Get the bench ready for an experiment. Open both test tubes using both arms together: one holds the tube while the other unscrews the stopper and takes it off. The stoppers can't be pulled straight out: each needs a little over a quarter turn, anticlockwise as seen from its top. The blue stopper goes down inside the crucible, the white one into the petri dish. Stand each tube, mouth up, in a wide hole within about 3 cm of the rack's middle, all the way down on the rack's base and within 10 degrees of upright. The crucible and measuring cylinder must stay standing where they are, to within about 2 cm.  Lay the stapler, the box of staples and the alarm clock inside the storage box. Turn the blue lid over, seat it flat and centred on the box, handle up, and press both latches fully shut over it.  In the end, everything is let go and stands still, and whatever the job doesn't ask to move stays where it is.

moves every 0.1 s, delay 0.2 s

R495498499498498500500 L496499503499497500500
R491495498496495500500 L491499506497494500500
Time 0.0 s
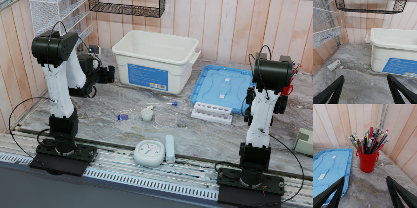C536 R607693531546521586589498454092 L448689575522521595598493479093

R481487496492489500500 L482497513494487500500
R472481494489485499500 L475492520493482500500
R464482493485480500500 L470489525493477500500
R458490492480478500500 L466494524491474500500
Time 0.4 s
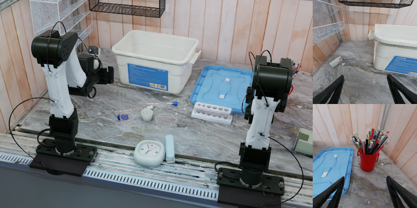C536 R605689529543523587590496457092 L446691576516526595599493485093

R456499488476477501500 L463504521490472501500
R455503485473476501500 L463511520490472501500
R455501481473476502500 L465520518491471501495
R455497479474476502500 L467524518492470501495
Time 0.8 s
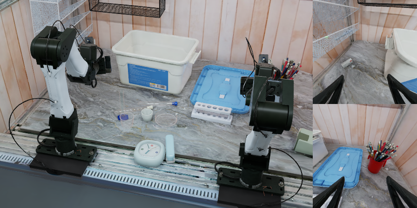C536 R595678528526531592596491475092 L438688584494532595599493508093

R454495477475476502500 L472526517496470501492
R454494476476477501500 L475525516500470501494
R455492475477477501500 L482529514504470502492
R456490474477477501500 L484530513507470503495
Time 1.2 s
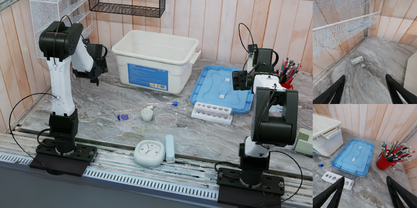C536 R583671525507548587599488499092 L429697591469540586593496535085

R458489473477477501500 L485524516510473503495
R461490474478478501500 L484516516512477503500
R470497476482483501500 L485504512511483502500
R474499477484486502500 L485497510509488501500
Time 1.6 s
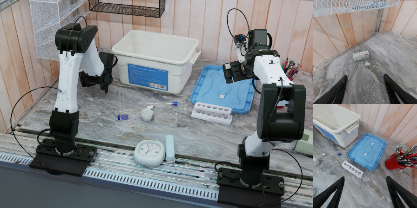C536 R570663520487565575596489525092 L427712596446537576582500558077

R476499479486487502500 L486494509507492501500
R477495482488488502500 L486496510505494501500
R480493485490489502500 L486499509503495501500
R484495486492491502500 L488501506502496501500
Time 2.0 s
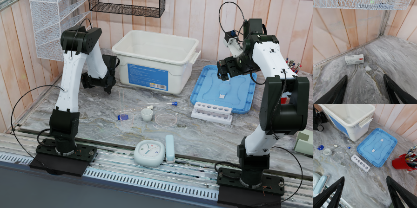C536 R564661517480573566593493536092 L425712599441532574578496563077

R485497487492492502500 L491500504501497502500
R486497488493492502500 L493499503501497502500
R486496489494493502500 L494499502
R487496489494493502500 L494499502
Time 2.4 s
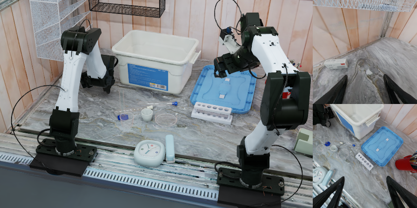C536 R560659515476576560590495543092 L423712600440531574576495564077

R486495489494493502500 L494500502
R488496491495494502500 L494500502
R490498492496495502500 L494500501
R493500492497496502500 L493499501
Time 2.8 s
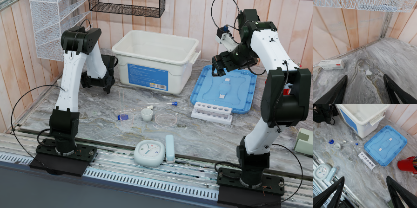C536 R558657513473579555588497547092 L423712601440531574576495564077

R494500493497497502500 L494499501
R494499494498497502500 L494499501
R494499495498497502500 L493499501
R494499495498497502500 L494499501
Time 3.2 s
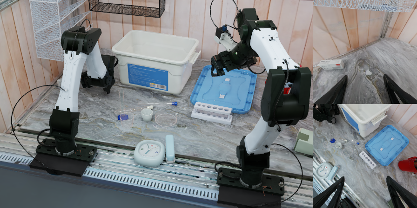C536 R558658513473579554588497548092 L423712601440531574576495564077

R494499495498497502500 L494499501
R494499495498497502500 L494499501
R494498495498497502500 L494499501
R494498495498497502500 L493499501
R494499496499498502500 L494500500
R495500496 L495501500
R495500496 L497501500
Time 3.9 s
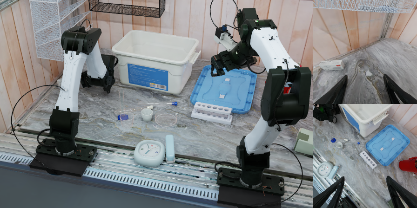C536 R557657512472580554587498549092 L423712601439530573576495565077

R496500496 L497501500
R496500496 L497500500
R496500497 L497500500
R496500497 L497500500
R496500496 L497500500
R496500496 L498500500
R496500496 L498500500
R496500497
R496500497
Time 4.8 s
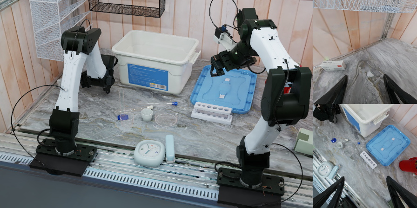C536 R557657512472580553587498549092 L422712601438530573575496566077

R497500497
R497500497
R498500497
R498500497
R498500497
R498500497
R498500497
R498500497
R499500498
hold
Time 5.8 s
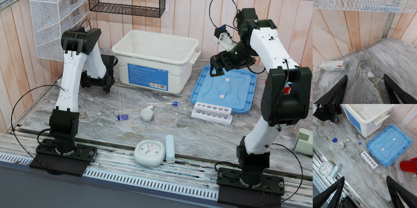C536 R556657512470580553587499550092 L422712601438530572575496566077

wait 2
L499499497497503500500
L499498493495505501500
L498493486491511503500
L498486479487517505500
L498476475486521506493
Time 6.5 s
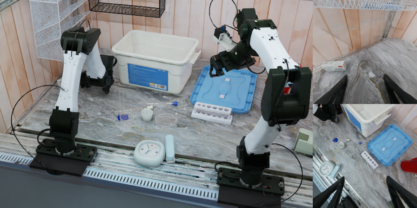C536 R556657512470580552586499550092 L421713600438531572576499565077

L500472476486523507493
L502477474485525508492
L502485471483526509495
L500490470483527510492
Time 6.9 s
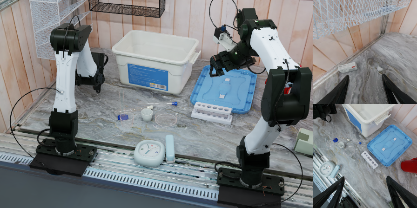C536 R556657512470580553586499550092 L417705591449537578585513550068

L499491471484527510495
L498494474485528511492
L498497477486529511494
L497501481487530512492
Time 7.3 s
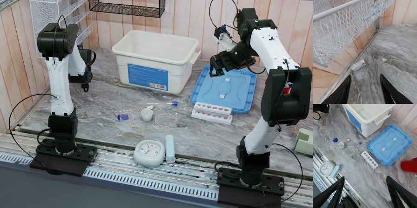C536 R556657512470580553586499550092 L413701583459543581591526532060

L498503483488531512495
L499505487489532512492
L500505490490533512494
L500506494492533512493
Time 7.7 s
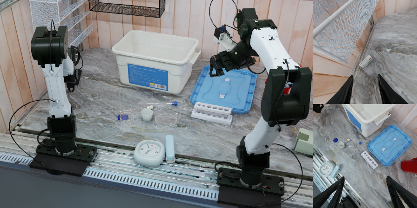C536 R556657512470580553586499550092 L405700578472549583591541506049

L501504497493533512500
L500501502496533512500
L499501505497533512500
L505502504498527508500
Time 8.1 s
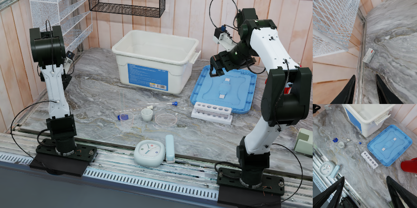C536 R556657512470580553586499550092 L399703575484554582585550484043

L510504506498523506500
L513504508499520504500
L509505509499517503500
L507502506500512501500
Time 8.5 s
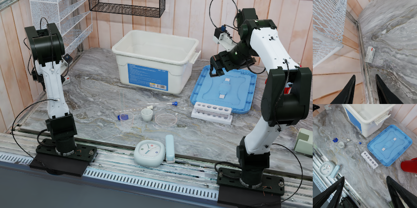C536 R556657512470580553586499550092 L396704577495556583574558465043

L509500505501510499500
L511500506501508498500
L511501508501506497500
L510501509502505497500
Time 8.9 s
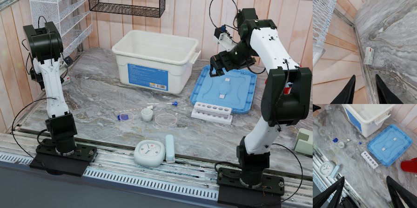C536 R556657512470580553586499550092 L395706579499557582568561458043

L511500510502505497500
L511496509503505497500
L510493508504505497500
L510491506504504498500
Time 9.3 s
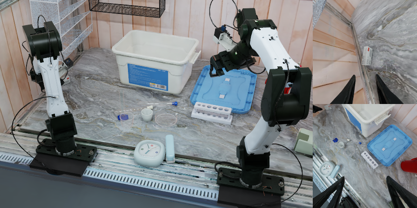C536 R556657512470580553586499550092 L395709580500559581568559456043

L511492506504504497500
L511492505503505497500
L510492505503504497500
L511493505503504497500
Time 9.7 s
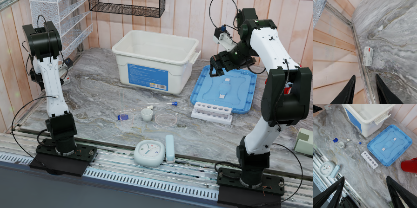C536 R556657512470580553586499550092 L395709580500559581568560457043

L512493505503505497500
L511493504503504497500
L510493504503504497500
L511493504503504497500
L511493504503504497500
L511493504503504497500
L511493504503504497500
L511493504503504497500
L510494504503504497500
L509494503503504497500
L508494503503503497500
L508494503502503497500
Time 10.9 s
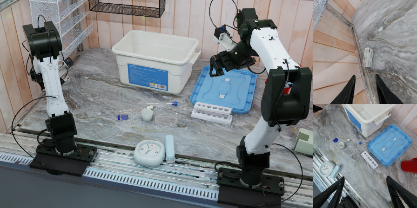C536 R556657512470580553586499550092 L395709581501558581567560457043

L509495503502503497500
L508495503502503497500
L508495503502503497500
L508495503502503497500
L508495503502503497500
L508495503502503497500
L507495502502503498500
L506495502502502498500
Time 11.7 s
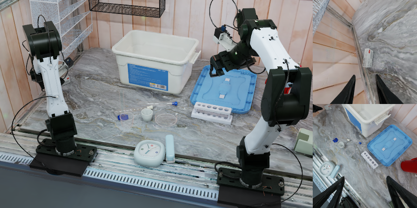C536 R556657512470580553586499550092 L396708581502558582567560456043

L506495502502502498500
L505495502502502498500
L505495502502502498500
L505495502
L505496502
L505495502
L504496502
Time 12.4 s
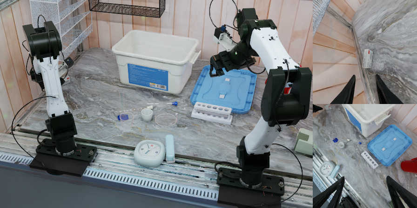C536 R556657512470580553586499550092 L396708581503557582567559456043

L504496502
L503496502
L503496502
L503496502
L503496502
L503496502
L503496501
L501497501
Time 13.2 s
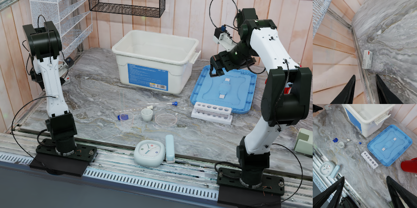C536 R556657512470580553586499550092 L397708581504557582567559456043

L500497501
L500497501
L500498501
L501499503
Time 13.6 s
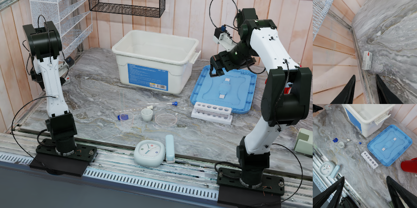C536 R556657512470580553586499550092 L397708582505556582568559456043

L502500505
L503504510
L503508514
L503512516499500500500
L501512515
L498511515
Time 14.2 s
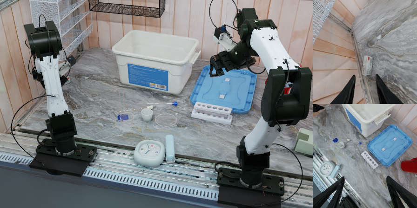C536 R556657512470580553586499550092 L400708585507556583567559455043

L497511514500498502500
L497512513500497502500
L496512512499497502500
L495510510499497502495
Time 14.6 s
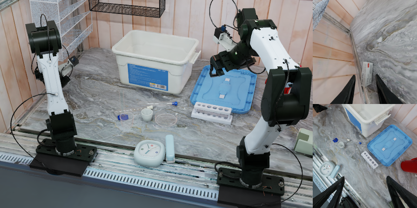C536 R556657512470580553586499550092 L401711590508556583567559454043

L494509508500497502495
L495508504500497501492
L496509501499497501492
L496506500499498501492
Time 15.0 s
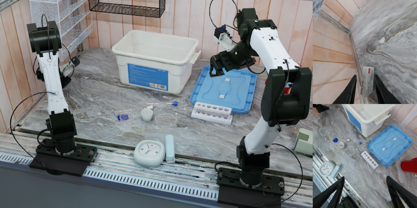C536 R556657512470580553586499550092 L401714593508555583567559454036

L496505499499498502494
L496505499499498501492
L496505499499498501492
L496505499499498501492
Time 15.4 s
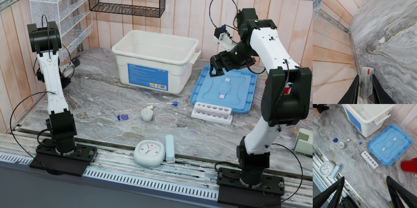C536 R556657512470580553586499550092 L401714594508555583567559455025

L496505499498498501492
L496507498498498501492
L497508497497498501492
L497508497497498501492
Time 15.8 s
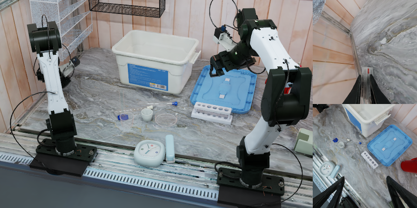C536 R556657512470580553586499550092 L401713594507554584566560455018

L497508496497498501495
L497508496497498501495
L496505493497498501506
L496503489497498501500
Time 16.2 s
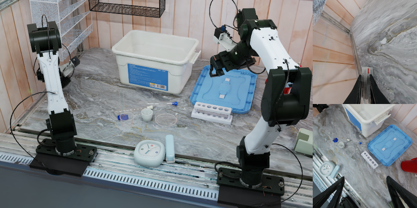C536 R556657512470580553586499550092 L401713594507554584566560456017

L496495480497498501500
L497488472497499501500
L496482466497499501500
L494477466
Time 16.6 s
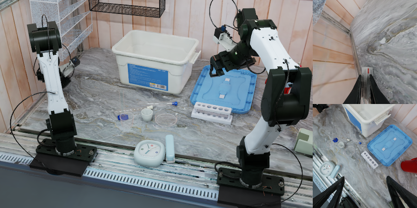C536 R556657512470580553586499550092 L401713591507555583567559455017

L497484470
L500493474496500500500
L500496473495500500500
L499495471495500500500
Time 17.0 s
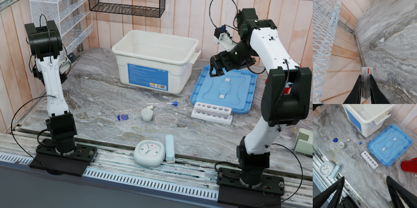C536 R556657512470580553586499550092 L399704586506553585567561457017

L499498478496500500500
L501504488
L502513494496501499500
L502516496496501499500
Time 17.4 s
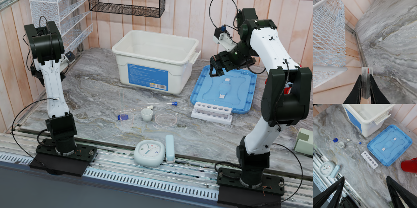C536 R556657512470580553586499550092 L399701581505554584567561457017

L502517499496501500500
L502514501
L501508501
L499503501
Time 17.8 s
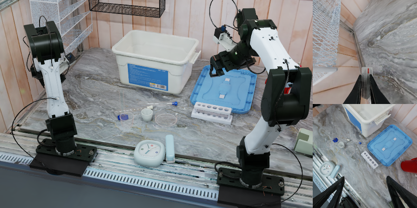C536 R556657512470580553586499550092 L399704581506556583568559455017

L498501501
L498501501
L498501501
L498502500
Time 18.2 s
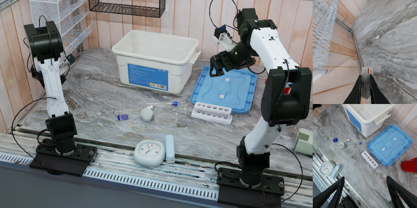C536 R556657512470580553586499550092 L400705581506556582568558455017

L498502500
L498502500
L498502500
L498502500
L498502500
L498502500
L498501500
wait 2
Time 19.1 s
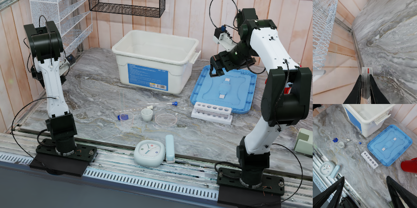C536 R556657512470580553586499550092 L399705581506556582567559455017

hold
L507497498502501500500
L515494496504502500500
L529489493507504500500
L538485490508505500500
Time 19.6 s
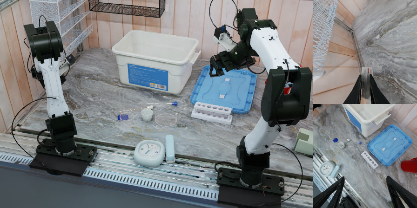C536 R556657512470580553586499550092 L400705582507555583566560455017

L537478492510504500500
L537467504511503502500
L539463512511501504500
L541457523510500506500
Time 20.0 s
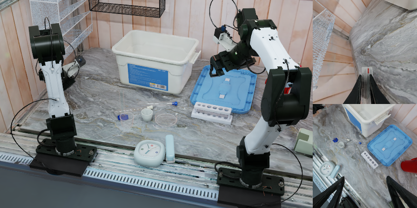C536 R556657512470580553586499550092 L412703579512551585562563453017

L539452531510499508500
L531445538510497510500
L527446538508497511500
L526453535504499512500
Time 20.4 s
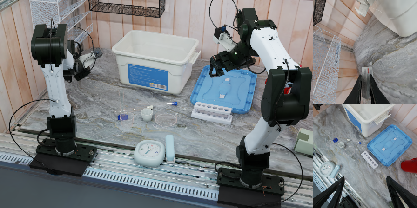C536 R556657512470580553586499550092 L429691588515543589553572456017

L527460533502501514500
L531470532498503515500
L534476530496505516500
L535484523494507515500
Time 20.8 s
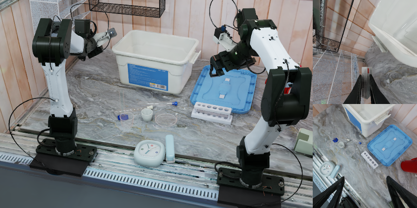C536 R556657512470580553586499550092 L441671602514534593543583463017

L533490516492507514500
L531496512491506513500
L519502506492504509500
L521505504491504509500
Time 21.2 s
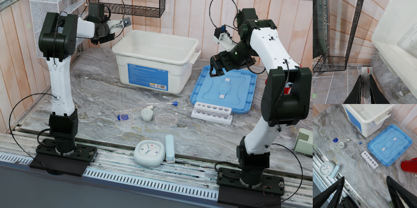C536 R556657512470580553586499550092 L454662611518536591528587460016

L527508503489505510500
L532504507490506510500
L536508504488507511500
L536516500485507512500
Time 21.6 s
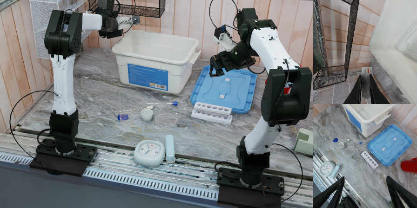C536 R556657512470580553586499550092 L464661615521543588518587453016

L530520499485506512500
L526530496482506513500
L523537493480506515500
L515533492483505512500
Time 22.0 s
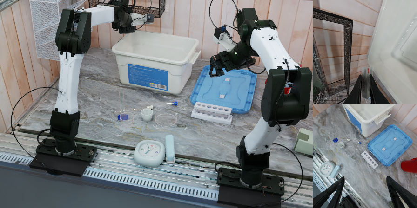C536 R556657512470580553586499550092 L479663618525554580503582443016

L509539489481505513500
L506544487479505514500
L504534490483504512500
L500542486481505512500
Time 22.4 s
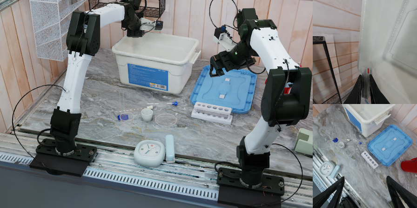C536 R556657512470580553586499550092 L486671618523566571492574433016

L496548481479505513500
L497540483482505511500
L496544480480506511500
L493547477478506511500
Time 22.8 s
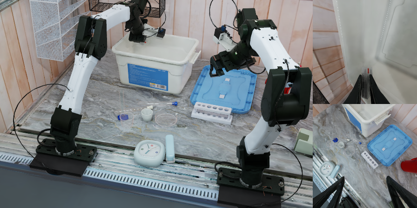C536 R556657512470580553586499550092 L487681618519578560482563425016

L492541478480506510500
L491545476480506509500
L490544475480505509500
L492535478483504507500
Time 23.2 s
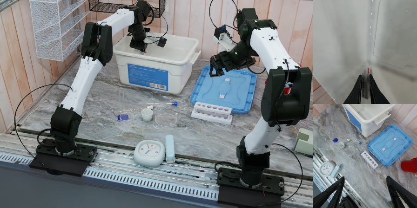C536 R556657512470580553586499550092 L487694616514588546472548417016

L494531483487503505500
L494527484489502504500
L495522487491501503500
L495524489491501502500
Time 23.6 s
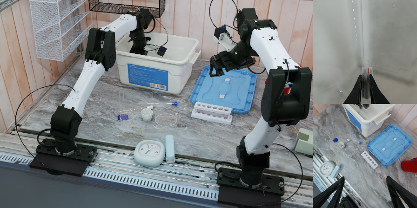C536 R556657512470580553586499550092 L487702614512591539467540415016

L495525490492500502500
L496521491493500502500
L496516493495500501500
L496517493495500501500
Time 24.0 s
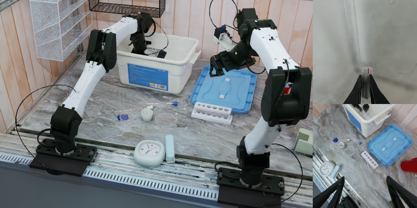C536 R556657512470580553586499550092 L487707614511593536466537414016

L496519492494500501500
L496519492494500501500
L496517492494500501500
L495517491494500502500
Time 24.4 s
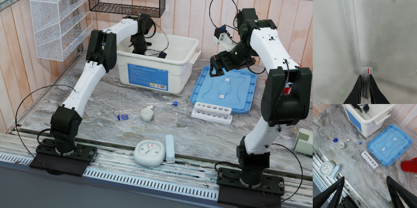C536 R556657512470580553586499550092 L487708615511592536466538414016

L494516490493500502500
L494514490493500502519
L494513490493500502519
L494511490494500502511
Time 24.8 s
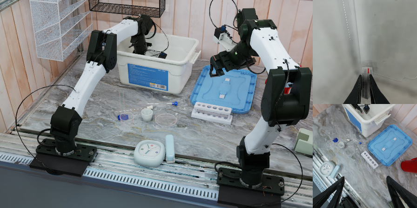C536 R556657512470580553586499550092 L487709615511592537466538414020

L494509489494500502500
L493509489494499502500
L493508489494499502500
L494509489494499502500
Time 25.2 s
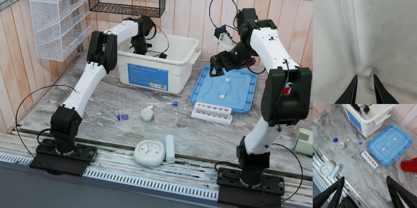C536 R556657512470580553586499550092 L488710615511592537466538414034

L493509489494500502500
L493509489494500502500
L493509489494500502500
L493508489494499502500
L493508488494499502500
L494507489494499501500
L494506490494499501500
L495502492496500501500
L495502492496499501500
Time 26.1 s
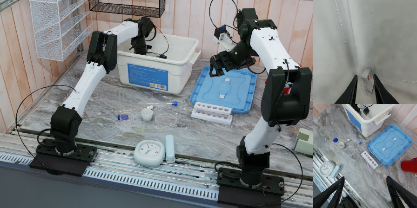C536 R556657512470580553586500550092 L487712615511593535465537414034

L495502492496499501500
L495502492496499501500
L495502492496499501500
L495502492496499501500
L495502492496499501500
L496501493496500501500
L497499496
L498498498
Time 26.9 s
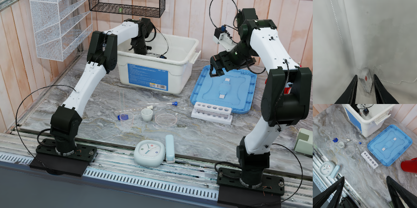C536 R556657512470580553586500550092 L487713613510594533465534413034

L498498499
L498498501
L498498501
L499498501
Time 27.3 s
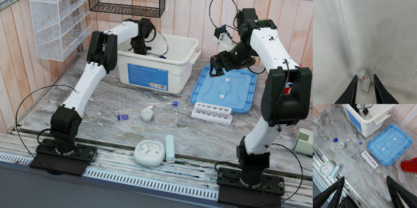C536 R556657512470580553586500550092 L486713612510595531465533412034

L498498501
L498498501
L499498501
L499498501
L498498501
L499498502
L498494500
L498489499
L498479496
L498468493501499499500
L506454491503500496500
L514441490506501493500
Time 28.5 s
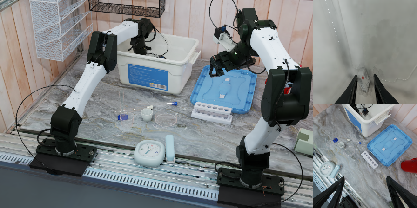C536 R556657512470580553586500550092 L486713611509595529464531412034

L529429490510504488500
L540425488512505485500
L549428484512507483500
L553432482512508482500
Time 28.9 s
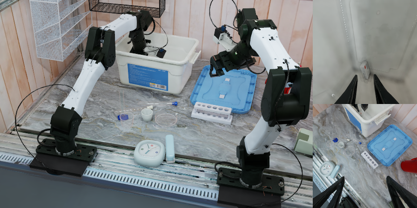C536 R556657512470580553586500550092 L488700609514594532466535413034

L551436479510508482500
L549436477510508482500
L548438471509510483500
L547440466508511484500
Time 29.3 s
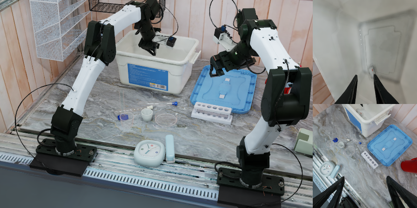C536 R556657512470580553586500550092 L504682600531587538464548420034

L542448464506511487500
L538456464505510489500
L532464466504509491500
L528472465502510493500
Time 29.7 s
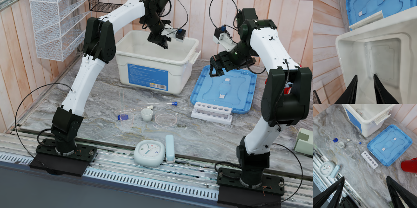C536 R556657512470580553586500550092 L515672590542583537461553425034

L526474463502510494500
L524476462502511495500
L520481459501511498500
L519485457500512499500
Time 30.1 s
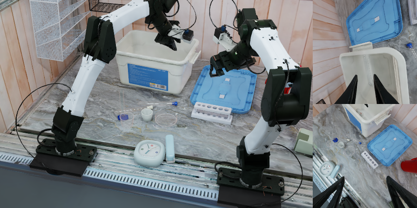C536 R556657512470580553586500550092 L523669577548583530454552428034

L516490455499513501500
L511497454498514503500
L507501455498514504500
L505502455497514505500
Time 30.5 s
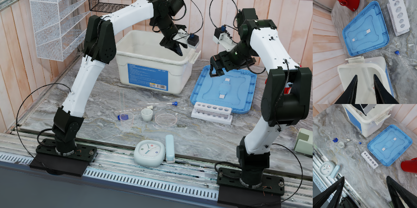C536 R556657512470580553586500550092 L529669564548585522445548432034

L503505457497514505500
L501507457497514506500
L498510458497514507500
L496512460497515507500
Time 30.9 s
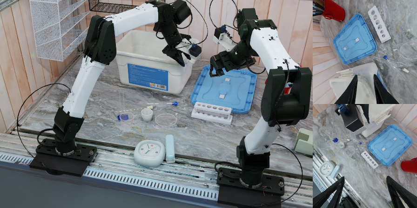C536 R556657512470580553586500550092 L530675551542590511432539438034

L495514462496515507500
L494515465496515506500
L495516465496515506500
L496519465495516507500
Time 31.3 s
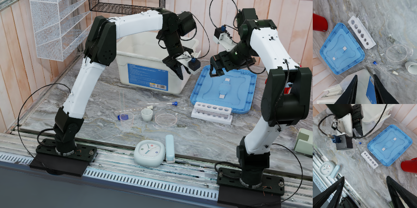C536 R556657512470580553586500550092 L528682541534594502422529444034

L497516467495516506500
L499519467494516506500
L498528466492517509500
L498530470492515509500
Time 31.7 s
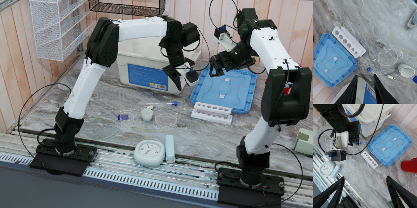C536 R556657512470580553586500550092 L527689532527596494413521455034

L496533465491517511500
L494532461490518512500
L493526465490516510500
L488522460489516510500
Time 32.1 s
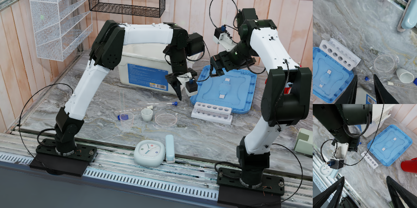C536 R556657512470580553586500550092 L527696523517597485406512468034

L484517457488517510500
L483514461489514510500
L478508460489514509505
L473505458488513508505
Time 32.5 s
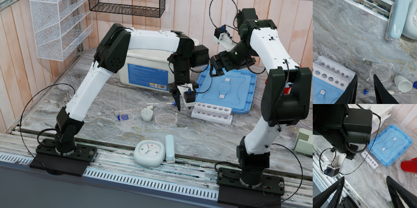C536 R556657512470580553586500550092 L526700514509597477402504480034

L470502457488513508500
L478493468491510504500
L484487473493508500500
L485488476494507500500
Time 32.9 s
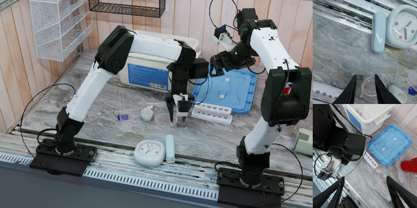C536 R556657512470580553586500550092 L519705504497595468401494492038

L484492475494507501500
L487494478494506500500
L489494480494505500500
L493495485496504499500
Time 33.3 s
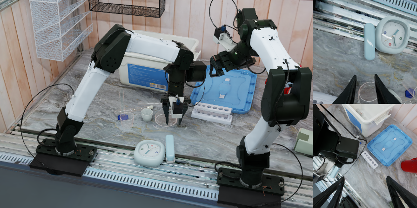C536 R556657512470580553586500550092 L515704499494593465400492497038

L496497488497503498500
L497499488497503498500
L498500488497502499500
L499500488497502499500
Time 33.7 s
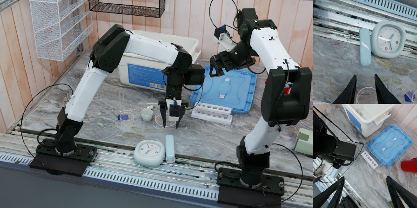C536 R556657512470580553586500550092 L513705496492593463400492500038

L499498490497502499500
L498496491497502499500
L498495492
L497494492
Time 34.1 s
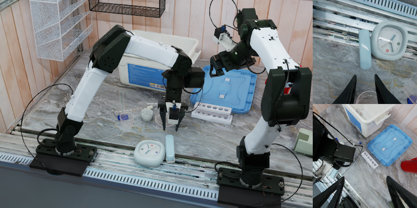C536 R556657512470580553586500550092 L513707494493592463400492501038

L497494493
L497493493
L498493493
L498493492
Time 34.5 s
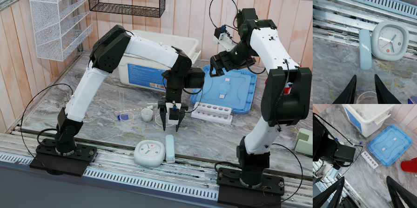C536 R556657512470580553586500550092 L513707494493592463400492501038

L498493493
L497493493
L497493493
L498493493
L498493493
L498493493
L497493493
L498493493
L497494493
L497494494
L497494494
L497494494
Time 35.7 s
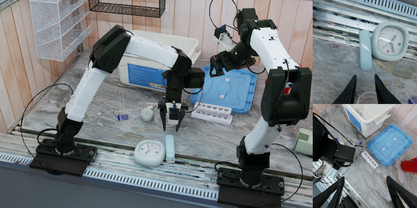C536 R556657512470580553586500550092 L513707494493592462400493501038

L497494494
L497494494
L497495495
L496496496
L496499498
L496500499
L496500499
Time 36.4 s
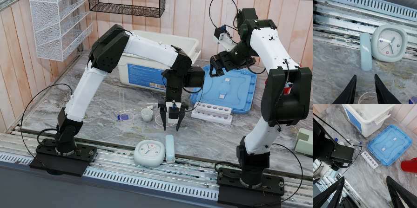C536 R556657512470580553586500550092 L514706493494592461400494502038

L496500499
L496500499
L496500499
L497500499
L498500499
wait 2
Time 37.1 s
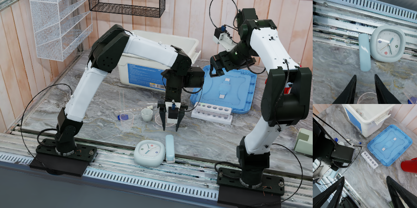C536 R556657512470580553586500550092 L513706493493592461400493502039

hold
L500504499
L500507499
L500514497
L503520496501499498500
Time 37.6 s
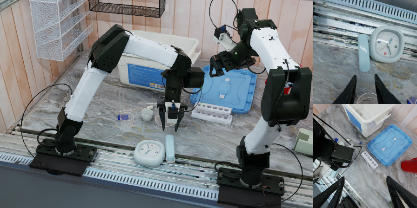C536 R556657512470580553586500550092 L512706492492591460400492502039

L505523495501499497500
L508522495502498497500
L508522495502499497500
L505523494
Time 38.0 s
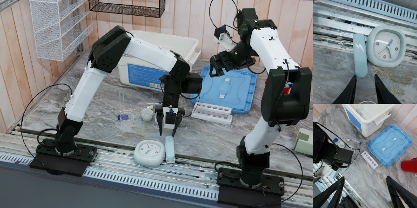C536 R556657512470580553586500550092 L510710491491591460400492503039

L507519498
L508516500
L508513501
L506512502
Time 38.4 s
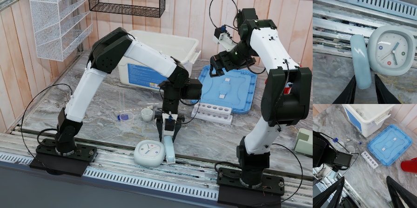C536 R556657512470580553586500550092 L510714488492591460400492504039

L505510502500498500461
L505510502500498500461
L504509502500498500471
L504509501500498500471
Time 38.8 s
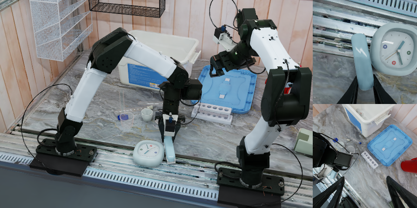C536 R556657512470580553586500550092 L511715488493592461400494503029

L504509501500498500471
L504505502
L504501503
L504490504
L505478506
L506467507
L506460509
L503465509
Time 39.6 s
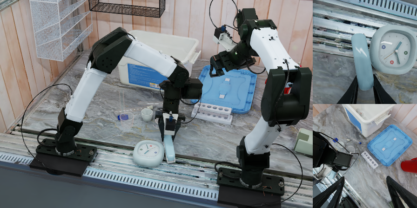C536 R556657512470580553586500550092 L511713488492591460400493503029

L499472508
L499474508
L500471508
L502479507
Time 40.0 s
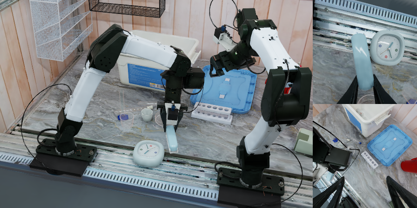C536 R556657512470580553586500550092 L512704490492591460400493502029

L501490505
L499500503
L500504503
L500507503
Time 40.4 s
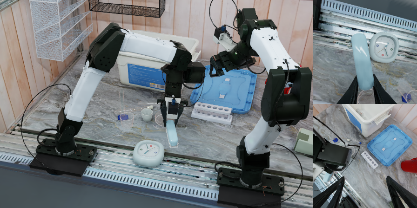C536 R556657512470580553586500550092 L512700490493591460400493502029

L502507503
L505505504
L506502504502500497490
L506501504502500497490
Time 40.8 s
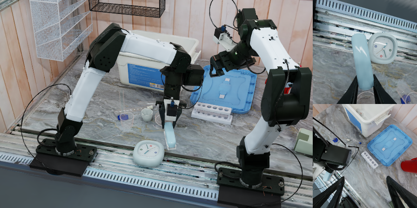C536 R556657512470580553586500550092 L511702490491591459400491502029

L505501504
L505501504
L505501504
L505500504
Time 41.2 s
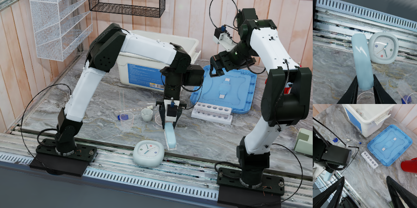C536 R556657512470580553586500550092 L511702490492591460400492502029

L505500504
L505500504
L505501504
L505501504
L504500504
L504500503
L504500503
L504500503
L504500503
L504500503
L504500503
L503500503
L503500503
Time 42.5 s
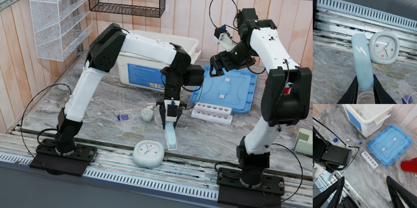C536 R556657512470580553586500550092 L512702490492591460400492502029

L502500502
L502499502
L501499502
L501499502
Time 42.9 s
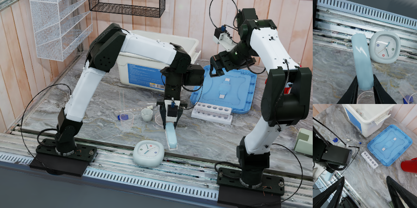C536 R556657512470580553586500550092 L512702490493592461400493502029

L501499502
L501499502
L501499502
L501499502
L501499502
L501499501
hold
L501496504500496500490
L501493507499493500490
L501486513499485500490
L501478518498479500490
L502472520497474500490
L502469519496472500490
L501470516494471501490
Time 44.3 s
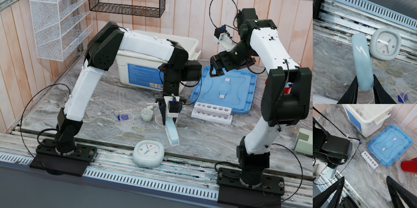C536 R556657512470580553586500550092 L512700496497592461401493490029

L500472515493471502490
L500473515493471502490
L501473515493470501490
L502473516494470501490
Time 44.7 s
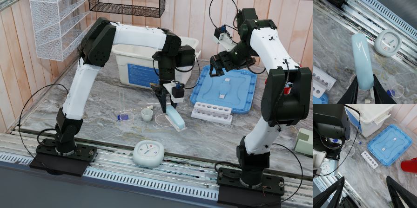C536 R556657512470580553586500550092 L512692504509592461409492460029

L503473516494470500490
L504473518495470500490
L504474519494470499490
L505475520495470499490
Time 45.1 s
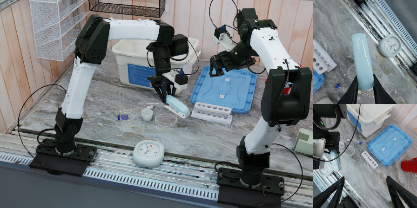C536 R556657512470580553586500550092 L511687510517591463421490439029

L506475521495470499490
L507475521495471498490
L508475522495471497490
L507475523496470497490
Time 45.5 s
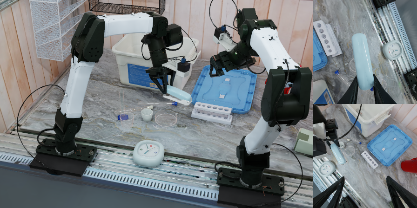C536 R556657512470580553586500550092 L511681517525591468442487420029

L507474524496470497490
L508474526497470496490
L509475528498470495490
L508476529498470495490
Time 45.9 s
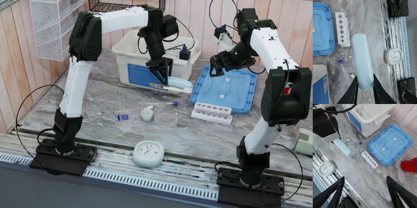C536 R556657512470580553586500550092 L511675525533591474470484406029

L508476531499470495490
L510476534500470494490
L510477537502470494490
L510479539502470495490
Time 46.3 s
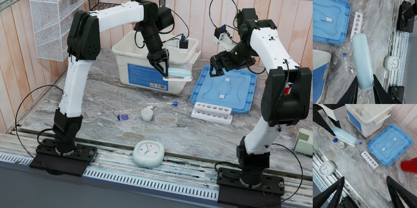C536 R556657512470580553586500550092 L511671532538590480498479402029

L510480541503470495490
L510482543503470495490
L510488545503470495490
L510492546502469496490
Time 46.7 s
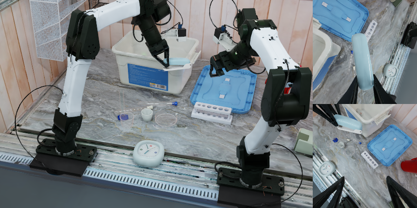C536 R556657512470580553586500550092 L511665540543590491524479405029

L510495548502469496490
L511498550502469496490
L510500551503469496490
L509501551503469495490
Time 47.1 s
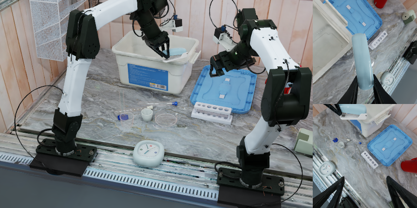C536 R556657512470580553586500550092 L511663549544590503550478416029

L509500551504469495490
L508499552504469494490
L508499553505468494490
L506499553505468493490
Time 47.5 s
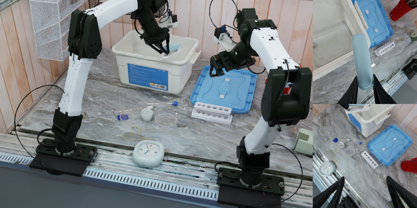C536 R556657512470580553586500550092 L510663558542590513571477433029

L505500553505468493490
L505499553505468493490
L504499554506468493490
L503500553506468492490
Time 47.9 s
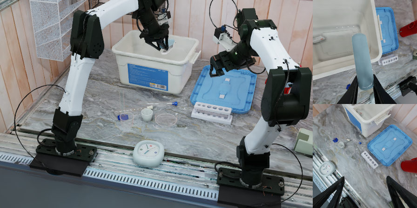C536 R556657512470580553586500550092 L509664566538590522585475453029

L501501552506468492490
L500500551507468491490
L500499552507468491490
L500500551508468490490
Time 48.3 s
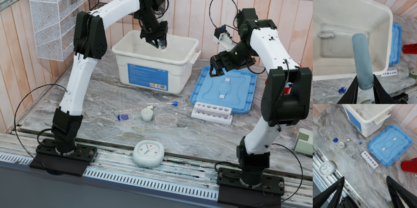C536 R556657512470580553586500550092 L508666575533589530594472479029

L499500552508468490490
L498502550508468490490
L497502551508468490490
L496503550509468490490
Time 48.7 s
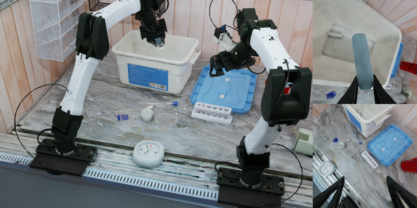C536 R556657512470580553586500550092 L505668585527588539594467509029

L495503550509468490490
L494505548509468490490
L494506549510467489490
L494512547510467490490
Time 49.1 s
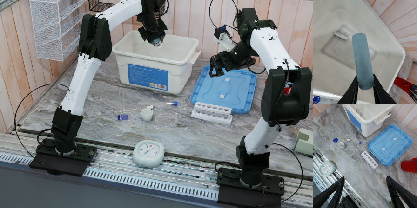C536 R556657512470580553586500550092 L503670592521587545588463530029

L494516547510467490490
L496523545509469492490
L497528543508471493490
L500534537507476496490
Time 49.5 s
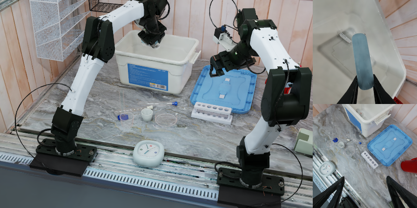C536 R556657512470580553586500550092 L501678601512586550572457555029

L502537531506481498490
L503529526506486499490
L506528521505491501490
L509530517505494503490
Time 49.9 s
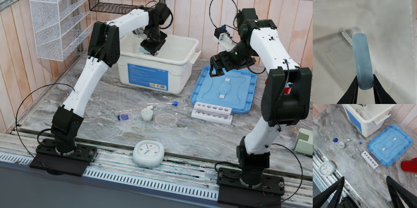C536 R556657512470580553586500550092 L501689605505587549562459567029

L510533515504497504490
L508536513503499505490
L508526513504499504490
L506520516506499503490
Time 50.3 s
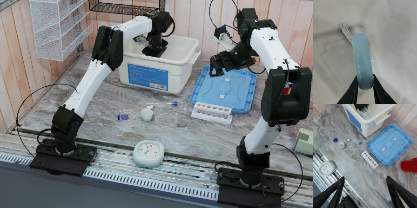C536 R556657512470580553586500550092 L501699606501589546560463571029

L505516520507499501490
L504518519507499502490
L504521519506499501490
L504524518505499501490
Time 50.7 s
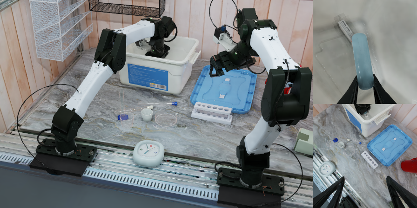C536 R556657512470580553586500550092 L503703607500589546561464570029

L503527516503499501490
L502529514
L501529512
L499531510
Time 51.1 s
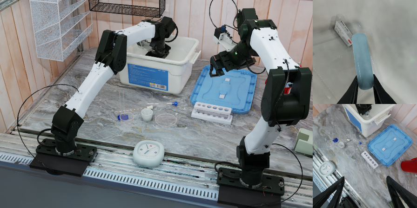C536 R556657512470580553586500550092 L504704610500587550562461568029

L499532508
L498530506499498502490
L498519508501498502490
L498509510504498501490
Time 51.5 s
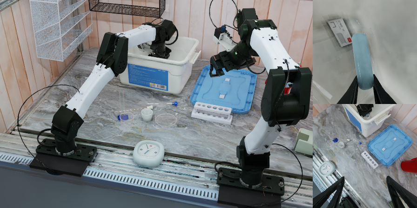C536 R556657512470580553586500550092 L504709610500588548562462569029

L498506511504497501490
L498507511504497501490
L498506511504497501490
L498507511504497501490
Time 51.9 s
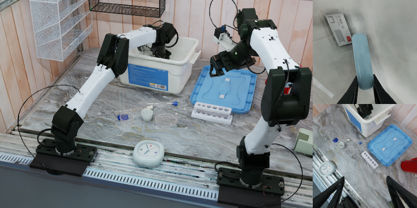C536 R556657512470580553586500550092 L504711610500588547563464569029

L498507511504497501490
L498507511504497501490
L498508511504497501490
L498508512505497501490
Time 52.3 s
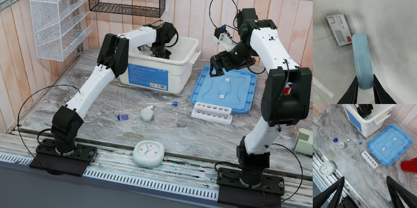C536 R556657512470580553586500550092 L504711610500588547563464569029

L498508512505497500490
L498508512505497500490
L498508512504497501490
L498506511504498500490
L498506511504498500490
L498507511504497501514
L498506511504497501512
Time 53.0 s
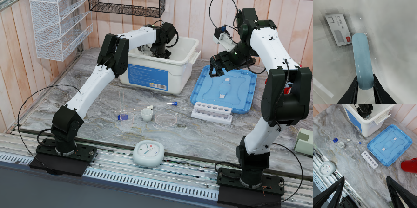C536 R556657512470580553586500550092 L504711610500588547563464569029

L498506511504497501511
L497509510504497501500
L496512508503497502500
L496513508503497502500
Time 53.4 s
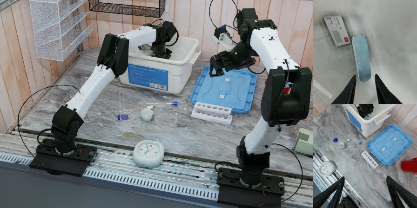C536 R556657512470580553586500550092 L505709611501588548562462568040

L496511509503497502500
L496511509503497502500
L496510509503497502500
L496510509503497502500
L496510509503497502500
L496510509503497502500
L496510509503497502500
L496510508503497501500
L497509507502498501500
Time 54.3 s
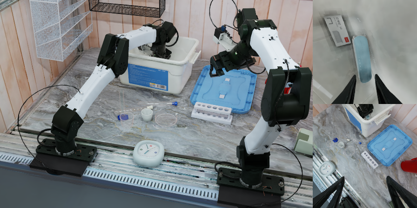C536 R556657512470580553586500550092 L505710611500588548562462569040

L498506505
L498506503
L499505502
L500503502
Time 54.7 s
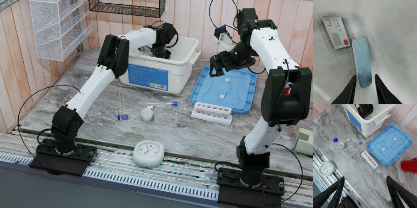C536 R556657512470580553586500550092 L504712612499587549562462569040

L499503502
L499503502
L499503502
L499503502
L499503502
L499503502
L499503502
L499503502
L499503502
R496503500499497499500 L499499499
R492507500499494499500 L500495497
R484514501498487498495 L500485491
R477521502497481497495 L500475486
R471527502497476497493 L504459486503501497500
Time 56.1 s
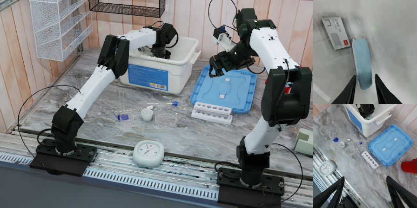C536 R555658512469580551585499553090 L504712612498587549561462569040

R469529502498474497500 L508439489506502493500
R478519501500481498500 L507442493506501493500
R479516500500482499500 L512439495508502490500
R478516498500481500500 L514444494507504490500
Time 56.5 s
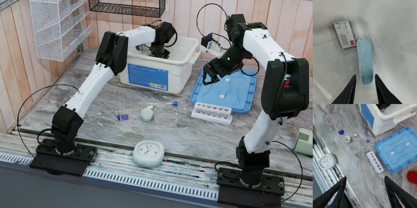C536 R548666512463583541573498569084 L502707610498587549561462570040

R478518497499482500500 L515449493506504490500
R478521495498481500492 L517443488506505490500
R478520494499481500492 L518439482506506490500
R478519494499481500500 L518437479506506490500
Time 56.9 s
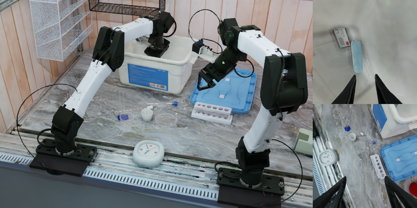C536 R542671512458584534559497581080 L504695610504584554559454567040

R477521492499481500500 L516439471505506492500
R477521491499480500500 L514444465504505494500
R478521490498481500500 L511452462503505496500
R479521489498481501492 L509458457502505499500
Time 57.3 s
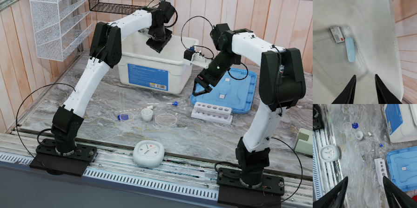C536 R536676511454585526544497590076 L508680605511580559558447562040

R479521487498481501492 L506462455501505501500
R479522485498481501500 L503463453501504502500
R479521485498480501500 L500466452501504503500
R480522484498481502500 L497469450501503504500
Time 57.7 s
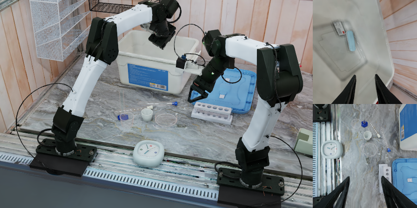C536 R531681509452586518530497595069 L511673595514580558561447559040

R481522483497481502500 L495471449502503504500
R481522481497481502492 L493474449502504505500
R481521481497480502492 L492476448502504506500
R482521479497480502495 L491477450502504506500
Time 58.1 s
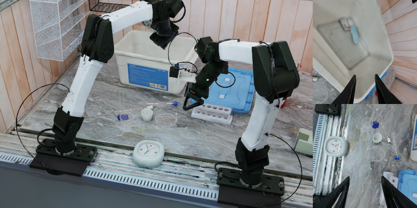C536 R524687506449586508511497599065 L513666579513581557567450555040

R487516483497486502500 L491482464502502504500
R488516481496486502500 L489486464502503505500
R488517480496485502500 L488487460502504506500
R486521476495482502500 L486487453502505508500
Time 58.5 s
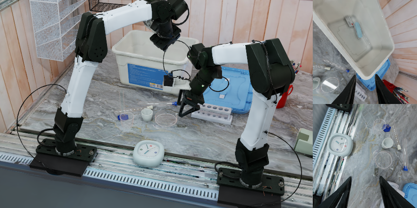C536 R520691503448585501497496600061 L513662567512581558572453551040

R490518479495486502500 L489484463502504505500
R490517478495486502500 L488485462503505505500
R490517477496485503500 L485488460503505506500
R488520473495483503500 L481491454503506509500
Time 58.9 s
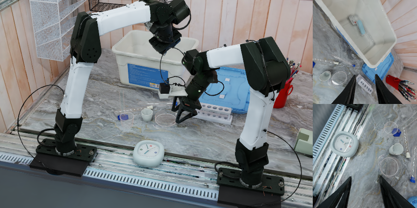C536 R517696499448585494483497599061 L512660556510581558577457546040

R492517476495487502500 L485489465503505506500
R492516476495486502500 L485489464504506506500
R491516475495485503500 L483491463505507507500
R490520471494483503500 L481493456505508509500
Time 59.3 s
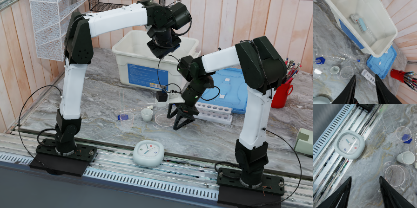C536 R514700495448584487471496595061 L511659544510580559583460540040

R493519471494484502500 L483490451506511509500
R495516474494486502500 L482490453506512509500
R496512477495488502500 L480492457507511509500
R498509481494492501500 L480493458507512509500
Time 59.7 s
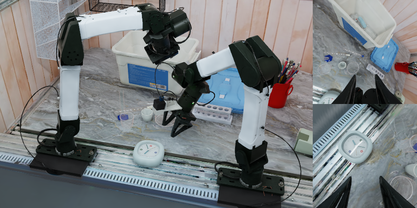C536 R510705490448583480457496590061 L509658531511578561589465529040

R500507483494495500500 L481494458508514510500
R502505485493497500500 L483495465507512509500
R503505485493497500500 L484495465508514509500
R503505485493498499500 L485496464509516509500
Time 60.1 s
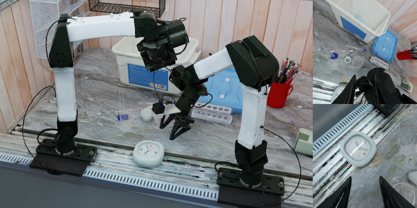C536 R509706489448583477451494587061 L508656516516576563595470513040

R503505485493498499500 L484497473508513508500
R503505486493498499500 L486496471508515509500
R504505486493498499500 L487496469509517509500
R504505485493498499500 L487498465511520511500
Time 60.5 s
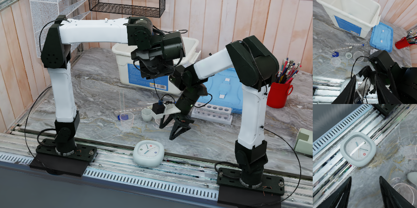C536 R509706489448582477451493587061 L507656504523573564597474496040

R504505485493499499500 L487499463512523512500
R504505485493499499500 L486499469513522513505
R503505486493499499500 L486500472514522513505
R503504486493499499500 L485502475514521513500
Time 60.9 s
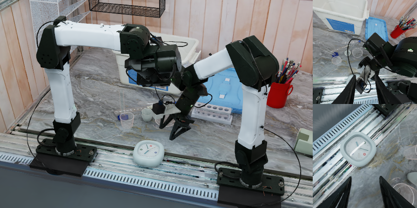C536 R509706488448582477451493587061 L507656489532570564594484470042

R503504486493499499500 L484503477515521514500
R503504486493499499500 L483504481516520514500
R503504486493499499500 L483504484517520514500
R503504486493499499500 L481507487518520515500
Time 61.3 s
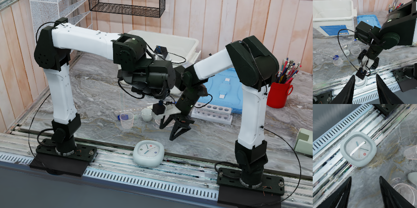C536 R509706489448582477451493587061 L506658479539567563586498450044

R503504488493499499500 L481507489518520515500
R503503491495499499500 L480508492519519515500
R502502493496499499500 L481508494519519515500
R502501495 L480509496520519515505
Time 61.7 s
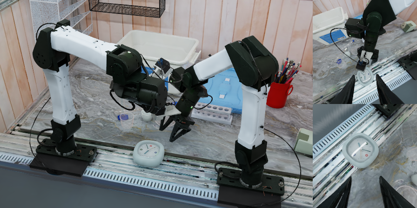C536 R509707487448581474450496587061 L503663472543564564574516434044

R502501496 L480509498520519515505
R502501496 L481510499520518514500
R502501497 L482510499520518513500
R502501497 L483512500520518513500
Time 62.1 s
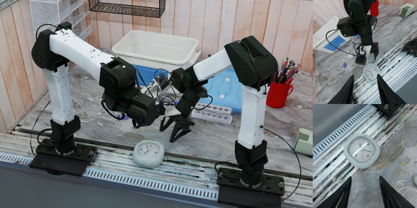C536 R509707486448581473450497587061 L498668468545561565556537426049

R502501497 L484512500520519513500
R502501497 L484512500520518512500
R502501497 L485513499520518512500
R502500498 L485514499520519512500
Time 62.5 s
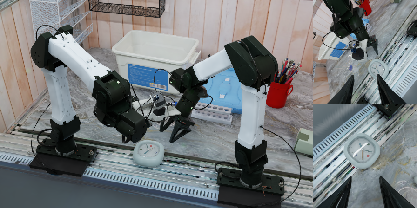C536 R509707486448581473450497587061 L494673467548557567539554426049

R501500498 L485516500520519512500
L486517500520519512500
L486517499520518512500
L487517499520518512505
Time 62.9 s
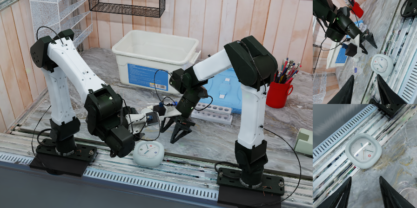C536 R509707485449581471450499586061 L489681465554552566514572432049

L487519499520519512505
L487522500521519512500
L487523499521519513500
L487522499521519512500
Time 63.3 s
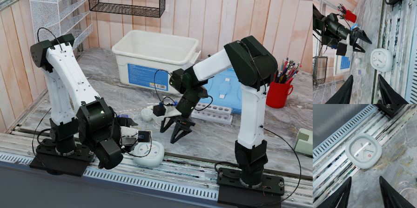C536 R509707485449581471450499586061 L485688463560549564494582443053

L487522500521518512500
L491514502516513508500
L495513504513510506500
L497512505510508504500
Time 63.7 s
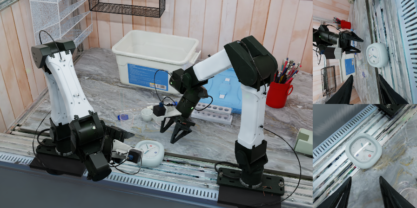C536 R510707485449581471450499586061 L481695462564547561475588459053

L497514507510508503500
L497512506510507503500
L499509506508505502500
L500507506506504501500
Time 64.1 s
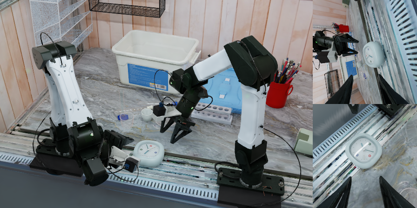C536 R510707485449581471450499586061 L481699462566546559470589465053

L500507507506503500500
L499507508506503500500
L500507509506502500500
L499504509505501500500
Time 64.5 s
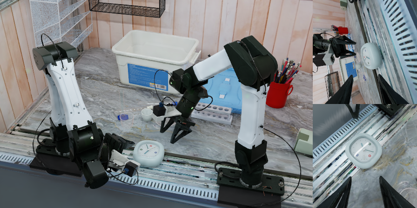C536 R510707485449581471450499586061 L482702462567546558468589467053

L499502509505501500500
L498500508505501500500
L497499509506501500500
L497499509506501500500
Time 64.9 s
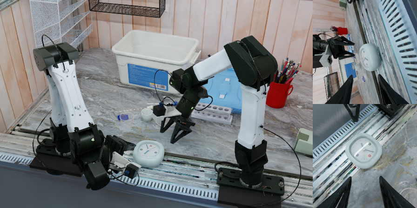C536 R510707485449581471450499586061 L482704462568546557468589467053

L497499510506501501500
L497499510506501501500
L496498510506501501500
L496498509506501500500
L496498509506501500500
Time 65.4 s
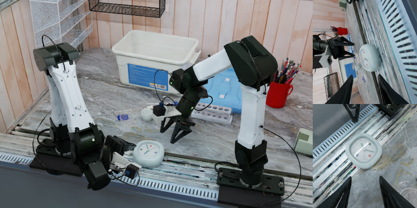C536 R509707485449581471450499586061 L482704461568546557468589467053

L496498509506501500500
L496498509506501500500
L496499510506501500500
L496498509506501500500
L496499508505501501500
L497498507504501500500
L497498507504501501500
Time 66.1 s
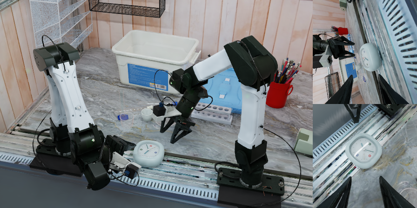C536 R509707485449581471450499586061 L482704462568545558468589468053

L497498506504501501500
L497498506504501500500
L497498506504501500500
L497498506504501500500
L497498506504501500500
L497498506504500500500
L497498506504500501500
L497499505503500501500
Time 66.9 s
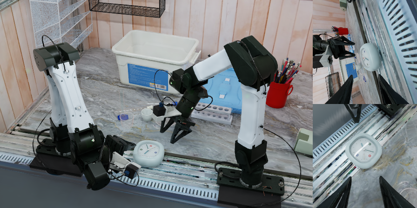C536 R509707485449581471450499586061 L482704463568544558468590469053

L497499504
L497499504
L497499504
L497499504
L497499504
L498499504
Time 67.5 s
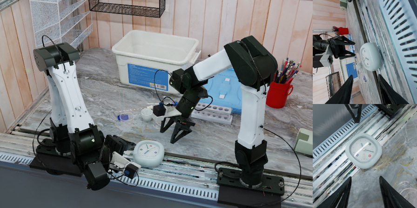C536 R509707485449581471450499586061 L482704463568544559468590470053

L498499504
L499499502
hold
hold
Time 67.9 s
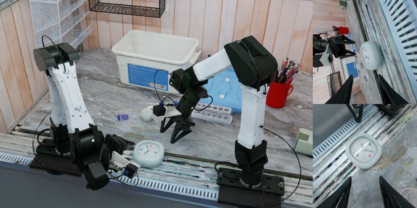C536 R509707485449581471450499586061 L482704464568544559468590471053

hold
R499504499 L501503501
R499509498 L501506501
R497518496 L503515500
R497526494 L506521499
R495528491 L509523499
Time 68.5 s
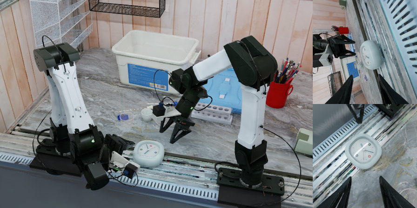C536 R509708485448581472449498586061 L481704464568543560467590472053

R492523492 L511522499
R490515494 L513517500497501498500
R490511496 L514514501497501498500
R495509498 L515509502497501497500
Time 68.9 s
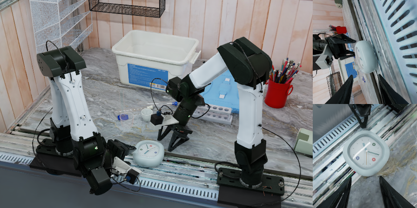C536 R507714482449581470448499585061 L482711466567543561466590474053

R499508499500503499500 L516506501497501497500
R503507499500503498500 L516505500497501498500
R503507499500502498500 L515505500496501499500
R503506499 L514505500495501500500
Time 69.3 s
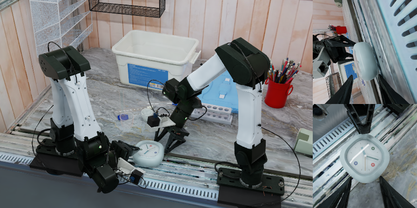C536 R504715481448580470448498585061 L485713469568541561468591475053

R502506498 L514505502494500499500
R501505498 L513505501494500499500
R499504497 L513505501494499499500
R498504496 L512504501494499498500
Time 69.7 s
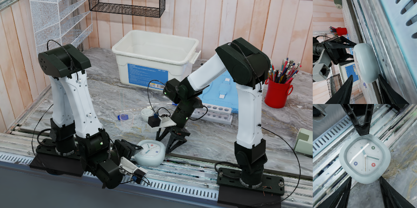C536 R506716482450582472450499586061 L488713470569541560466591477053

R497504495 L511504500500502503500
R495503494 L510504500505505507500
R495503494 L509504500512509514500
R494503494 L507505500518512518500
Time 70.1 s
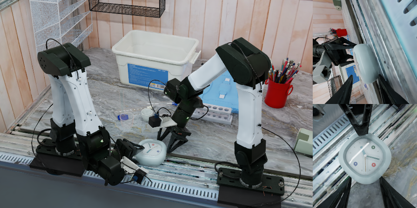C536 R507716483451583472450500587061 L489713470569541559463591481053

R493502494499499503500 L506506501514509515500
R492502494499499504500 L504506503509505511500
R491501494499499504500 L503507504499498503500
R491501494499499505500 L502507505490493496500
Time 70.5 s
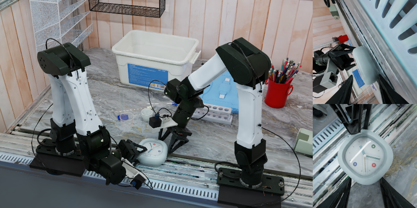C536 R508716483452583472450500587061 L490712469571540558453588496053

R491501494499499505500 L502507505475484483500
R491501494499499505500 L502507504462476472500
R491501494499498505500 L503507503460475470500
R491501494499498504500 L504505500462478471500
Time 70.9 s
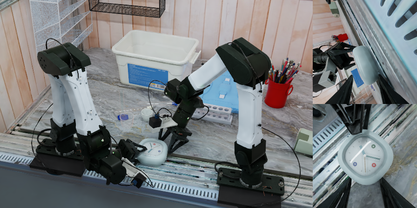C536 R508717483452583473451500587061 L490713470570541559459590486053

R491501494499498504500 L506504498471484478500
R491501493499498504500 L507504496478489484500
R491500493498498505500 L510504496482493489500
R491500492498498505500 L512504496485494491500
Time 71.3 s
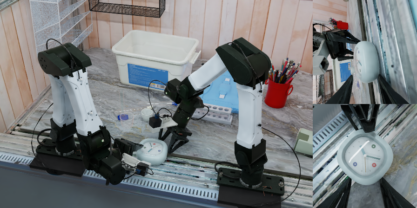C536 R508717483452584473451500587061 L488713472568541561481590461053

R491500492498498505500 L514504497486495492500
R491500492498498505500 L516504498486495492500
R491500492498498505500 L515504498492499497500
R490500492498498505500 L515504498498503503500
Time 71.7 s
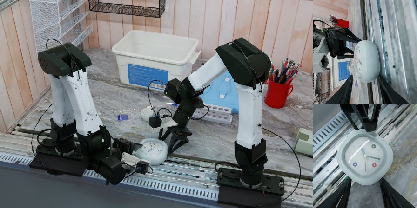C536 R508717483452584473451500587061 L488713472568541561484590459053

R489500491498497505500 L513504497513511515500
R489500491498497506500 L512504497525518526500
R488500491498497506500 L511504498527519527500
R488500491498498506500 L509503500526518526500
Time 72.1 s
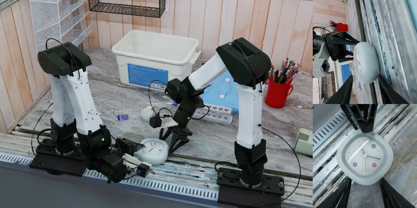C536 R508717484453584474452500587061 L490713472569541560473591469053

R488500491498498506500 L506504502518511519500
R487499491498498506500 L504506504511507514500
R487499491498498506500 L503506505500499504500
R486499490498498507500 L502507506492494497500
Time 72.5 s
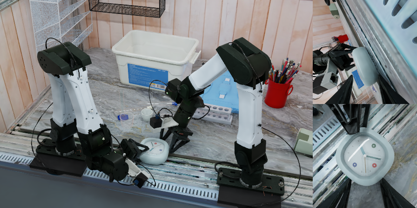C536 R509717484454585474451500587061 L492713470571541558453588496053

R486499491498498507500 L502507506476484484500
R486499491498497507500 L502507506463476472500
R487499490498497507500 L503506504460475469500
R487499490497497507500 L504504501462477470500
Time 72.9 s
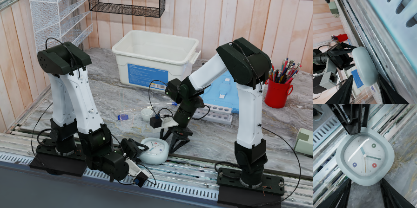C536 R509717484453585474452500588061 L491713471570541559458590486053

R492500492497498504500 L505503498472485479500
R497502495498500502500 L504504496480491487500
R498502496 L504504496492499497500
R499502496 L505505495500504504500
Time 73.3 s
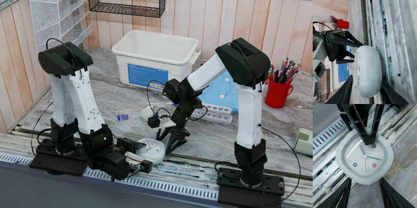C536 R506716482450582472450498586061 L491713473568540561485589457053

R499502496 L505505495508509512500
R499502496 L504505495515513518500
R500503496 L504504496512511515500
R500503496 L504504496507507510500
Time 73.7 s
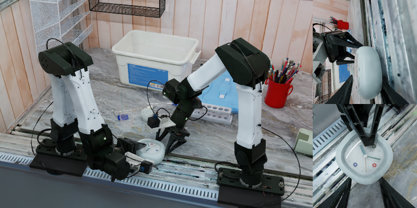C536 R505716482450582472449498586061 L491713472568540561480590462053

R500503496 L504504496502504505500
R501503496 L504503497499502503500
R501503496 L503503497498501502500
R501503496 L503504497497501501500
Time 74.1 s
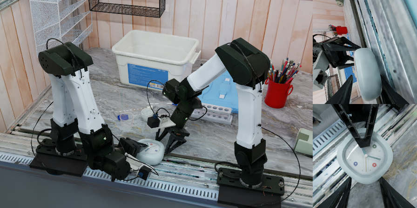C536 R505716482450582472449498586061 L491713472568541561469591473054

R501503496 L503504497497501501500
R501503496 L503504497497501501500
R501503496 L503504497497501501500
R501502496 L503504497497500501500
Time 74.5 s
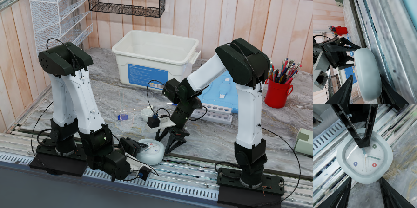C536 R505716482449582473449498586061 L491713472568541560469591474054

R501502497 L503504497497500501500
R501501497 L503504497497500501500
R501501498 L503504497496500501500
R501501498 L503504497496500500500
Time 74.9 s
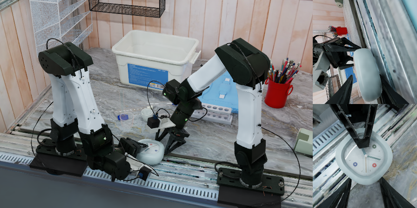C536 R505716482449581473450497586061 L491713472568541560468591474054

R501501498 L503504497496500500500
R501501498 L503504497496500501500
R501501498 L503504497497500501500
R501501498 L503504497497500501500
R501501498 L503504497496500501500
R501501498 L503504497496500500500
R501501498 L503502497496500500500
R501501498 L503501497497500501500
R501501498 L503498497497500501486
L503495497496500500486
R504500501 L505490496496500499481
R506498503 L506486495495500498486
R512495507 L505484495495500499475
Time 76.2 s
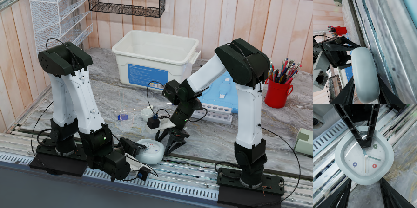C536 R505717481449581472450498586061 L491713473568541561467591475042

R517491511500502500500 L503487495495501502479
R520482514500506500500 L503485495495501502471
R519473519502510501500 L505480495495500500471
R517462521504516502500 L507472493495500498465
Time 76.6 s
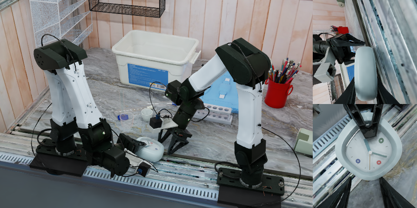C536 R508717481450581470451502587061 L490709473568541561467591475035

R515456523505521502500 L507467494495500498465
R516456527504525500500 L508465496493497497465
R519461529502527498500 L509465499492495496490
R522465534501528496500 L512470503488490495490
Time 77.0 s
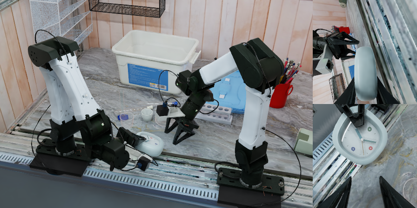C536 R513707486444580479464500593061 L491702473568542560466591475035

R523465540503529495500 L513475506484486493490
R525463541505530495500 L514478508480483491490
R527463540506530495500 L515478508478482490490
R530462537506530495500 L516479509478481489490
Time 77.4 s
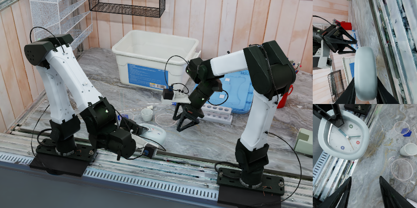C536 R519696494442581492492504600061 L494693475561545565474589462035

R531462537505531495500 L517479509477481489490
R533461534505531496500 L518480510477481489490
R535461532506531496500 L519481511477482490490
R537460529506531496500 L520482512477482490490
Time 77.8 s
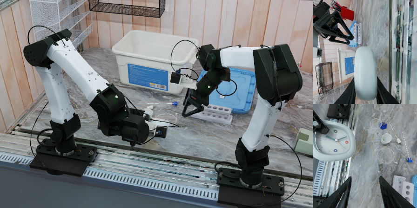C536 R525688500444582505516505599061 L497688480553552568489583446035

R537459527507531497500 L521482512477483489490
R538458524507531497500 L522481513476484488490
R539458522507531498500 L523480514476485488490
R540457519508531498500 L525479516476485487490
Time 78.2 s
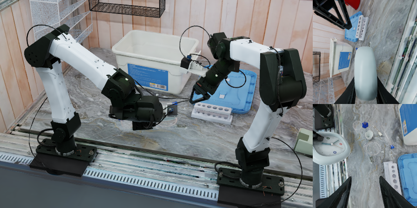C536 R534679506448583520543505590061 L501683486543560567508572431035

R541457517508532498500 L526477516477486486490
R542457514508532498500 L526477518477486485490
R543457512508532499500 L526476519478486483490
R539462511508528499500 L525475521479486482490
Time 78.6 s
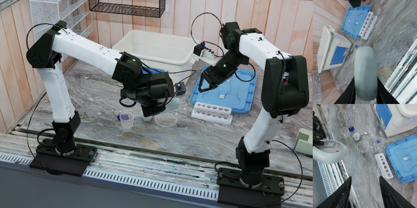C536 R543670508455583533566505575061 L506678494536569563528556422035

R534466509508524498500 L525474522480486481490
R524474509508517497500 L524472523481485481490
R518479510509512497500 L524471524482484480490
R515482510509509496500 L523471526484483480490
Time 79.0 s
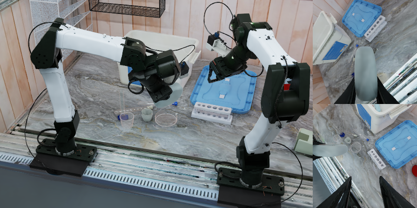C536 R551662509463582542581506558061 L509674503532576557548539421035

R514482511510507496500 L521471527485483480490
R514482511510506496500 L520470531487482479490
R513482511510505496500 L521468533488481479490
R513482511510505496500 L521467536490482479490
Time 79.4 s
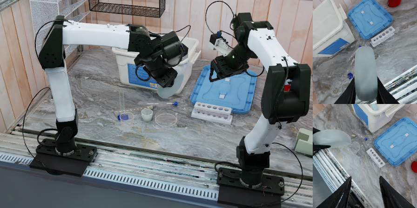C536 R552662508464583543583507555061 L512668514529579553568522430035

R512482512510505496500 L522467537492483480490
R512481512510505496500 L519471529494487482490
R512481512511505496500 L519471530496489483490
R512481512511505496500 L519470533497490483490
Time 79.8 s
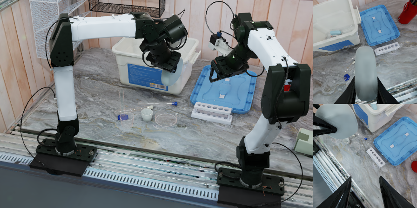C536 R552662508465583543583507555061 L514663526527580553584508446035

R512481512511505496500 L520469538498490483490
R512481513511505496500 L519469542499491483490
R512481513511505496500 L519470542500493484490
R511482512510505497500 L518470543501494484490
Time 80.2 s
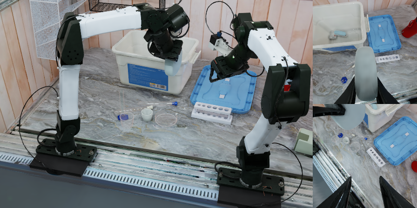C536 R553662508465583543584507555061 L516659537525580555591500459035

R510484512509504498500 L517473531501497486490
R509485512509504498500 L516475532502498487490
R508485512509503498500 L516476535502499488490
R507485511509503498500 L516476545503499488490
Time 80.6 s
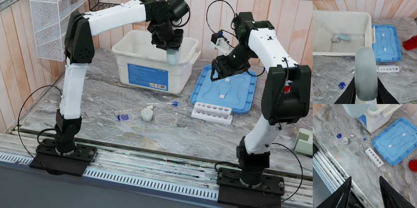C536 R554661508467583545584505553061 L517656550523579556595494469035

R507485511509503498500 L514478535504500489490
R507485511509503498500 L512482534504502491490
R507485511509503498500 L513484535504504491490
R507485511509503498500 L514484544504504491490
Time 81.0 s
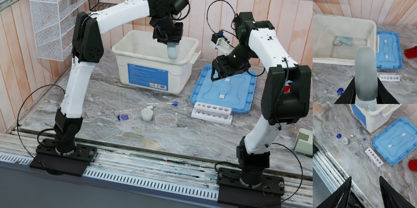C536 R554661508466583545584505553061 L517656561521579557597492475035

R506487510508503498500 L510492548504504493490
R505491508505502498500 L509498546503506495490
R503496505 L510501541503507496490
R502499503 L510505537502508497490
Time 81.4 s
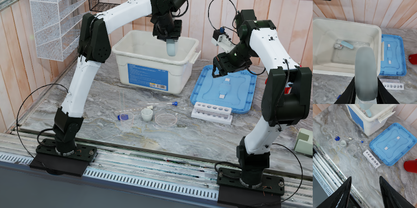C536 R555658510468580551586501552061 L516660574519580556597493478035

R501500503 L510509533501509498490
R501501502 L508512531501509499490
R501500502 L507515528500509499490
R501501502 L506518526499509500490
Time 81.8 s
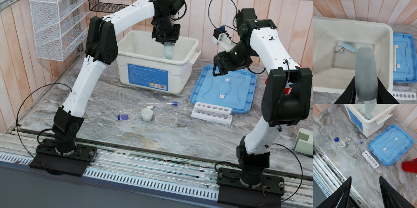C536 R555657511469580552586500551061 L515670584515584552597498476035

R501500502 L507519524499510500490
R501501502 L510506519501509497490
R501501502 L509508517500508497490
R500501502 L509507517501508497490
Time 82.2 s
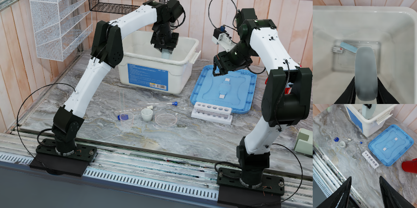C536 R555657511469580552586500551061 L513681589510588546596503472035

R501501502 L510508518501507496490
R501501502 L510510518501506496490
R500501502 L512507518503506494490
R500501502 L514500516504505493490
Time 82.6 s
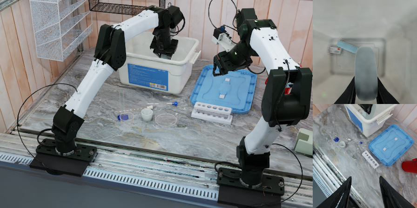C536 R555657511469580552586500551061 L511690591506591540595507469035

R500501502 L515495516505505491490
R500501502 L516494518506504491490
R500501502 L516496518506504491490
R500501502 L515499517505504492490
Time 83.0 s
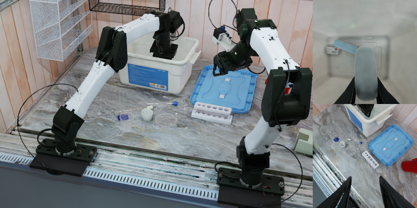C536 R555657511469580552586500551061 L511694592506592539594508467035

R500501502 L515499516505504492490
L515499517505504492490
L515498517505504491490
L514496516505503491490
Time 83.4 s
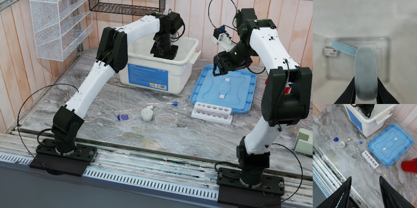C536 R555658511470580552586500551061 L512696593506592539594508467035

L514494515505503491490
L514491514505503492490
L515490514506504491518
L514490514505504492518
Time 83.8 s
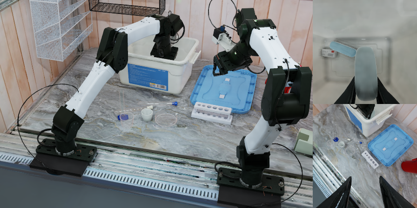C536 R555657511470580552586500551061 L512698594506592539594508467035

L514488514506504491517
L514486513505503491500
L513487512505503492500
L513486512505503492500
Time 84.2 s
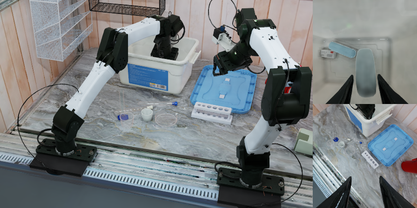C536 R555657511470580552586500551061 L512699594506592540594508467052

L513486512505503492500
L513486512505503492500
L513486512505503492500
L513487512505503492500
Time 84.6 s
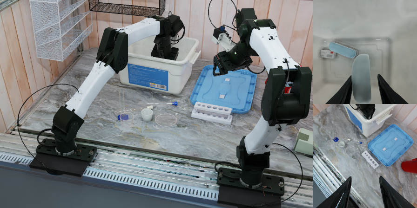C536 R555657511470580552586500551061 L512699594507592540594508467052

L512488511504503492500
L509491508503503494500
L508492506503502495500
L507492505503502496500
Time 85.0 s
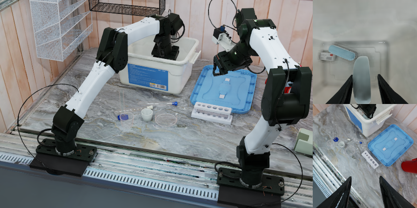C536 R555657511470580552586500551061 L513698596510591541594505466052

L507492505503502496500
L506493504502502497500
L506493504502502497500
L506493503502502497500
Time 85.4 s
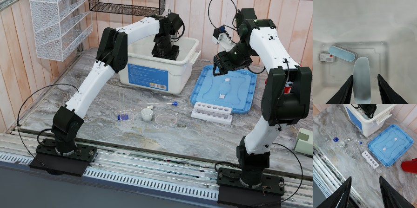C536 R555657511470580552586500551061 L514697596511590542594505466052

L505495503501502497500
L505496502501502497500
L504496502501502497500
L505496502501502497500
L504496502501502497500
L504496503501502497500
L504496503501502497500
L504496502501501497500
L504496503501501498500
L504496503501501498500
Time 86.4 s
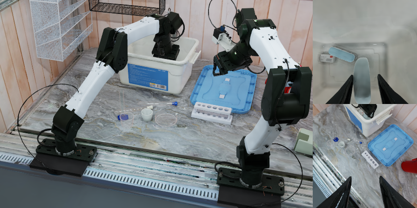C536 R555657511470580552586500551061 L514696597512590542594504466052

L504496502501501498500
L503498501
L503500501
L503500501
L503500501
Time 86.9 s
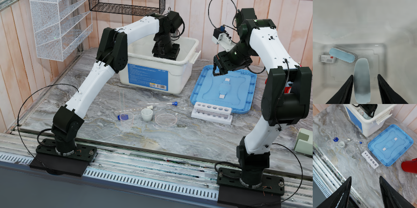C536 R555657511470580552586500551061 L515696597512589543594504466052

L503500501
L503500501
L503500501
L503500501
L503500501
L503500501
L502500500
R501503504499498499500 L502494499
R502506508498496497500 L501489497
R505513518496491493488 L500481493
R507518525494487489488 L498477489
R509524529492483487484 L497472485
R510528528491481486490 L497464483
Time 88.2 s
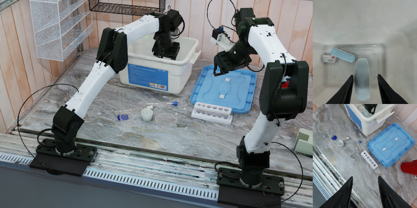C536 R556661517471584547583498556049 L514694597512590543594504466052

R512531525491479487486 L497451478503502496500
R513533522491478487491 L498439476507503492500
R510523512493483491495 L500443480508503492500
R509522508493485492493 L506439482512505488500
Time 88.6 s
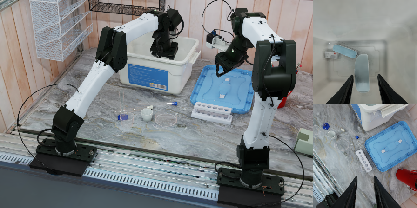C536 R559669527474590535573494568033 L512692593510591540594505465052

R510522506493485493493 L509444483514506486500
R510524508492485493500 L506452479513506488500
R512532508489484494495 L508447476516507486500
R512535507488483494495 L510442475519508483500
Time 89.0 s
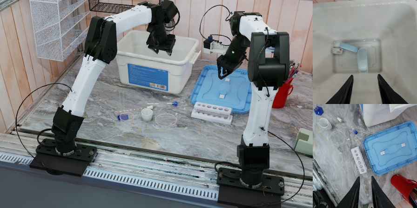C536 R561676533476593527562493578025 L510680586516588545593502463052

R511531504489484495500 L509447475519508484500
R511532501489484495500 L509447474520508484500
R510533500489483496500 L509450473521508483500
R510531499490485497500 L507457473519507485500
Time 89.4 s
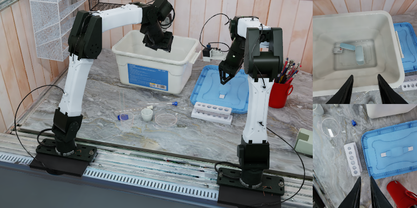C536 R564686539478596516549496587020 L509670577527580553590498457052

R507532496490488497500 L506455472521507485500
R505531493492490498500 L505453472522507484500
R503526493493492498500 L503457474520506485500
R501524492494494499500 L502455472521506484500
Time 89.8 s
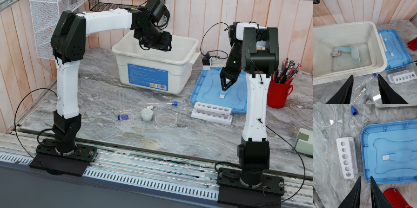C536 R566695542480598508538500592020 L510663566539570560586495450052

R500524489494496499500 L502453471522506483500
R499522487494498499500 L500459472520506485500
R499518486493498500500 L500456470520506484500
R500514487493499500500 L500455469521506483500
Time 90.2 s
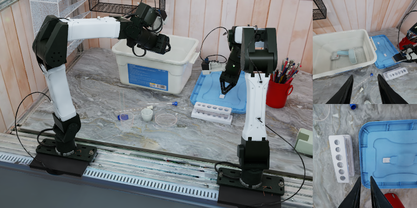C536 R567700544480598508534499594020 L509657555549557566582495443052

R500511486493499500500 L499460471519505484500
R500510485493499500500 L498459468520505484500
R500509485493499500500 L497457467520505483500
R500509484493499500500 L496461470518505484500
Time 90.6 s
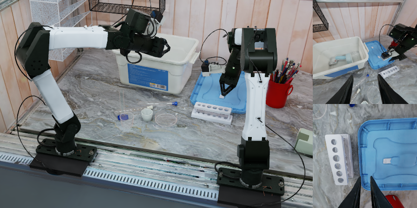C536 R567702544480598508534499594020 L509651545559542569577495437052

R500509484493499500500 L495459468519505483505
R500509484493499500500 L494458467519505483505
R500509483492499500500 L493462470517504484500
R500509483492499500500 L493462472516504485500
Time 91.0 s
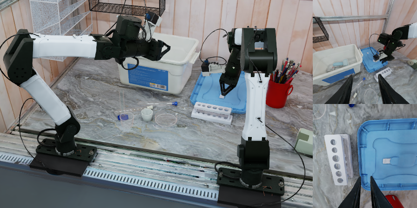C536 R567702545480598508534499594020 L508645534567526569572498431055

R500510483492499500500 L492464476515503485500
R499509483492499500500 L492472483512502488500
R499509483492499500500 L492474484508501490500
R500509483492499500500 L493475484506500491500
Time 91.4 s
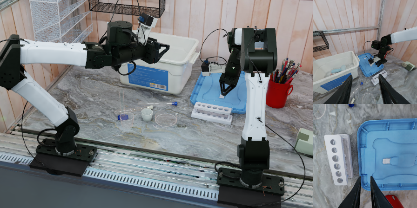C536 R567702545480598509534499594020 L507639525573512568568500427056

R500509483492499500500 L493477483504500492500
R500509483492499500500 L493480488504500493500
R500509483492499500500 L493484498503499494500
R500509483492499500500 L494488504503499494500
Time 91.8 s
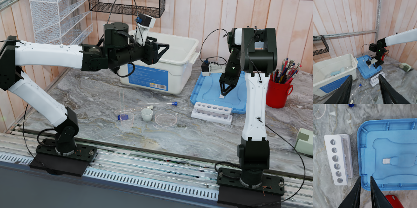C536 R567702545480598509534499594020 L507636520574507567567501425056

R500509483492499500500 L496490506502499494500
R500509484493499500500 L497491507502500494500
R500508487494499500500 L499493506502501494500
R500505492496499500500 L500494505502502495500
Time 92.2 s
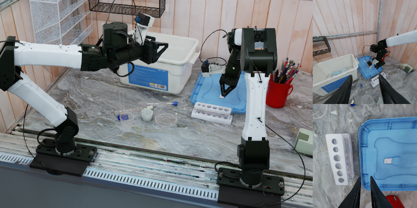C536 R567703543480598505533502594020 L506635521573506569569501427056

R500502496 L501494502502502495500
R500501497 L501493499502503495500
R500501497 L501493497503503495500
R500500498 L500492497503502495500
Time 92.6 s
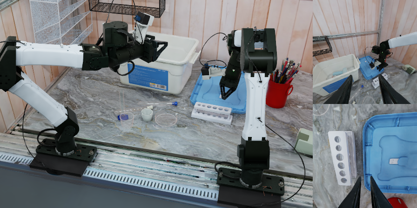C536 R567704541480598503533504594020 L506636524572506569569501428056

R500500498 L500493497503502495500
R500500498 L500493497502502495500
L500493497502502495500
L500493497502502495500
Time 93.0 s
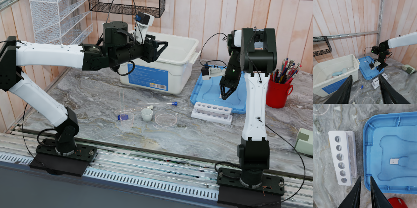C536 R567704541480598502533504594020 L506635524572506569569501427056

L500493497502502495500
L499493497502502495500
L500493497502502495500
L500493497502502495500
L500493497502502495500
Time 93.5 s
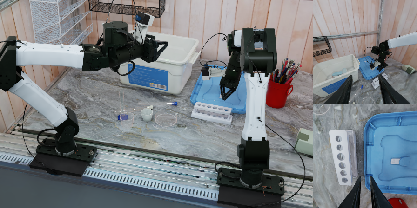C536 R567704541480598501533505594020 L506635524572506569569501427056

L499493497502502495500
L499493497502502495500
L499493497502502496500
L499492498502502496500
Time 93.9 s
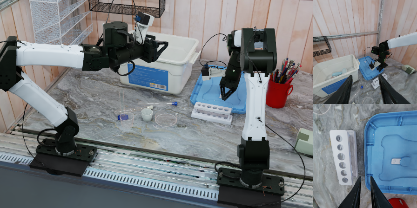C536 R567704540480598501533506594020 L506635523573505569569501427056

L499492498502501496500
L499492498502501496500
L498492498502501496500
R499503501 L498492498502501496500
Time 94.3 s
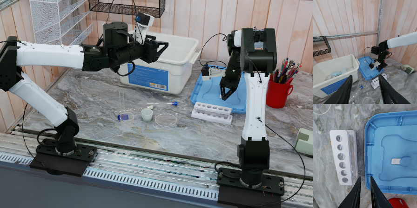C536 R567704540480598501533506594020 L506636523573505568568501427056

R499507501 L498492498502501496500
R497514501 L498492498502501496500
R497520502 L498492498502501496500
R496524501 L498493498502501496500
R495524501 L498494499501501497500
R495517501 L499495499
R495514501 L499497499
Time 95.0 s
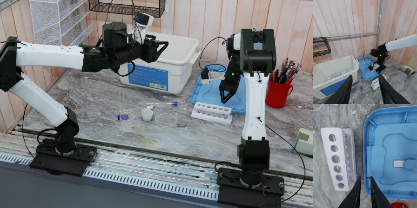C536 R566709541480598501533506594020 L506635523573503568568500426056

R495512501 L499497500
R495513499 L499497500
R495514498 L499497500
R496514498 L499497500
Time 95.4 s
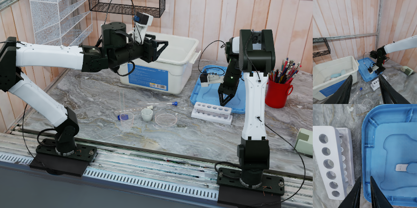C536 R566712542480598502532505595020 L506634523574502568568500426056

R496513499 L499497500
R496511499 L499497500
R496510498 L499497500
R496508497 L499498500
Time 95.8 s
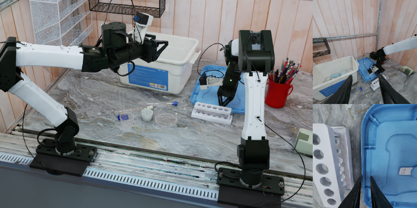C536 R565716542480598502532505595020 L506634523574502567567500426056

R497507497
R497506497499500500480
R497505497499500500480
R497505498499500500494
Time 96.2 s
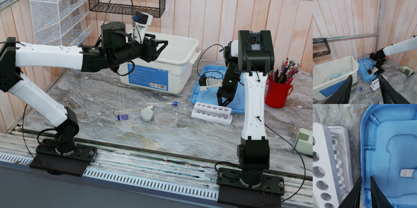C536 R565716542480598502532505595013 L506634523574502567567500426056

R497505498
R497505498
R497505498
R497505498
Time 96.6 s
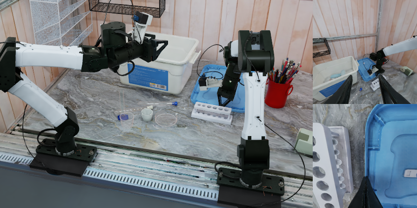C536 R565716542480598502532505595001 L506634523574502567567500426056

R497505498
R497505498
R498505498
R498505498
R498505498
R498505498
R498505498
R498505498
R498505498
R498505498
R498505498
R498505498
R498501498501501502500
R497497497503501505500
R497487495507501512500
R496477495511501518500
R495466494512500525500
R494456495513500529500
R494449497513500532500
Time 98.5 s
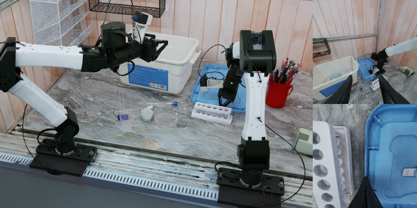C536 R565716541476597507531501595001 L506634523574502567567500426056

R493444498513500533500
R492439499513499533500
R492435498514499533500
R490434499517497530500
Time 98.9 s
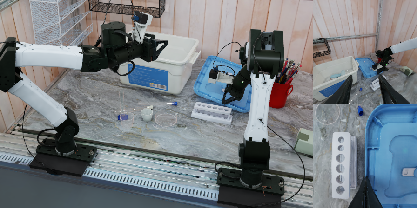C536 R566708539453587515533501594001 L506634523574502567567500426056

R488434501520496526500
R484438506526493519500
R482443510533492512500
R483447515538491506500
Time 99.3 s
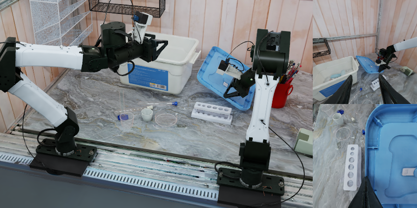C536 R565698537434572520533505594001 L506634523574502567567500426056

R485449520542491503500
R485450525544490502500
R485451526545489501500
R487450527546489501500
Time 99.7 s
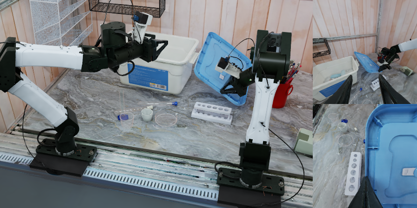C536 R561694538431566531528486595001 L506634523574502567567500426056

R488449527547489500500
R488447527548489500500
R487445527548488500500
R487443527549488499500
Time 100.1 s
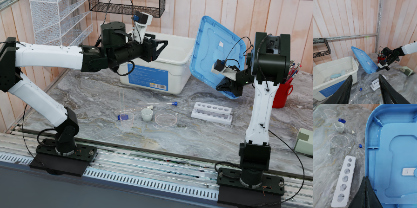C536 R558693541430559540523465591001 L506634523574502567567500426056

R487441526549488499500
R487440523550488499500
R487438522551488498500
R487437521551488498500
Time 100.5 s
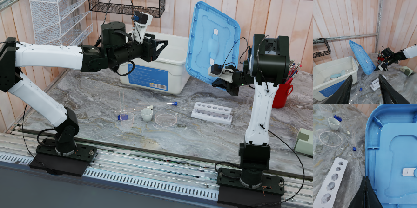C536 R554691545428549550517443580001 L506634523574502567567500426056

R487436520551488497500
R488438519551489497500
R488443517550489497500
R488449514548489497500
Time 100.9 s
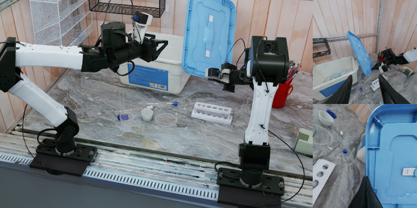C536 R550685550425532558510419558001 L506634523574502567567500426056

R488450512547490496500
R489448510548491496500
R489446509549491496500
R490450506545492496500
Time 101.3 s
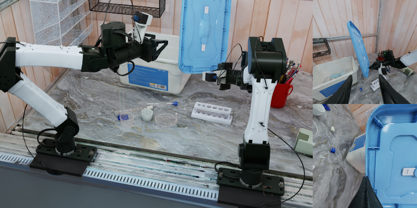C536 R547683554422519559506408538001 L506634523574502567567500426056

R492454504541493497500
R495459501532495497500
R498464500524497498500
R500467499519498498500
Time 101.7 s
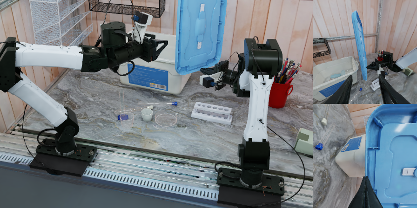C536 R543681556418504557503401512001 L506634523574502567567500426056

R501472500515498499500
R501477500512498499500
R501480500510499499500
R502479500510499499500
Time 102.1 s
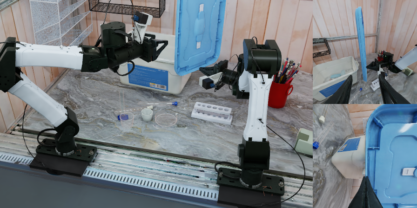C536 R543680556418502557503400508001 L506634523574502567567500426056

R502477500510499499500
R502477500510499499500
R502477500510499499500
R502477500511499499500
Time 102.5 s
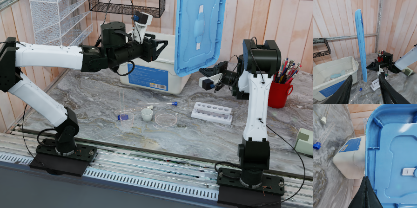C536 R543681556417503556503401510001 L506634523574502567567500426056

R502476500511499499500
R502477500511499499500
R502477500511500499500
R502477501511500499500
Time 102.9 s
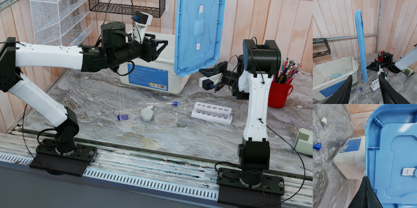C536 R543681556417503556503401510001 L506634523574502567567500426056

R502477501511500499500
R502477501510500499500
R502477501510500499500
R502477501510500499500
R502477501510500499500
R500500500500500500500
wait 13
R501494500503500500500
R501483501508500499500
R502477501510500499500
R502478501510500499500
R502479501510500499500
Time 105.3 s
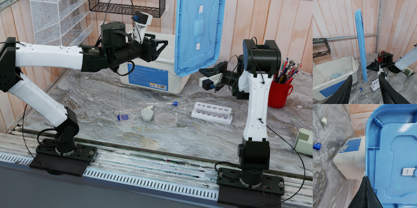C536 R543681556417503556503400509001 L506634523574502567567500426056

R502480500509500499500
R502481500508500499500
R502482501507500499500
R502482501507500499500
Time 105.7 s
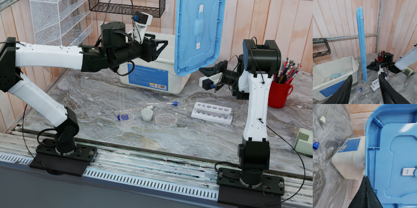C536 R543680556417501556503400507001 L506634523574502567567500426056

R502482501507500499500
R502482501507500499500
R502482501507500500500
R502483501506500500500
R502486501505500500500
R502487501504500500500
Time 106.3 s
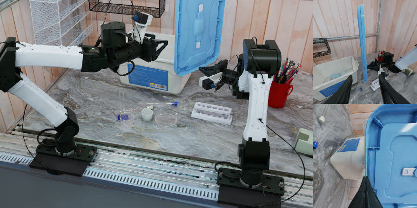C536 R543679556417501555502400504001 L506634523574502567567500426056

R502487502504500500500
R502487502504501500500
R502487502504501500500
R502487502504501500500
R502487502504501500500
R502487502504501500500
R503489502504501500500
R502492502503501500500
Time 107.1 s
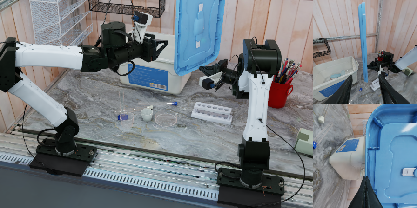C536 R543678556417500555502400503001 L506634523574502567567500426056

R501497502
hold
R502499501
R502499501
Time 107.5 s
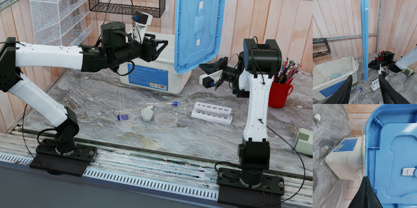C536 R543676556417499555502400501001 L506634523574502567567500426056

R501499501
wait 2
R502499501
R502499501
hold
L504500503
L508501507501499500500
L517502514
L525503520502500499500
L528502522
L527498520503501498500
L519494511503502497500
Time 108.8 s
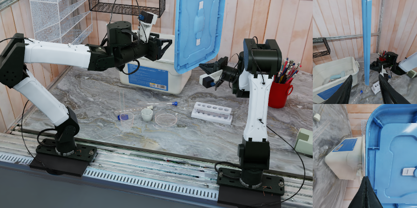C536 R543676556417498555502400500001 L511636528572503569569500428056

L516492509503502497500
L515493510502501498500
L515495511
L514499510
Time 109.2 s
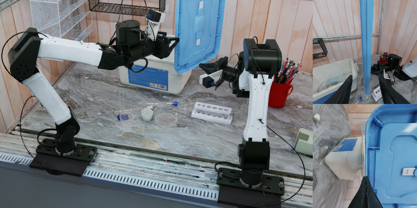C536 R543676556417498555502400500001 L517635533573500569569499427056

L512501508
L511501507
L511501507
L510501506
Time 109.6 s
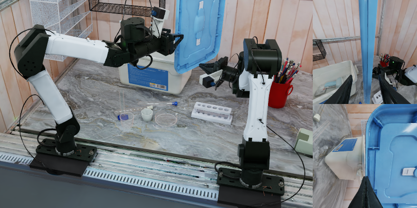C536 R543675556417498555502400500001 L520634536573500569569499427056

L509501506
L510501506
L508501505
L506502503
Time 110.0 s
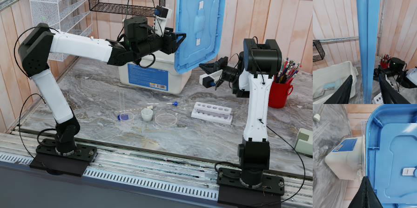C536 R543675556417498555502400500001 L522634538573500569569499427056

L504502502
L503502501501501500460
L503502501501501500460
L503503501501501500462
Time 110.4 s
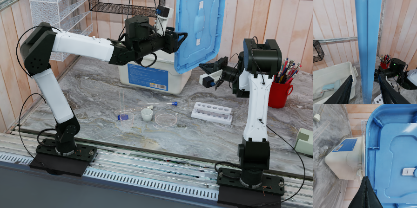C536 R543675556417498555502400500001 L523634538573500569569499427047

L503503502501500501482
L503503501500500500483
L503503501500500500483
L503503501500500500483
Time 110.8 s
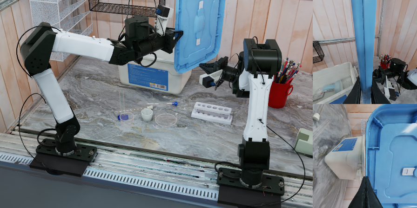C536 R543675556417498555502400500001 L523634538573499568568500427018

L503503501
L503503501
L503503501
L503503500
L502503500
L501503500
L501503500
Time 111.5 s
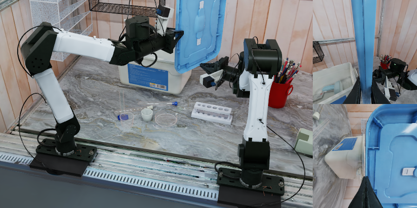C536 R543675556417498556502400500001 L523634539573499568568500427018

L501503500
L501503500
L501503500
L501503500
L501503500
L501503500
L501503500
R499501500500499500522 L501503500
R499501500500499500522 L501502500
R499501500500499500515 L500501499
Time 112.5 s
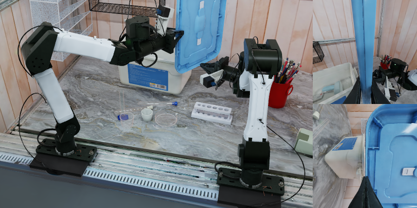C536 R544675556417498556502400500004 L523634539573499568568500427018

R499504499 L498497498
R499504499 L498497498
R499504499 L498497498
R499504499 L498497498
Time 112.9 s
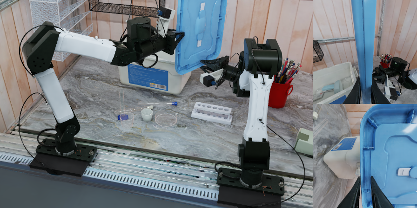C536 R544675556417498556503400500022 L524635539573500568568500427018

R499504499 L498497498
R503504497 L498497498
R506504494 L498497498
R516504487 L498497498
R523505480 L498497499
R525505479 L495489497
R523504482 L492480496
R512506489495500501500 L489468494507498502490
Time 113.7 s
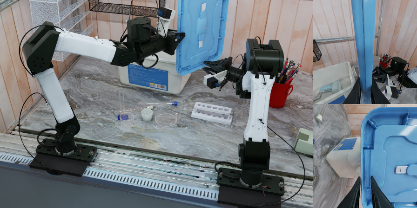C536 R547675554416497555503400499022 L525636538574501567567499426018

R504511494489500503500 L487451493513498501490
R501515499482501507500 L486444495520497503490
R502517503475502510500 L486445496524496505490
R502519506471502512500 L484458501525494509490
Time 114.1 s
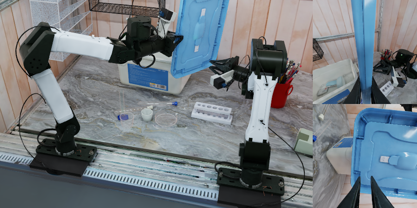C536 R551672551416496554503400497022 L522635537573506568567509426018

R503518509468503513500 L482469505524493511490
R503516510468503514500 L479477510524492513490
R503517510467504514500 L477481512523491514490
R502518509466504515500 L474489515523490515490
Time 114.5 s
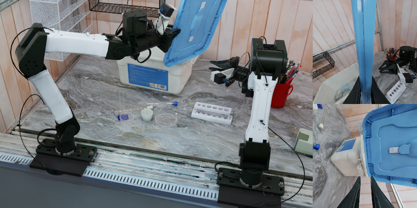C536 R552673553416499555512402515022 L520631537572503570566530431018

R501519509466505515500 L472497517522489516490
R500519508466505514500 L471503517521489517490
R499519508466505514500 L472501517522489516490
R500519508466505514500 L471497515523490514490
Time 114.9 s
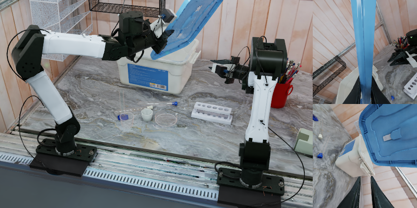C536 R552674555417501556524410537022 L514634541566505575561554442018

R500518507466505514500 L471494514523490512490
R500518506466505514500 L471492513524490512490
R499519506466505514500 L471490513524490511490
R499519505466506514500 L471491513524490512490
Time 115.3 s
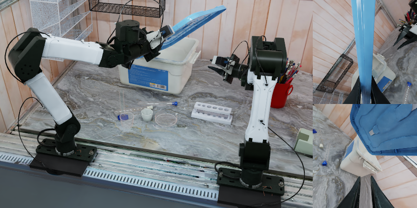C536 R552675558418505557535426557022 L507643545560508580548576456017

R499519505467506514500 L470492512523489512490
R499519503470506512500 L470495512523489512490
R500518502473505510500 L470497512522489512490
R500517501479504507500 L470501513522489513490
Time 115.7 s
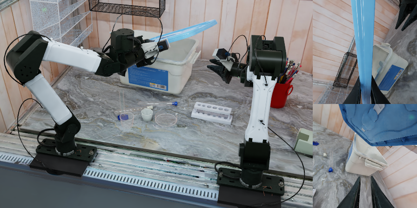C536 R552677560419509558545446571022 L499651548553507585533590472017

R500515500484503504500 L470503513521489514490
R500514499488502502500 L474505513519489512490
R499513498491502501500 L478505513517490510490
R499512498492502501500 L482502512515492508490
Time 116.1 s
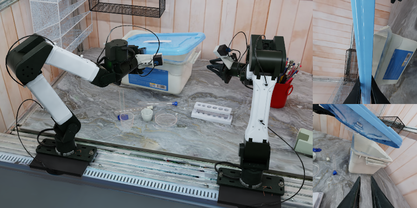C536 R552678561420512559550460577022 L490661552544504590512599489017

R499512498493502501500 L486492508513494502490
R500512498493502501500 L491486510512495498490
R500512498493501500500 L495484511511496496490
R499512498494501500500 L495488513509497496490
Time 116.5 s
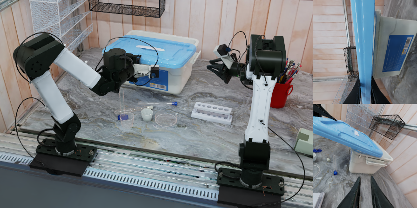C536 R552678561420513559551461577022 L486667554540504592500600495017

R500512498494501500500 L495489511508497497490
R500511498494501500500 L496487508508498496490
R500511498494501500500 L499486507507499495490
R500511498494501500500 L500486508507499494490
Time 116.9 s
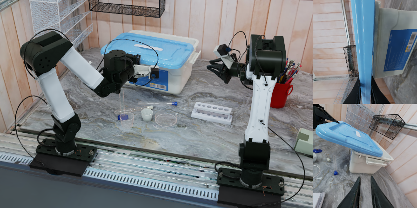C536 R552678561420513559551462577022 L485669557536502593497600499017

R500511498494501500500 L501486510506499494490
R500511498494501500500 L501485510506500494490
R500510498495501500500 L501482508507500493490
R500508499497501500500 L501481507506499494490
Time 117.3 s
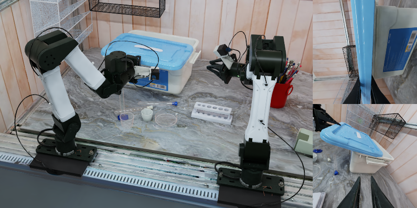C536 R552679561420513559551463578022 L485671559536502593496600499017

R499506499 L501481506506499494490
R499505499 L501480505506499494490
R499505498 L501480505506499494490
R499505498 L501480505506499494490
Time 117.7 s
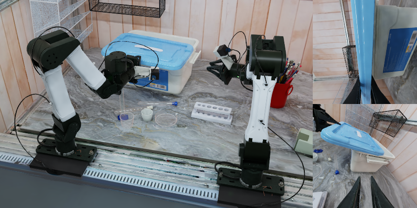C536 R552680561421515559551465578022 L485671559537502593497600499017

R499505498 L501480505506499494490
R499505498 L501480505506499494490
R499505498 L500480505506499494490
R499505498 L499483503505499495490
R499505498 L499488501504500496490
R500504499 L499493500502500497490
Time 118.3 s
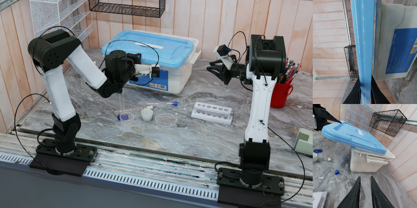C536 R552680561421515559552465578022 L486668560536499593499600502017

R500502500 L499494500
L500495500
L500496500
L500495500
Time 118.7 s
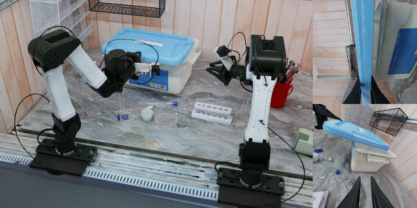C536 R552680561421515559552465578022 L486667561536497593500600503017

L500495500
L500495500
L500495500
L500495500
L500496500
L500496500
L500497500
L500498500
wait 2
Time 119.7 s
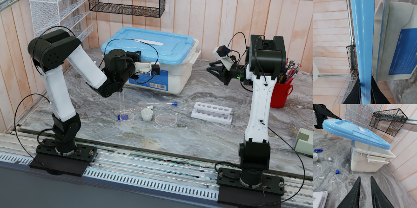C536 R552680561421515559552465578022 L486666561536496593501600504017

L502499503
L504499506
L508499512501501499490
L511500517
L512501520
L513500519
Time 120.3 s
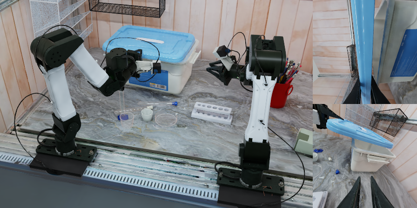C536 R552681561421515559552465578022 L487666563535495593502600505017

L512499518
L511500518501502499490
L510501518
L509502516
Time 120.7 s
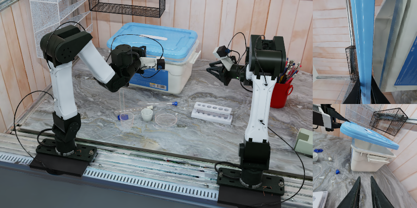C536 R552681561421515559552466578022 L491665570535494593503600506017

L507501511
L507500509
L506502508
L505503508
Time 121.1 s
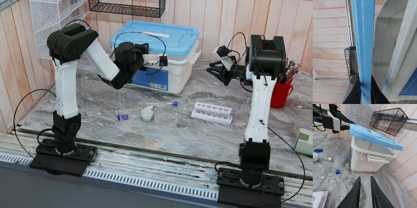C536 R552681561421515559552466578022 L493665575535493593503600506017

L505505508
L504504506
L504505506
L504505506
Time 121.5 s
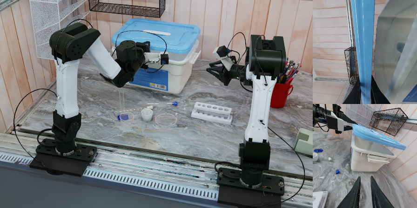C536 R552681561421515559552466578022 L494665578535492593504600507017

L503505504
L503506502
L502506500
L502506500
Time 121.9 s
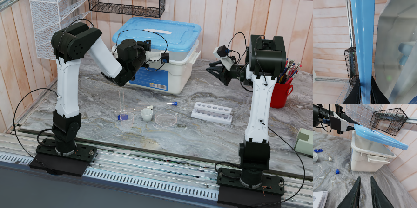C536 R552681561421515559552466578022 L495664580535491593504600508017

L502507500
L502507500
L502507500
L502507500
L502506500
L502506500
L501505500
L501505500
L500505501
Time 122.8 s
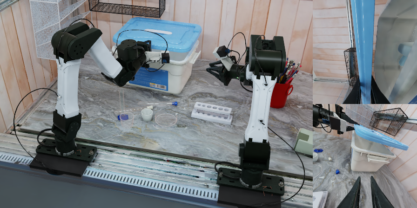C536 R552681561421515559552466578022 L495664580536492593504600507017

L500505501
L500505501
L500505500
L501505500
L501505500
L500505500
L500504500
L500504500
L500504500
L500506501
L501507501498500502490
L501507501
L500505501
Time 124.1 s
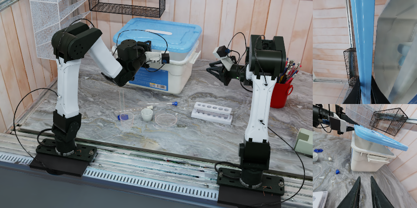C536 R552681561421515559552466578022 L495665580536492593504600507017

L500501500
L500499499500500500490
hold
hold
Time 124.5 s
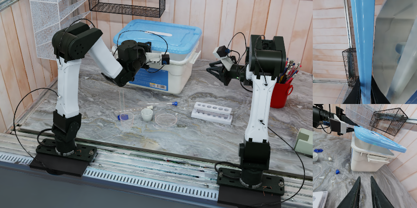C536 R552681561421515559552466578022 L495666580537494593503600506017

hold
L500498499
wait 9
L499502499498501503490
L498505499495501506490
L498508499494501506490
L498507499495501505490
L496506499496500503490
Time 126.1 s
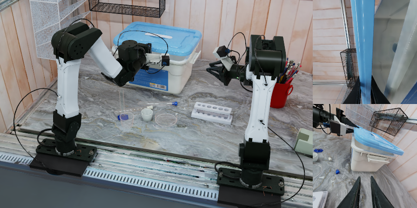C536 R552681561421515559552466578022 L495668580537498593500600502017

L494505499497500502490
L492501498
L489499496
L488501495
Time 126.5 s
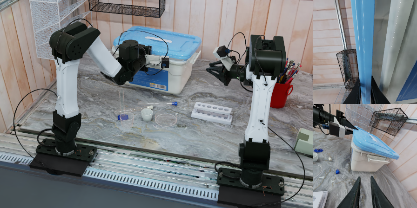C536 R552681561421515559552466578022 L495670579538503593497600498017

L488503494
L489505494
L491505495
L492504495499500499490
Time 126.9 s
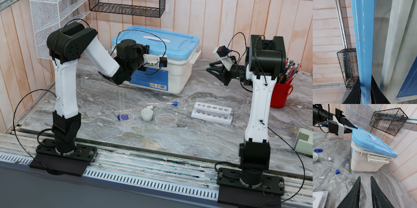C536 R552681561421515559552466578022 L493670579537503593497600498017

L494505496499500498490
L494506496
L494506496
L494505496
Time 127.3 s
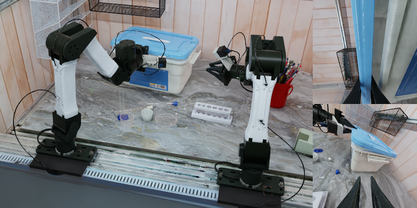C536 R552681561421515559552466578022 L492670578538503593497600498017

L495505497
L495505497499500498507
L494504496
L494504495499500498514
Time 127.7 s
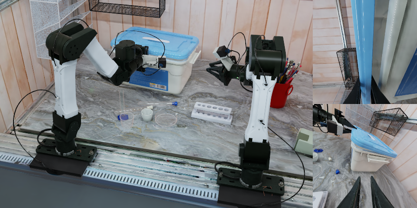C536 R552681561421515559552466578022 L492670578538503593498600498017

L493503493499500499507
L493504491
L492507489
L492510486
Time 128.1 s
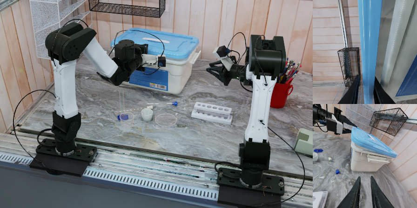C536 R552681561421515559552466578022 L492669578538501593500600498026

L492513484497500502500
L491512483497499502500
L491511482498499502500
L490509480498499501500
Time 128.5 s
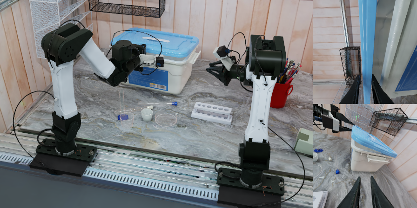C536 R552681561421515559552466578022 L490668575538501592501600499025

L489507478499499500500
L488502475500499499500
L487503473500499499500
L487507476499499500500
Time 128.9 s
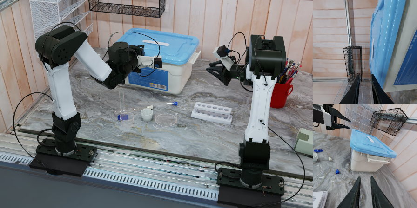C536 R552681561421515559552466578022 L488665569538497592504600502025

L488511481498498501500
L489512482497498502500
L489512480495498504500
L492517488495499505500
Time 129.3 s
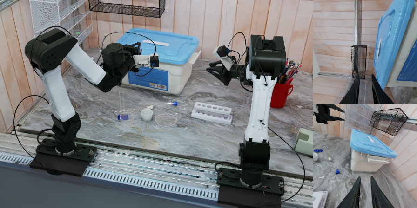C536 R552681561421515559552466578022 L485659562538490592510599507025

L495526497493498507500
L500539505491498509500
L501542508491499510500
L502540509492499509500
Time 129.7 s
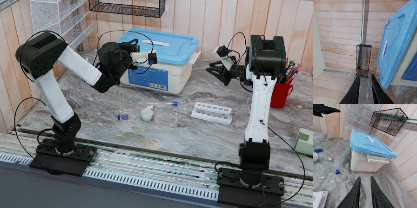C536 R552681561421515559552466578022 L484654558538485591514599510025

L501534509493499507500
L501529506494500506500
L500524504495500506500
L500522503495500505500
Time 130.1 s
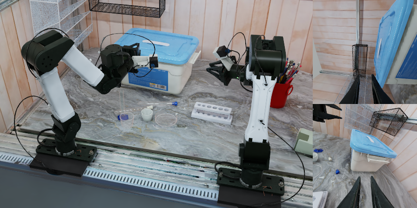C536 R552681561421515559552466578022 L485660560537490592510599507025

L500522502495500505500
L500523502495500506500
L500524503494500506500
L500524503494500506500
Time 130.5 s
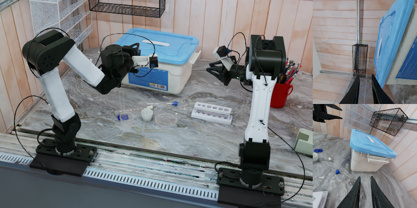C536 R552681561421515559552466578022 L485659560537489592511599508025

L501524503494500506500
L501524502494500506500
L501524502494500506500
L501525502494500506500
L501524502494500506500
L501524502494500506500
L500500500500500500500
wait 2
L500506500
L501511501497500503500
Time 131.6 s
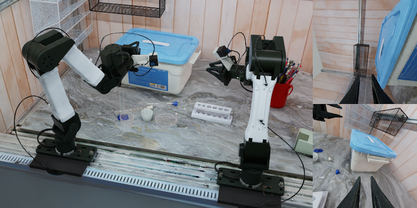C536 R552681561421515559552466578022 L485657560537486592513599509025

L501511501497500503500
L501511501497500503500
L501511501497500503500
L501511501497500503500
L501511501497500503500
L501511501497500503500
L500511501497500503500
L501511501497500503500
L500510500497500503500
L501516501496500504500
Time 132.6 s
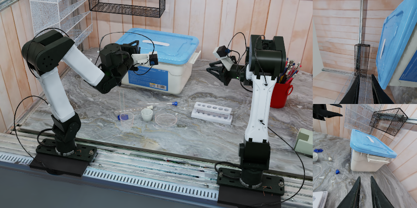C536 R552681561421515559552466578022 L485656560537486592514599510025

L501527503494500507500
L501532503493500509500
L501531503493500508500
L499524501494500507500
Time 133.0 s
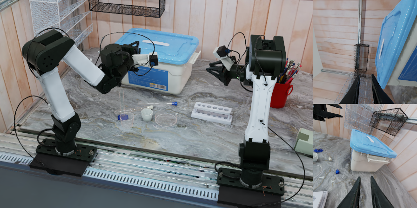C536 R552681561421515559552466578022 L485659561537489592512599508025

L498519501496500505500
L498517500496500505500
L498515500497500504500
L498515500497500504500
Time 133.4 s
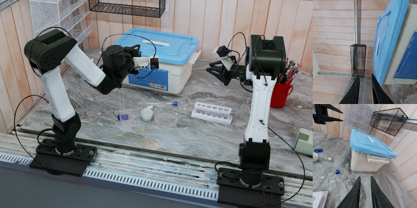C536 R552681561421515559552466578022 L485661561537491592509599505025

L498515500497500504500
L498515500497500504500
L498515500497500504500
L498515500497500504500
L498515500497500504500
L498514500497500504500
L499512500498500503500
L499506500
L500504500
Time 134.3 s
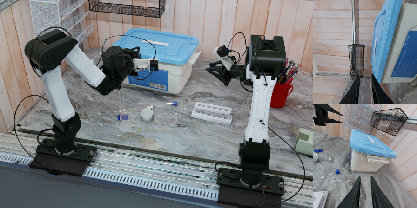C536 R552681561421515559552466578022 L485664561537494593507600503025

hold
hold
hold
hold
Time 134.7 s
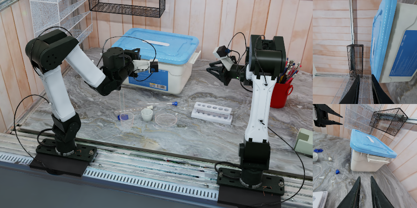C536 R552681561421515559552466578022 L485665561537495593506600502025

hold
hold
L499497500
L499497500
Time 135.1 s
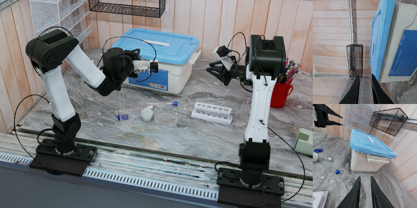C536 R552681561421515559552466578022 L485666561537496593506600502025

L499497500
R500503504498501501500 L494495503500499497500
R499506509496503503500 L488492507499498494500
R499513520493506507487 L477487513497496487500
R498517530490509510487 L470481517496495482500
R498513527492508509494 L476482513497496483500
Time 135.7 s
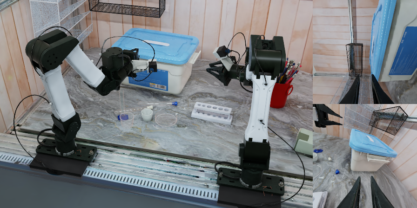C536 R552683562421515559553470579016 L482665564535496594508600501025

R501508532491509511500 L477482514497496481504
R503504538491510512500 L478484516496496479500
R503501532494509510500 L482484514497497482500
R500503529493508510491 L481481515499495479506
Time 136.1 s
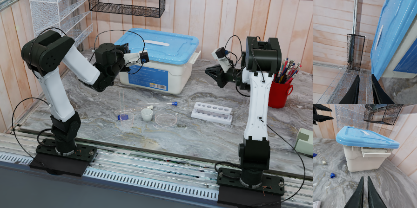C536 R551689572424514563561484578009 L472663569527495596524597499028

R498502528492507510491 L480479517500494477505
R492499528495506508500 L473480522500492474510
R487497522496505506500 L470482526501491472508
R483497514498504503500 L467487526500490472512
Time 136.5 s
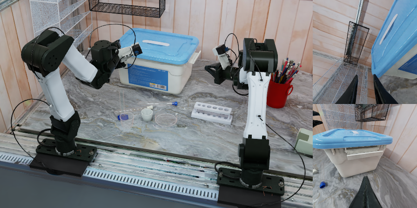C536 R551691579426513566566495575000 L465662573520494598539592498034

R481495512500503502500 L466489525501491471509
R486496511500503501500 L463491522501491471513
R491498509500503501500 L462494521501491470509
R497499507500503500500 L475493514502495478500
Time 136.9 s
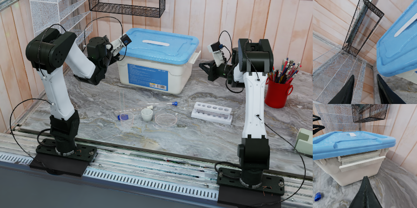C536 R545690584426512566567499575000 L452662582504494600561579502052

R500500506500503500500 L479499511501497478509
R500500504 L478505509500498477509
R500500504 L482504508500498481505
R500501503 L485515507498499480510
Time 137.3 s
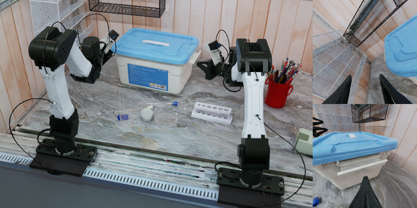C536 R544690585427512567567499574000 L442665585496497600576565505064

R500501503 L490524505496501479509
R499501503 L491523504496501482505
R499501503 L494529505495502483509
R499501503 L499530507495503482509
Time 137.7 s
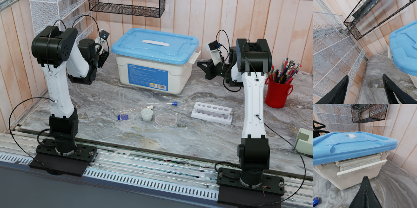C536 R544690585427512567567499574000 L437672587493502600585552505073

R499500503 L500529508495504483505
R499501503 L501530513495505483500
R499500503 L501527519496506482500
R500500502 L503524522497507483500
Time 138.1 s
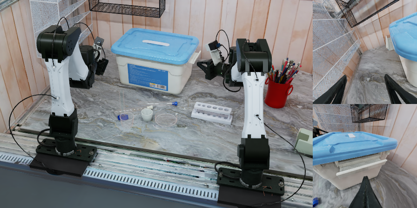C536 R544690585427512567568499574000 L435684589496512599592539499081

R500500502 L502518529498508483500
L501512533500509483500
L499512534500509484500
L498515535499510484500
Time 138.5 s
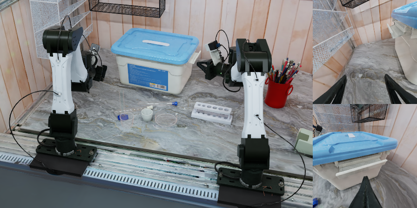C536 R544690585427512567568499573000 L434696594503521598597524492081

L499516535498510484500
L499511533499509486500
L506507530499508489500
L511505529499507492500
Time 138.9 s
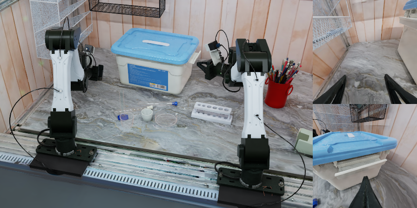C536 R544690585428512568569500573000 L431704606513523596599507485081

L517501529499505495500
L520500528498503497500
L522499526498502498500
L522500525
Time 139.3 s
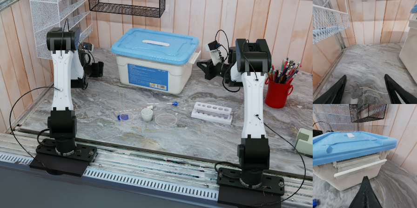C536 R544690585428512568569500573000 L432705614518521596598502481081

L519502524497500499500
L515503523497498500500
L510503516497498500500
L508503515497498500500
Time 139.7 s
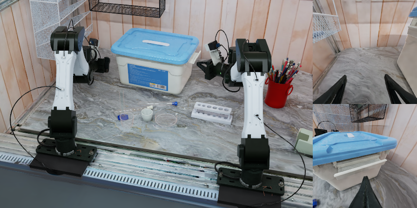C536 R544690585428512568569500573000 L439703621522520595597500477081

L508503514497498500500
L508501515
L508500514
L508501512
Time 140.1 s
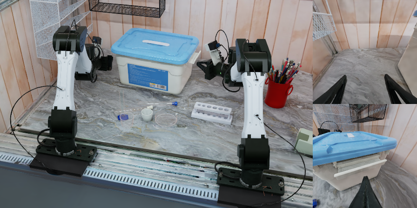C536 R544690585428512568569499573000 L441703625521521595598500478081

L509501511
L508501511
L507501511
L507500511
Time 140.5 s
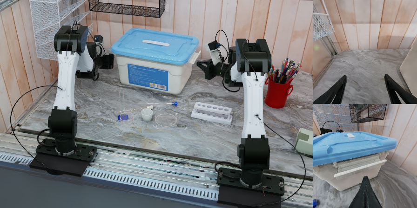C536 R544690585428512568569499573000 L443703628521522595598500478081

L506500508
L505500506
L504500505
L503499505
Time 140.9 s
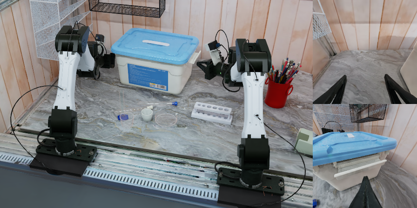C536 R544690585428512568569499573000 L444704629521522595598500479081

L503499505
L503499505
L504498505
L504498505
L504498505
L503498505
L503498505
L503499504
L502501503
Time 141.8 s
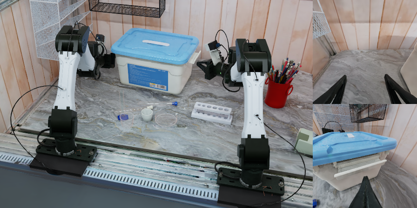C536 R544690585428512568569499573000 L444703630521522595598500479081

L502500503
L502500502
L501500502
L501499502
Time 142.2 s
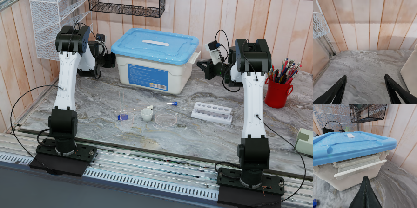C536 R544690585428512568569499573000 L444703630521523595598500479081

L501499502
L502499502
L502499502
L501499502
L501499502
L501499502
L501499502
R500497500 L502495502501500500500
R499494500 L502492502
R499488500 L502486501503500500500
R498482500 L502479501504500500500
R499477500 L502471502506500499500
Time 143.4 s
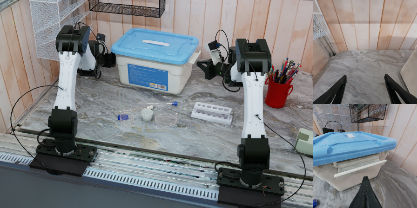C536 R544690585428512568569499573000 L445703630520523595598500479081

R499472499 L502464502507500499500
R500467499 L501458502508500499500
R501463499 L501451502510500499500
R501463499 L501447501511500499500
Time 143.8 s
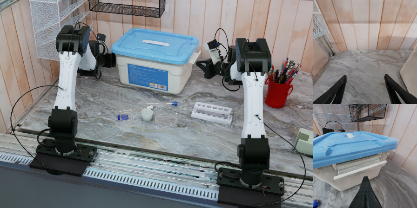C536 R543689586428514568568501573000 L445703630520523595598500479081

R501464498 L501446501511500499500
R501465499504500500500 L501448500510500499500
R501467498504500500500 L501450500510500499500
R500472498503500500500 L502455500509501499500
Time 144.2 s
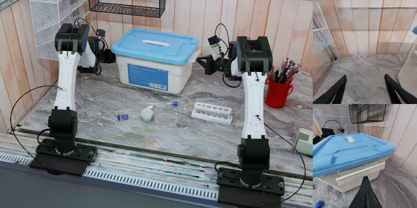C536 R543684586428514568569501573000 L445696631520518596598500480081

R501478498 L503455499509502499500
R501481498 L503455499509502499500
R501483498503500500500 L504460499508502499500
R501485498503500500500 L504466499507502499500
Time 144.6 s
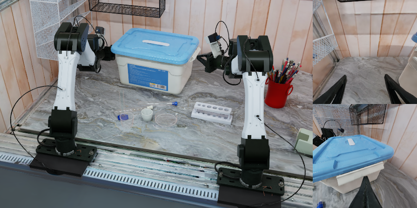C536 R543683586428514568569501573000 L444693631518517597598501481081

R501485498503500500500 L504472499506502500500
R501485498503500500500 L504476500506502500500
R501485498503500500500 L504478500505502500500
R501485498503500500500 L504478500505502499500
R501485498503500500500 L503478500505502499500
R501486498 L504477500505502500500
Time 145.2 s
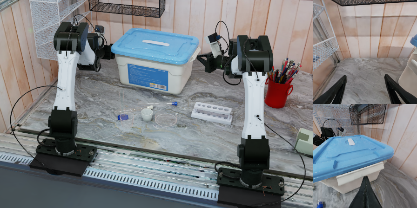C536 R543683586428514568569501573000 L444692631518516597598501482081

R500490498 L504477500505502500500
R500496499 L503478500505502500500
R500503499 L504478500505502499500
R500506499 L504477500505502499500
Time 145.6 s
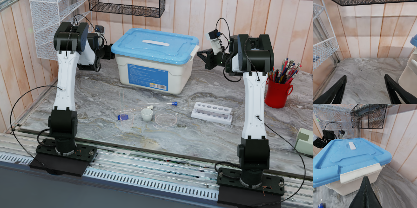C536 R543678586428512568569499573000 L444692631518516597598501482081

R500506499 L503477500505502500500
R500506499 L504478500505502500500
R500506499 L504478500505502500500
R500506499 L504478500505502499500
R500506499 L503478500505502499500
R500506499 L504477500505502499500
R500505500 L504478500505502500500
R500504500 L504477500505502500500
R500500500 L500500500500500500500
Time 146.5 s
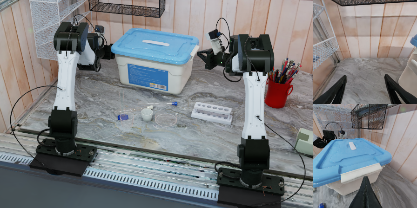C536 R543678585428512568569499573000 L444692631518516597598501482081

hold
hold
hold
hold
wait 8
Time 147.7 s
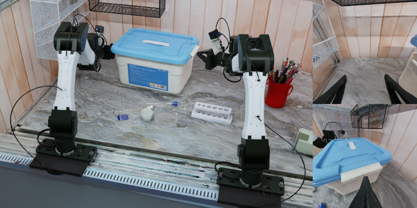C536 R543678585428512568569499573000 L444692631518516597598501482081

hold
hold
L501494500502501500500
L504483500504502500500
L505478499505503500500
L504479499505502500500
L505479499505502499500
L505479499505502499500
L504479499505502499500
L504479499505502500500
L504479499505502500500
L504479499505502500500
L505479499505502499500
L505479499505502499500
L504479499505502499500
L504479499505502500500
L504479499505502500500
L504479499505502500500
L504479499505502499500
L500500500500500500500
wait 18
L501494500501501500500
L503484500504502500500
L504480499505502499500
L504480499505502499500
L504480499505502499500
L504480499505502499500
L504480499505502499500
L504482499504502500500
L504488500503502500500
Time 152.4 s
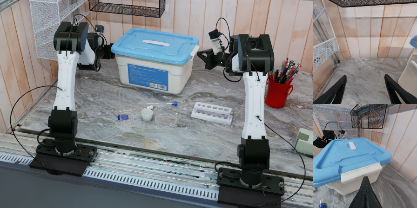C536 R543678585428512568569499573000 L444690631518514597598501481081

L503495500
L503501500
L503502500
L503502500
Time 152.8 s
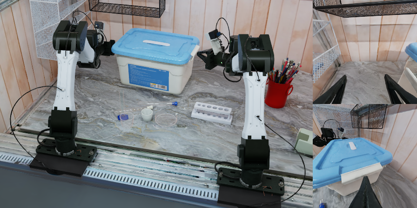C536 R543678585428512568569499573000 L444686631519512597598501481081

L503502500
L503502500
L503502500
L503502500
L503502500
L503502500
L502502500
L502502500
L502502500
L501502500
L501502500
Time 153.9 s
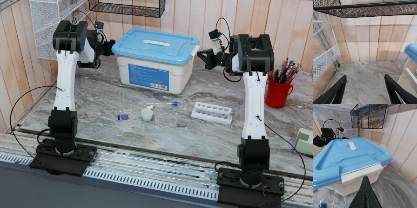C536 R543678585428512568569499573000 L445686631520511597598501480082

L498503500
L495504500499499500500
L491509500
L487514499497497500500
L487526499495497500500
L486539498492496501500
L487552497489497501500
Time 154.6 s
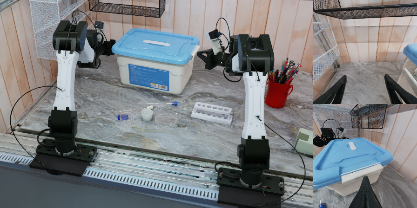C536 R543678585428512568569499573000 L445685631521510597598501479082

L488566496487497501500
L488575495484497501500
L488578494483496502500
L486566494485495502500
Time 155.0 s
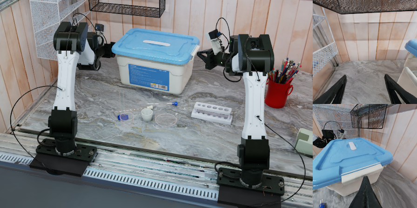C536 R543678585428512568569499573000 L445691631522513597598501478082

L485556495487495502500
L484544495489494502500
L484538496491494502500
L487533496492495502500
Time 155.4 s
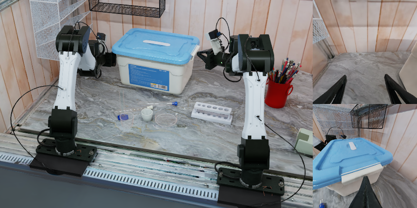C536 R543678585428512568569499573000 L446702631523520595597499477082

L489532496492495502500
L495528496493496502500
L498524495493497501500
L497517496495497501500
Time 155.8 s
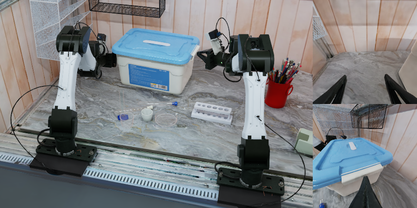C536 R543678585428512568569499573000 L447702630524520595597499476082

L494510498496496501500
L488505499497495501500
L485500500498494501500
L483501500498494501500
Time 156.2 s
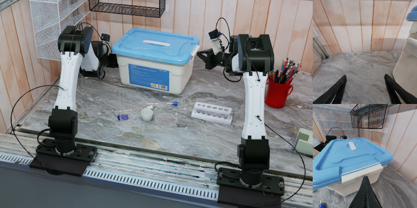C536 R543678585428512568569499573000 L451702630527520594596499473082

L483501500498494501500
L483502500498494501500
L483503500497494501500
L483503500498494501500
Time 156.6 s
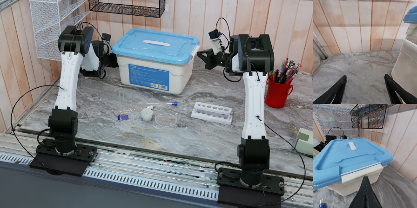C536 R543678585428512568569499573000 L452702630527520594596499472082

L483503500498494501500
L483503500497494501500
L483503500497494501500
L483503500497494501500
L483504500497494501500
L483504500497494501500
L483506500497494501500
L484507500497494501500
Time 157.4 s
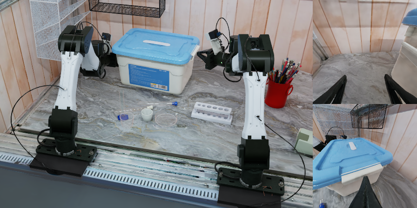C536 R543678585428512568569499573000 L452701630527519594596499472082

L484508500497494501500
L483508500497494501500
L484507500497494501500
L484507500497494501500
L484507500497494501500
L483508500497494501500
L484508500497494501500
L485508500497494501500
L486507499497495501500
L487507499497495501500
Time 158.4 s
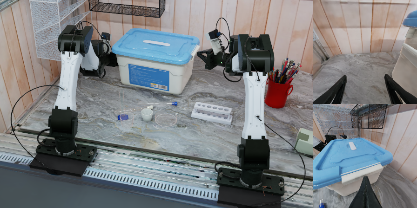C536 R543678585428512568569499573000 L451701630526519595596499473082

L488508499497496501500
L488508499497496501500
L488507499497496501500
L488507499497496501500
L488508499497496501500
L488507499497496501500
L488507499497496501500
L488507499497496501500
L488508499497496501500
L484510499496495501500
L483511498495494501500
L483512498494494501500
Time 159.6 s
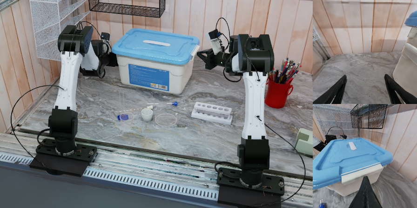C536 R543678585428512568569499573000 L450701630525519595597500475082

L486511497495495501500
L489509497496496501500
L495505498498498500500
L501502498499500500500
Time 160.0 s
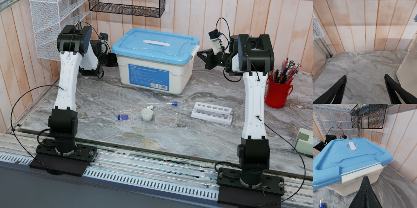C536 R543678585428512568569499573000 L448702630522521595597500477082

L500502499
L500502499
L499502499
L499502499
L499502499
L499502499
L499502499
L499502499
L499502499
L499502499
L500502499
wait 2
L500499499500500500500
L499495500
L499489500502500500500
L499483501504500500500
L499480501504499500500
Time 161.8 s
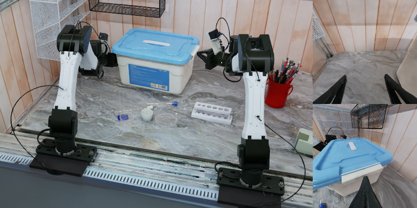C536 R543678585428512568569499573000 L448701630522521595597500477082

L498479501504499500500
L498479500505500499500
L499478500505500499500
L500478500505500499500
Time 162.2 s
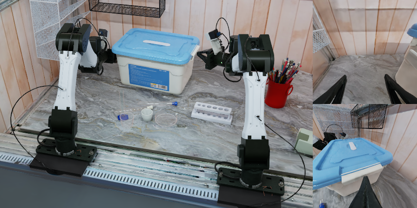C536 R543678585428512568569499573000 L448696630521518596598500478082

L500475500506500499500
L500474500506500499500
L500474500506501499500
L501474501506501499500
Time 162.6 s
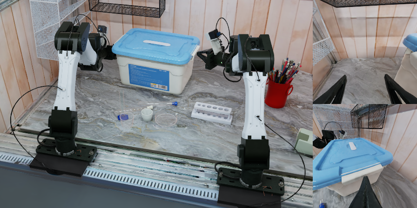C536 R543678585428512568569499573000 L447691630521515597598501479082

L503471501507502499500
L504473500507502499500
L505476501506502499500
L505482501505503499500
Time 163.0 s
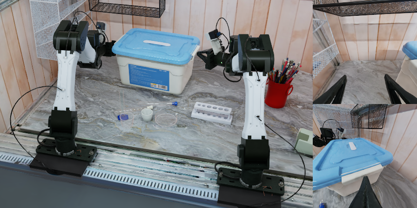C536 R544678585428512568569499573000 L446686630519512597598501481082

L505488501504503499500
L505493501503503500500
L506495501503503500500
L505500501502503500500
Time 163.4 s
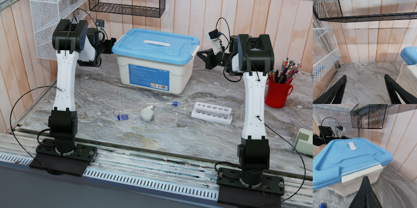C536 R544678585428512568569499573000 L446683630519511598598501481082

L505503502
L505506502500503500500
L505509502
L505509502
L505512502
L505515502499503500500
L505516502
L504516502
L504516502
L505516502
L505516502
L504516502
L504516502
L505516502
L505516502
L504516502
L505516502
L505516502
L505516502
L504516502
L504516502
R500501500 L504515502
R500502500 L504514502
L503513502
L504513502
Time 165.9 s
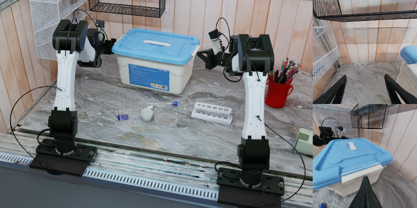C536 R544678585428512568569499573000 L446684630520510598598501480082

L504513502
L503513502
L503513502
L504513502
L503513502
L503513502
L503513502
L503513502
L503513502
L503511502
L502505502
R500502499 L500498502
R500502499 L499494502
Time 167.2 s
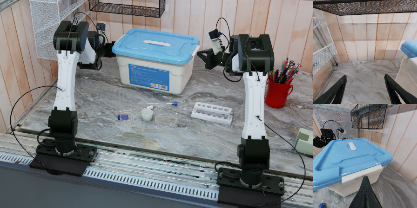C536 R544678585428512568569499573000 L447688630522513597598501478082

R500502499 L499494502
R500502499 L498494502
R500503499 L498494502
R500503499 L498494502
R500503499 L498494502
R500503499 L498494502
R500503499 L498495502
R500502499 L498494502
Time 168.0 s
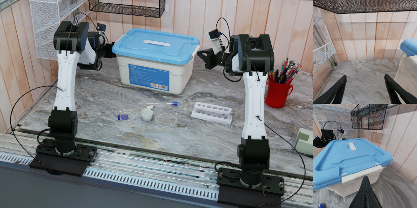C536 R544678585428511568569498573000 L447688630523513597597501477082

L499494502
R500500499 L500493501
R500499499 L500492501
R500498499 L502492500
R499497499 L503491500
R499497499 L505491500502499500506
R498496499 L507491499502500500506
R497496499 L511491498502501500505
R496496500 L514491498
R495496500 L514491498502502500500
R494496501 L518492497501503500500
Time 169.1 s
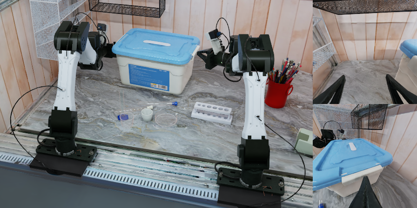C536 R544678585428511568569498573000 L448688630521512597598501478088

R494496501 L519492497501504500500
R494496501 L521492496501505500500
R494496501 L521492496501505500500
R497496502 L520492496501505500500
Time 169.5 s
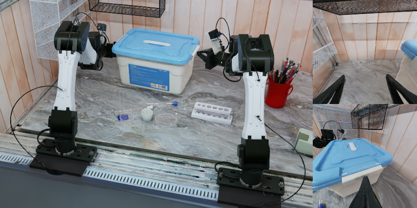C536 R543678585428511568568498573000 L447688630520512597598501480088

R499496502 L520492496501505500500
R498495502 L520492496501505500500
R502494500 L517492497501504500500
R505494499 L514492497501504500500
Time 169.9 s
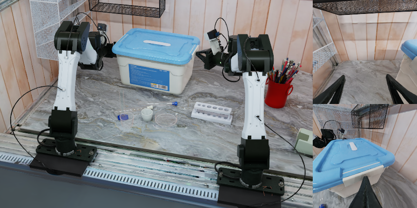C536 R542678585428512568568499573000 L448688630520512597598501480088

R512494496 L507492498501503500500
R518495494 L502492499501502500500
R520495492 L499492499501501500500
R519495492 L495492500
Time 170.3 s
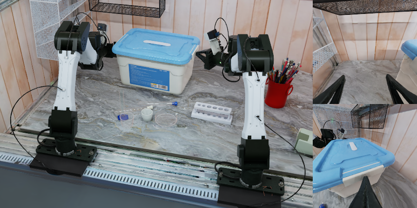C536 R543678585427512568568499573000 L447688630520512597598501480088

R516494492 L492492500501500500500
R511493493 L489492501
R509494493 L489492501501499500500
R509494494 L488492501
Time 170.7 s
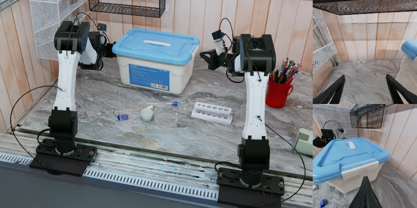C536 R546678584428512568569500573000 L448688630520512597598501480088

R509495494 L485492502
R508495495 L482492502501497500500
R507495495 L482492502501497500500
R507495496 L485492502501497500500
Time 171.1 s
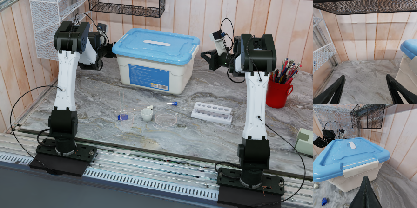C536 R547678583427512568568501573000 L447688630521512597598501479088

R507494496 L488492502501497500500
R507494496 L489492501
R507494496 L489492501
R507494496 L489492501
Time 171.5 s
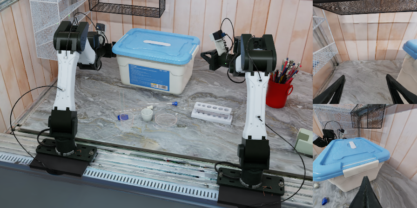C536 R547678583427512568568501573000 L446688630521512597598501479088

R507495496 L489492501
R506495497 L489492501
R503498498 L489492501
R501501498 L491492501
R501501498 L494493501
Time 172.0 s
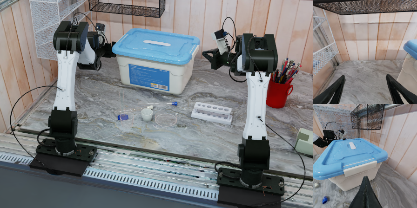C536 R549677583428512568568499573000 L445688630520512597598501480088

R501501498 L498493500
L500495500
L500497500
L500498500
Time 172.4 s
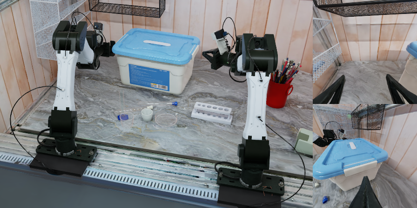C536 R549677583427512568568499573000 L443687630519511598598501481088

L500498500
L500498500
hold
hold
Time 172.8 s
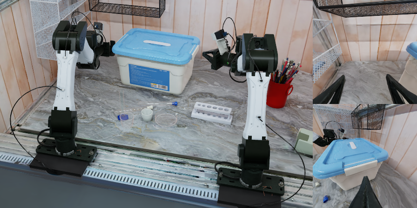C536 R549677582427512568568500573000 L443687630519511598598501481088

hold
hold
hold
hold
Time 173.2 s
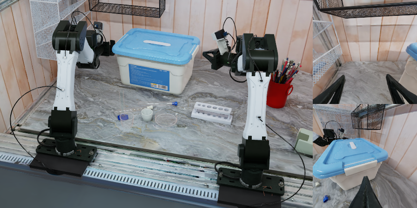C536 R549677582427512568568500573000 L443686630519511598598501481088

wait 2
R507499494 L499499495
R514497487 L497499491
R517489476497502497514 L495499482499501500500
R515480469496503494508 L492503474498502501500
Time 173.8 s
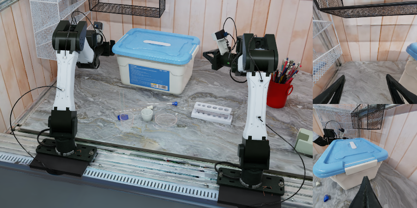C536 R550677581428513568568500573000 L443685630519511598598501481088

R510477469495502493505 L491505474498502501500
R506480467493502492504 L492504474498503501500
R507492466489504491507 L495503474499503501500
R508501462486505491500 L496502472499504501500
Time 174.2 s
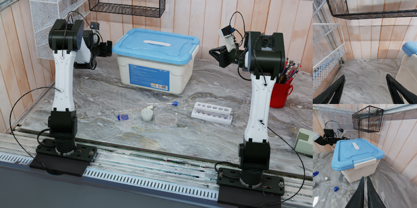C536 R555668572430516569570497572008 L440684624518513597598501482088

R508505460485505490507 L496502473499504501500
R508507459485505490507 L495501473500504501500
R507510457485504490500 L495502473500504501500
R505515470487504493500 L498504480500504501500
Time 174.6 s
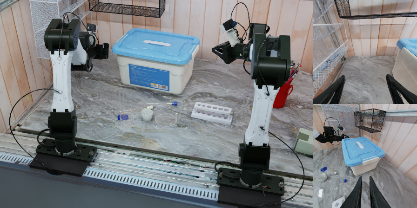C536 R556660559433526570571495570018 L438684616519515597598501481088

R505517469487503493506 L500505480499504501500
R504519466486503493506 L501506477498505502500
R505517458486503492500 L500509471497505502500
R504512469489502494500 L500508477498505502500
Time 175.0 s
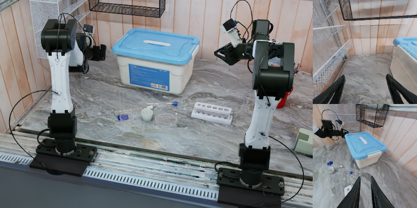C536 R557659548437537569572495569024 L436683610520516597598502479088

R503513468489501494500 L504514475495507503500
R503518465487501494500 L508521470493509505500
R503519458486501493500 L510525463490511507500
R502516467489501494500 L509523471492509506500
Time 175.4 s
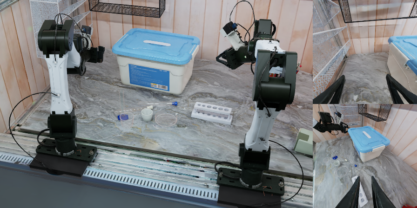C536 R557659535440546566573496569025 L435682602524517595597505475088

R502517466489500494505 L512523471490510506500
R501521464488500494505 L516528468488512507500
R501522457486500494500 L518531461486513508500
R501517466489500495500 L516528468488511507500
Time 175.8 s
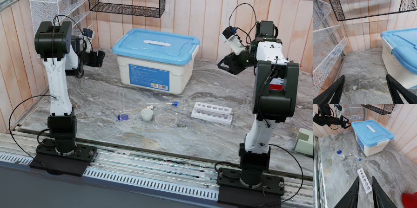C536 R557659525443552564572495569029 L437682595529522593594509468088

R501518466488500495500 L519528470487511507500
R501521463487499495500 L524530469486512507500
R500523456486499494500 L527530464484513508500
R501519466488499495500 L523528469486511506500
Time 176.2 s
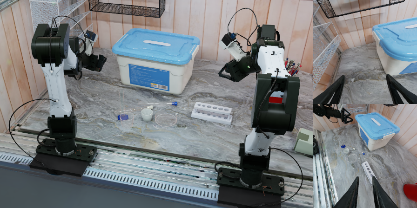C536 R557661512445559560571495570030 L440684587535531588590515459088

R500519467488499495500 L526528467484512509490
R500520468487499496500 L530530464480513511490
R501519474488499497500 L526528469482511510494
R501515483490500498500 L527522470482510512491
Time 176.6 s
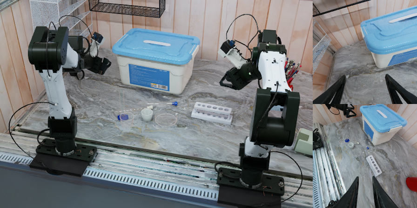C536 R556663502447563557570495571030 L447685580540540582585518450082

R502512492492500499500 L527520471481510515491
R502512497492500499500 L529519468479510518486
R502511499493500499500 L530518467478511519491
R502510500494501499500 L526522466477509521487
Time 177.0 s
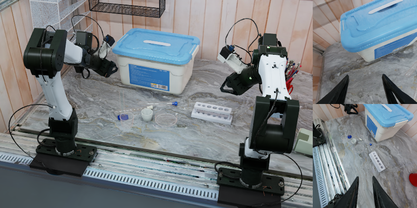C536 R556664497448566554570496572030 L457686572544555571576520438069

R502509500494501500500 L523525465476509522491
R501509500494501500500 L522528464476509523486
R501509500494500500500 L520531465475509524490
R501509500494500500500 L517533464475509525486
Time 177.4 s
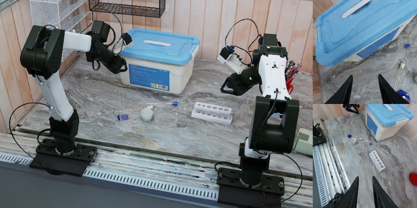C536 R556664496449567554570496572030 L469683565542570558564523427052

R501509500494500500500 L516531464475509526490
R501509500494501500500 L513532464476509526488
R501508500494501500500 L511532464476509526493
R501507500495501500500 L504536464476509527493
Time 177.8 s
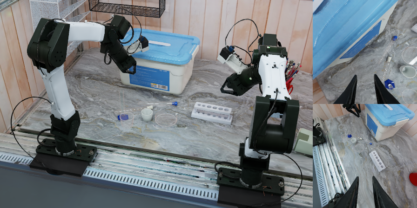C536 R556664496449567554570496572030 L479684558533585542550522416034

R501506500495500500500 L500539464476510527500
R501506501496500500500 L494542465476510527500
R500506501496500500500 L491544465476510527500
R500505501496500500500 L487545468478509525500
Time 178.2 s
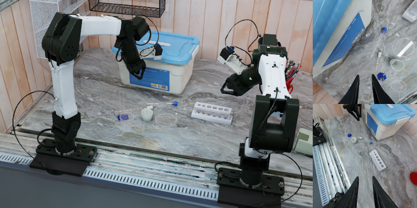C536 R556665496449568552570497572030 L486689550517596523535516408026

R500505501497500500500 L485543471480508522500
R501505501497501500500 L484537475483506519500
R501505501497501500500 L486532480487504514500
R501505501497500500500 L488529484489503511500
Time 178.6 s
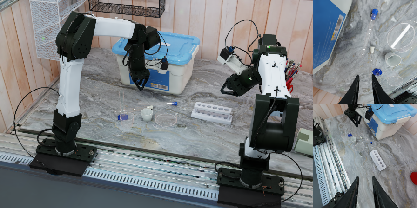C536 R556665496449568552570497572030 L485698545502600509525508404026

R500504501497500500500 L488528485490502510500
R500504501497500500500 L488530484490502510500
R500504501497500500500 L488531484490502510500
R501504501497500500500 L487532483490501510500
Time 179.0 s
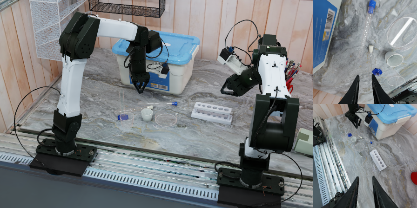C536 R556666496449568552570497572030 L485699545501600508524507403026

R501504501497500500500 L487533483491501509500
R500504501497500500500 L487533483491501509500
R500504501497500500500 L488530484491501509500
R500504501497500500500 L489526485491501508500
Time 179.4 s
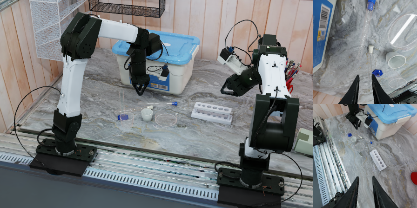C536 R556666496449568552570497572030 L485702545499600507523507403026

R500504501497500500500 L488525485491500509500
R501504501497501500500 L488524484491500509500
R501504501497501500500 L488524483491501509500
R501504501497500500500 L488524483491500509500
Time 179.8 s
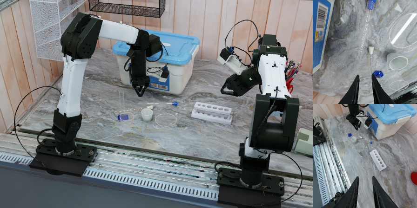C536 R556666496449568552570497572030 L485703545500600507523507403026

R500504501497500500500 L487524483491500509500
R500504501497500500500 L487524483491500509500
R500504501497500500500 L487524483490500509500
R500504501497500500500 L487524483490500509500
R500504501497500500500 L487524483490500509500
R501504501497501500500 L488523483490500509500
R501504501497501500500 L488523482490500509500
R501504501497501500500 L489520484492500507500
R500504501497500500500 L489515485493500506500
R500504501497500500500 L490514486493500506500
R501504501497501500500 L491512488494500505500
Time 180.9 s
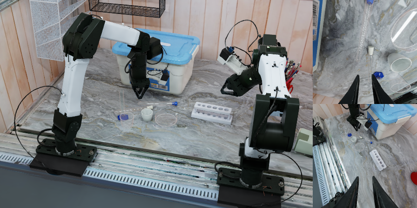C536 R556666496449568552570497572030 L484706545497600505523506403026

R501503501 L491512488494500505500
R501503501 L492512488494500505500
R500503501 L492512488494500505500
R500503501 L492512488494500505500
R500503501 L492512488494500505500
R500503501 L492512488494500505500
R500502501 L492511489494500505500
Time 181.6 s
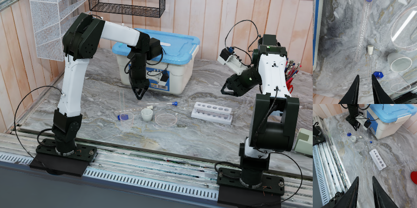C536 R557666496450569552570497571030 L484706544497600505523505403026

R500502500 L493509490495500504500
R500502500 L495505493497500503500
R500502500 L497502495
R500502500 L498501496
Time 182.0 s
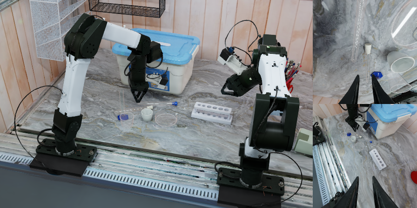C536 R557666497450569552570498571030 L483709542494600501522503403026

R500502500 L498501496
L497501496
L497501497
L497501497
L497501497
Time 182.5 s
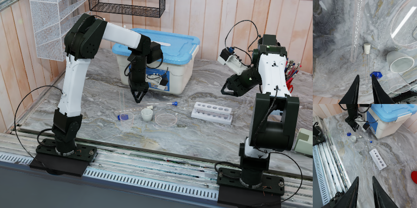C536 R557666497450569552570498571030 L483709542494600501522503403026

L497501497
L497501497
L497501497
L498501498
L499501499
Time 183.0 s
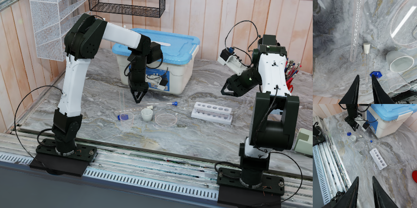C536 R557667496450570551571499571030 L482709542493600501522502402026

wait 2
L500503499
L500505499
L502511499
L503515499
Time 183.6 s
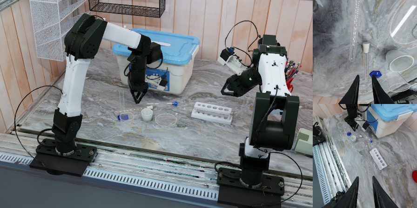C536 R557667496450570551571499571030 L482709541493600500522502402026

L505517501
L505517502
L505516504
L505515505
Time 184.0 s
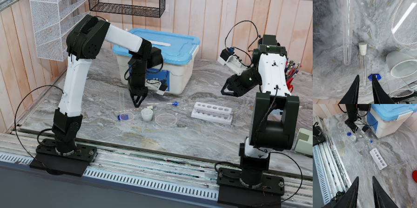C536 R557667496450570551571499571030 L482714540490600498522500402026

L505515505
L505515505
L504513505
L504510505
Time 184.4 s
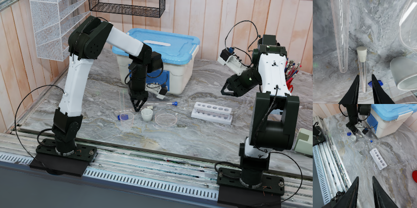C536 R557667496450570551571499571030 L482718540491600498522500402026

L505505505
L504505504
L504505504
L504505504
L503505504
L503505504
L504505504
L504506503501500498495
L504506503501500498495
L504506503501500498492
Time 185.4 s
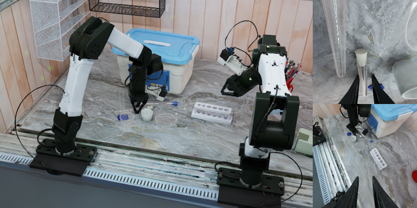C536 R557667496450570551571499571030 L482719540490600498522500402025

L504506503501500498494
L504506503501500498495
L504506503
L504506503
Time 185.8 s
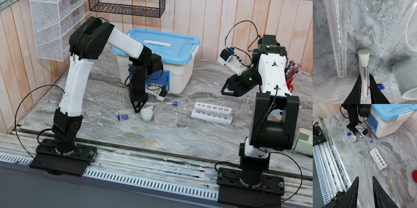C536 R557667496450570551571499571030 L482719540491600499522501402017

L504506503
L504506503
L504506503501500498484
L504506503501500498484
L503506502500500499486
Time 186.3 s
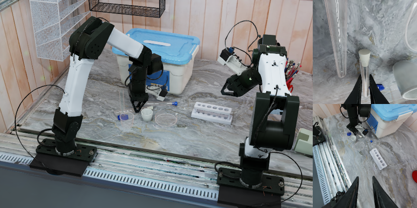C536 R557667496450570551571499571030 L482719540491600499522501402014

L503506502500500499486
L503506502500500499486
L503501502
L504496502
L504485502
L506473503
L506468503
L504467502
L502465500
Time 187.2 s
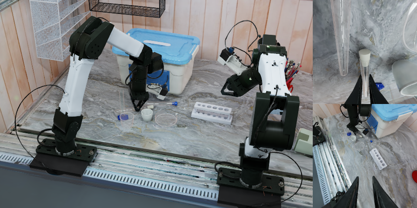C536 R557667497450570551571499571030 L483718541491600499522501402014

L501460499
L502468500
L501477499502500497490
L500485498502500497490
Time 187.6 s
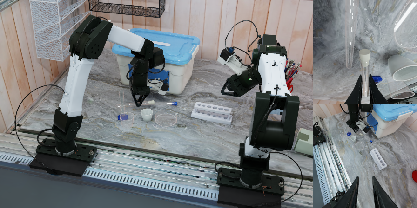C536 R557667497450570551571499571030 L483712541490599498522500402014

L500489498502500497490
L501491499502500497490
L502492500503500497490
L503490501503500496490
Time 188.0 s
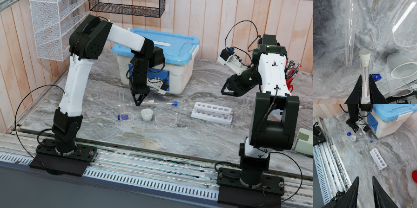C536 R557667497450570551571499571030 L483712541489599497522499402014

L503489501503500496490
L503487502503500496490
L503486502503500497490
L503486502503500497490
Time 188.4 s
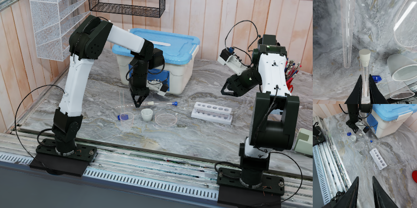C536 R557667497450570551571499571030 L482714540489599497522499402014

L503486502502500497490
L503486502503500497490
L503486502503500497490
L503486502502500497490
L503486502502500497490
L503486502503500497490
L503486502503500497490
L503486502502500497490
R499499502498501501500 L507483504505500495490
R499497503495503502500 L511480507507500492490
R499495506490507505500 L521472511512501487490
R499495507484510507500 L528465515517502483490
R499495507481513508500 L534459514521503480490
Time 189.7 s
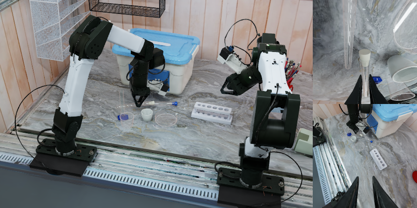C536 R556665498449570550572502570030 L484713541492600500521501402014

R499496506478515508500 L536456513523502478490
R498497504477516508500 L536456508523501477490
R498496504477516508500 L535455505524500476490
R497496504477516509500 L534454500525499475490
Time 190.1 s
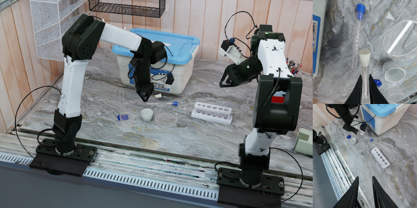C536 R556663502449575543577518561030 L491707542506599513519512402014

R497497503476516509500 L534452497526498475490
R496499503476516509500 L534453495526497473490
R494499503476517509500 L534454495526496472490
R493499503477517509500 L532458494526495471490
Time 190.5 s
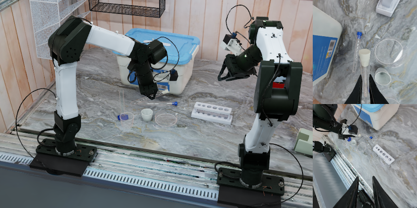C536 R555661505448578534583536544030 L499701536523593530519526405014

R492499504477517509500 L533459493526495470490
R490500505477517509500 L533461493525495468490
R489501507477518509500 L533461493524494467490
R487503507478518510500 L532456498519494469490
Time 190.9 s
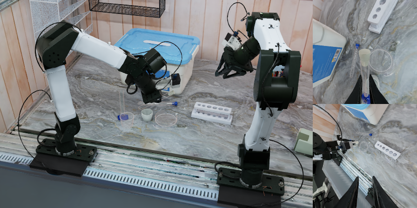C536 R553660509447580526584549522030 L505699528539580545522540411014

R486503508479519511500 L530452501515494473490
R484503509479519511500 L526445509512494477490
R483502511480519512500 L520447512509494481490
R481501513481519512500 L515453511507495485490
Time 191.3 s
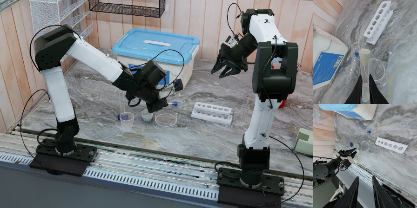C536 R550662513445581519582557493030 L512697523551565556529548417014

R480502514482520512500 L515455510506496486490
R478501514482520512500 L513458509506496486490
R477501514482520513500 L511461508505497487490
R475501514482520513500 L511463508505497488490
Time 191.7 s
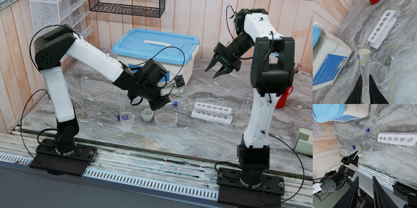C536 R546663516442580515575560471030 L513694524551563558532549419014

R473501513482519513500 L511463508505497488490
R473502512483517511500 L511463508505497488490
R476503510486515510500 L511463508505497488490
R481502508490511508500 L511463508505497488490
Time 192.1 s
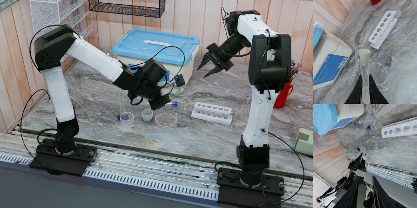C536 R539665520437577513562559448030 L513694524551563558533549419014

R485503505493507506500 L511463507505498488490
R488507503495504505500 L510466506504498488490
R489510501496503504500 L507475504503499491490
R490511500496502504500 L505485503502499494490
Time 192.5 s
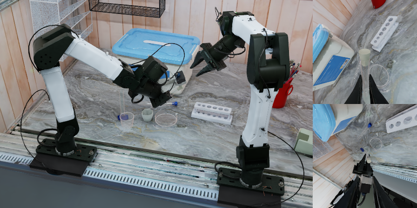C536 R533665523435575513553557437030 L514690525553560560536549420014

R491510499496501503500 L505487503502499495490
R492509500498500503500 L505487503502499495490
R492511499498500503500 L505487503502499495490
R493511498498499502500 L505487503502500495490
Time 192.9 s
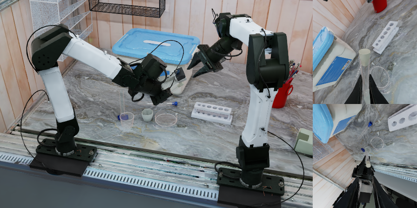C536 R531666524434574514550557435030 L514688525554558561537549421014

R494509498498499502500 L505487503502500495490
R496506498 L505487502502500495490
R497506498 L505487502502500495490
R498506497498499502500 L505487502502500495490
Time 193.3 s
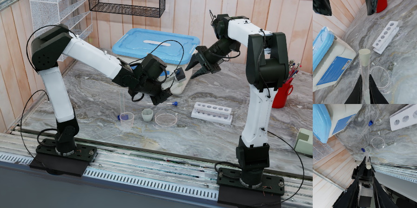C536 R529668524434574514550557435030 L514688525554558561537549421014

R498506497498499502500 L505487502502500495490
R498507497497499502500 L505487502502500495490
R498507497497499502500 L505487502502500495490
R498506497497499502500 L505487502502500495490
R498506496 L505487502502500495490
R498505496 L505488502502500495490
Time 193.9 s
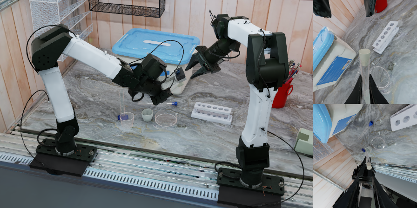C536 R529668524434574514550557434030 L514688525554558561537549421014

R498505496 L504490502501500496490
R498505496 L502494501
R498505496 L501496501
R498504497 L501497500
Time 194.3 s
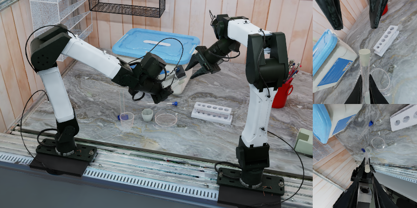C536 R529668524434574514550557434030 L515686526556555562539548422014

R499503498 L501497500
L501498500
L501498500
L501498500
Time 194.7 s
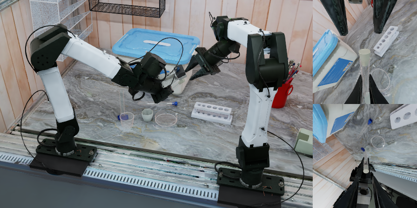C536 R529669523433573512549556434030 L516686526556555562539548422014

L502498499
L502498499
L501498500
L501498500
L501498500
R499501500 L501498500
R499502500 L501498500
R497504501 L501498500
R495506501 L501498500
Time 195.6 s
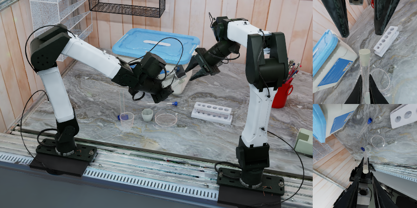C536 R529669523432573511549556433030 L516686526556555562539548422014

R492507501 L501498500
R491508501 L501498500
R491507502 L502498499
R492507502 L502499499
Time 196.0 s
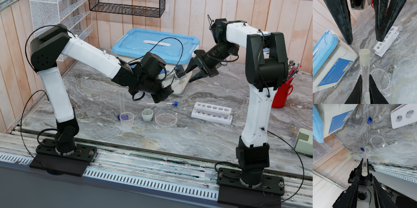C536 R527671523432573511549556434030 L516685526556555562539548422014

R494506502 L501499499
R495504502
R497502503
R498501503
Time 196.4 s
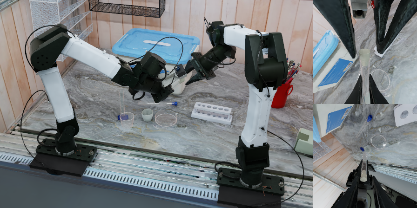C536 R525674523431572511549557434030 L516685526557554562540548422014

R499501502
hold
R500501500500501498494
R500501500500501498494
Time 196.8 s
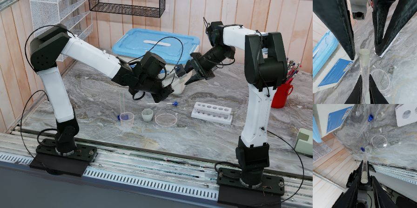C536 R525674524431572511549557434030 L516685526557554562540548422014

R500501501500501498488
R501501501501501498488
R501501501501501498489
R502502500500501498492
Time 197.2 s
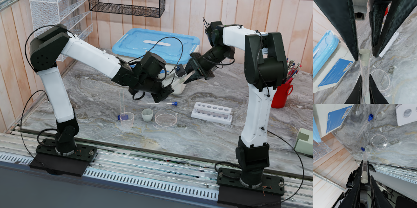C536 R524674524431572511549557434018 L516685526557554562539548422014

R502501500500501498492
R502501500500501498495
R502502500500501498495
R502502500506494497504
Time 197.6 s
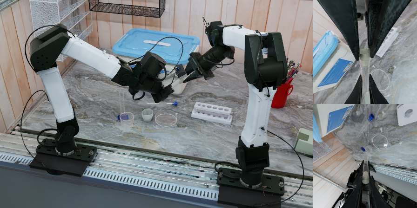C536 R524674524431572511549557434014 L516685526557554562539548421014

R502501500512488496500
R502501500527473494500
R502501500539461492500
R502501500548452491500
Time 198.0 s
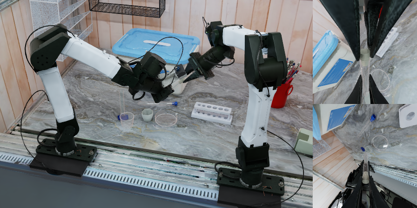C536 R524674524431572511553561441014 L516685526557554562539548422014

R502501500553447490500
R502501500555445489500
R502501500556443489500
R502501500557443489500
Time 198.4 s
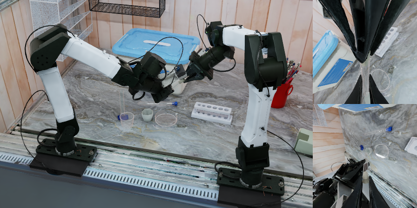C536 R524674524431571512571570497014 L516685526557555562539548422014

R502501501557443489500
R502501501557443489500
R502501501557443489500
R502501501548452491500 L502499500
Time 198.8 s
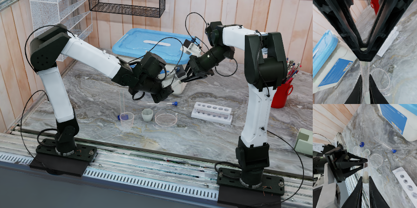C536 R524674523430571511558547567014 L516685526556555562538549422014

R502501501539461492500 L502498500
R502501501525475495500 L502498501
R502500501515486496500 L502498501
R503499501508493497500 L502498500
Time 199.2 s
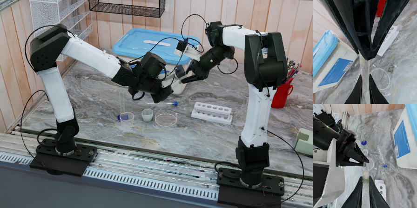C536 R524674523430571511522507597014 L515685526556555562538549422014

R503498501504497498500 L502498500
R506495501503499498500 L502498500
R509492500 L502498500
R513488499 L502498499
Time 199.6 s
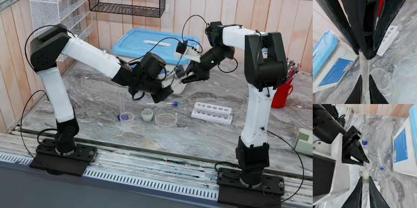C536 R524674523430571511513497599014 L515685526556555562538549422014

R516483498 L502498500
R519480497 L502498501
R519480497 L501499501
R521478496
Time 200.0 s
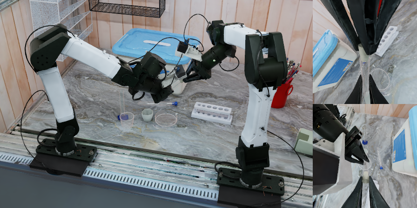C536 R526672523430571510511496599014 L516685525556555562539548421014

R524476495
R516482495
R506489494 L499502499
R499496493 L499502499
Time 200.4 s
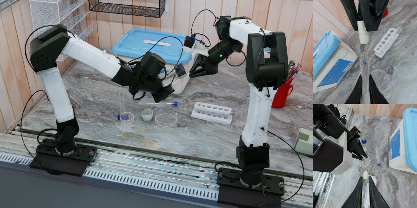C536 R532667524431571512513496599014 L516684526557554562540547422014

R497498495 L499502499
R495500495 L499502499
R494501496 L499502500
R497499496 L499502500
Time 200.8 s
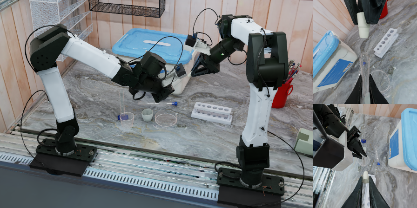C536 R532667524431571512512496599014 L516684526557554562540547422014

R500497497 L499502500
R501497497 L499502500
R501497496 L499502500
R502497496 L499502500
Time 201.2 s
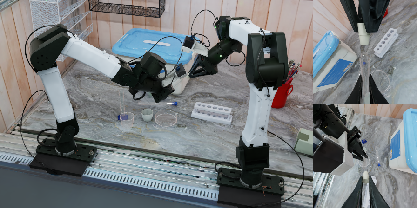C536 R530668524430571511511495599014 L516684526557554562540547422014

R502496496 L499502499
R501496496 L499502500
R502496496 L499502500
R502496496 L499502500
R501496496 L499502499
R501496496 L499502500
R501496496 L499502500
R502496496 L499502500
R509497495499504500500 L499502499
R516499495499507500500 L499502500
R530501493499512501500 L505501500500500499490
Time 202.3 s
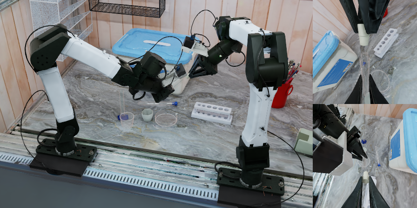C536 R530669524430571511512496599014 L516684526557554562540547422014

R540501494500516502500 L510500501500500496490
R538500495501515503500 L513499501500500495490
R536501494502515504500 L524498503499499490490
R535502493502515505500 L534497504498499485490
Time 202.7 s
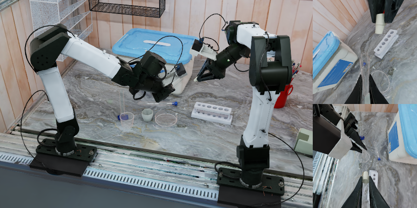C536 R541671521432571520525497597014 L517683526559552562541547422014

R532502492501514505500 L536497503497499484490
R532501490502515505500 L539494503497499481490
R532503488502516506500 L541490502497499478490
R527503488502514506500 L536491502497499479490
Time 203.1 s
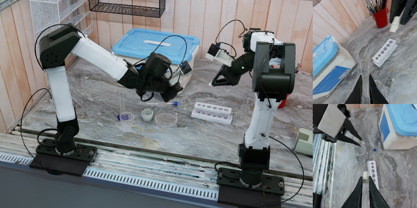C536 R552674519435570530539497592014 L525683527563546562547541422014

R527504487503515506500 L536491501497500478490
R527506486503516506500 L537490501497500476490
R523505487503514506500 L533491500497500479490
R522506485503515505500 L533491498497501478490
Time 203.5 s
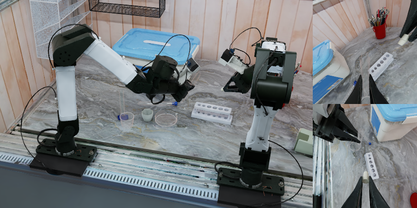C536 R562678515439568541554498584014 L536681527570535562554530421014

R521507485504515506500 L531490498496501477490
R519506486503514505500 L527491498497501480490
R516505488503512505500 L526494498496502480490
R513503491504511505500 L525495498496502479490
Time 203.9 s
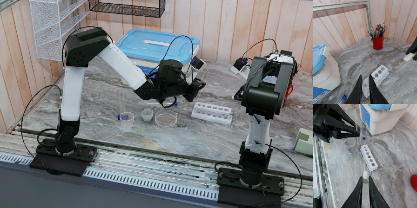C536 R571682509446566552569499573014 L545679527576523561559517421014

R509502492503508505500 L520496498497502483490
R503498496502504504500 L517502499498502488490
R499495500502501503500 L513504501499502491490
R498495501502501503500 L512505502499501493490
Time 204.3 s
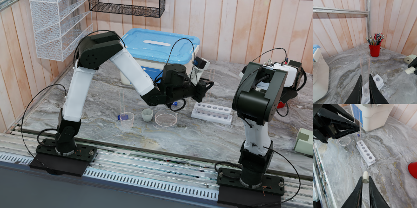C536 R576685506451564559576499564014 L552678527579512560560504420014

R498495500502501503500 L510510502499501497490
R498496500501501503500 L508512502
R498496499501500503500 L508512503
R498496499501500503500 L508514503
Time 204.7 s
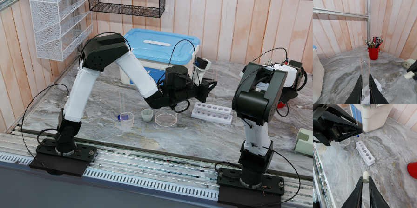C536 R576685506451563560577499564014 L555678528580507559559500420014

R498496499501500503500 L507515503
R498496499 L507515503
R498496499 L505513503
R498496499 L503512503
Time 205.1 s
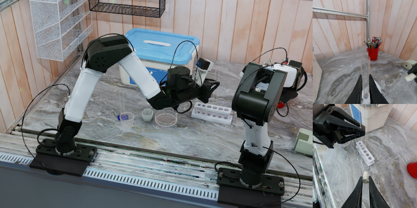C536 R576685506451563560577499564014 L558679528581507559559500419014

R498497499 L501511503
R498498499 L501511503
R499498499 L501511503
L501511503
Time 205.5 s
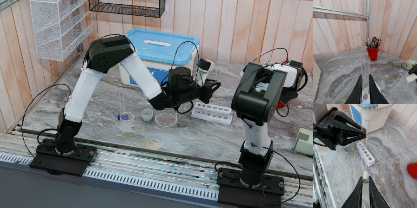C536 R576684506450562561577499564014 L558679528581507559559500419014

L501511503
L501511503
L500510503
L500506502
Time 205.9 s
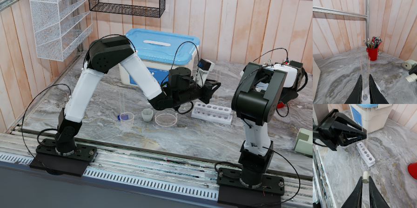C536 R576684506449561561577500564014 L558680528581507558558500419014

hold
hold
hold
hold
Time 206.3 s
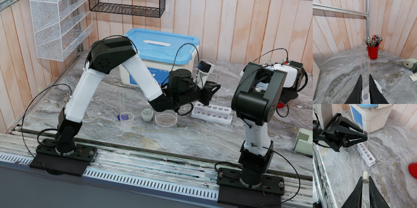C536 R575684505449561560577501564014 L558682529581508558558500419014

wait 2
L500502501
L499502501
L499504502
L499505503
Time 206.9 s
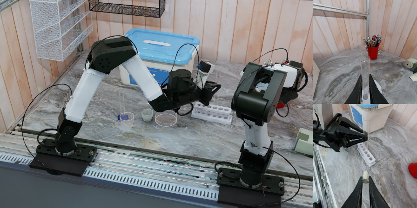C536 R575684505449561561577501564014 L558682529581507558558500419014

L499508503
L499510502
L499510501
L499511501
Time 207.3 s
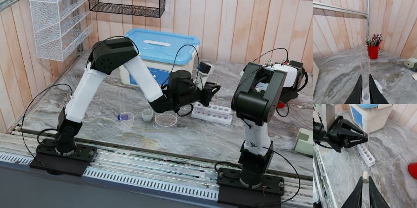C536 R575684506449561561577500564014 L558684529581507558558500419014

L499512501
L498514501
L498515500
L498517500
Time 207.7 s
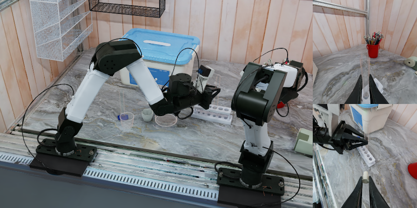C536 R575684506449561561577500564014 L559687529581507558558500419014

L498518500
L497519500
L497515500
L497510500
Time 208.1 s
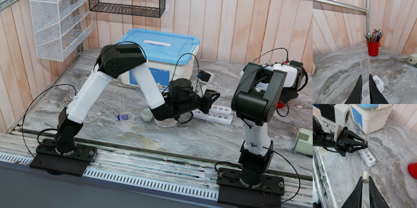C536 R575684506449561561577500564014 L559692529581508558558500419014

L497506500
L497503500
L497503500500500500514
L497504500500500500508
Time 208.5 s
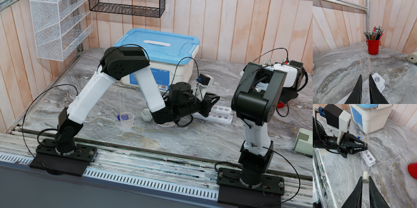C536 R575684506449561561577500564014 L559695529581507558558499419014

L497505500500500501507
L497506500
L497506500
L497506500
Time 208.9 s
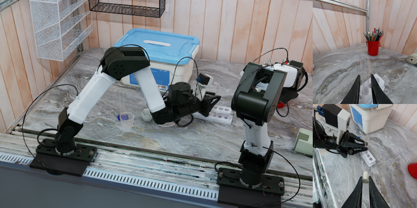C536 R575684506449561561577500564014 L559694529581505558558499419022

L497506500
L496506499
L494506499
L491504496
L487503494
L484497491498500504500
L483488489497500505500
L485478488496500505500
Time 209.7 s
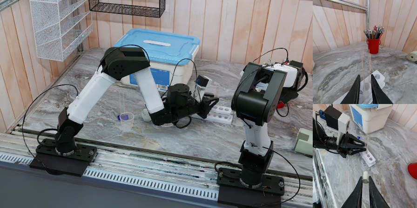C536 R575684506449561561577500564014 L557697529581508558558500419022

L487473489495500506500
L484479487496500506500
L480488484496500507500
L485500488497499507500
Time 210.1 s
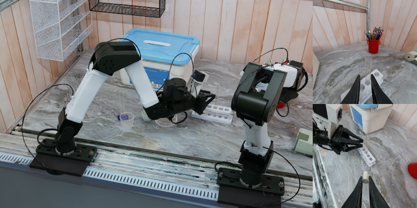C536 R575684506449561561577500564014 L553689527581511557558498419022

L492506495498499506500
L498508500499499504500
L500508501500499503500
L503509500500499503500
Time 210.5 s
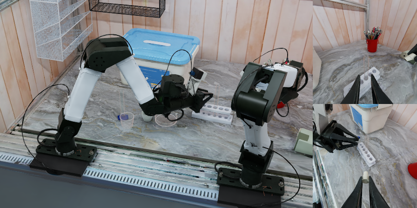C536 R575684506449561561577500564014 L551688524581515557557498418022

L504510501500499503500
L504506501
L502503501
hold
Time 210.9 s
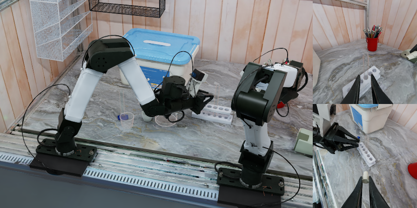C536 R575684506449561561577500564014 L552690525581516556557499418022

L500502500
L499503500
L499503500
L499503500
L499503500
L499503500
L499503500
L499503500
L500503500
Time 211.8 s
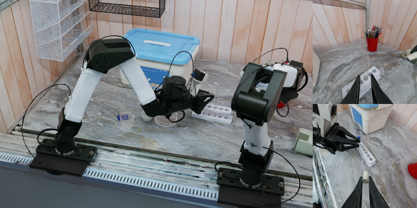C536 R575684506449561561577500564014 L552690525581516557558499418022

L500502499
hold
hold
hold
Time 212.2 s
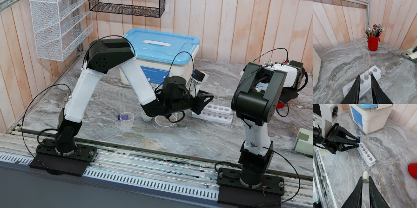C536 R575684506449561561577500564014 L552691525580517557558499419022

L496501500500501503500
L492502501500502507500
L481504502499504514500
L471502504499506519500
L464499507499507522500
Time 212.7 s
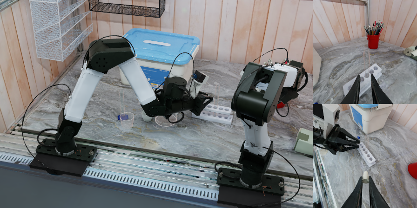C536 R575684506449561561577500564014 L551693525579521557558502419022

L464503507499508525500
L465513506497509528500
L465521505496509531500
L466519506496509531500
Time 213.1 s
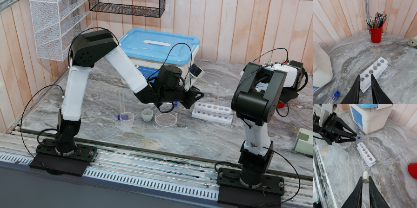C536 R575684506449561561577500564014 L542691529576536554554512417022

L469511507496510529500
L470506507497510528500
L468505507496509528500
R491503502500499497500 L467507506496509528500
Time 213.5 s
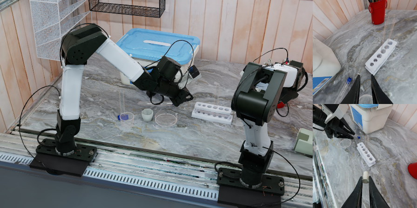C536 R575684506449561561577500564014 L533697533565559548543523413022

R482506503500498495500 L465507506495509529500
R470512504499497491500 L467507505495508526500
R465521503497499489500 L469508504495508524500
R465525506496501487500 L470513501495507523500
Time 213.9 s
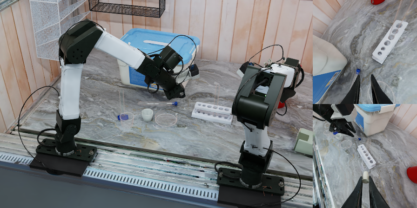C536 R571683507449561561574495567014 L526697538551574543531531410022

R483520507496505489500 L476515498495505519500
R486519511497507488500 L477515499495505518500
R484519512499508487500 L477512502495504518500
R471522510499504485500 L476509506495504519500
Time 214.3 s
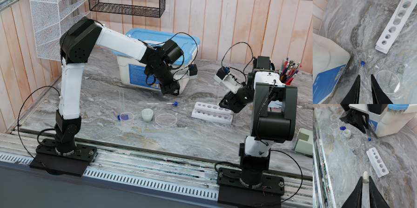C536 R557687506449566555567490574014 L521697539539583539520533408022

R483518510500506488500 L478508504496503516500
R486516515502508487500 L476509503496503517500
R483517516503509486500 L474510502496503518500
R471518514503505485500 L473509505496503520500
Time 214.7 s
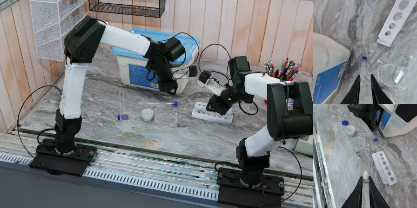C536 R546691507454572551562485577014 L517698542530589535513533406022

R483513515504507488500 L475508504496502517500
R484507520506508488500 L475510503496502516500
R478502524508507488500 L475511502496502516500
R466502524508504487500 L476512504496502516500
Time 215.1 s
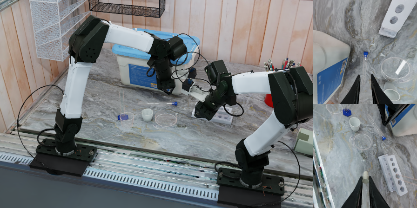C536 R537698506462580547557480580014 L514699544519592533506533406022

R477500521508505490500 L480510502497502513500
R480498525508506490500 L482514502497501510500
R477497527508506489500 L484517501497501508500
R471498527507504489500 L486519502497500507500
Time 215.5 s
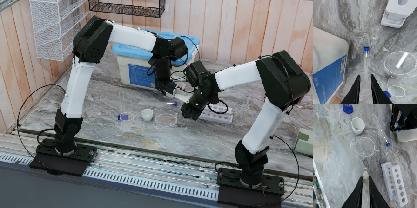C536 R526701510471583548552472580014 L510701546510594532500532405022

R474499527506504489500 L488520502497500506500
R483499526505505490500 L490518502498499505500
R487499525504505491500 L491515501498499504500
R492500518504504492500 L490513500498499504500
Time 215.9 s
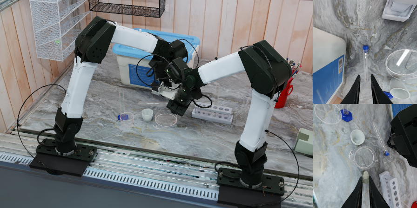C536 R516701516476584549549466581014 L509704547507595531498531405022

R496505513503504493500 L489511499498499504500
R498509510503504493500 L489510498498499504500
R498511510503504494500 L489510498498499504500
R500507508503503495500 L488510498498499504500
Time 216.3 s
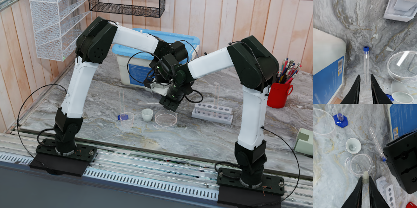C536 R512701522480584550548463580014 L510706548507595531498531405022

R501503507504503496500 L488510497498499504500
R501499507504503497500 L488510497498499504500
R501499506504503497500 L487511497497499505500
R502499506504503497500 L487510497497499505500
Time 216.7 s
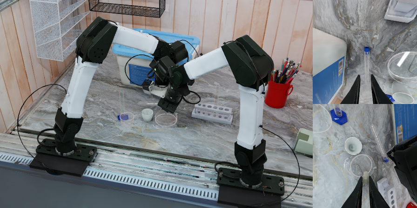C536 R511703522483585549547463580014 L510706548508595532498532405022

R503501505504503497500 L487510497497499505500
R503501505504503497500 L487510496497499505500
R503501505504503497500 L487510496497499505500
R503501505504503497500 L488510496497499504500
R503501505504503497500 L488510496497499504500
R502501504503503497500 L487510496497499505500
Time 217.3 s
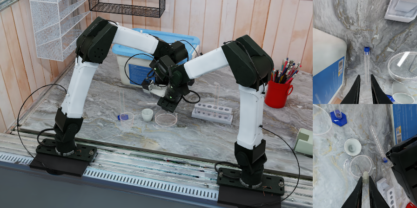C536 R511703523483585550547463580014 L510706548508595532498532405022

R501501503502502498500 L488510496497499505500
R500500502 L488510496497499504500
R500499502 L488510496497499504500
R499499502 L488510496497499504500
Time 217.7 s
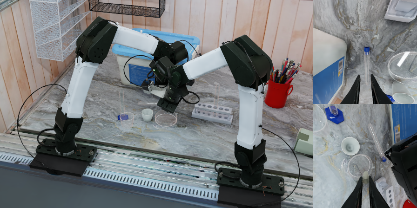C536 R512703523486584552548460578014 L510706548508595532498532405022

R499499502 L487510496497499505500
R499499502 L487510496497499504500
R499499501 L489509497498499504500
R499499501 L490508496498500504500
R499499502 L491507497498500503500
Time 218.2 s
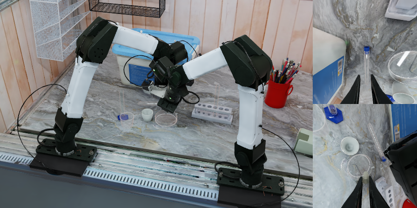C536 R512703523486584552548460578014 L509706548507595531498531405022

R499499502 L491506497498500503500
R499499501 L491506497498500503500
R499499501 L492506497498499503500
R499499501 L492506497498499503500
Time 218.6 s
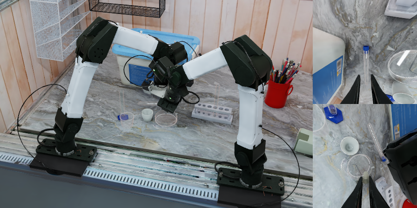C536 R512703523486584552548460578014 L509707548506595531498531405022

R499499501 L492506497498499503500
R499499501 L492506497498499503500
R499499501 L492506497498499503500
L492506497498499503500
L492506497498499503500
L492506497498499503500
L492506497498499503500
L493505497498500503500
L494504498
L496502498
L498501498
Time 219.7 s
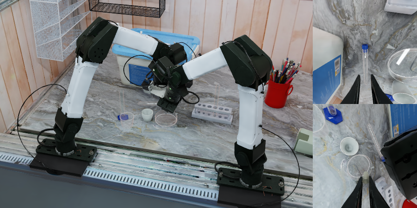C536 R512703524486584552548459578014 L507708547505595530498530405022

L498501498
L498501499
L499500499
hold
R500501501502498498500
R499504502506492492500
R499508503512485483500
R500512502515480476500
R504514501515480473500
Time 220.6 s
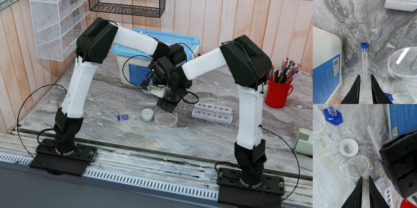C536 R510703524487582555544455578014 L507708547504595530498530405022

R507511501513484477500
R508506503509491484500
R508503502505495490500
R508503501503498494500
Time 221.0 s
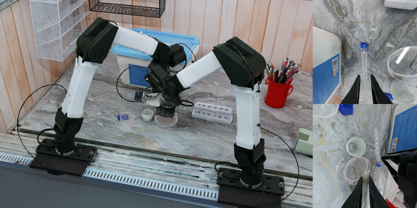C536 R509706524492577564519439577014 L507708547504596529497529404022

R507504499501498495500
R507505498500499496500
R507506497499499496500
R507506497499499497500
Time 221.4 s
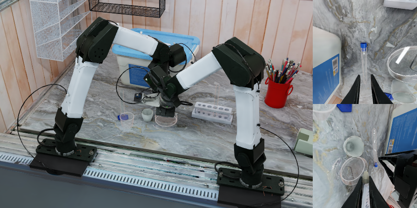C536 R509705526494574566515435574014 L507708547504596529497529404022

R507506497499499497500
R507506497499499497500
R507506497499500497500
R507506497499500497500
R507506497499500497500
R507506497499500497500
R507506497499500497500
R507509497499500497500
R506511497
R505514498
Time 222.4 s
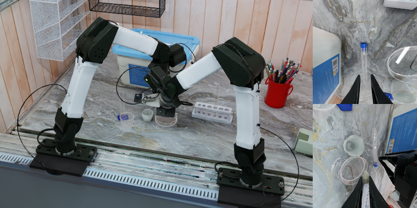C536 R510706525495575566514435575014 L507708547504596529497529404022

R503516500
R502516500
R501514501
R500510502
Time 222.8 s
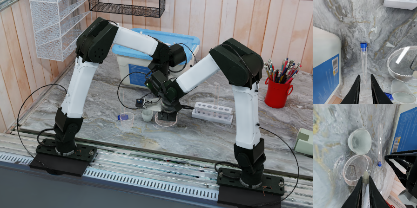C536 R511710524496576565513436575014 L507708547504596529497529404022

R500507503
R500504503
R500502502
R501501501501500500514
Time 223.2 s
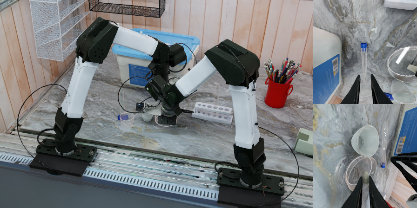C536 R511714524496575566513435575014 L507708547504596529497529404022

R502501501500500500511
R502501501500500500507
R502501500
R502501500
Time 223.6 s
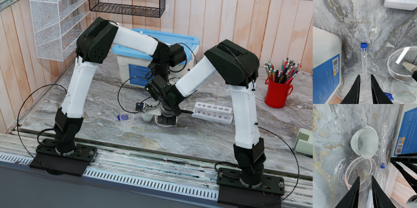C536 R511713525495575566513435575026 L507708547504596529497529404022

R502502500
R502496499
R503491497
R505479492
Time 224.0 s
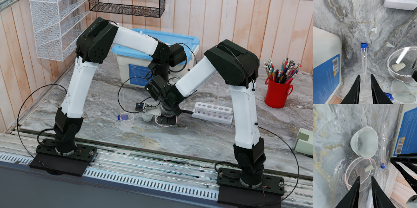C536 R511713525495575566513435575025 L507708547504596529497529404022

R506467488499500501500
R513456485498502507500
R521454483496504512500
R531460479493506517500
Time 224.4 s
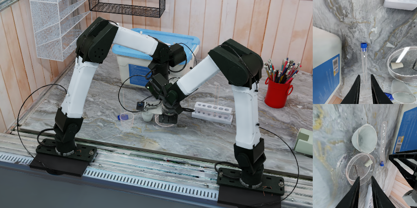C536 R512707522495575566513435575025 L507708547504596529497529404022

R539470475489507519500
R542475473487508521500
R538476472486507523500
R535475470486506524500
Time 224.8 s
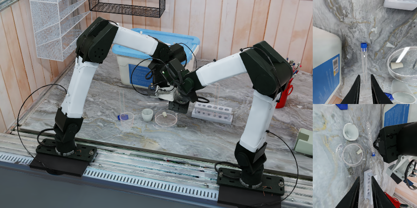C536 R521695518487575565528440575025 L507708547504596529497529404022

R534476469485505524500
R532477467485503524505
R531478465485503524505
R528478463485502525500
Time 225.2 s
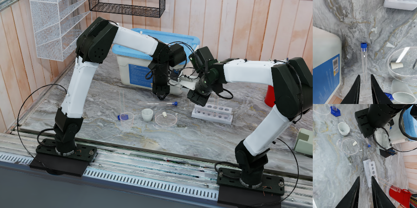C536 R536684513477575562548454574026 L507708547504596529497529404022

R526476463485501526500
R522472464486500526500
R518466465489500527500
R509468467491497525500
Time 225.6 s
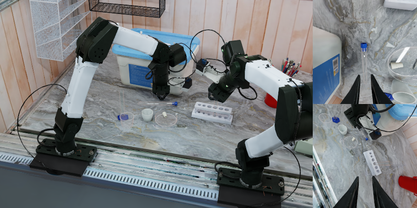C536 R551677506468576557565474571030 L507708547504596529497529404022

R503473469493496523500
R498477472495493517500
R498477474498492512500
R491482481500491509500
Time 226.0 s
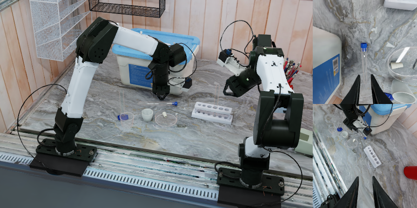C536 R561669500460573554575492566030 L507708547504596529497529404022

R485490488500492508500
R481496493500493507500
R481498496500494507500
R483500498500496507500
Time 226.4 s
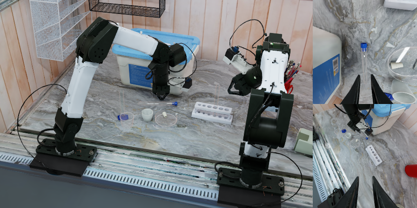C536 R562666497456572553573495568030 L507708547504596529497529404022

R485501500500498506500
R488499499500499506500
R491497499501499505500
R494497499500500504500
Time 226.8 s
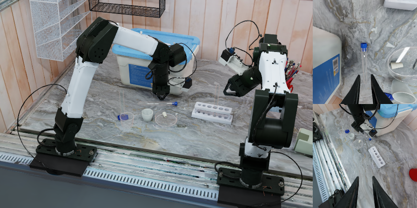C536 R559667497452572550571497571030 L507708547504596529497529404022

R494498498500499504500
R494498497500499504500
R495498497500499504500
R495499497500499504500
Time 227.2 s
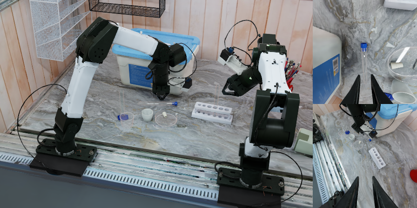C536 R558667498452571551571498571030 L507708547504596529497529404022

R495499497500499504500
R495498496500499504500
R495498497500499504500
R495498497500499504500
R495498497500499504500
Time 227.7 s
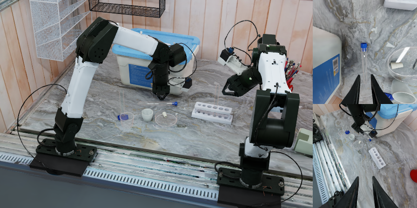C536 R558668498452571551571498571030 L507708547504596529497529404022

R495498496500499504500
R495498496500499504500 L500502501501499501500
R494497497500499504500 L501505502502498502500
R494497497500498504500 L501506503502498503500
R494497497500499504500 L500505503502498502500
R495497497500499503500 L499502503502498501500
R495497497500499503500
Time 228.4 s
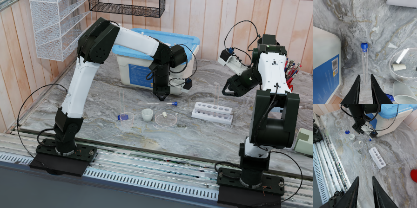C536 R558668498452571551571498570030 L507709548502595530497530405022

R495497497500499503500
R495497497500499503500
R495497497500499503500
R495497497500498503500
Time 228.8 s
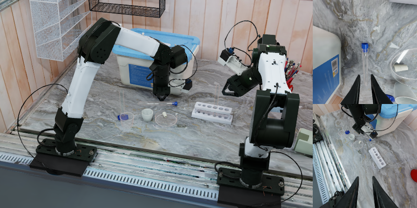C536 R558668498452571551571498570030 L507710548501595530498530405022

R495497497500498503500
R495497497500498503500
R495497497500498503500
R495497497500498503500
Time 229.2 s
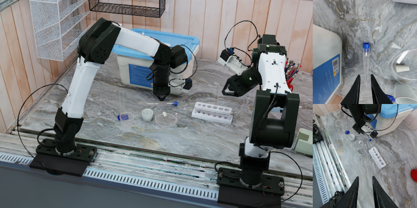C536 R558668498452571551571498570030 L507710549501595531499531405022

R496497497500499503500
R497498498
R498498498
R499499499
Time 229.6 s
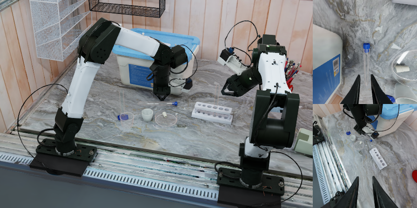C536 R557667497450571550571500571030 L507710549501595532499532405022

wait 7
L500502500
L501506500499501499500
L501511502498501498500
L501514503497502498500
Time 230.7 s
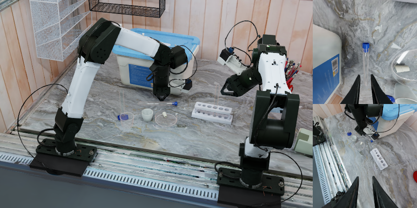C536 R557667497449570550570500571030 L506710549501595531499531405022

L503516503498502498500
L502519504498502499500
L501522506
L500523506
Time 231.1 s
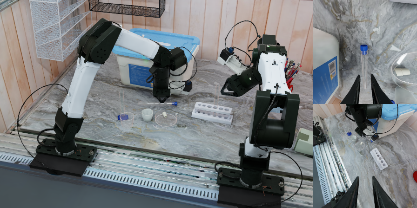C536 R557667497449570550570500571030 L507712548503595531498531405022

L500519506
L500515505
L500510504
L499509503
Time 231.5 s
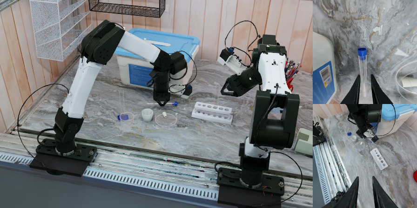C536 R557667497449570550570500571030 L507717549503595531498531405022

L498509502
L498509502
L498509502
L498510502
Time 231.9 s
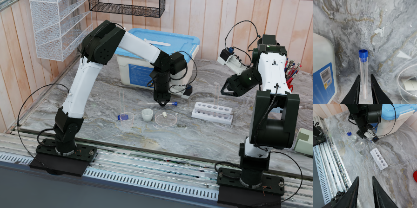C536 R557667497449570550570500571030 L508717550504595531498531405022

L498510502498500500493
L498510502498500500493
L497510501498500501495
L497510501
L497509501498500501484
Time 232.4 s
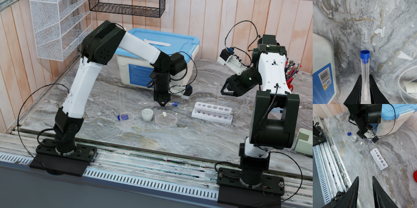C536 R557667497449570550570500571030 L508718550504595532498532405016

L498509501497500501485
L498509501497500501487
L498509501497500501487
L497509501498500501487
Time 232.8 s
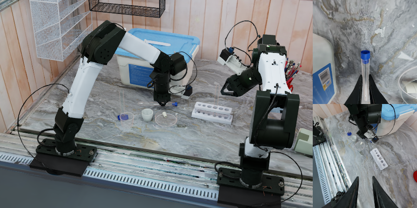C536 R557667497449570550570500571030 L508718550504595532498532405014

L497506500
L497503500
L497495497
L496487495
L496479493
L497470492
L498468492
L502467495
L503463496501500496490
L504460495501500496490
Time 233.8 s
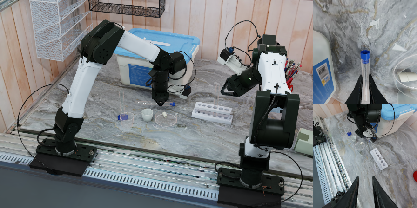C536 R557667497449570550570500571030 L505716548500596529497529404014

L504468496501500496490
L505477499501500496490
L504487500501499497490
L504493501
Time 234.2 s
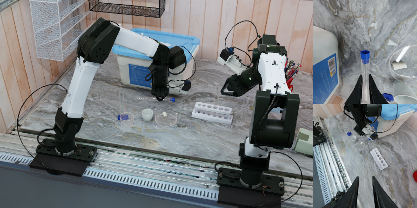C536 R557667497449570550570500571030 L505710547501596529497529404014

L505495501
L505497502
L505497502
L505497501
L504497501
L504498500
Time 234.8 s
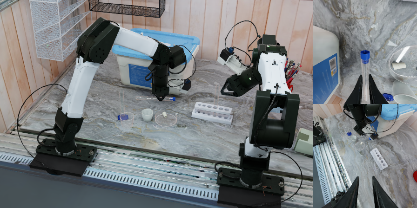C536 R557667497449570550570500571030 L506710547502596529497529404014

L504498500
L504498500
L503498500
L503498500
L503498499
L503498499
L504498499
L503498500
L503498500
R499500499498501502500 L506493494500500497490
R498500499496503503500 L509487488501500495490
R497501499493506506500 L514478479502500492490
R497500499490508509500 L518468471504500489490
R496500499489508509500 L520460471505499486490
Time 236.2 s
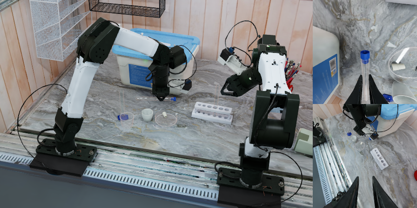C536 R557667497449570550572502570030 L506710546502596529497529404014

R495500499488509510500 L521459471506498483490
R495499499487509511500 L520463470506497482490
R495498498488509511500 L519469470505497483490
R494498498487509511500 L520471470506497482490
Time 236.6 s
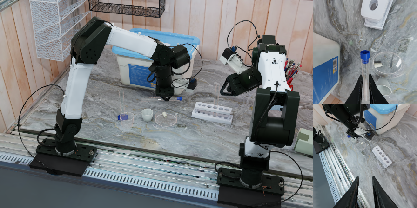C536 R556668496448571547577515562030 L512702535512594532498533406014

R494498498487510511500 L522472468506497480490
R495498499487509511500 L520474471506496480490
R494498499487510511500 L520474470507496478490
R494498499485511512500 L521474469508496475490
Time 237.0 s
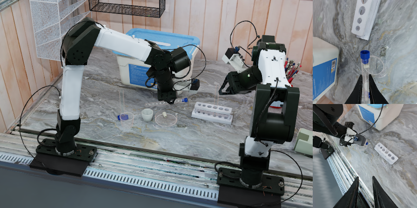C536 R555668496445571543580530552030 L516698523524590535502536407014

R494498498487509510500 L518476476507496478490
R494497498486510510500 L520475474507497475490
R493497498485511511500 L522475473507497472490
R494497498488508509500 L517478481506496476490
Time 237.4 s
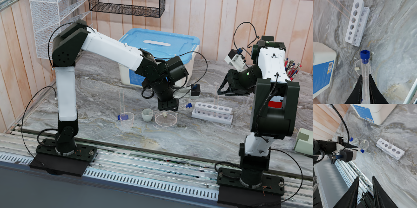C536 R554669496443572539581544538030 L519696511537584539506539408014

R494498498486509510500 L519474478506497475490
R493498498484510511500 L522470478506497473490
R493498498481512512500 L520467482506496475490
R492498498480513513500 L520463486504497478490
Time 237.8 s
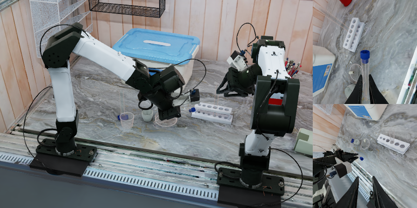C536 R553669496440572536580555522030 L522696502550575542512542410014

R492497497479514513500 L520460497503496482490
R492497497479514512500 L516462503502495486490
R492497497479514512500 L513466504501496489490
R492497497478514512500 L513468503501497490490
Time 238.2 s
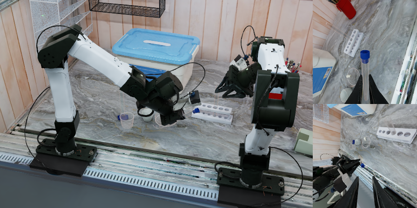C536 R552670496437571530574567496030 L525692496559567545517544412014

R492497497478514512500 L510473502501498491490
R492497497478514512500 L507477502501498492490
R492497497477514511500 L507478502501498493490
R492497497477514511500 L507478502501498493490
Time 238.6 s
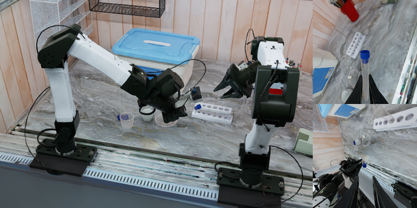C536 R551670496434570525564571471030 L527690496560566545519544412014

R492497497477513510500 L507478502501498493490
R492497497477513510500 L507478502501498493490
R492497497476513510500 L507478502501498493490
R493496497476514510500 L506480501500499493490
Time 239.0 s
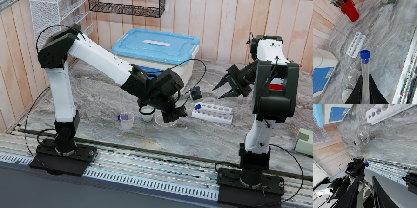C536 R550670496431569521554568450030 L527690496560566546519544412014

R491498497478513509500 L505482501500499494490
R490499497480511508500 L505482501500499494490
R488502497485507506500 L505483500500499494490
R488505499489505505500 L505484500500499494490
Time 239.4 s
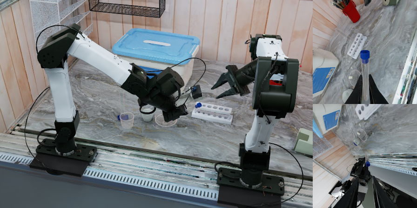C536 R548669496428567517540560431030 L527689497560565546520544412014

R489507499493503504500 L505484501500499494490
R490509499495502503500 L505484501500499494490
R493507499497501502500 L505484501501499494490
R492505499 L505484500501500494490
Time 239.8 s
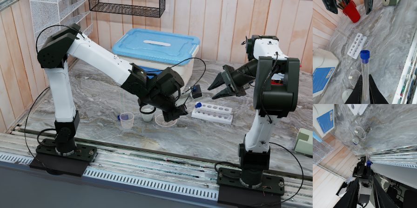C536 R545670496426566514534554423030 L527689497560565546521544412014

R492505499 L505484501501499494490
R492506498 L505484501500499494490
R494505498 L505484501500499494490
R496503498 L505484501500500494490
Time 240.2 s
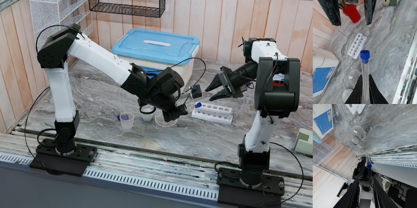C536 R543672496426566514532553422030 L527689497560565547521544412014

R497502497 L505484500500500494490
R498502497 L505484500500500495490
R498503496 L505484499500500495490
R498503496 L505485500500500495490
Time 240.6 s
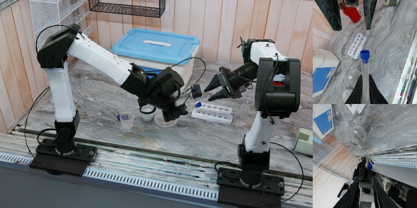C536 R543672497426566514532553421030 L527688497561565547521544412014

R498503496 L505485499500500495490
R498503496 L505485500500500495490
R498503496 L505485499500500495490
R498503496 L505485500500500495490
R498502496 L505485499500500495490
R498500498 L505485500500500495490
L505485499500500495490
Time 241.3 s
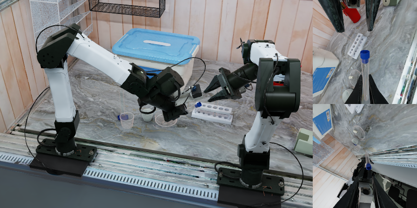C536 R542673496426566513532552421030 L527688497561564547521544412014

L505485500500500495490
L505485499500500495490
L505485500500500495490
L505485499500500495490
L505485500500500495490
L505485500500500495490
L505485500500500495490
L505485499500500495490
L505485499500500495490
L505485500500500495490
L505487500500500495490
L505487500500500496490
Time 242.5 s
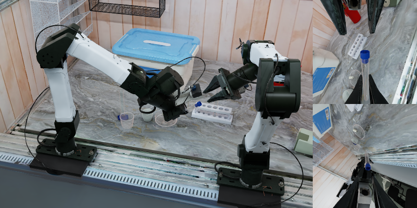C536 R542673496425565513532553421030 L527688497561564547521543412014

L505488500500500496490
L505488500500500496490
L505489499500500496490
L505489499500500496490
L505489500500500496490
L504489500500500496490
L505489500500500496490
L505489500500500496490
L505489500500500496490
L505489499500500496490
L505489499501500496490
L504489500500500496490
L503490501500500496490
L504490501500499496490
L504491500501500497490
L504492500500500497490
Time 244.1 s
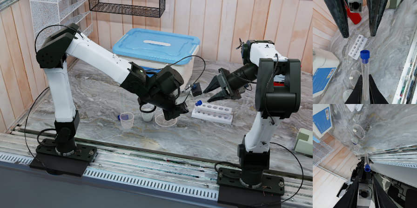C536 R542673496425565513532553422030 L527687497562563547522543412014

L504492501500500497490
L504492500500500497490
L504492500501500497490
L504492499501500497490
L504492500500500497490
L504492501500500497490
L503492501501499497490
L504492500500500497490
L504492500500500497490
L503492501500500497490
L504492500500500497490
L504492500500500497490
L504492500500500497490
L504492500500500497490
L504492499500500497490
L503493499
L502494500
L502495501
L502496501
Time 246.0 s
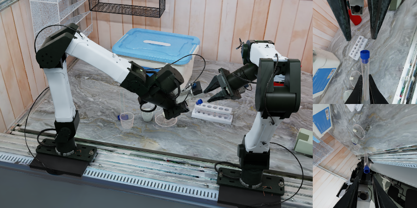C536 R542673496425565513532553422030 L528686497562563547522543412014

L502496500
L502496500
L502496500
L502496500
L502496500
L502496500
L502496500
L501497500
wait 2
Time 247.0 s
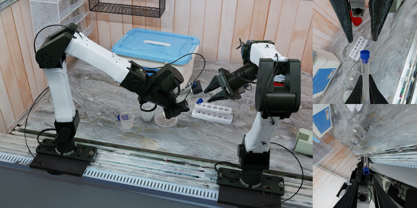C536 R542673496425565513532553422030 L528685497563562547523543412014

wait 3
R500501500
R499502500
R496503500
R494505501
R493507501
R493510502
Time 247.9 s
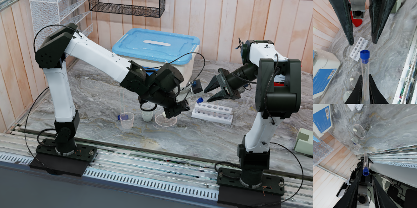C536 R541673496425565513533553422030 L528684497563562547523542412014

R493510502
R494510503
R496508504
R498507504
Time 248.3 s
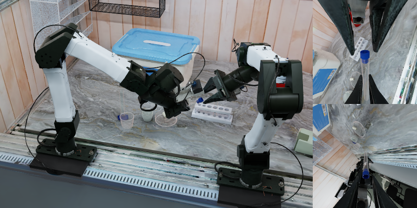C536 R538674495424564512534553422030 L528684497563562547523542412014

R500506503
R501506502
R502506502
R502506501
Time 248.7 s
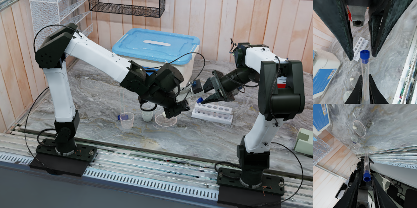C536 R537675496424564512533554422030 L528684497563562547523543412014

R502506501499501498494
R502506501499501498494
R502506501499501498488
R502506501499501498488
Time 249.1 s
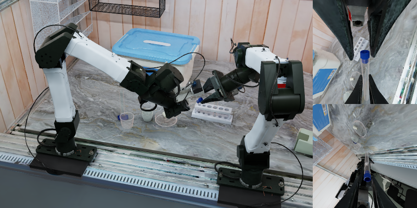C536 R537675496424564513532554422024 L528684497563562547523543413014

R502506501499501498489
R502506501499501498492 L501502498
R502506501499501499492 L501502498
R502505501499501499495 L501502498
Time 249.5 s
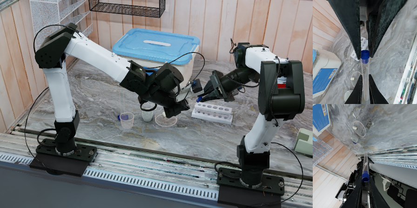C536 R537675496424564513532554422014 L528684497563561548524543413014

R502505501499501498504 L501502497
R502505501506495497500 L501502498
R502505501513489496500 L501502498
R502505501529476494500 L501502498
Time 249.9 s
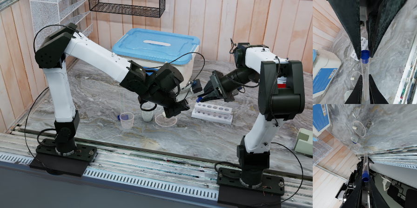C536 R537675496424564512533554422014 L528684497563561548524543413014

R502505501542465492500 L501502498
R502505501552457490500 L501502498
R502505502558453489500 L501502498
R502504502560450489500 L501502498
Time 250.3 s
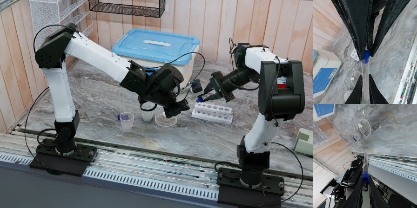C536 R537675496424564513553571454014 L528684497563561548524543413014

R501504502562449489500 L501502498
R501503502563448489500 L502501498
R501502502563448489500 L502502497
R501502502563448490500 L502501497
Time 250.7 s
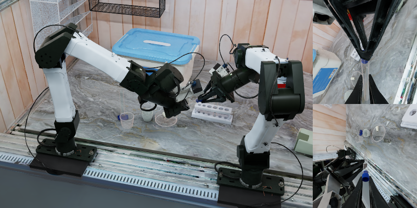C536 R537676496425564513566574516014 L528684497563561548524543413014

R500501502562448490500 L502501497
R499501502552456492500 L502501498
R499500502542465494500 L503500498
R499500501527477497500 L503500498
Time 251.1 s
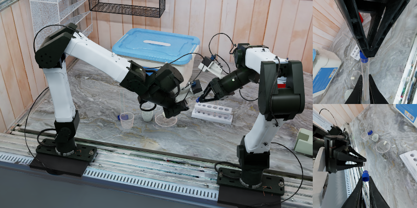C536 R538676496425565513543532584014 L528684498562562548524544413014

R499500501516486499500 L503500497
R500499500508493500500 L503500497
R501498500504496501500 L503500497
R504495499 L503500498
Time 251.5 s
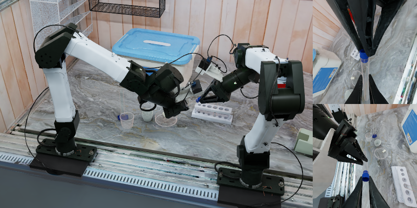C536 R538676496425565514528512595014 L528684498562562548524544413014

R506493498 L503500498
R510488497 L503500498
R514485497
R515484497
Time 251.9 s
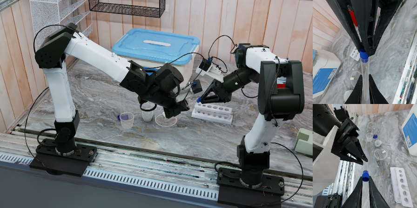C536 R539676496425565513525509596014 L528684497563562547523543413014

R513485494497499502500 L500502500
R513483491496499503500 L499502501
R515481490496499503500 L499502501
R507487492496499504500 L499502500
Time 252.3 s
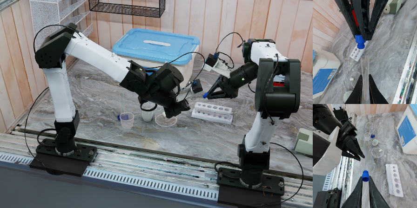C536 R544672497426566516526506596014 L528684497564561547524542413014

R498494492496498504500 L499502500
R492500493496498504500 L499502500
R490502495496499504500 L499502501
R490504496496500504500 L499502500
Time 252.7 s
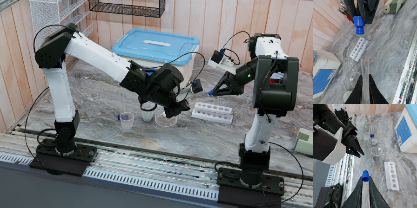C536 R547669496426566515526506597014 L528684497564561547523542412014

R490504498496501504500 L499502500
R493501498497502504500 L499502500
R495499498497502504500 L499502500
R496498497497502504500
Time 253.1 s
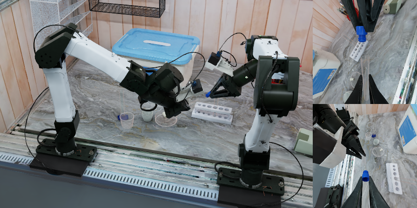C536 R545671496426566514524507597014 L528684497564561547523542412014

R497498497497501504500 L499502500
R497498496497501504500 L499502500
R496498496497501504500 L499502500
R497498496497501503500 L499502501
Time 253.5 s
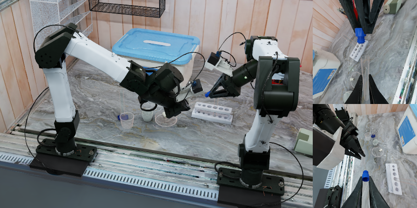C536 R545671496426566515525506597014 L528684497564561547523542412014

R497498496497501503500 L499502501
R497498496497501503500
R497498496497501503500
R497498496497501503500
R497498496497501503500
R497498496496501503500
R500501497497504503500 L502500504500500497490
R503504499498506502500 L504498508500500494490
R510510504499513500500 L510492515499500487490
R516513510501519499500 L515484524498499480490
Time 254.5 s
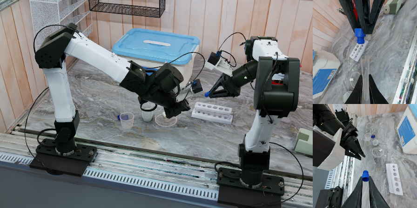C536 R545671496425565515526508596014 L529684497564561547524542412014

R522516515502524498500 L520477529497500474490
R526517518503526497500 L524472529497501471490
R529516521504527496500 L527468528497502468490
R530516523504528496500 L528467527498502468490
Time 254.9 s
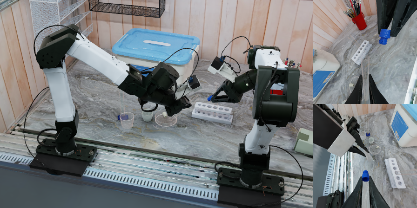C536 R548675496428564527541508591014 L531685505571553547532536412014

R532514523504528497500 L527471526498503468490
R533513523505528498500 L525473526498503469490
R534511522506529498500 L524474527498503467490
R534509522507529499500 L524474527498503466490
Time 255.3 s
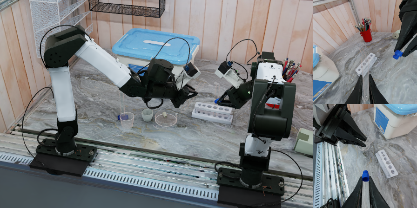C536 R556681500439563548565505576014 L538679516582532547542522412014

R531505520507525499500 L523478525498503468490
R528502519506521499500 L520479522499503471490
R523499517505516498500 L516476515500503475490
R517498513504511497500 L516473512501503479490
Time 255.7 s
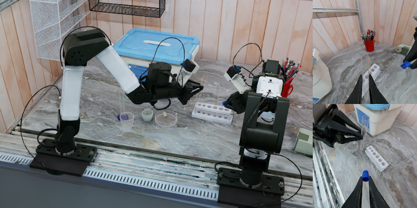C536 R562684503450560562579504561014 L543681524587516547546510412014

R514498511503508497500 L516472509502502482490
R512498509503506497500 L514477508502502486490
R511499508502505497500 L512485507501502490490
R511499507502504496500 L510490507501501493490
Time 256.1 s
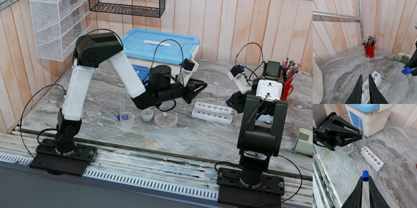C536 R564684504454559566584504555014 L547679527589504546546502411014

R511499507502504496500 L510492507501501494490
R511499507502504496500 L510493506502501494490
R510499507502504496500 L509494506502501495490
R510498507502504496500 L509493506502501495490
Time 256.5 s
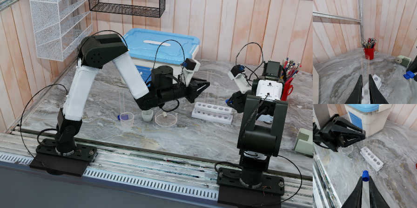C536 R564684505454559567584504554014 L549679528589501545545501411014

R510498507503504496500 L507491506502501495490
R510498507503504496500 L506489505502501495490
R510498507502504496500 L504490504501501496490
R510499506502504497500 L504490504501501496490
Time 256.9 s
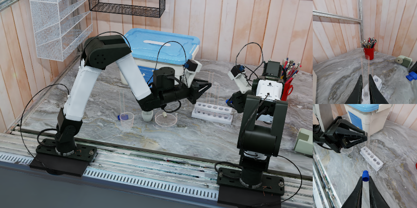C536 R564684505455559567584504554014 L550680529589501545545501411014

R510499506502504497500 L504490504501501496490
R510499506502504497500 L504490504501501496490
R509499506502503497500 L504490504502501496490
R509499506502503497500 L504490504502501496490
R508499505502503497500 L503492503501500496490
R507499505502503497500 L502495502
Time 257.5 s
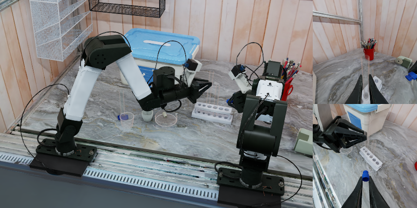C536 R565684505455559568585503553014 L551679529589500545545500411014

R507499505502502497500 L502496502
R507500505501502497500 L502495502
R506500504501502497500 L502495502
R506499504502502497500 L502496502
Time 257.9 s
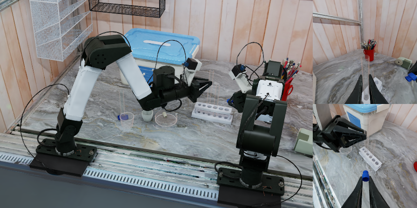C536 R565684505456559568585503553014 L551679529589499545545500411014

R506498504502502497500 L502496502
R506499504502502497500 L502496502
R506499504501502497500 L502496502
R506500504501502497500 L502496502
R506500504501502497500 L502496502
R506499504502502497500 L501496501
R506499504502502497500 L501497501
R506499504501502497500 L500498501
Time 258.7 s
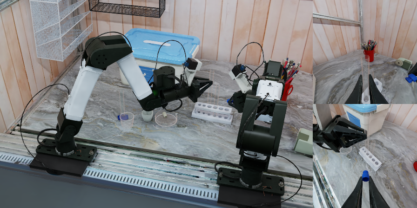C536 R565684505456559568585503553014 L551678530589497545545500411014

R506500504501502497500
R506500504501502497500
R506499504502502497500
R506499504501502497500 L501500500
R506499504501502497500
R506499504501502497500 L502502500
R505499504502502497500 L503504500
R505499504502502497500 L503506500
R505499504502502498500 L503506500
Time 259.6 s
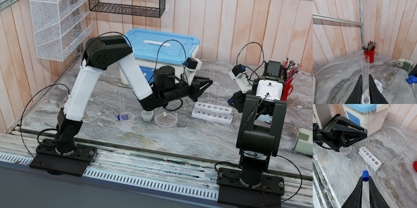C536 R565684505456559568585502552014 L552678530589497545545500411014

R504499504 L502507500
R504500503 L501507499
R504500503 L501508499
R503500503 L501509499
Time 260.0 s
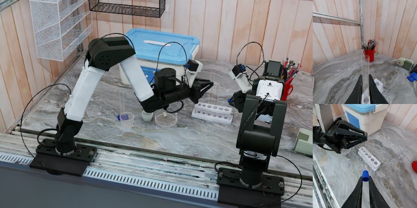C536 R566684506457559569585501552014 L552681530589497545545500411014

R503500503 L500510499
R503500503 L500512499
R504500502 L500513499
R504500502 L500514499
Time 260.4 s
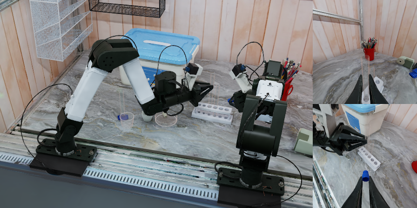C536 R566684506457559569586501552014 L553684530589497545545500411014

R503500502 L500514499
R503500502 L500513499
R503500502 L500509499
R503500502 L500506499
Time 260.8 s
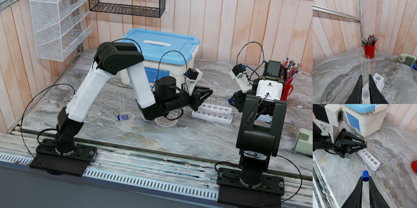C536 R566684506458559569586501552014 L553690530589498545545500411014

R503500502
R502500502
R502500501 L500499499501501500514
L500500499500501500509
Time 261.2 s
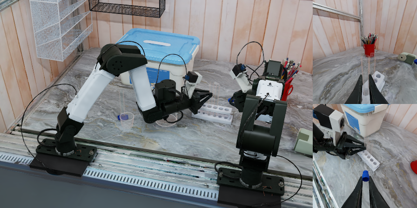C536 R566684506458559569586500551014 L552692530589497545545500411014

L500501499500500500507
hold
hold
L500502500
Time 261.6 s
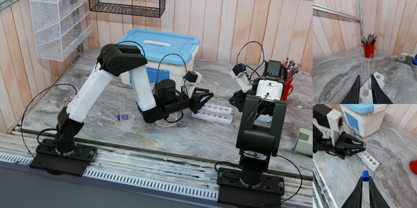C536 R567684506459559570586500551014 L553691530589496545545499411023

L500503500
L499502499
L497502498
L493501496
L490501495
L485499492499500504500
L482493491498500506500
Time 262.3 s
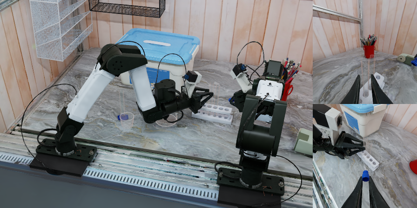C536 R567684506459559570586500551014 L552691530589496545545499411023

L482484490497500508500
L484478491496500508500
L483481489497500507500
L479492488497500508500
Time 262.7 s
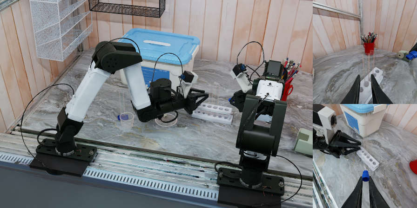C536 R567684506459559570586500551014 L547687528589500545545500411023

L486506491497500508500
L493511495497500507500
L500511498498500505500
L503510499498500504500
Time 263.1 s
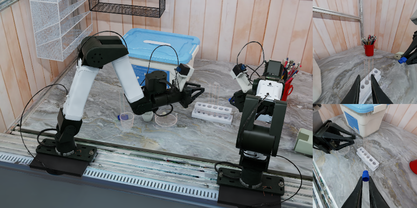C536 R567684506459559570586500551014 L544684527589503545545500411023

L505511500499500503500
L506512500499500503500
L504512499499500504500
L502507498
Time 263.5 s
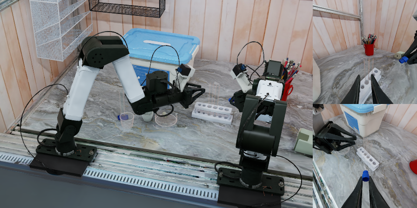C536 R567684506459559570586500551014 L545685527589504545545500411023

L502503497
L501504497
L501505497
L500505498
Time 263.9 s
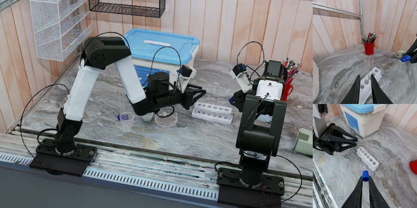C536 R567684506459559570586500551014 L545686527589505545545500411023

L500505497
L501505497
L501505497
L500505497
L500505497
L500505497
L500505497
L493502498498499504500
L485499500498499505500
R494501502498500499500 L471492502497498506500
R489502504497499498500 L460484502496497506500
R486501505496500498500 L458481505496496506500
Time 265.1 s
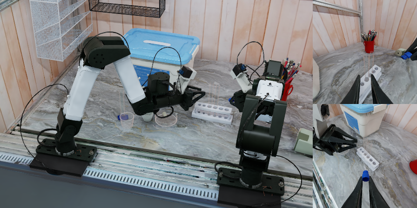C536 R567684506459559570586500551014 L544688527589509545545500411023

R477501509494501497500 L457484505495497507500
R471501513492502496500 L456493504494498509500
R467499516492503495500 L455500503493498511500
R470495521492506494500 L455501502493498511500
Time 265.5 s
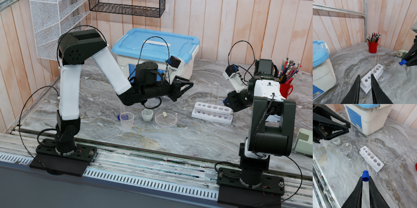C536 R560686507458564564584501554014 L532679529587512549549500413023

R470493523493508494500 L455501500492499512500
R469493523494508494500 L455503499492499512500
R468493522495508494500 L454505499492499512500
R466494521495508494500 L453509497492499513500
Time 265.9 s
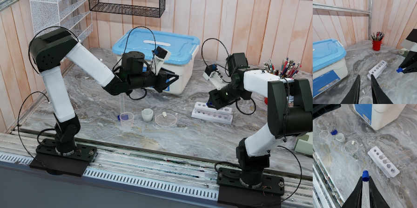C536 R547689510460575553582504557014 L518672532584518551553499415023

R466494521495508494500 L454512497491499514500
R465496519494507494500 L454512496491499514500
R464498517493507494500 L454511495491500514500
R465499514492506494500 L456508495492500513500
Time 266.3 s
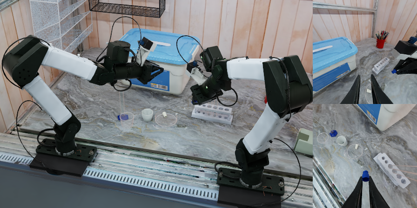C536 R534690515467582547584502555014 L504667534580525554557498418023

R464500512491506493500 L457501495493501512500
R463500511491505493500 L458496495493501511500
R464501509491504493500 L460495494493501510500
R464503507490504493500 L459496491493502510500
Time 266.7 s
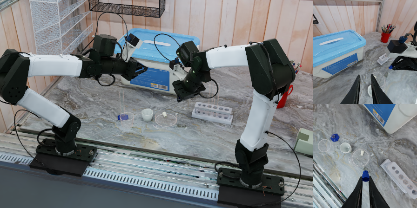C536 R521691520473587540585503552014 L490666535574536556561498421023

R465504506490504492500 L459497490492502511500
R465504505490503492500 L460497489492502510500
R468505503490503492500 L461495488492503510500
R471507501490503492500 L461496486492503509500
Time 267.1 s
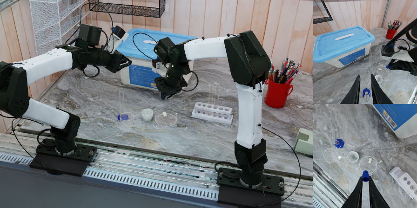C536 R507693525478592533586503551014 L476661538568544559565500424023

R474508499490502492500 L463496485492503508500
R480514497491502492500 L469497484493504507500
R486518495492501493500 L475499484493505506500
R495515493494501494500 L487503484494506504500
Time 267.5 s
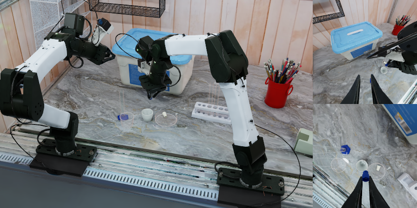C536 R495695528482595526587503549014 L461657539561551561570502428023

R499512493496501496500 L490503485494507502500
R500507494498500497500 L491503486495507501500
R499507495 L489498489497505500500
R499507495 L496498489498506499500
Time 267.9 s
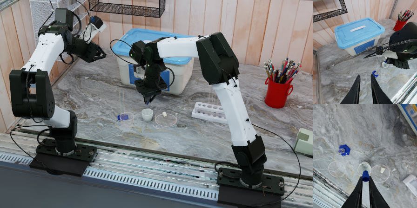C536 R493700528486597521588502548014 L453655537558556559570503428023

R499507494 L506501488498506498500
R499507494 L512503489498506498500
R500506494 L514504491498505498500
R500506494 L513506492497503498500
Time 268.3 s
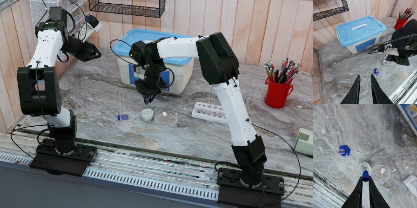C536 R493700528486597522588502548014 L451655537558557558569503428023

R500506494 L510507495497501499500
R500506494499499497500 L508508496
R500506494499499497500 L505509497
R500506494 L502508498
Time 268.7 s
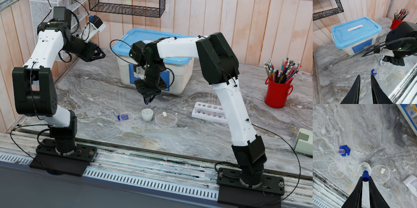C536 R493700528486597522588502548014 L455655535561557555566502425022

R501505495 L500507498
R501505496 L500506497
R501505497 L500507497
R501505497 L501507496
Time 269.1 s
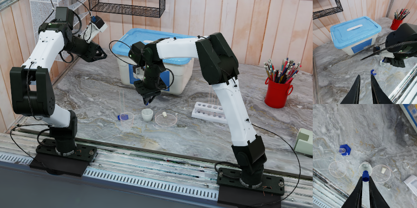C536 R493700527486597521588502548014 L456655536561557555566502425022

R501505497 L501507496
R501504497 L501507496
R501505497 L501506496
R501504497 L501506496
R501504497 L501506496
R501504497 L501506496
R501504497 L501506496
R501504497 L501506497
R501504497 L500504498
R501502497 L500502499
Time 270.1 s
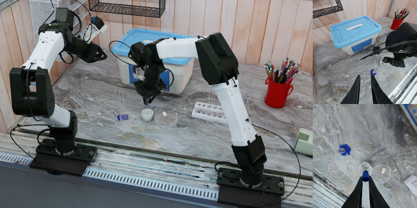C536 R493701527487597521588501548014 L456656535561558555567501425022

R502501498
R502500498
R502500498
R502500498
R502500498
R502500498
R502500498
hold
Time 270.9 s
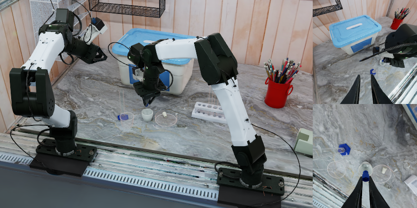C536 R493702527488597521587501548014 L456657535561558555567501425022

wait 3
R500504500
R500509500
R500514500
R498517502
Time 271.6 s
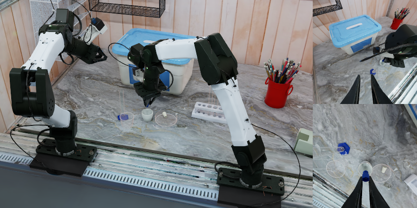C536 R493702526488597520587500548014 L456657535561558554566501425022

R496517503
R495517505
R495513505
R495510505
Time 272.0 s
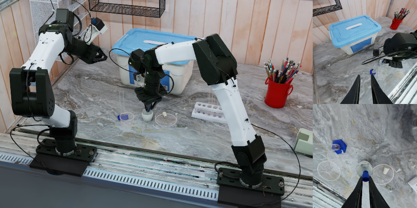C536 R494707525490598519587500548014 L456657535561558554566500425022

R496505505
R496502504
R497502504501500502514
R497501503501500502511
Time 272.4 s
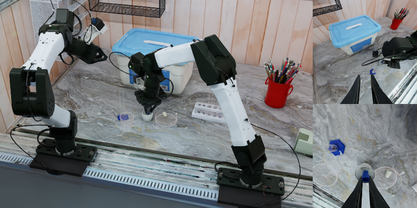C536 R494710526489597520587500548014 L456657535561558554566500425022

R497501503501500501506
R498501502
R498501502
R498501502
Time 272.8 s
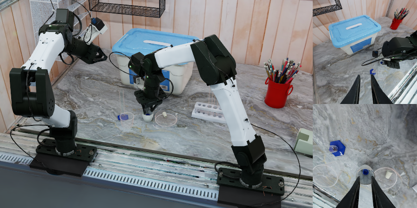C536 R493710526489597520587500548025 L456657535561558554566500425022

R498501502
R498496502
R498490502
R500477502
R502464502
R513454504501499504500
R525449504500498506500
R541445503500496508500
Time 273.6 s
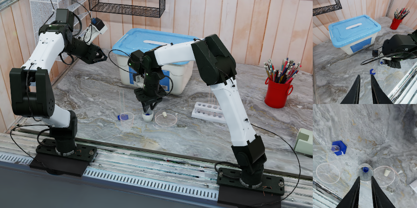C536 R493707526489598519587500549025 L456657535561558554566500425022

R553444503501496510500
R552453498501494510500
R544460493501492510500
R535467491501491509500
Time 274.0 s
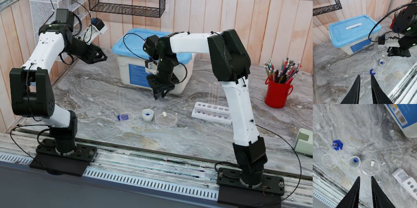C536 R506694528484597521588504548025 L456657535561558554566500425022

R533470488502491509500
R533469486503491510500
R533468486504491510500
R532468484506491511504
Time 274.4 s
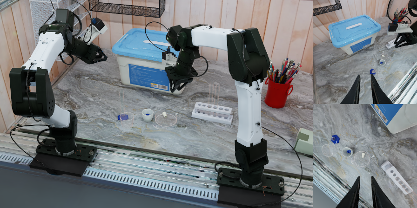C536 R520686527478595521586509551025 L456657535561558554566500425022

R531470481507491511500
R530473478507491511500
R529472477509490511500
R528474475510490510500
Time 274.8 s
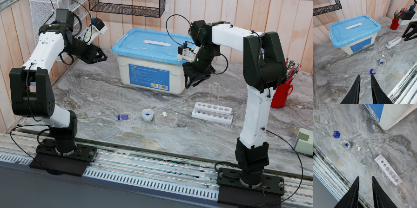C536 R534678522470592524583513555028 L456657535561558554566500425022

R526476473511490510500
R524478470513489510500
R522480468514489510500
R518482469514489509500
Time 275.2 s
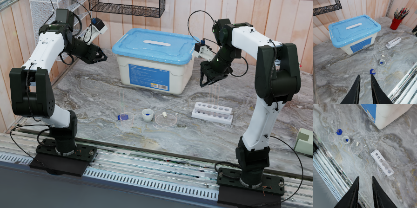C536 R544673516464588530580513559028 L456657535561558554566500425022

R512484471515489507500
R507487474514490506500
R504490477513491506500
R503490481512492506500
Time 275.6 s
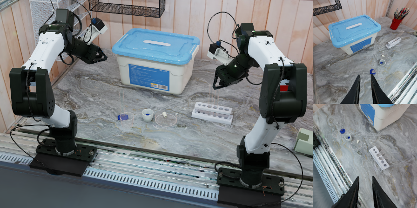C536 R553670506457581540576508564028 L456657535561558554566500425022

R501491484510492505500
R497492489507493505500
R496492491507493504500
R496493491506494505500
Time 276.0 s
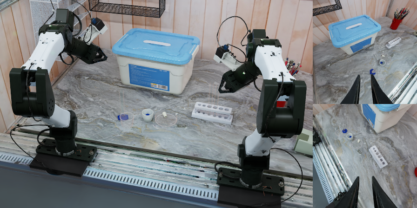C536 R556669501455577546574504567028 L456657535561558554566500425022

R498493490507495505500
R498493489507495505500
R497493489507495504500
R496493491506495504500
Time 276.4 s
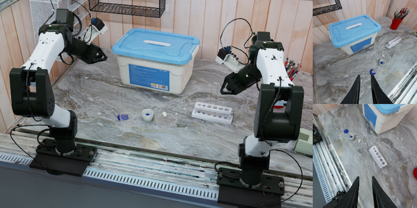C536 R557669499454574548573501569028 L456657535561558554566500425022

R495493493505496504500
R494494495504496504500
R494494497503497504500
R494494497503497504500
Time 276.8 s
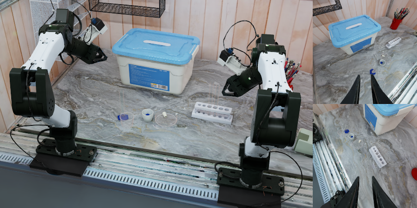C536 R558668497453573549572499569028 L456657535561558554566500425022

R495494498503497504500
R495494498503497504500
R495494498502497504500
R494494497502497504500
R494494497502498504500
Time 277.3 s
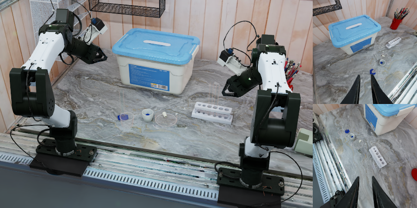C536 R558668497453573550571499570028 L456657535561558554566500425022

R494493498503498504500
R495494498503498504500
R495494498503498504500
R495494498503498504500
R495493499503497504500
R495493499503497504500
R495493499503498504500
R494493498503498504500
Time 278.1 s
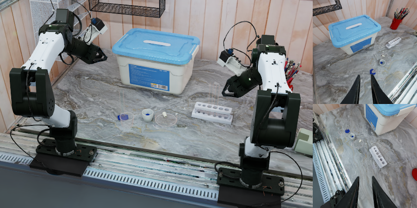C536 R558669497452573549571499570028 L456657535561558554566500425022

R494493498503498504500
R495493499502498504500
R495493499502498504500
R495493499503498504500
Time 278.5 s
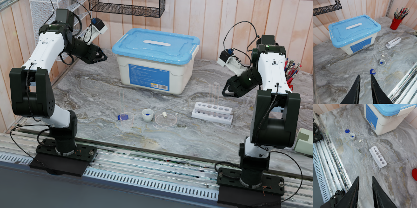C536 R558669497452573549571499570028 L456657535561558554566500425022

R494492498503498504500
R494493498503498504500
R495493499502498504500
R495493499502498504500
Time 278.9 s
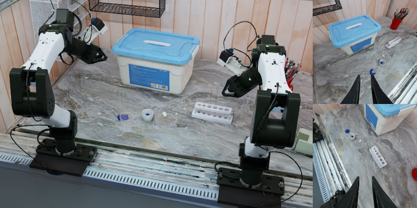C536 R558669497452573549571499570028 L456657535561558554566500425022

done
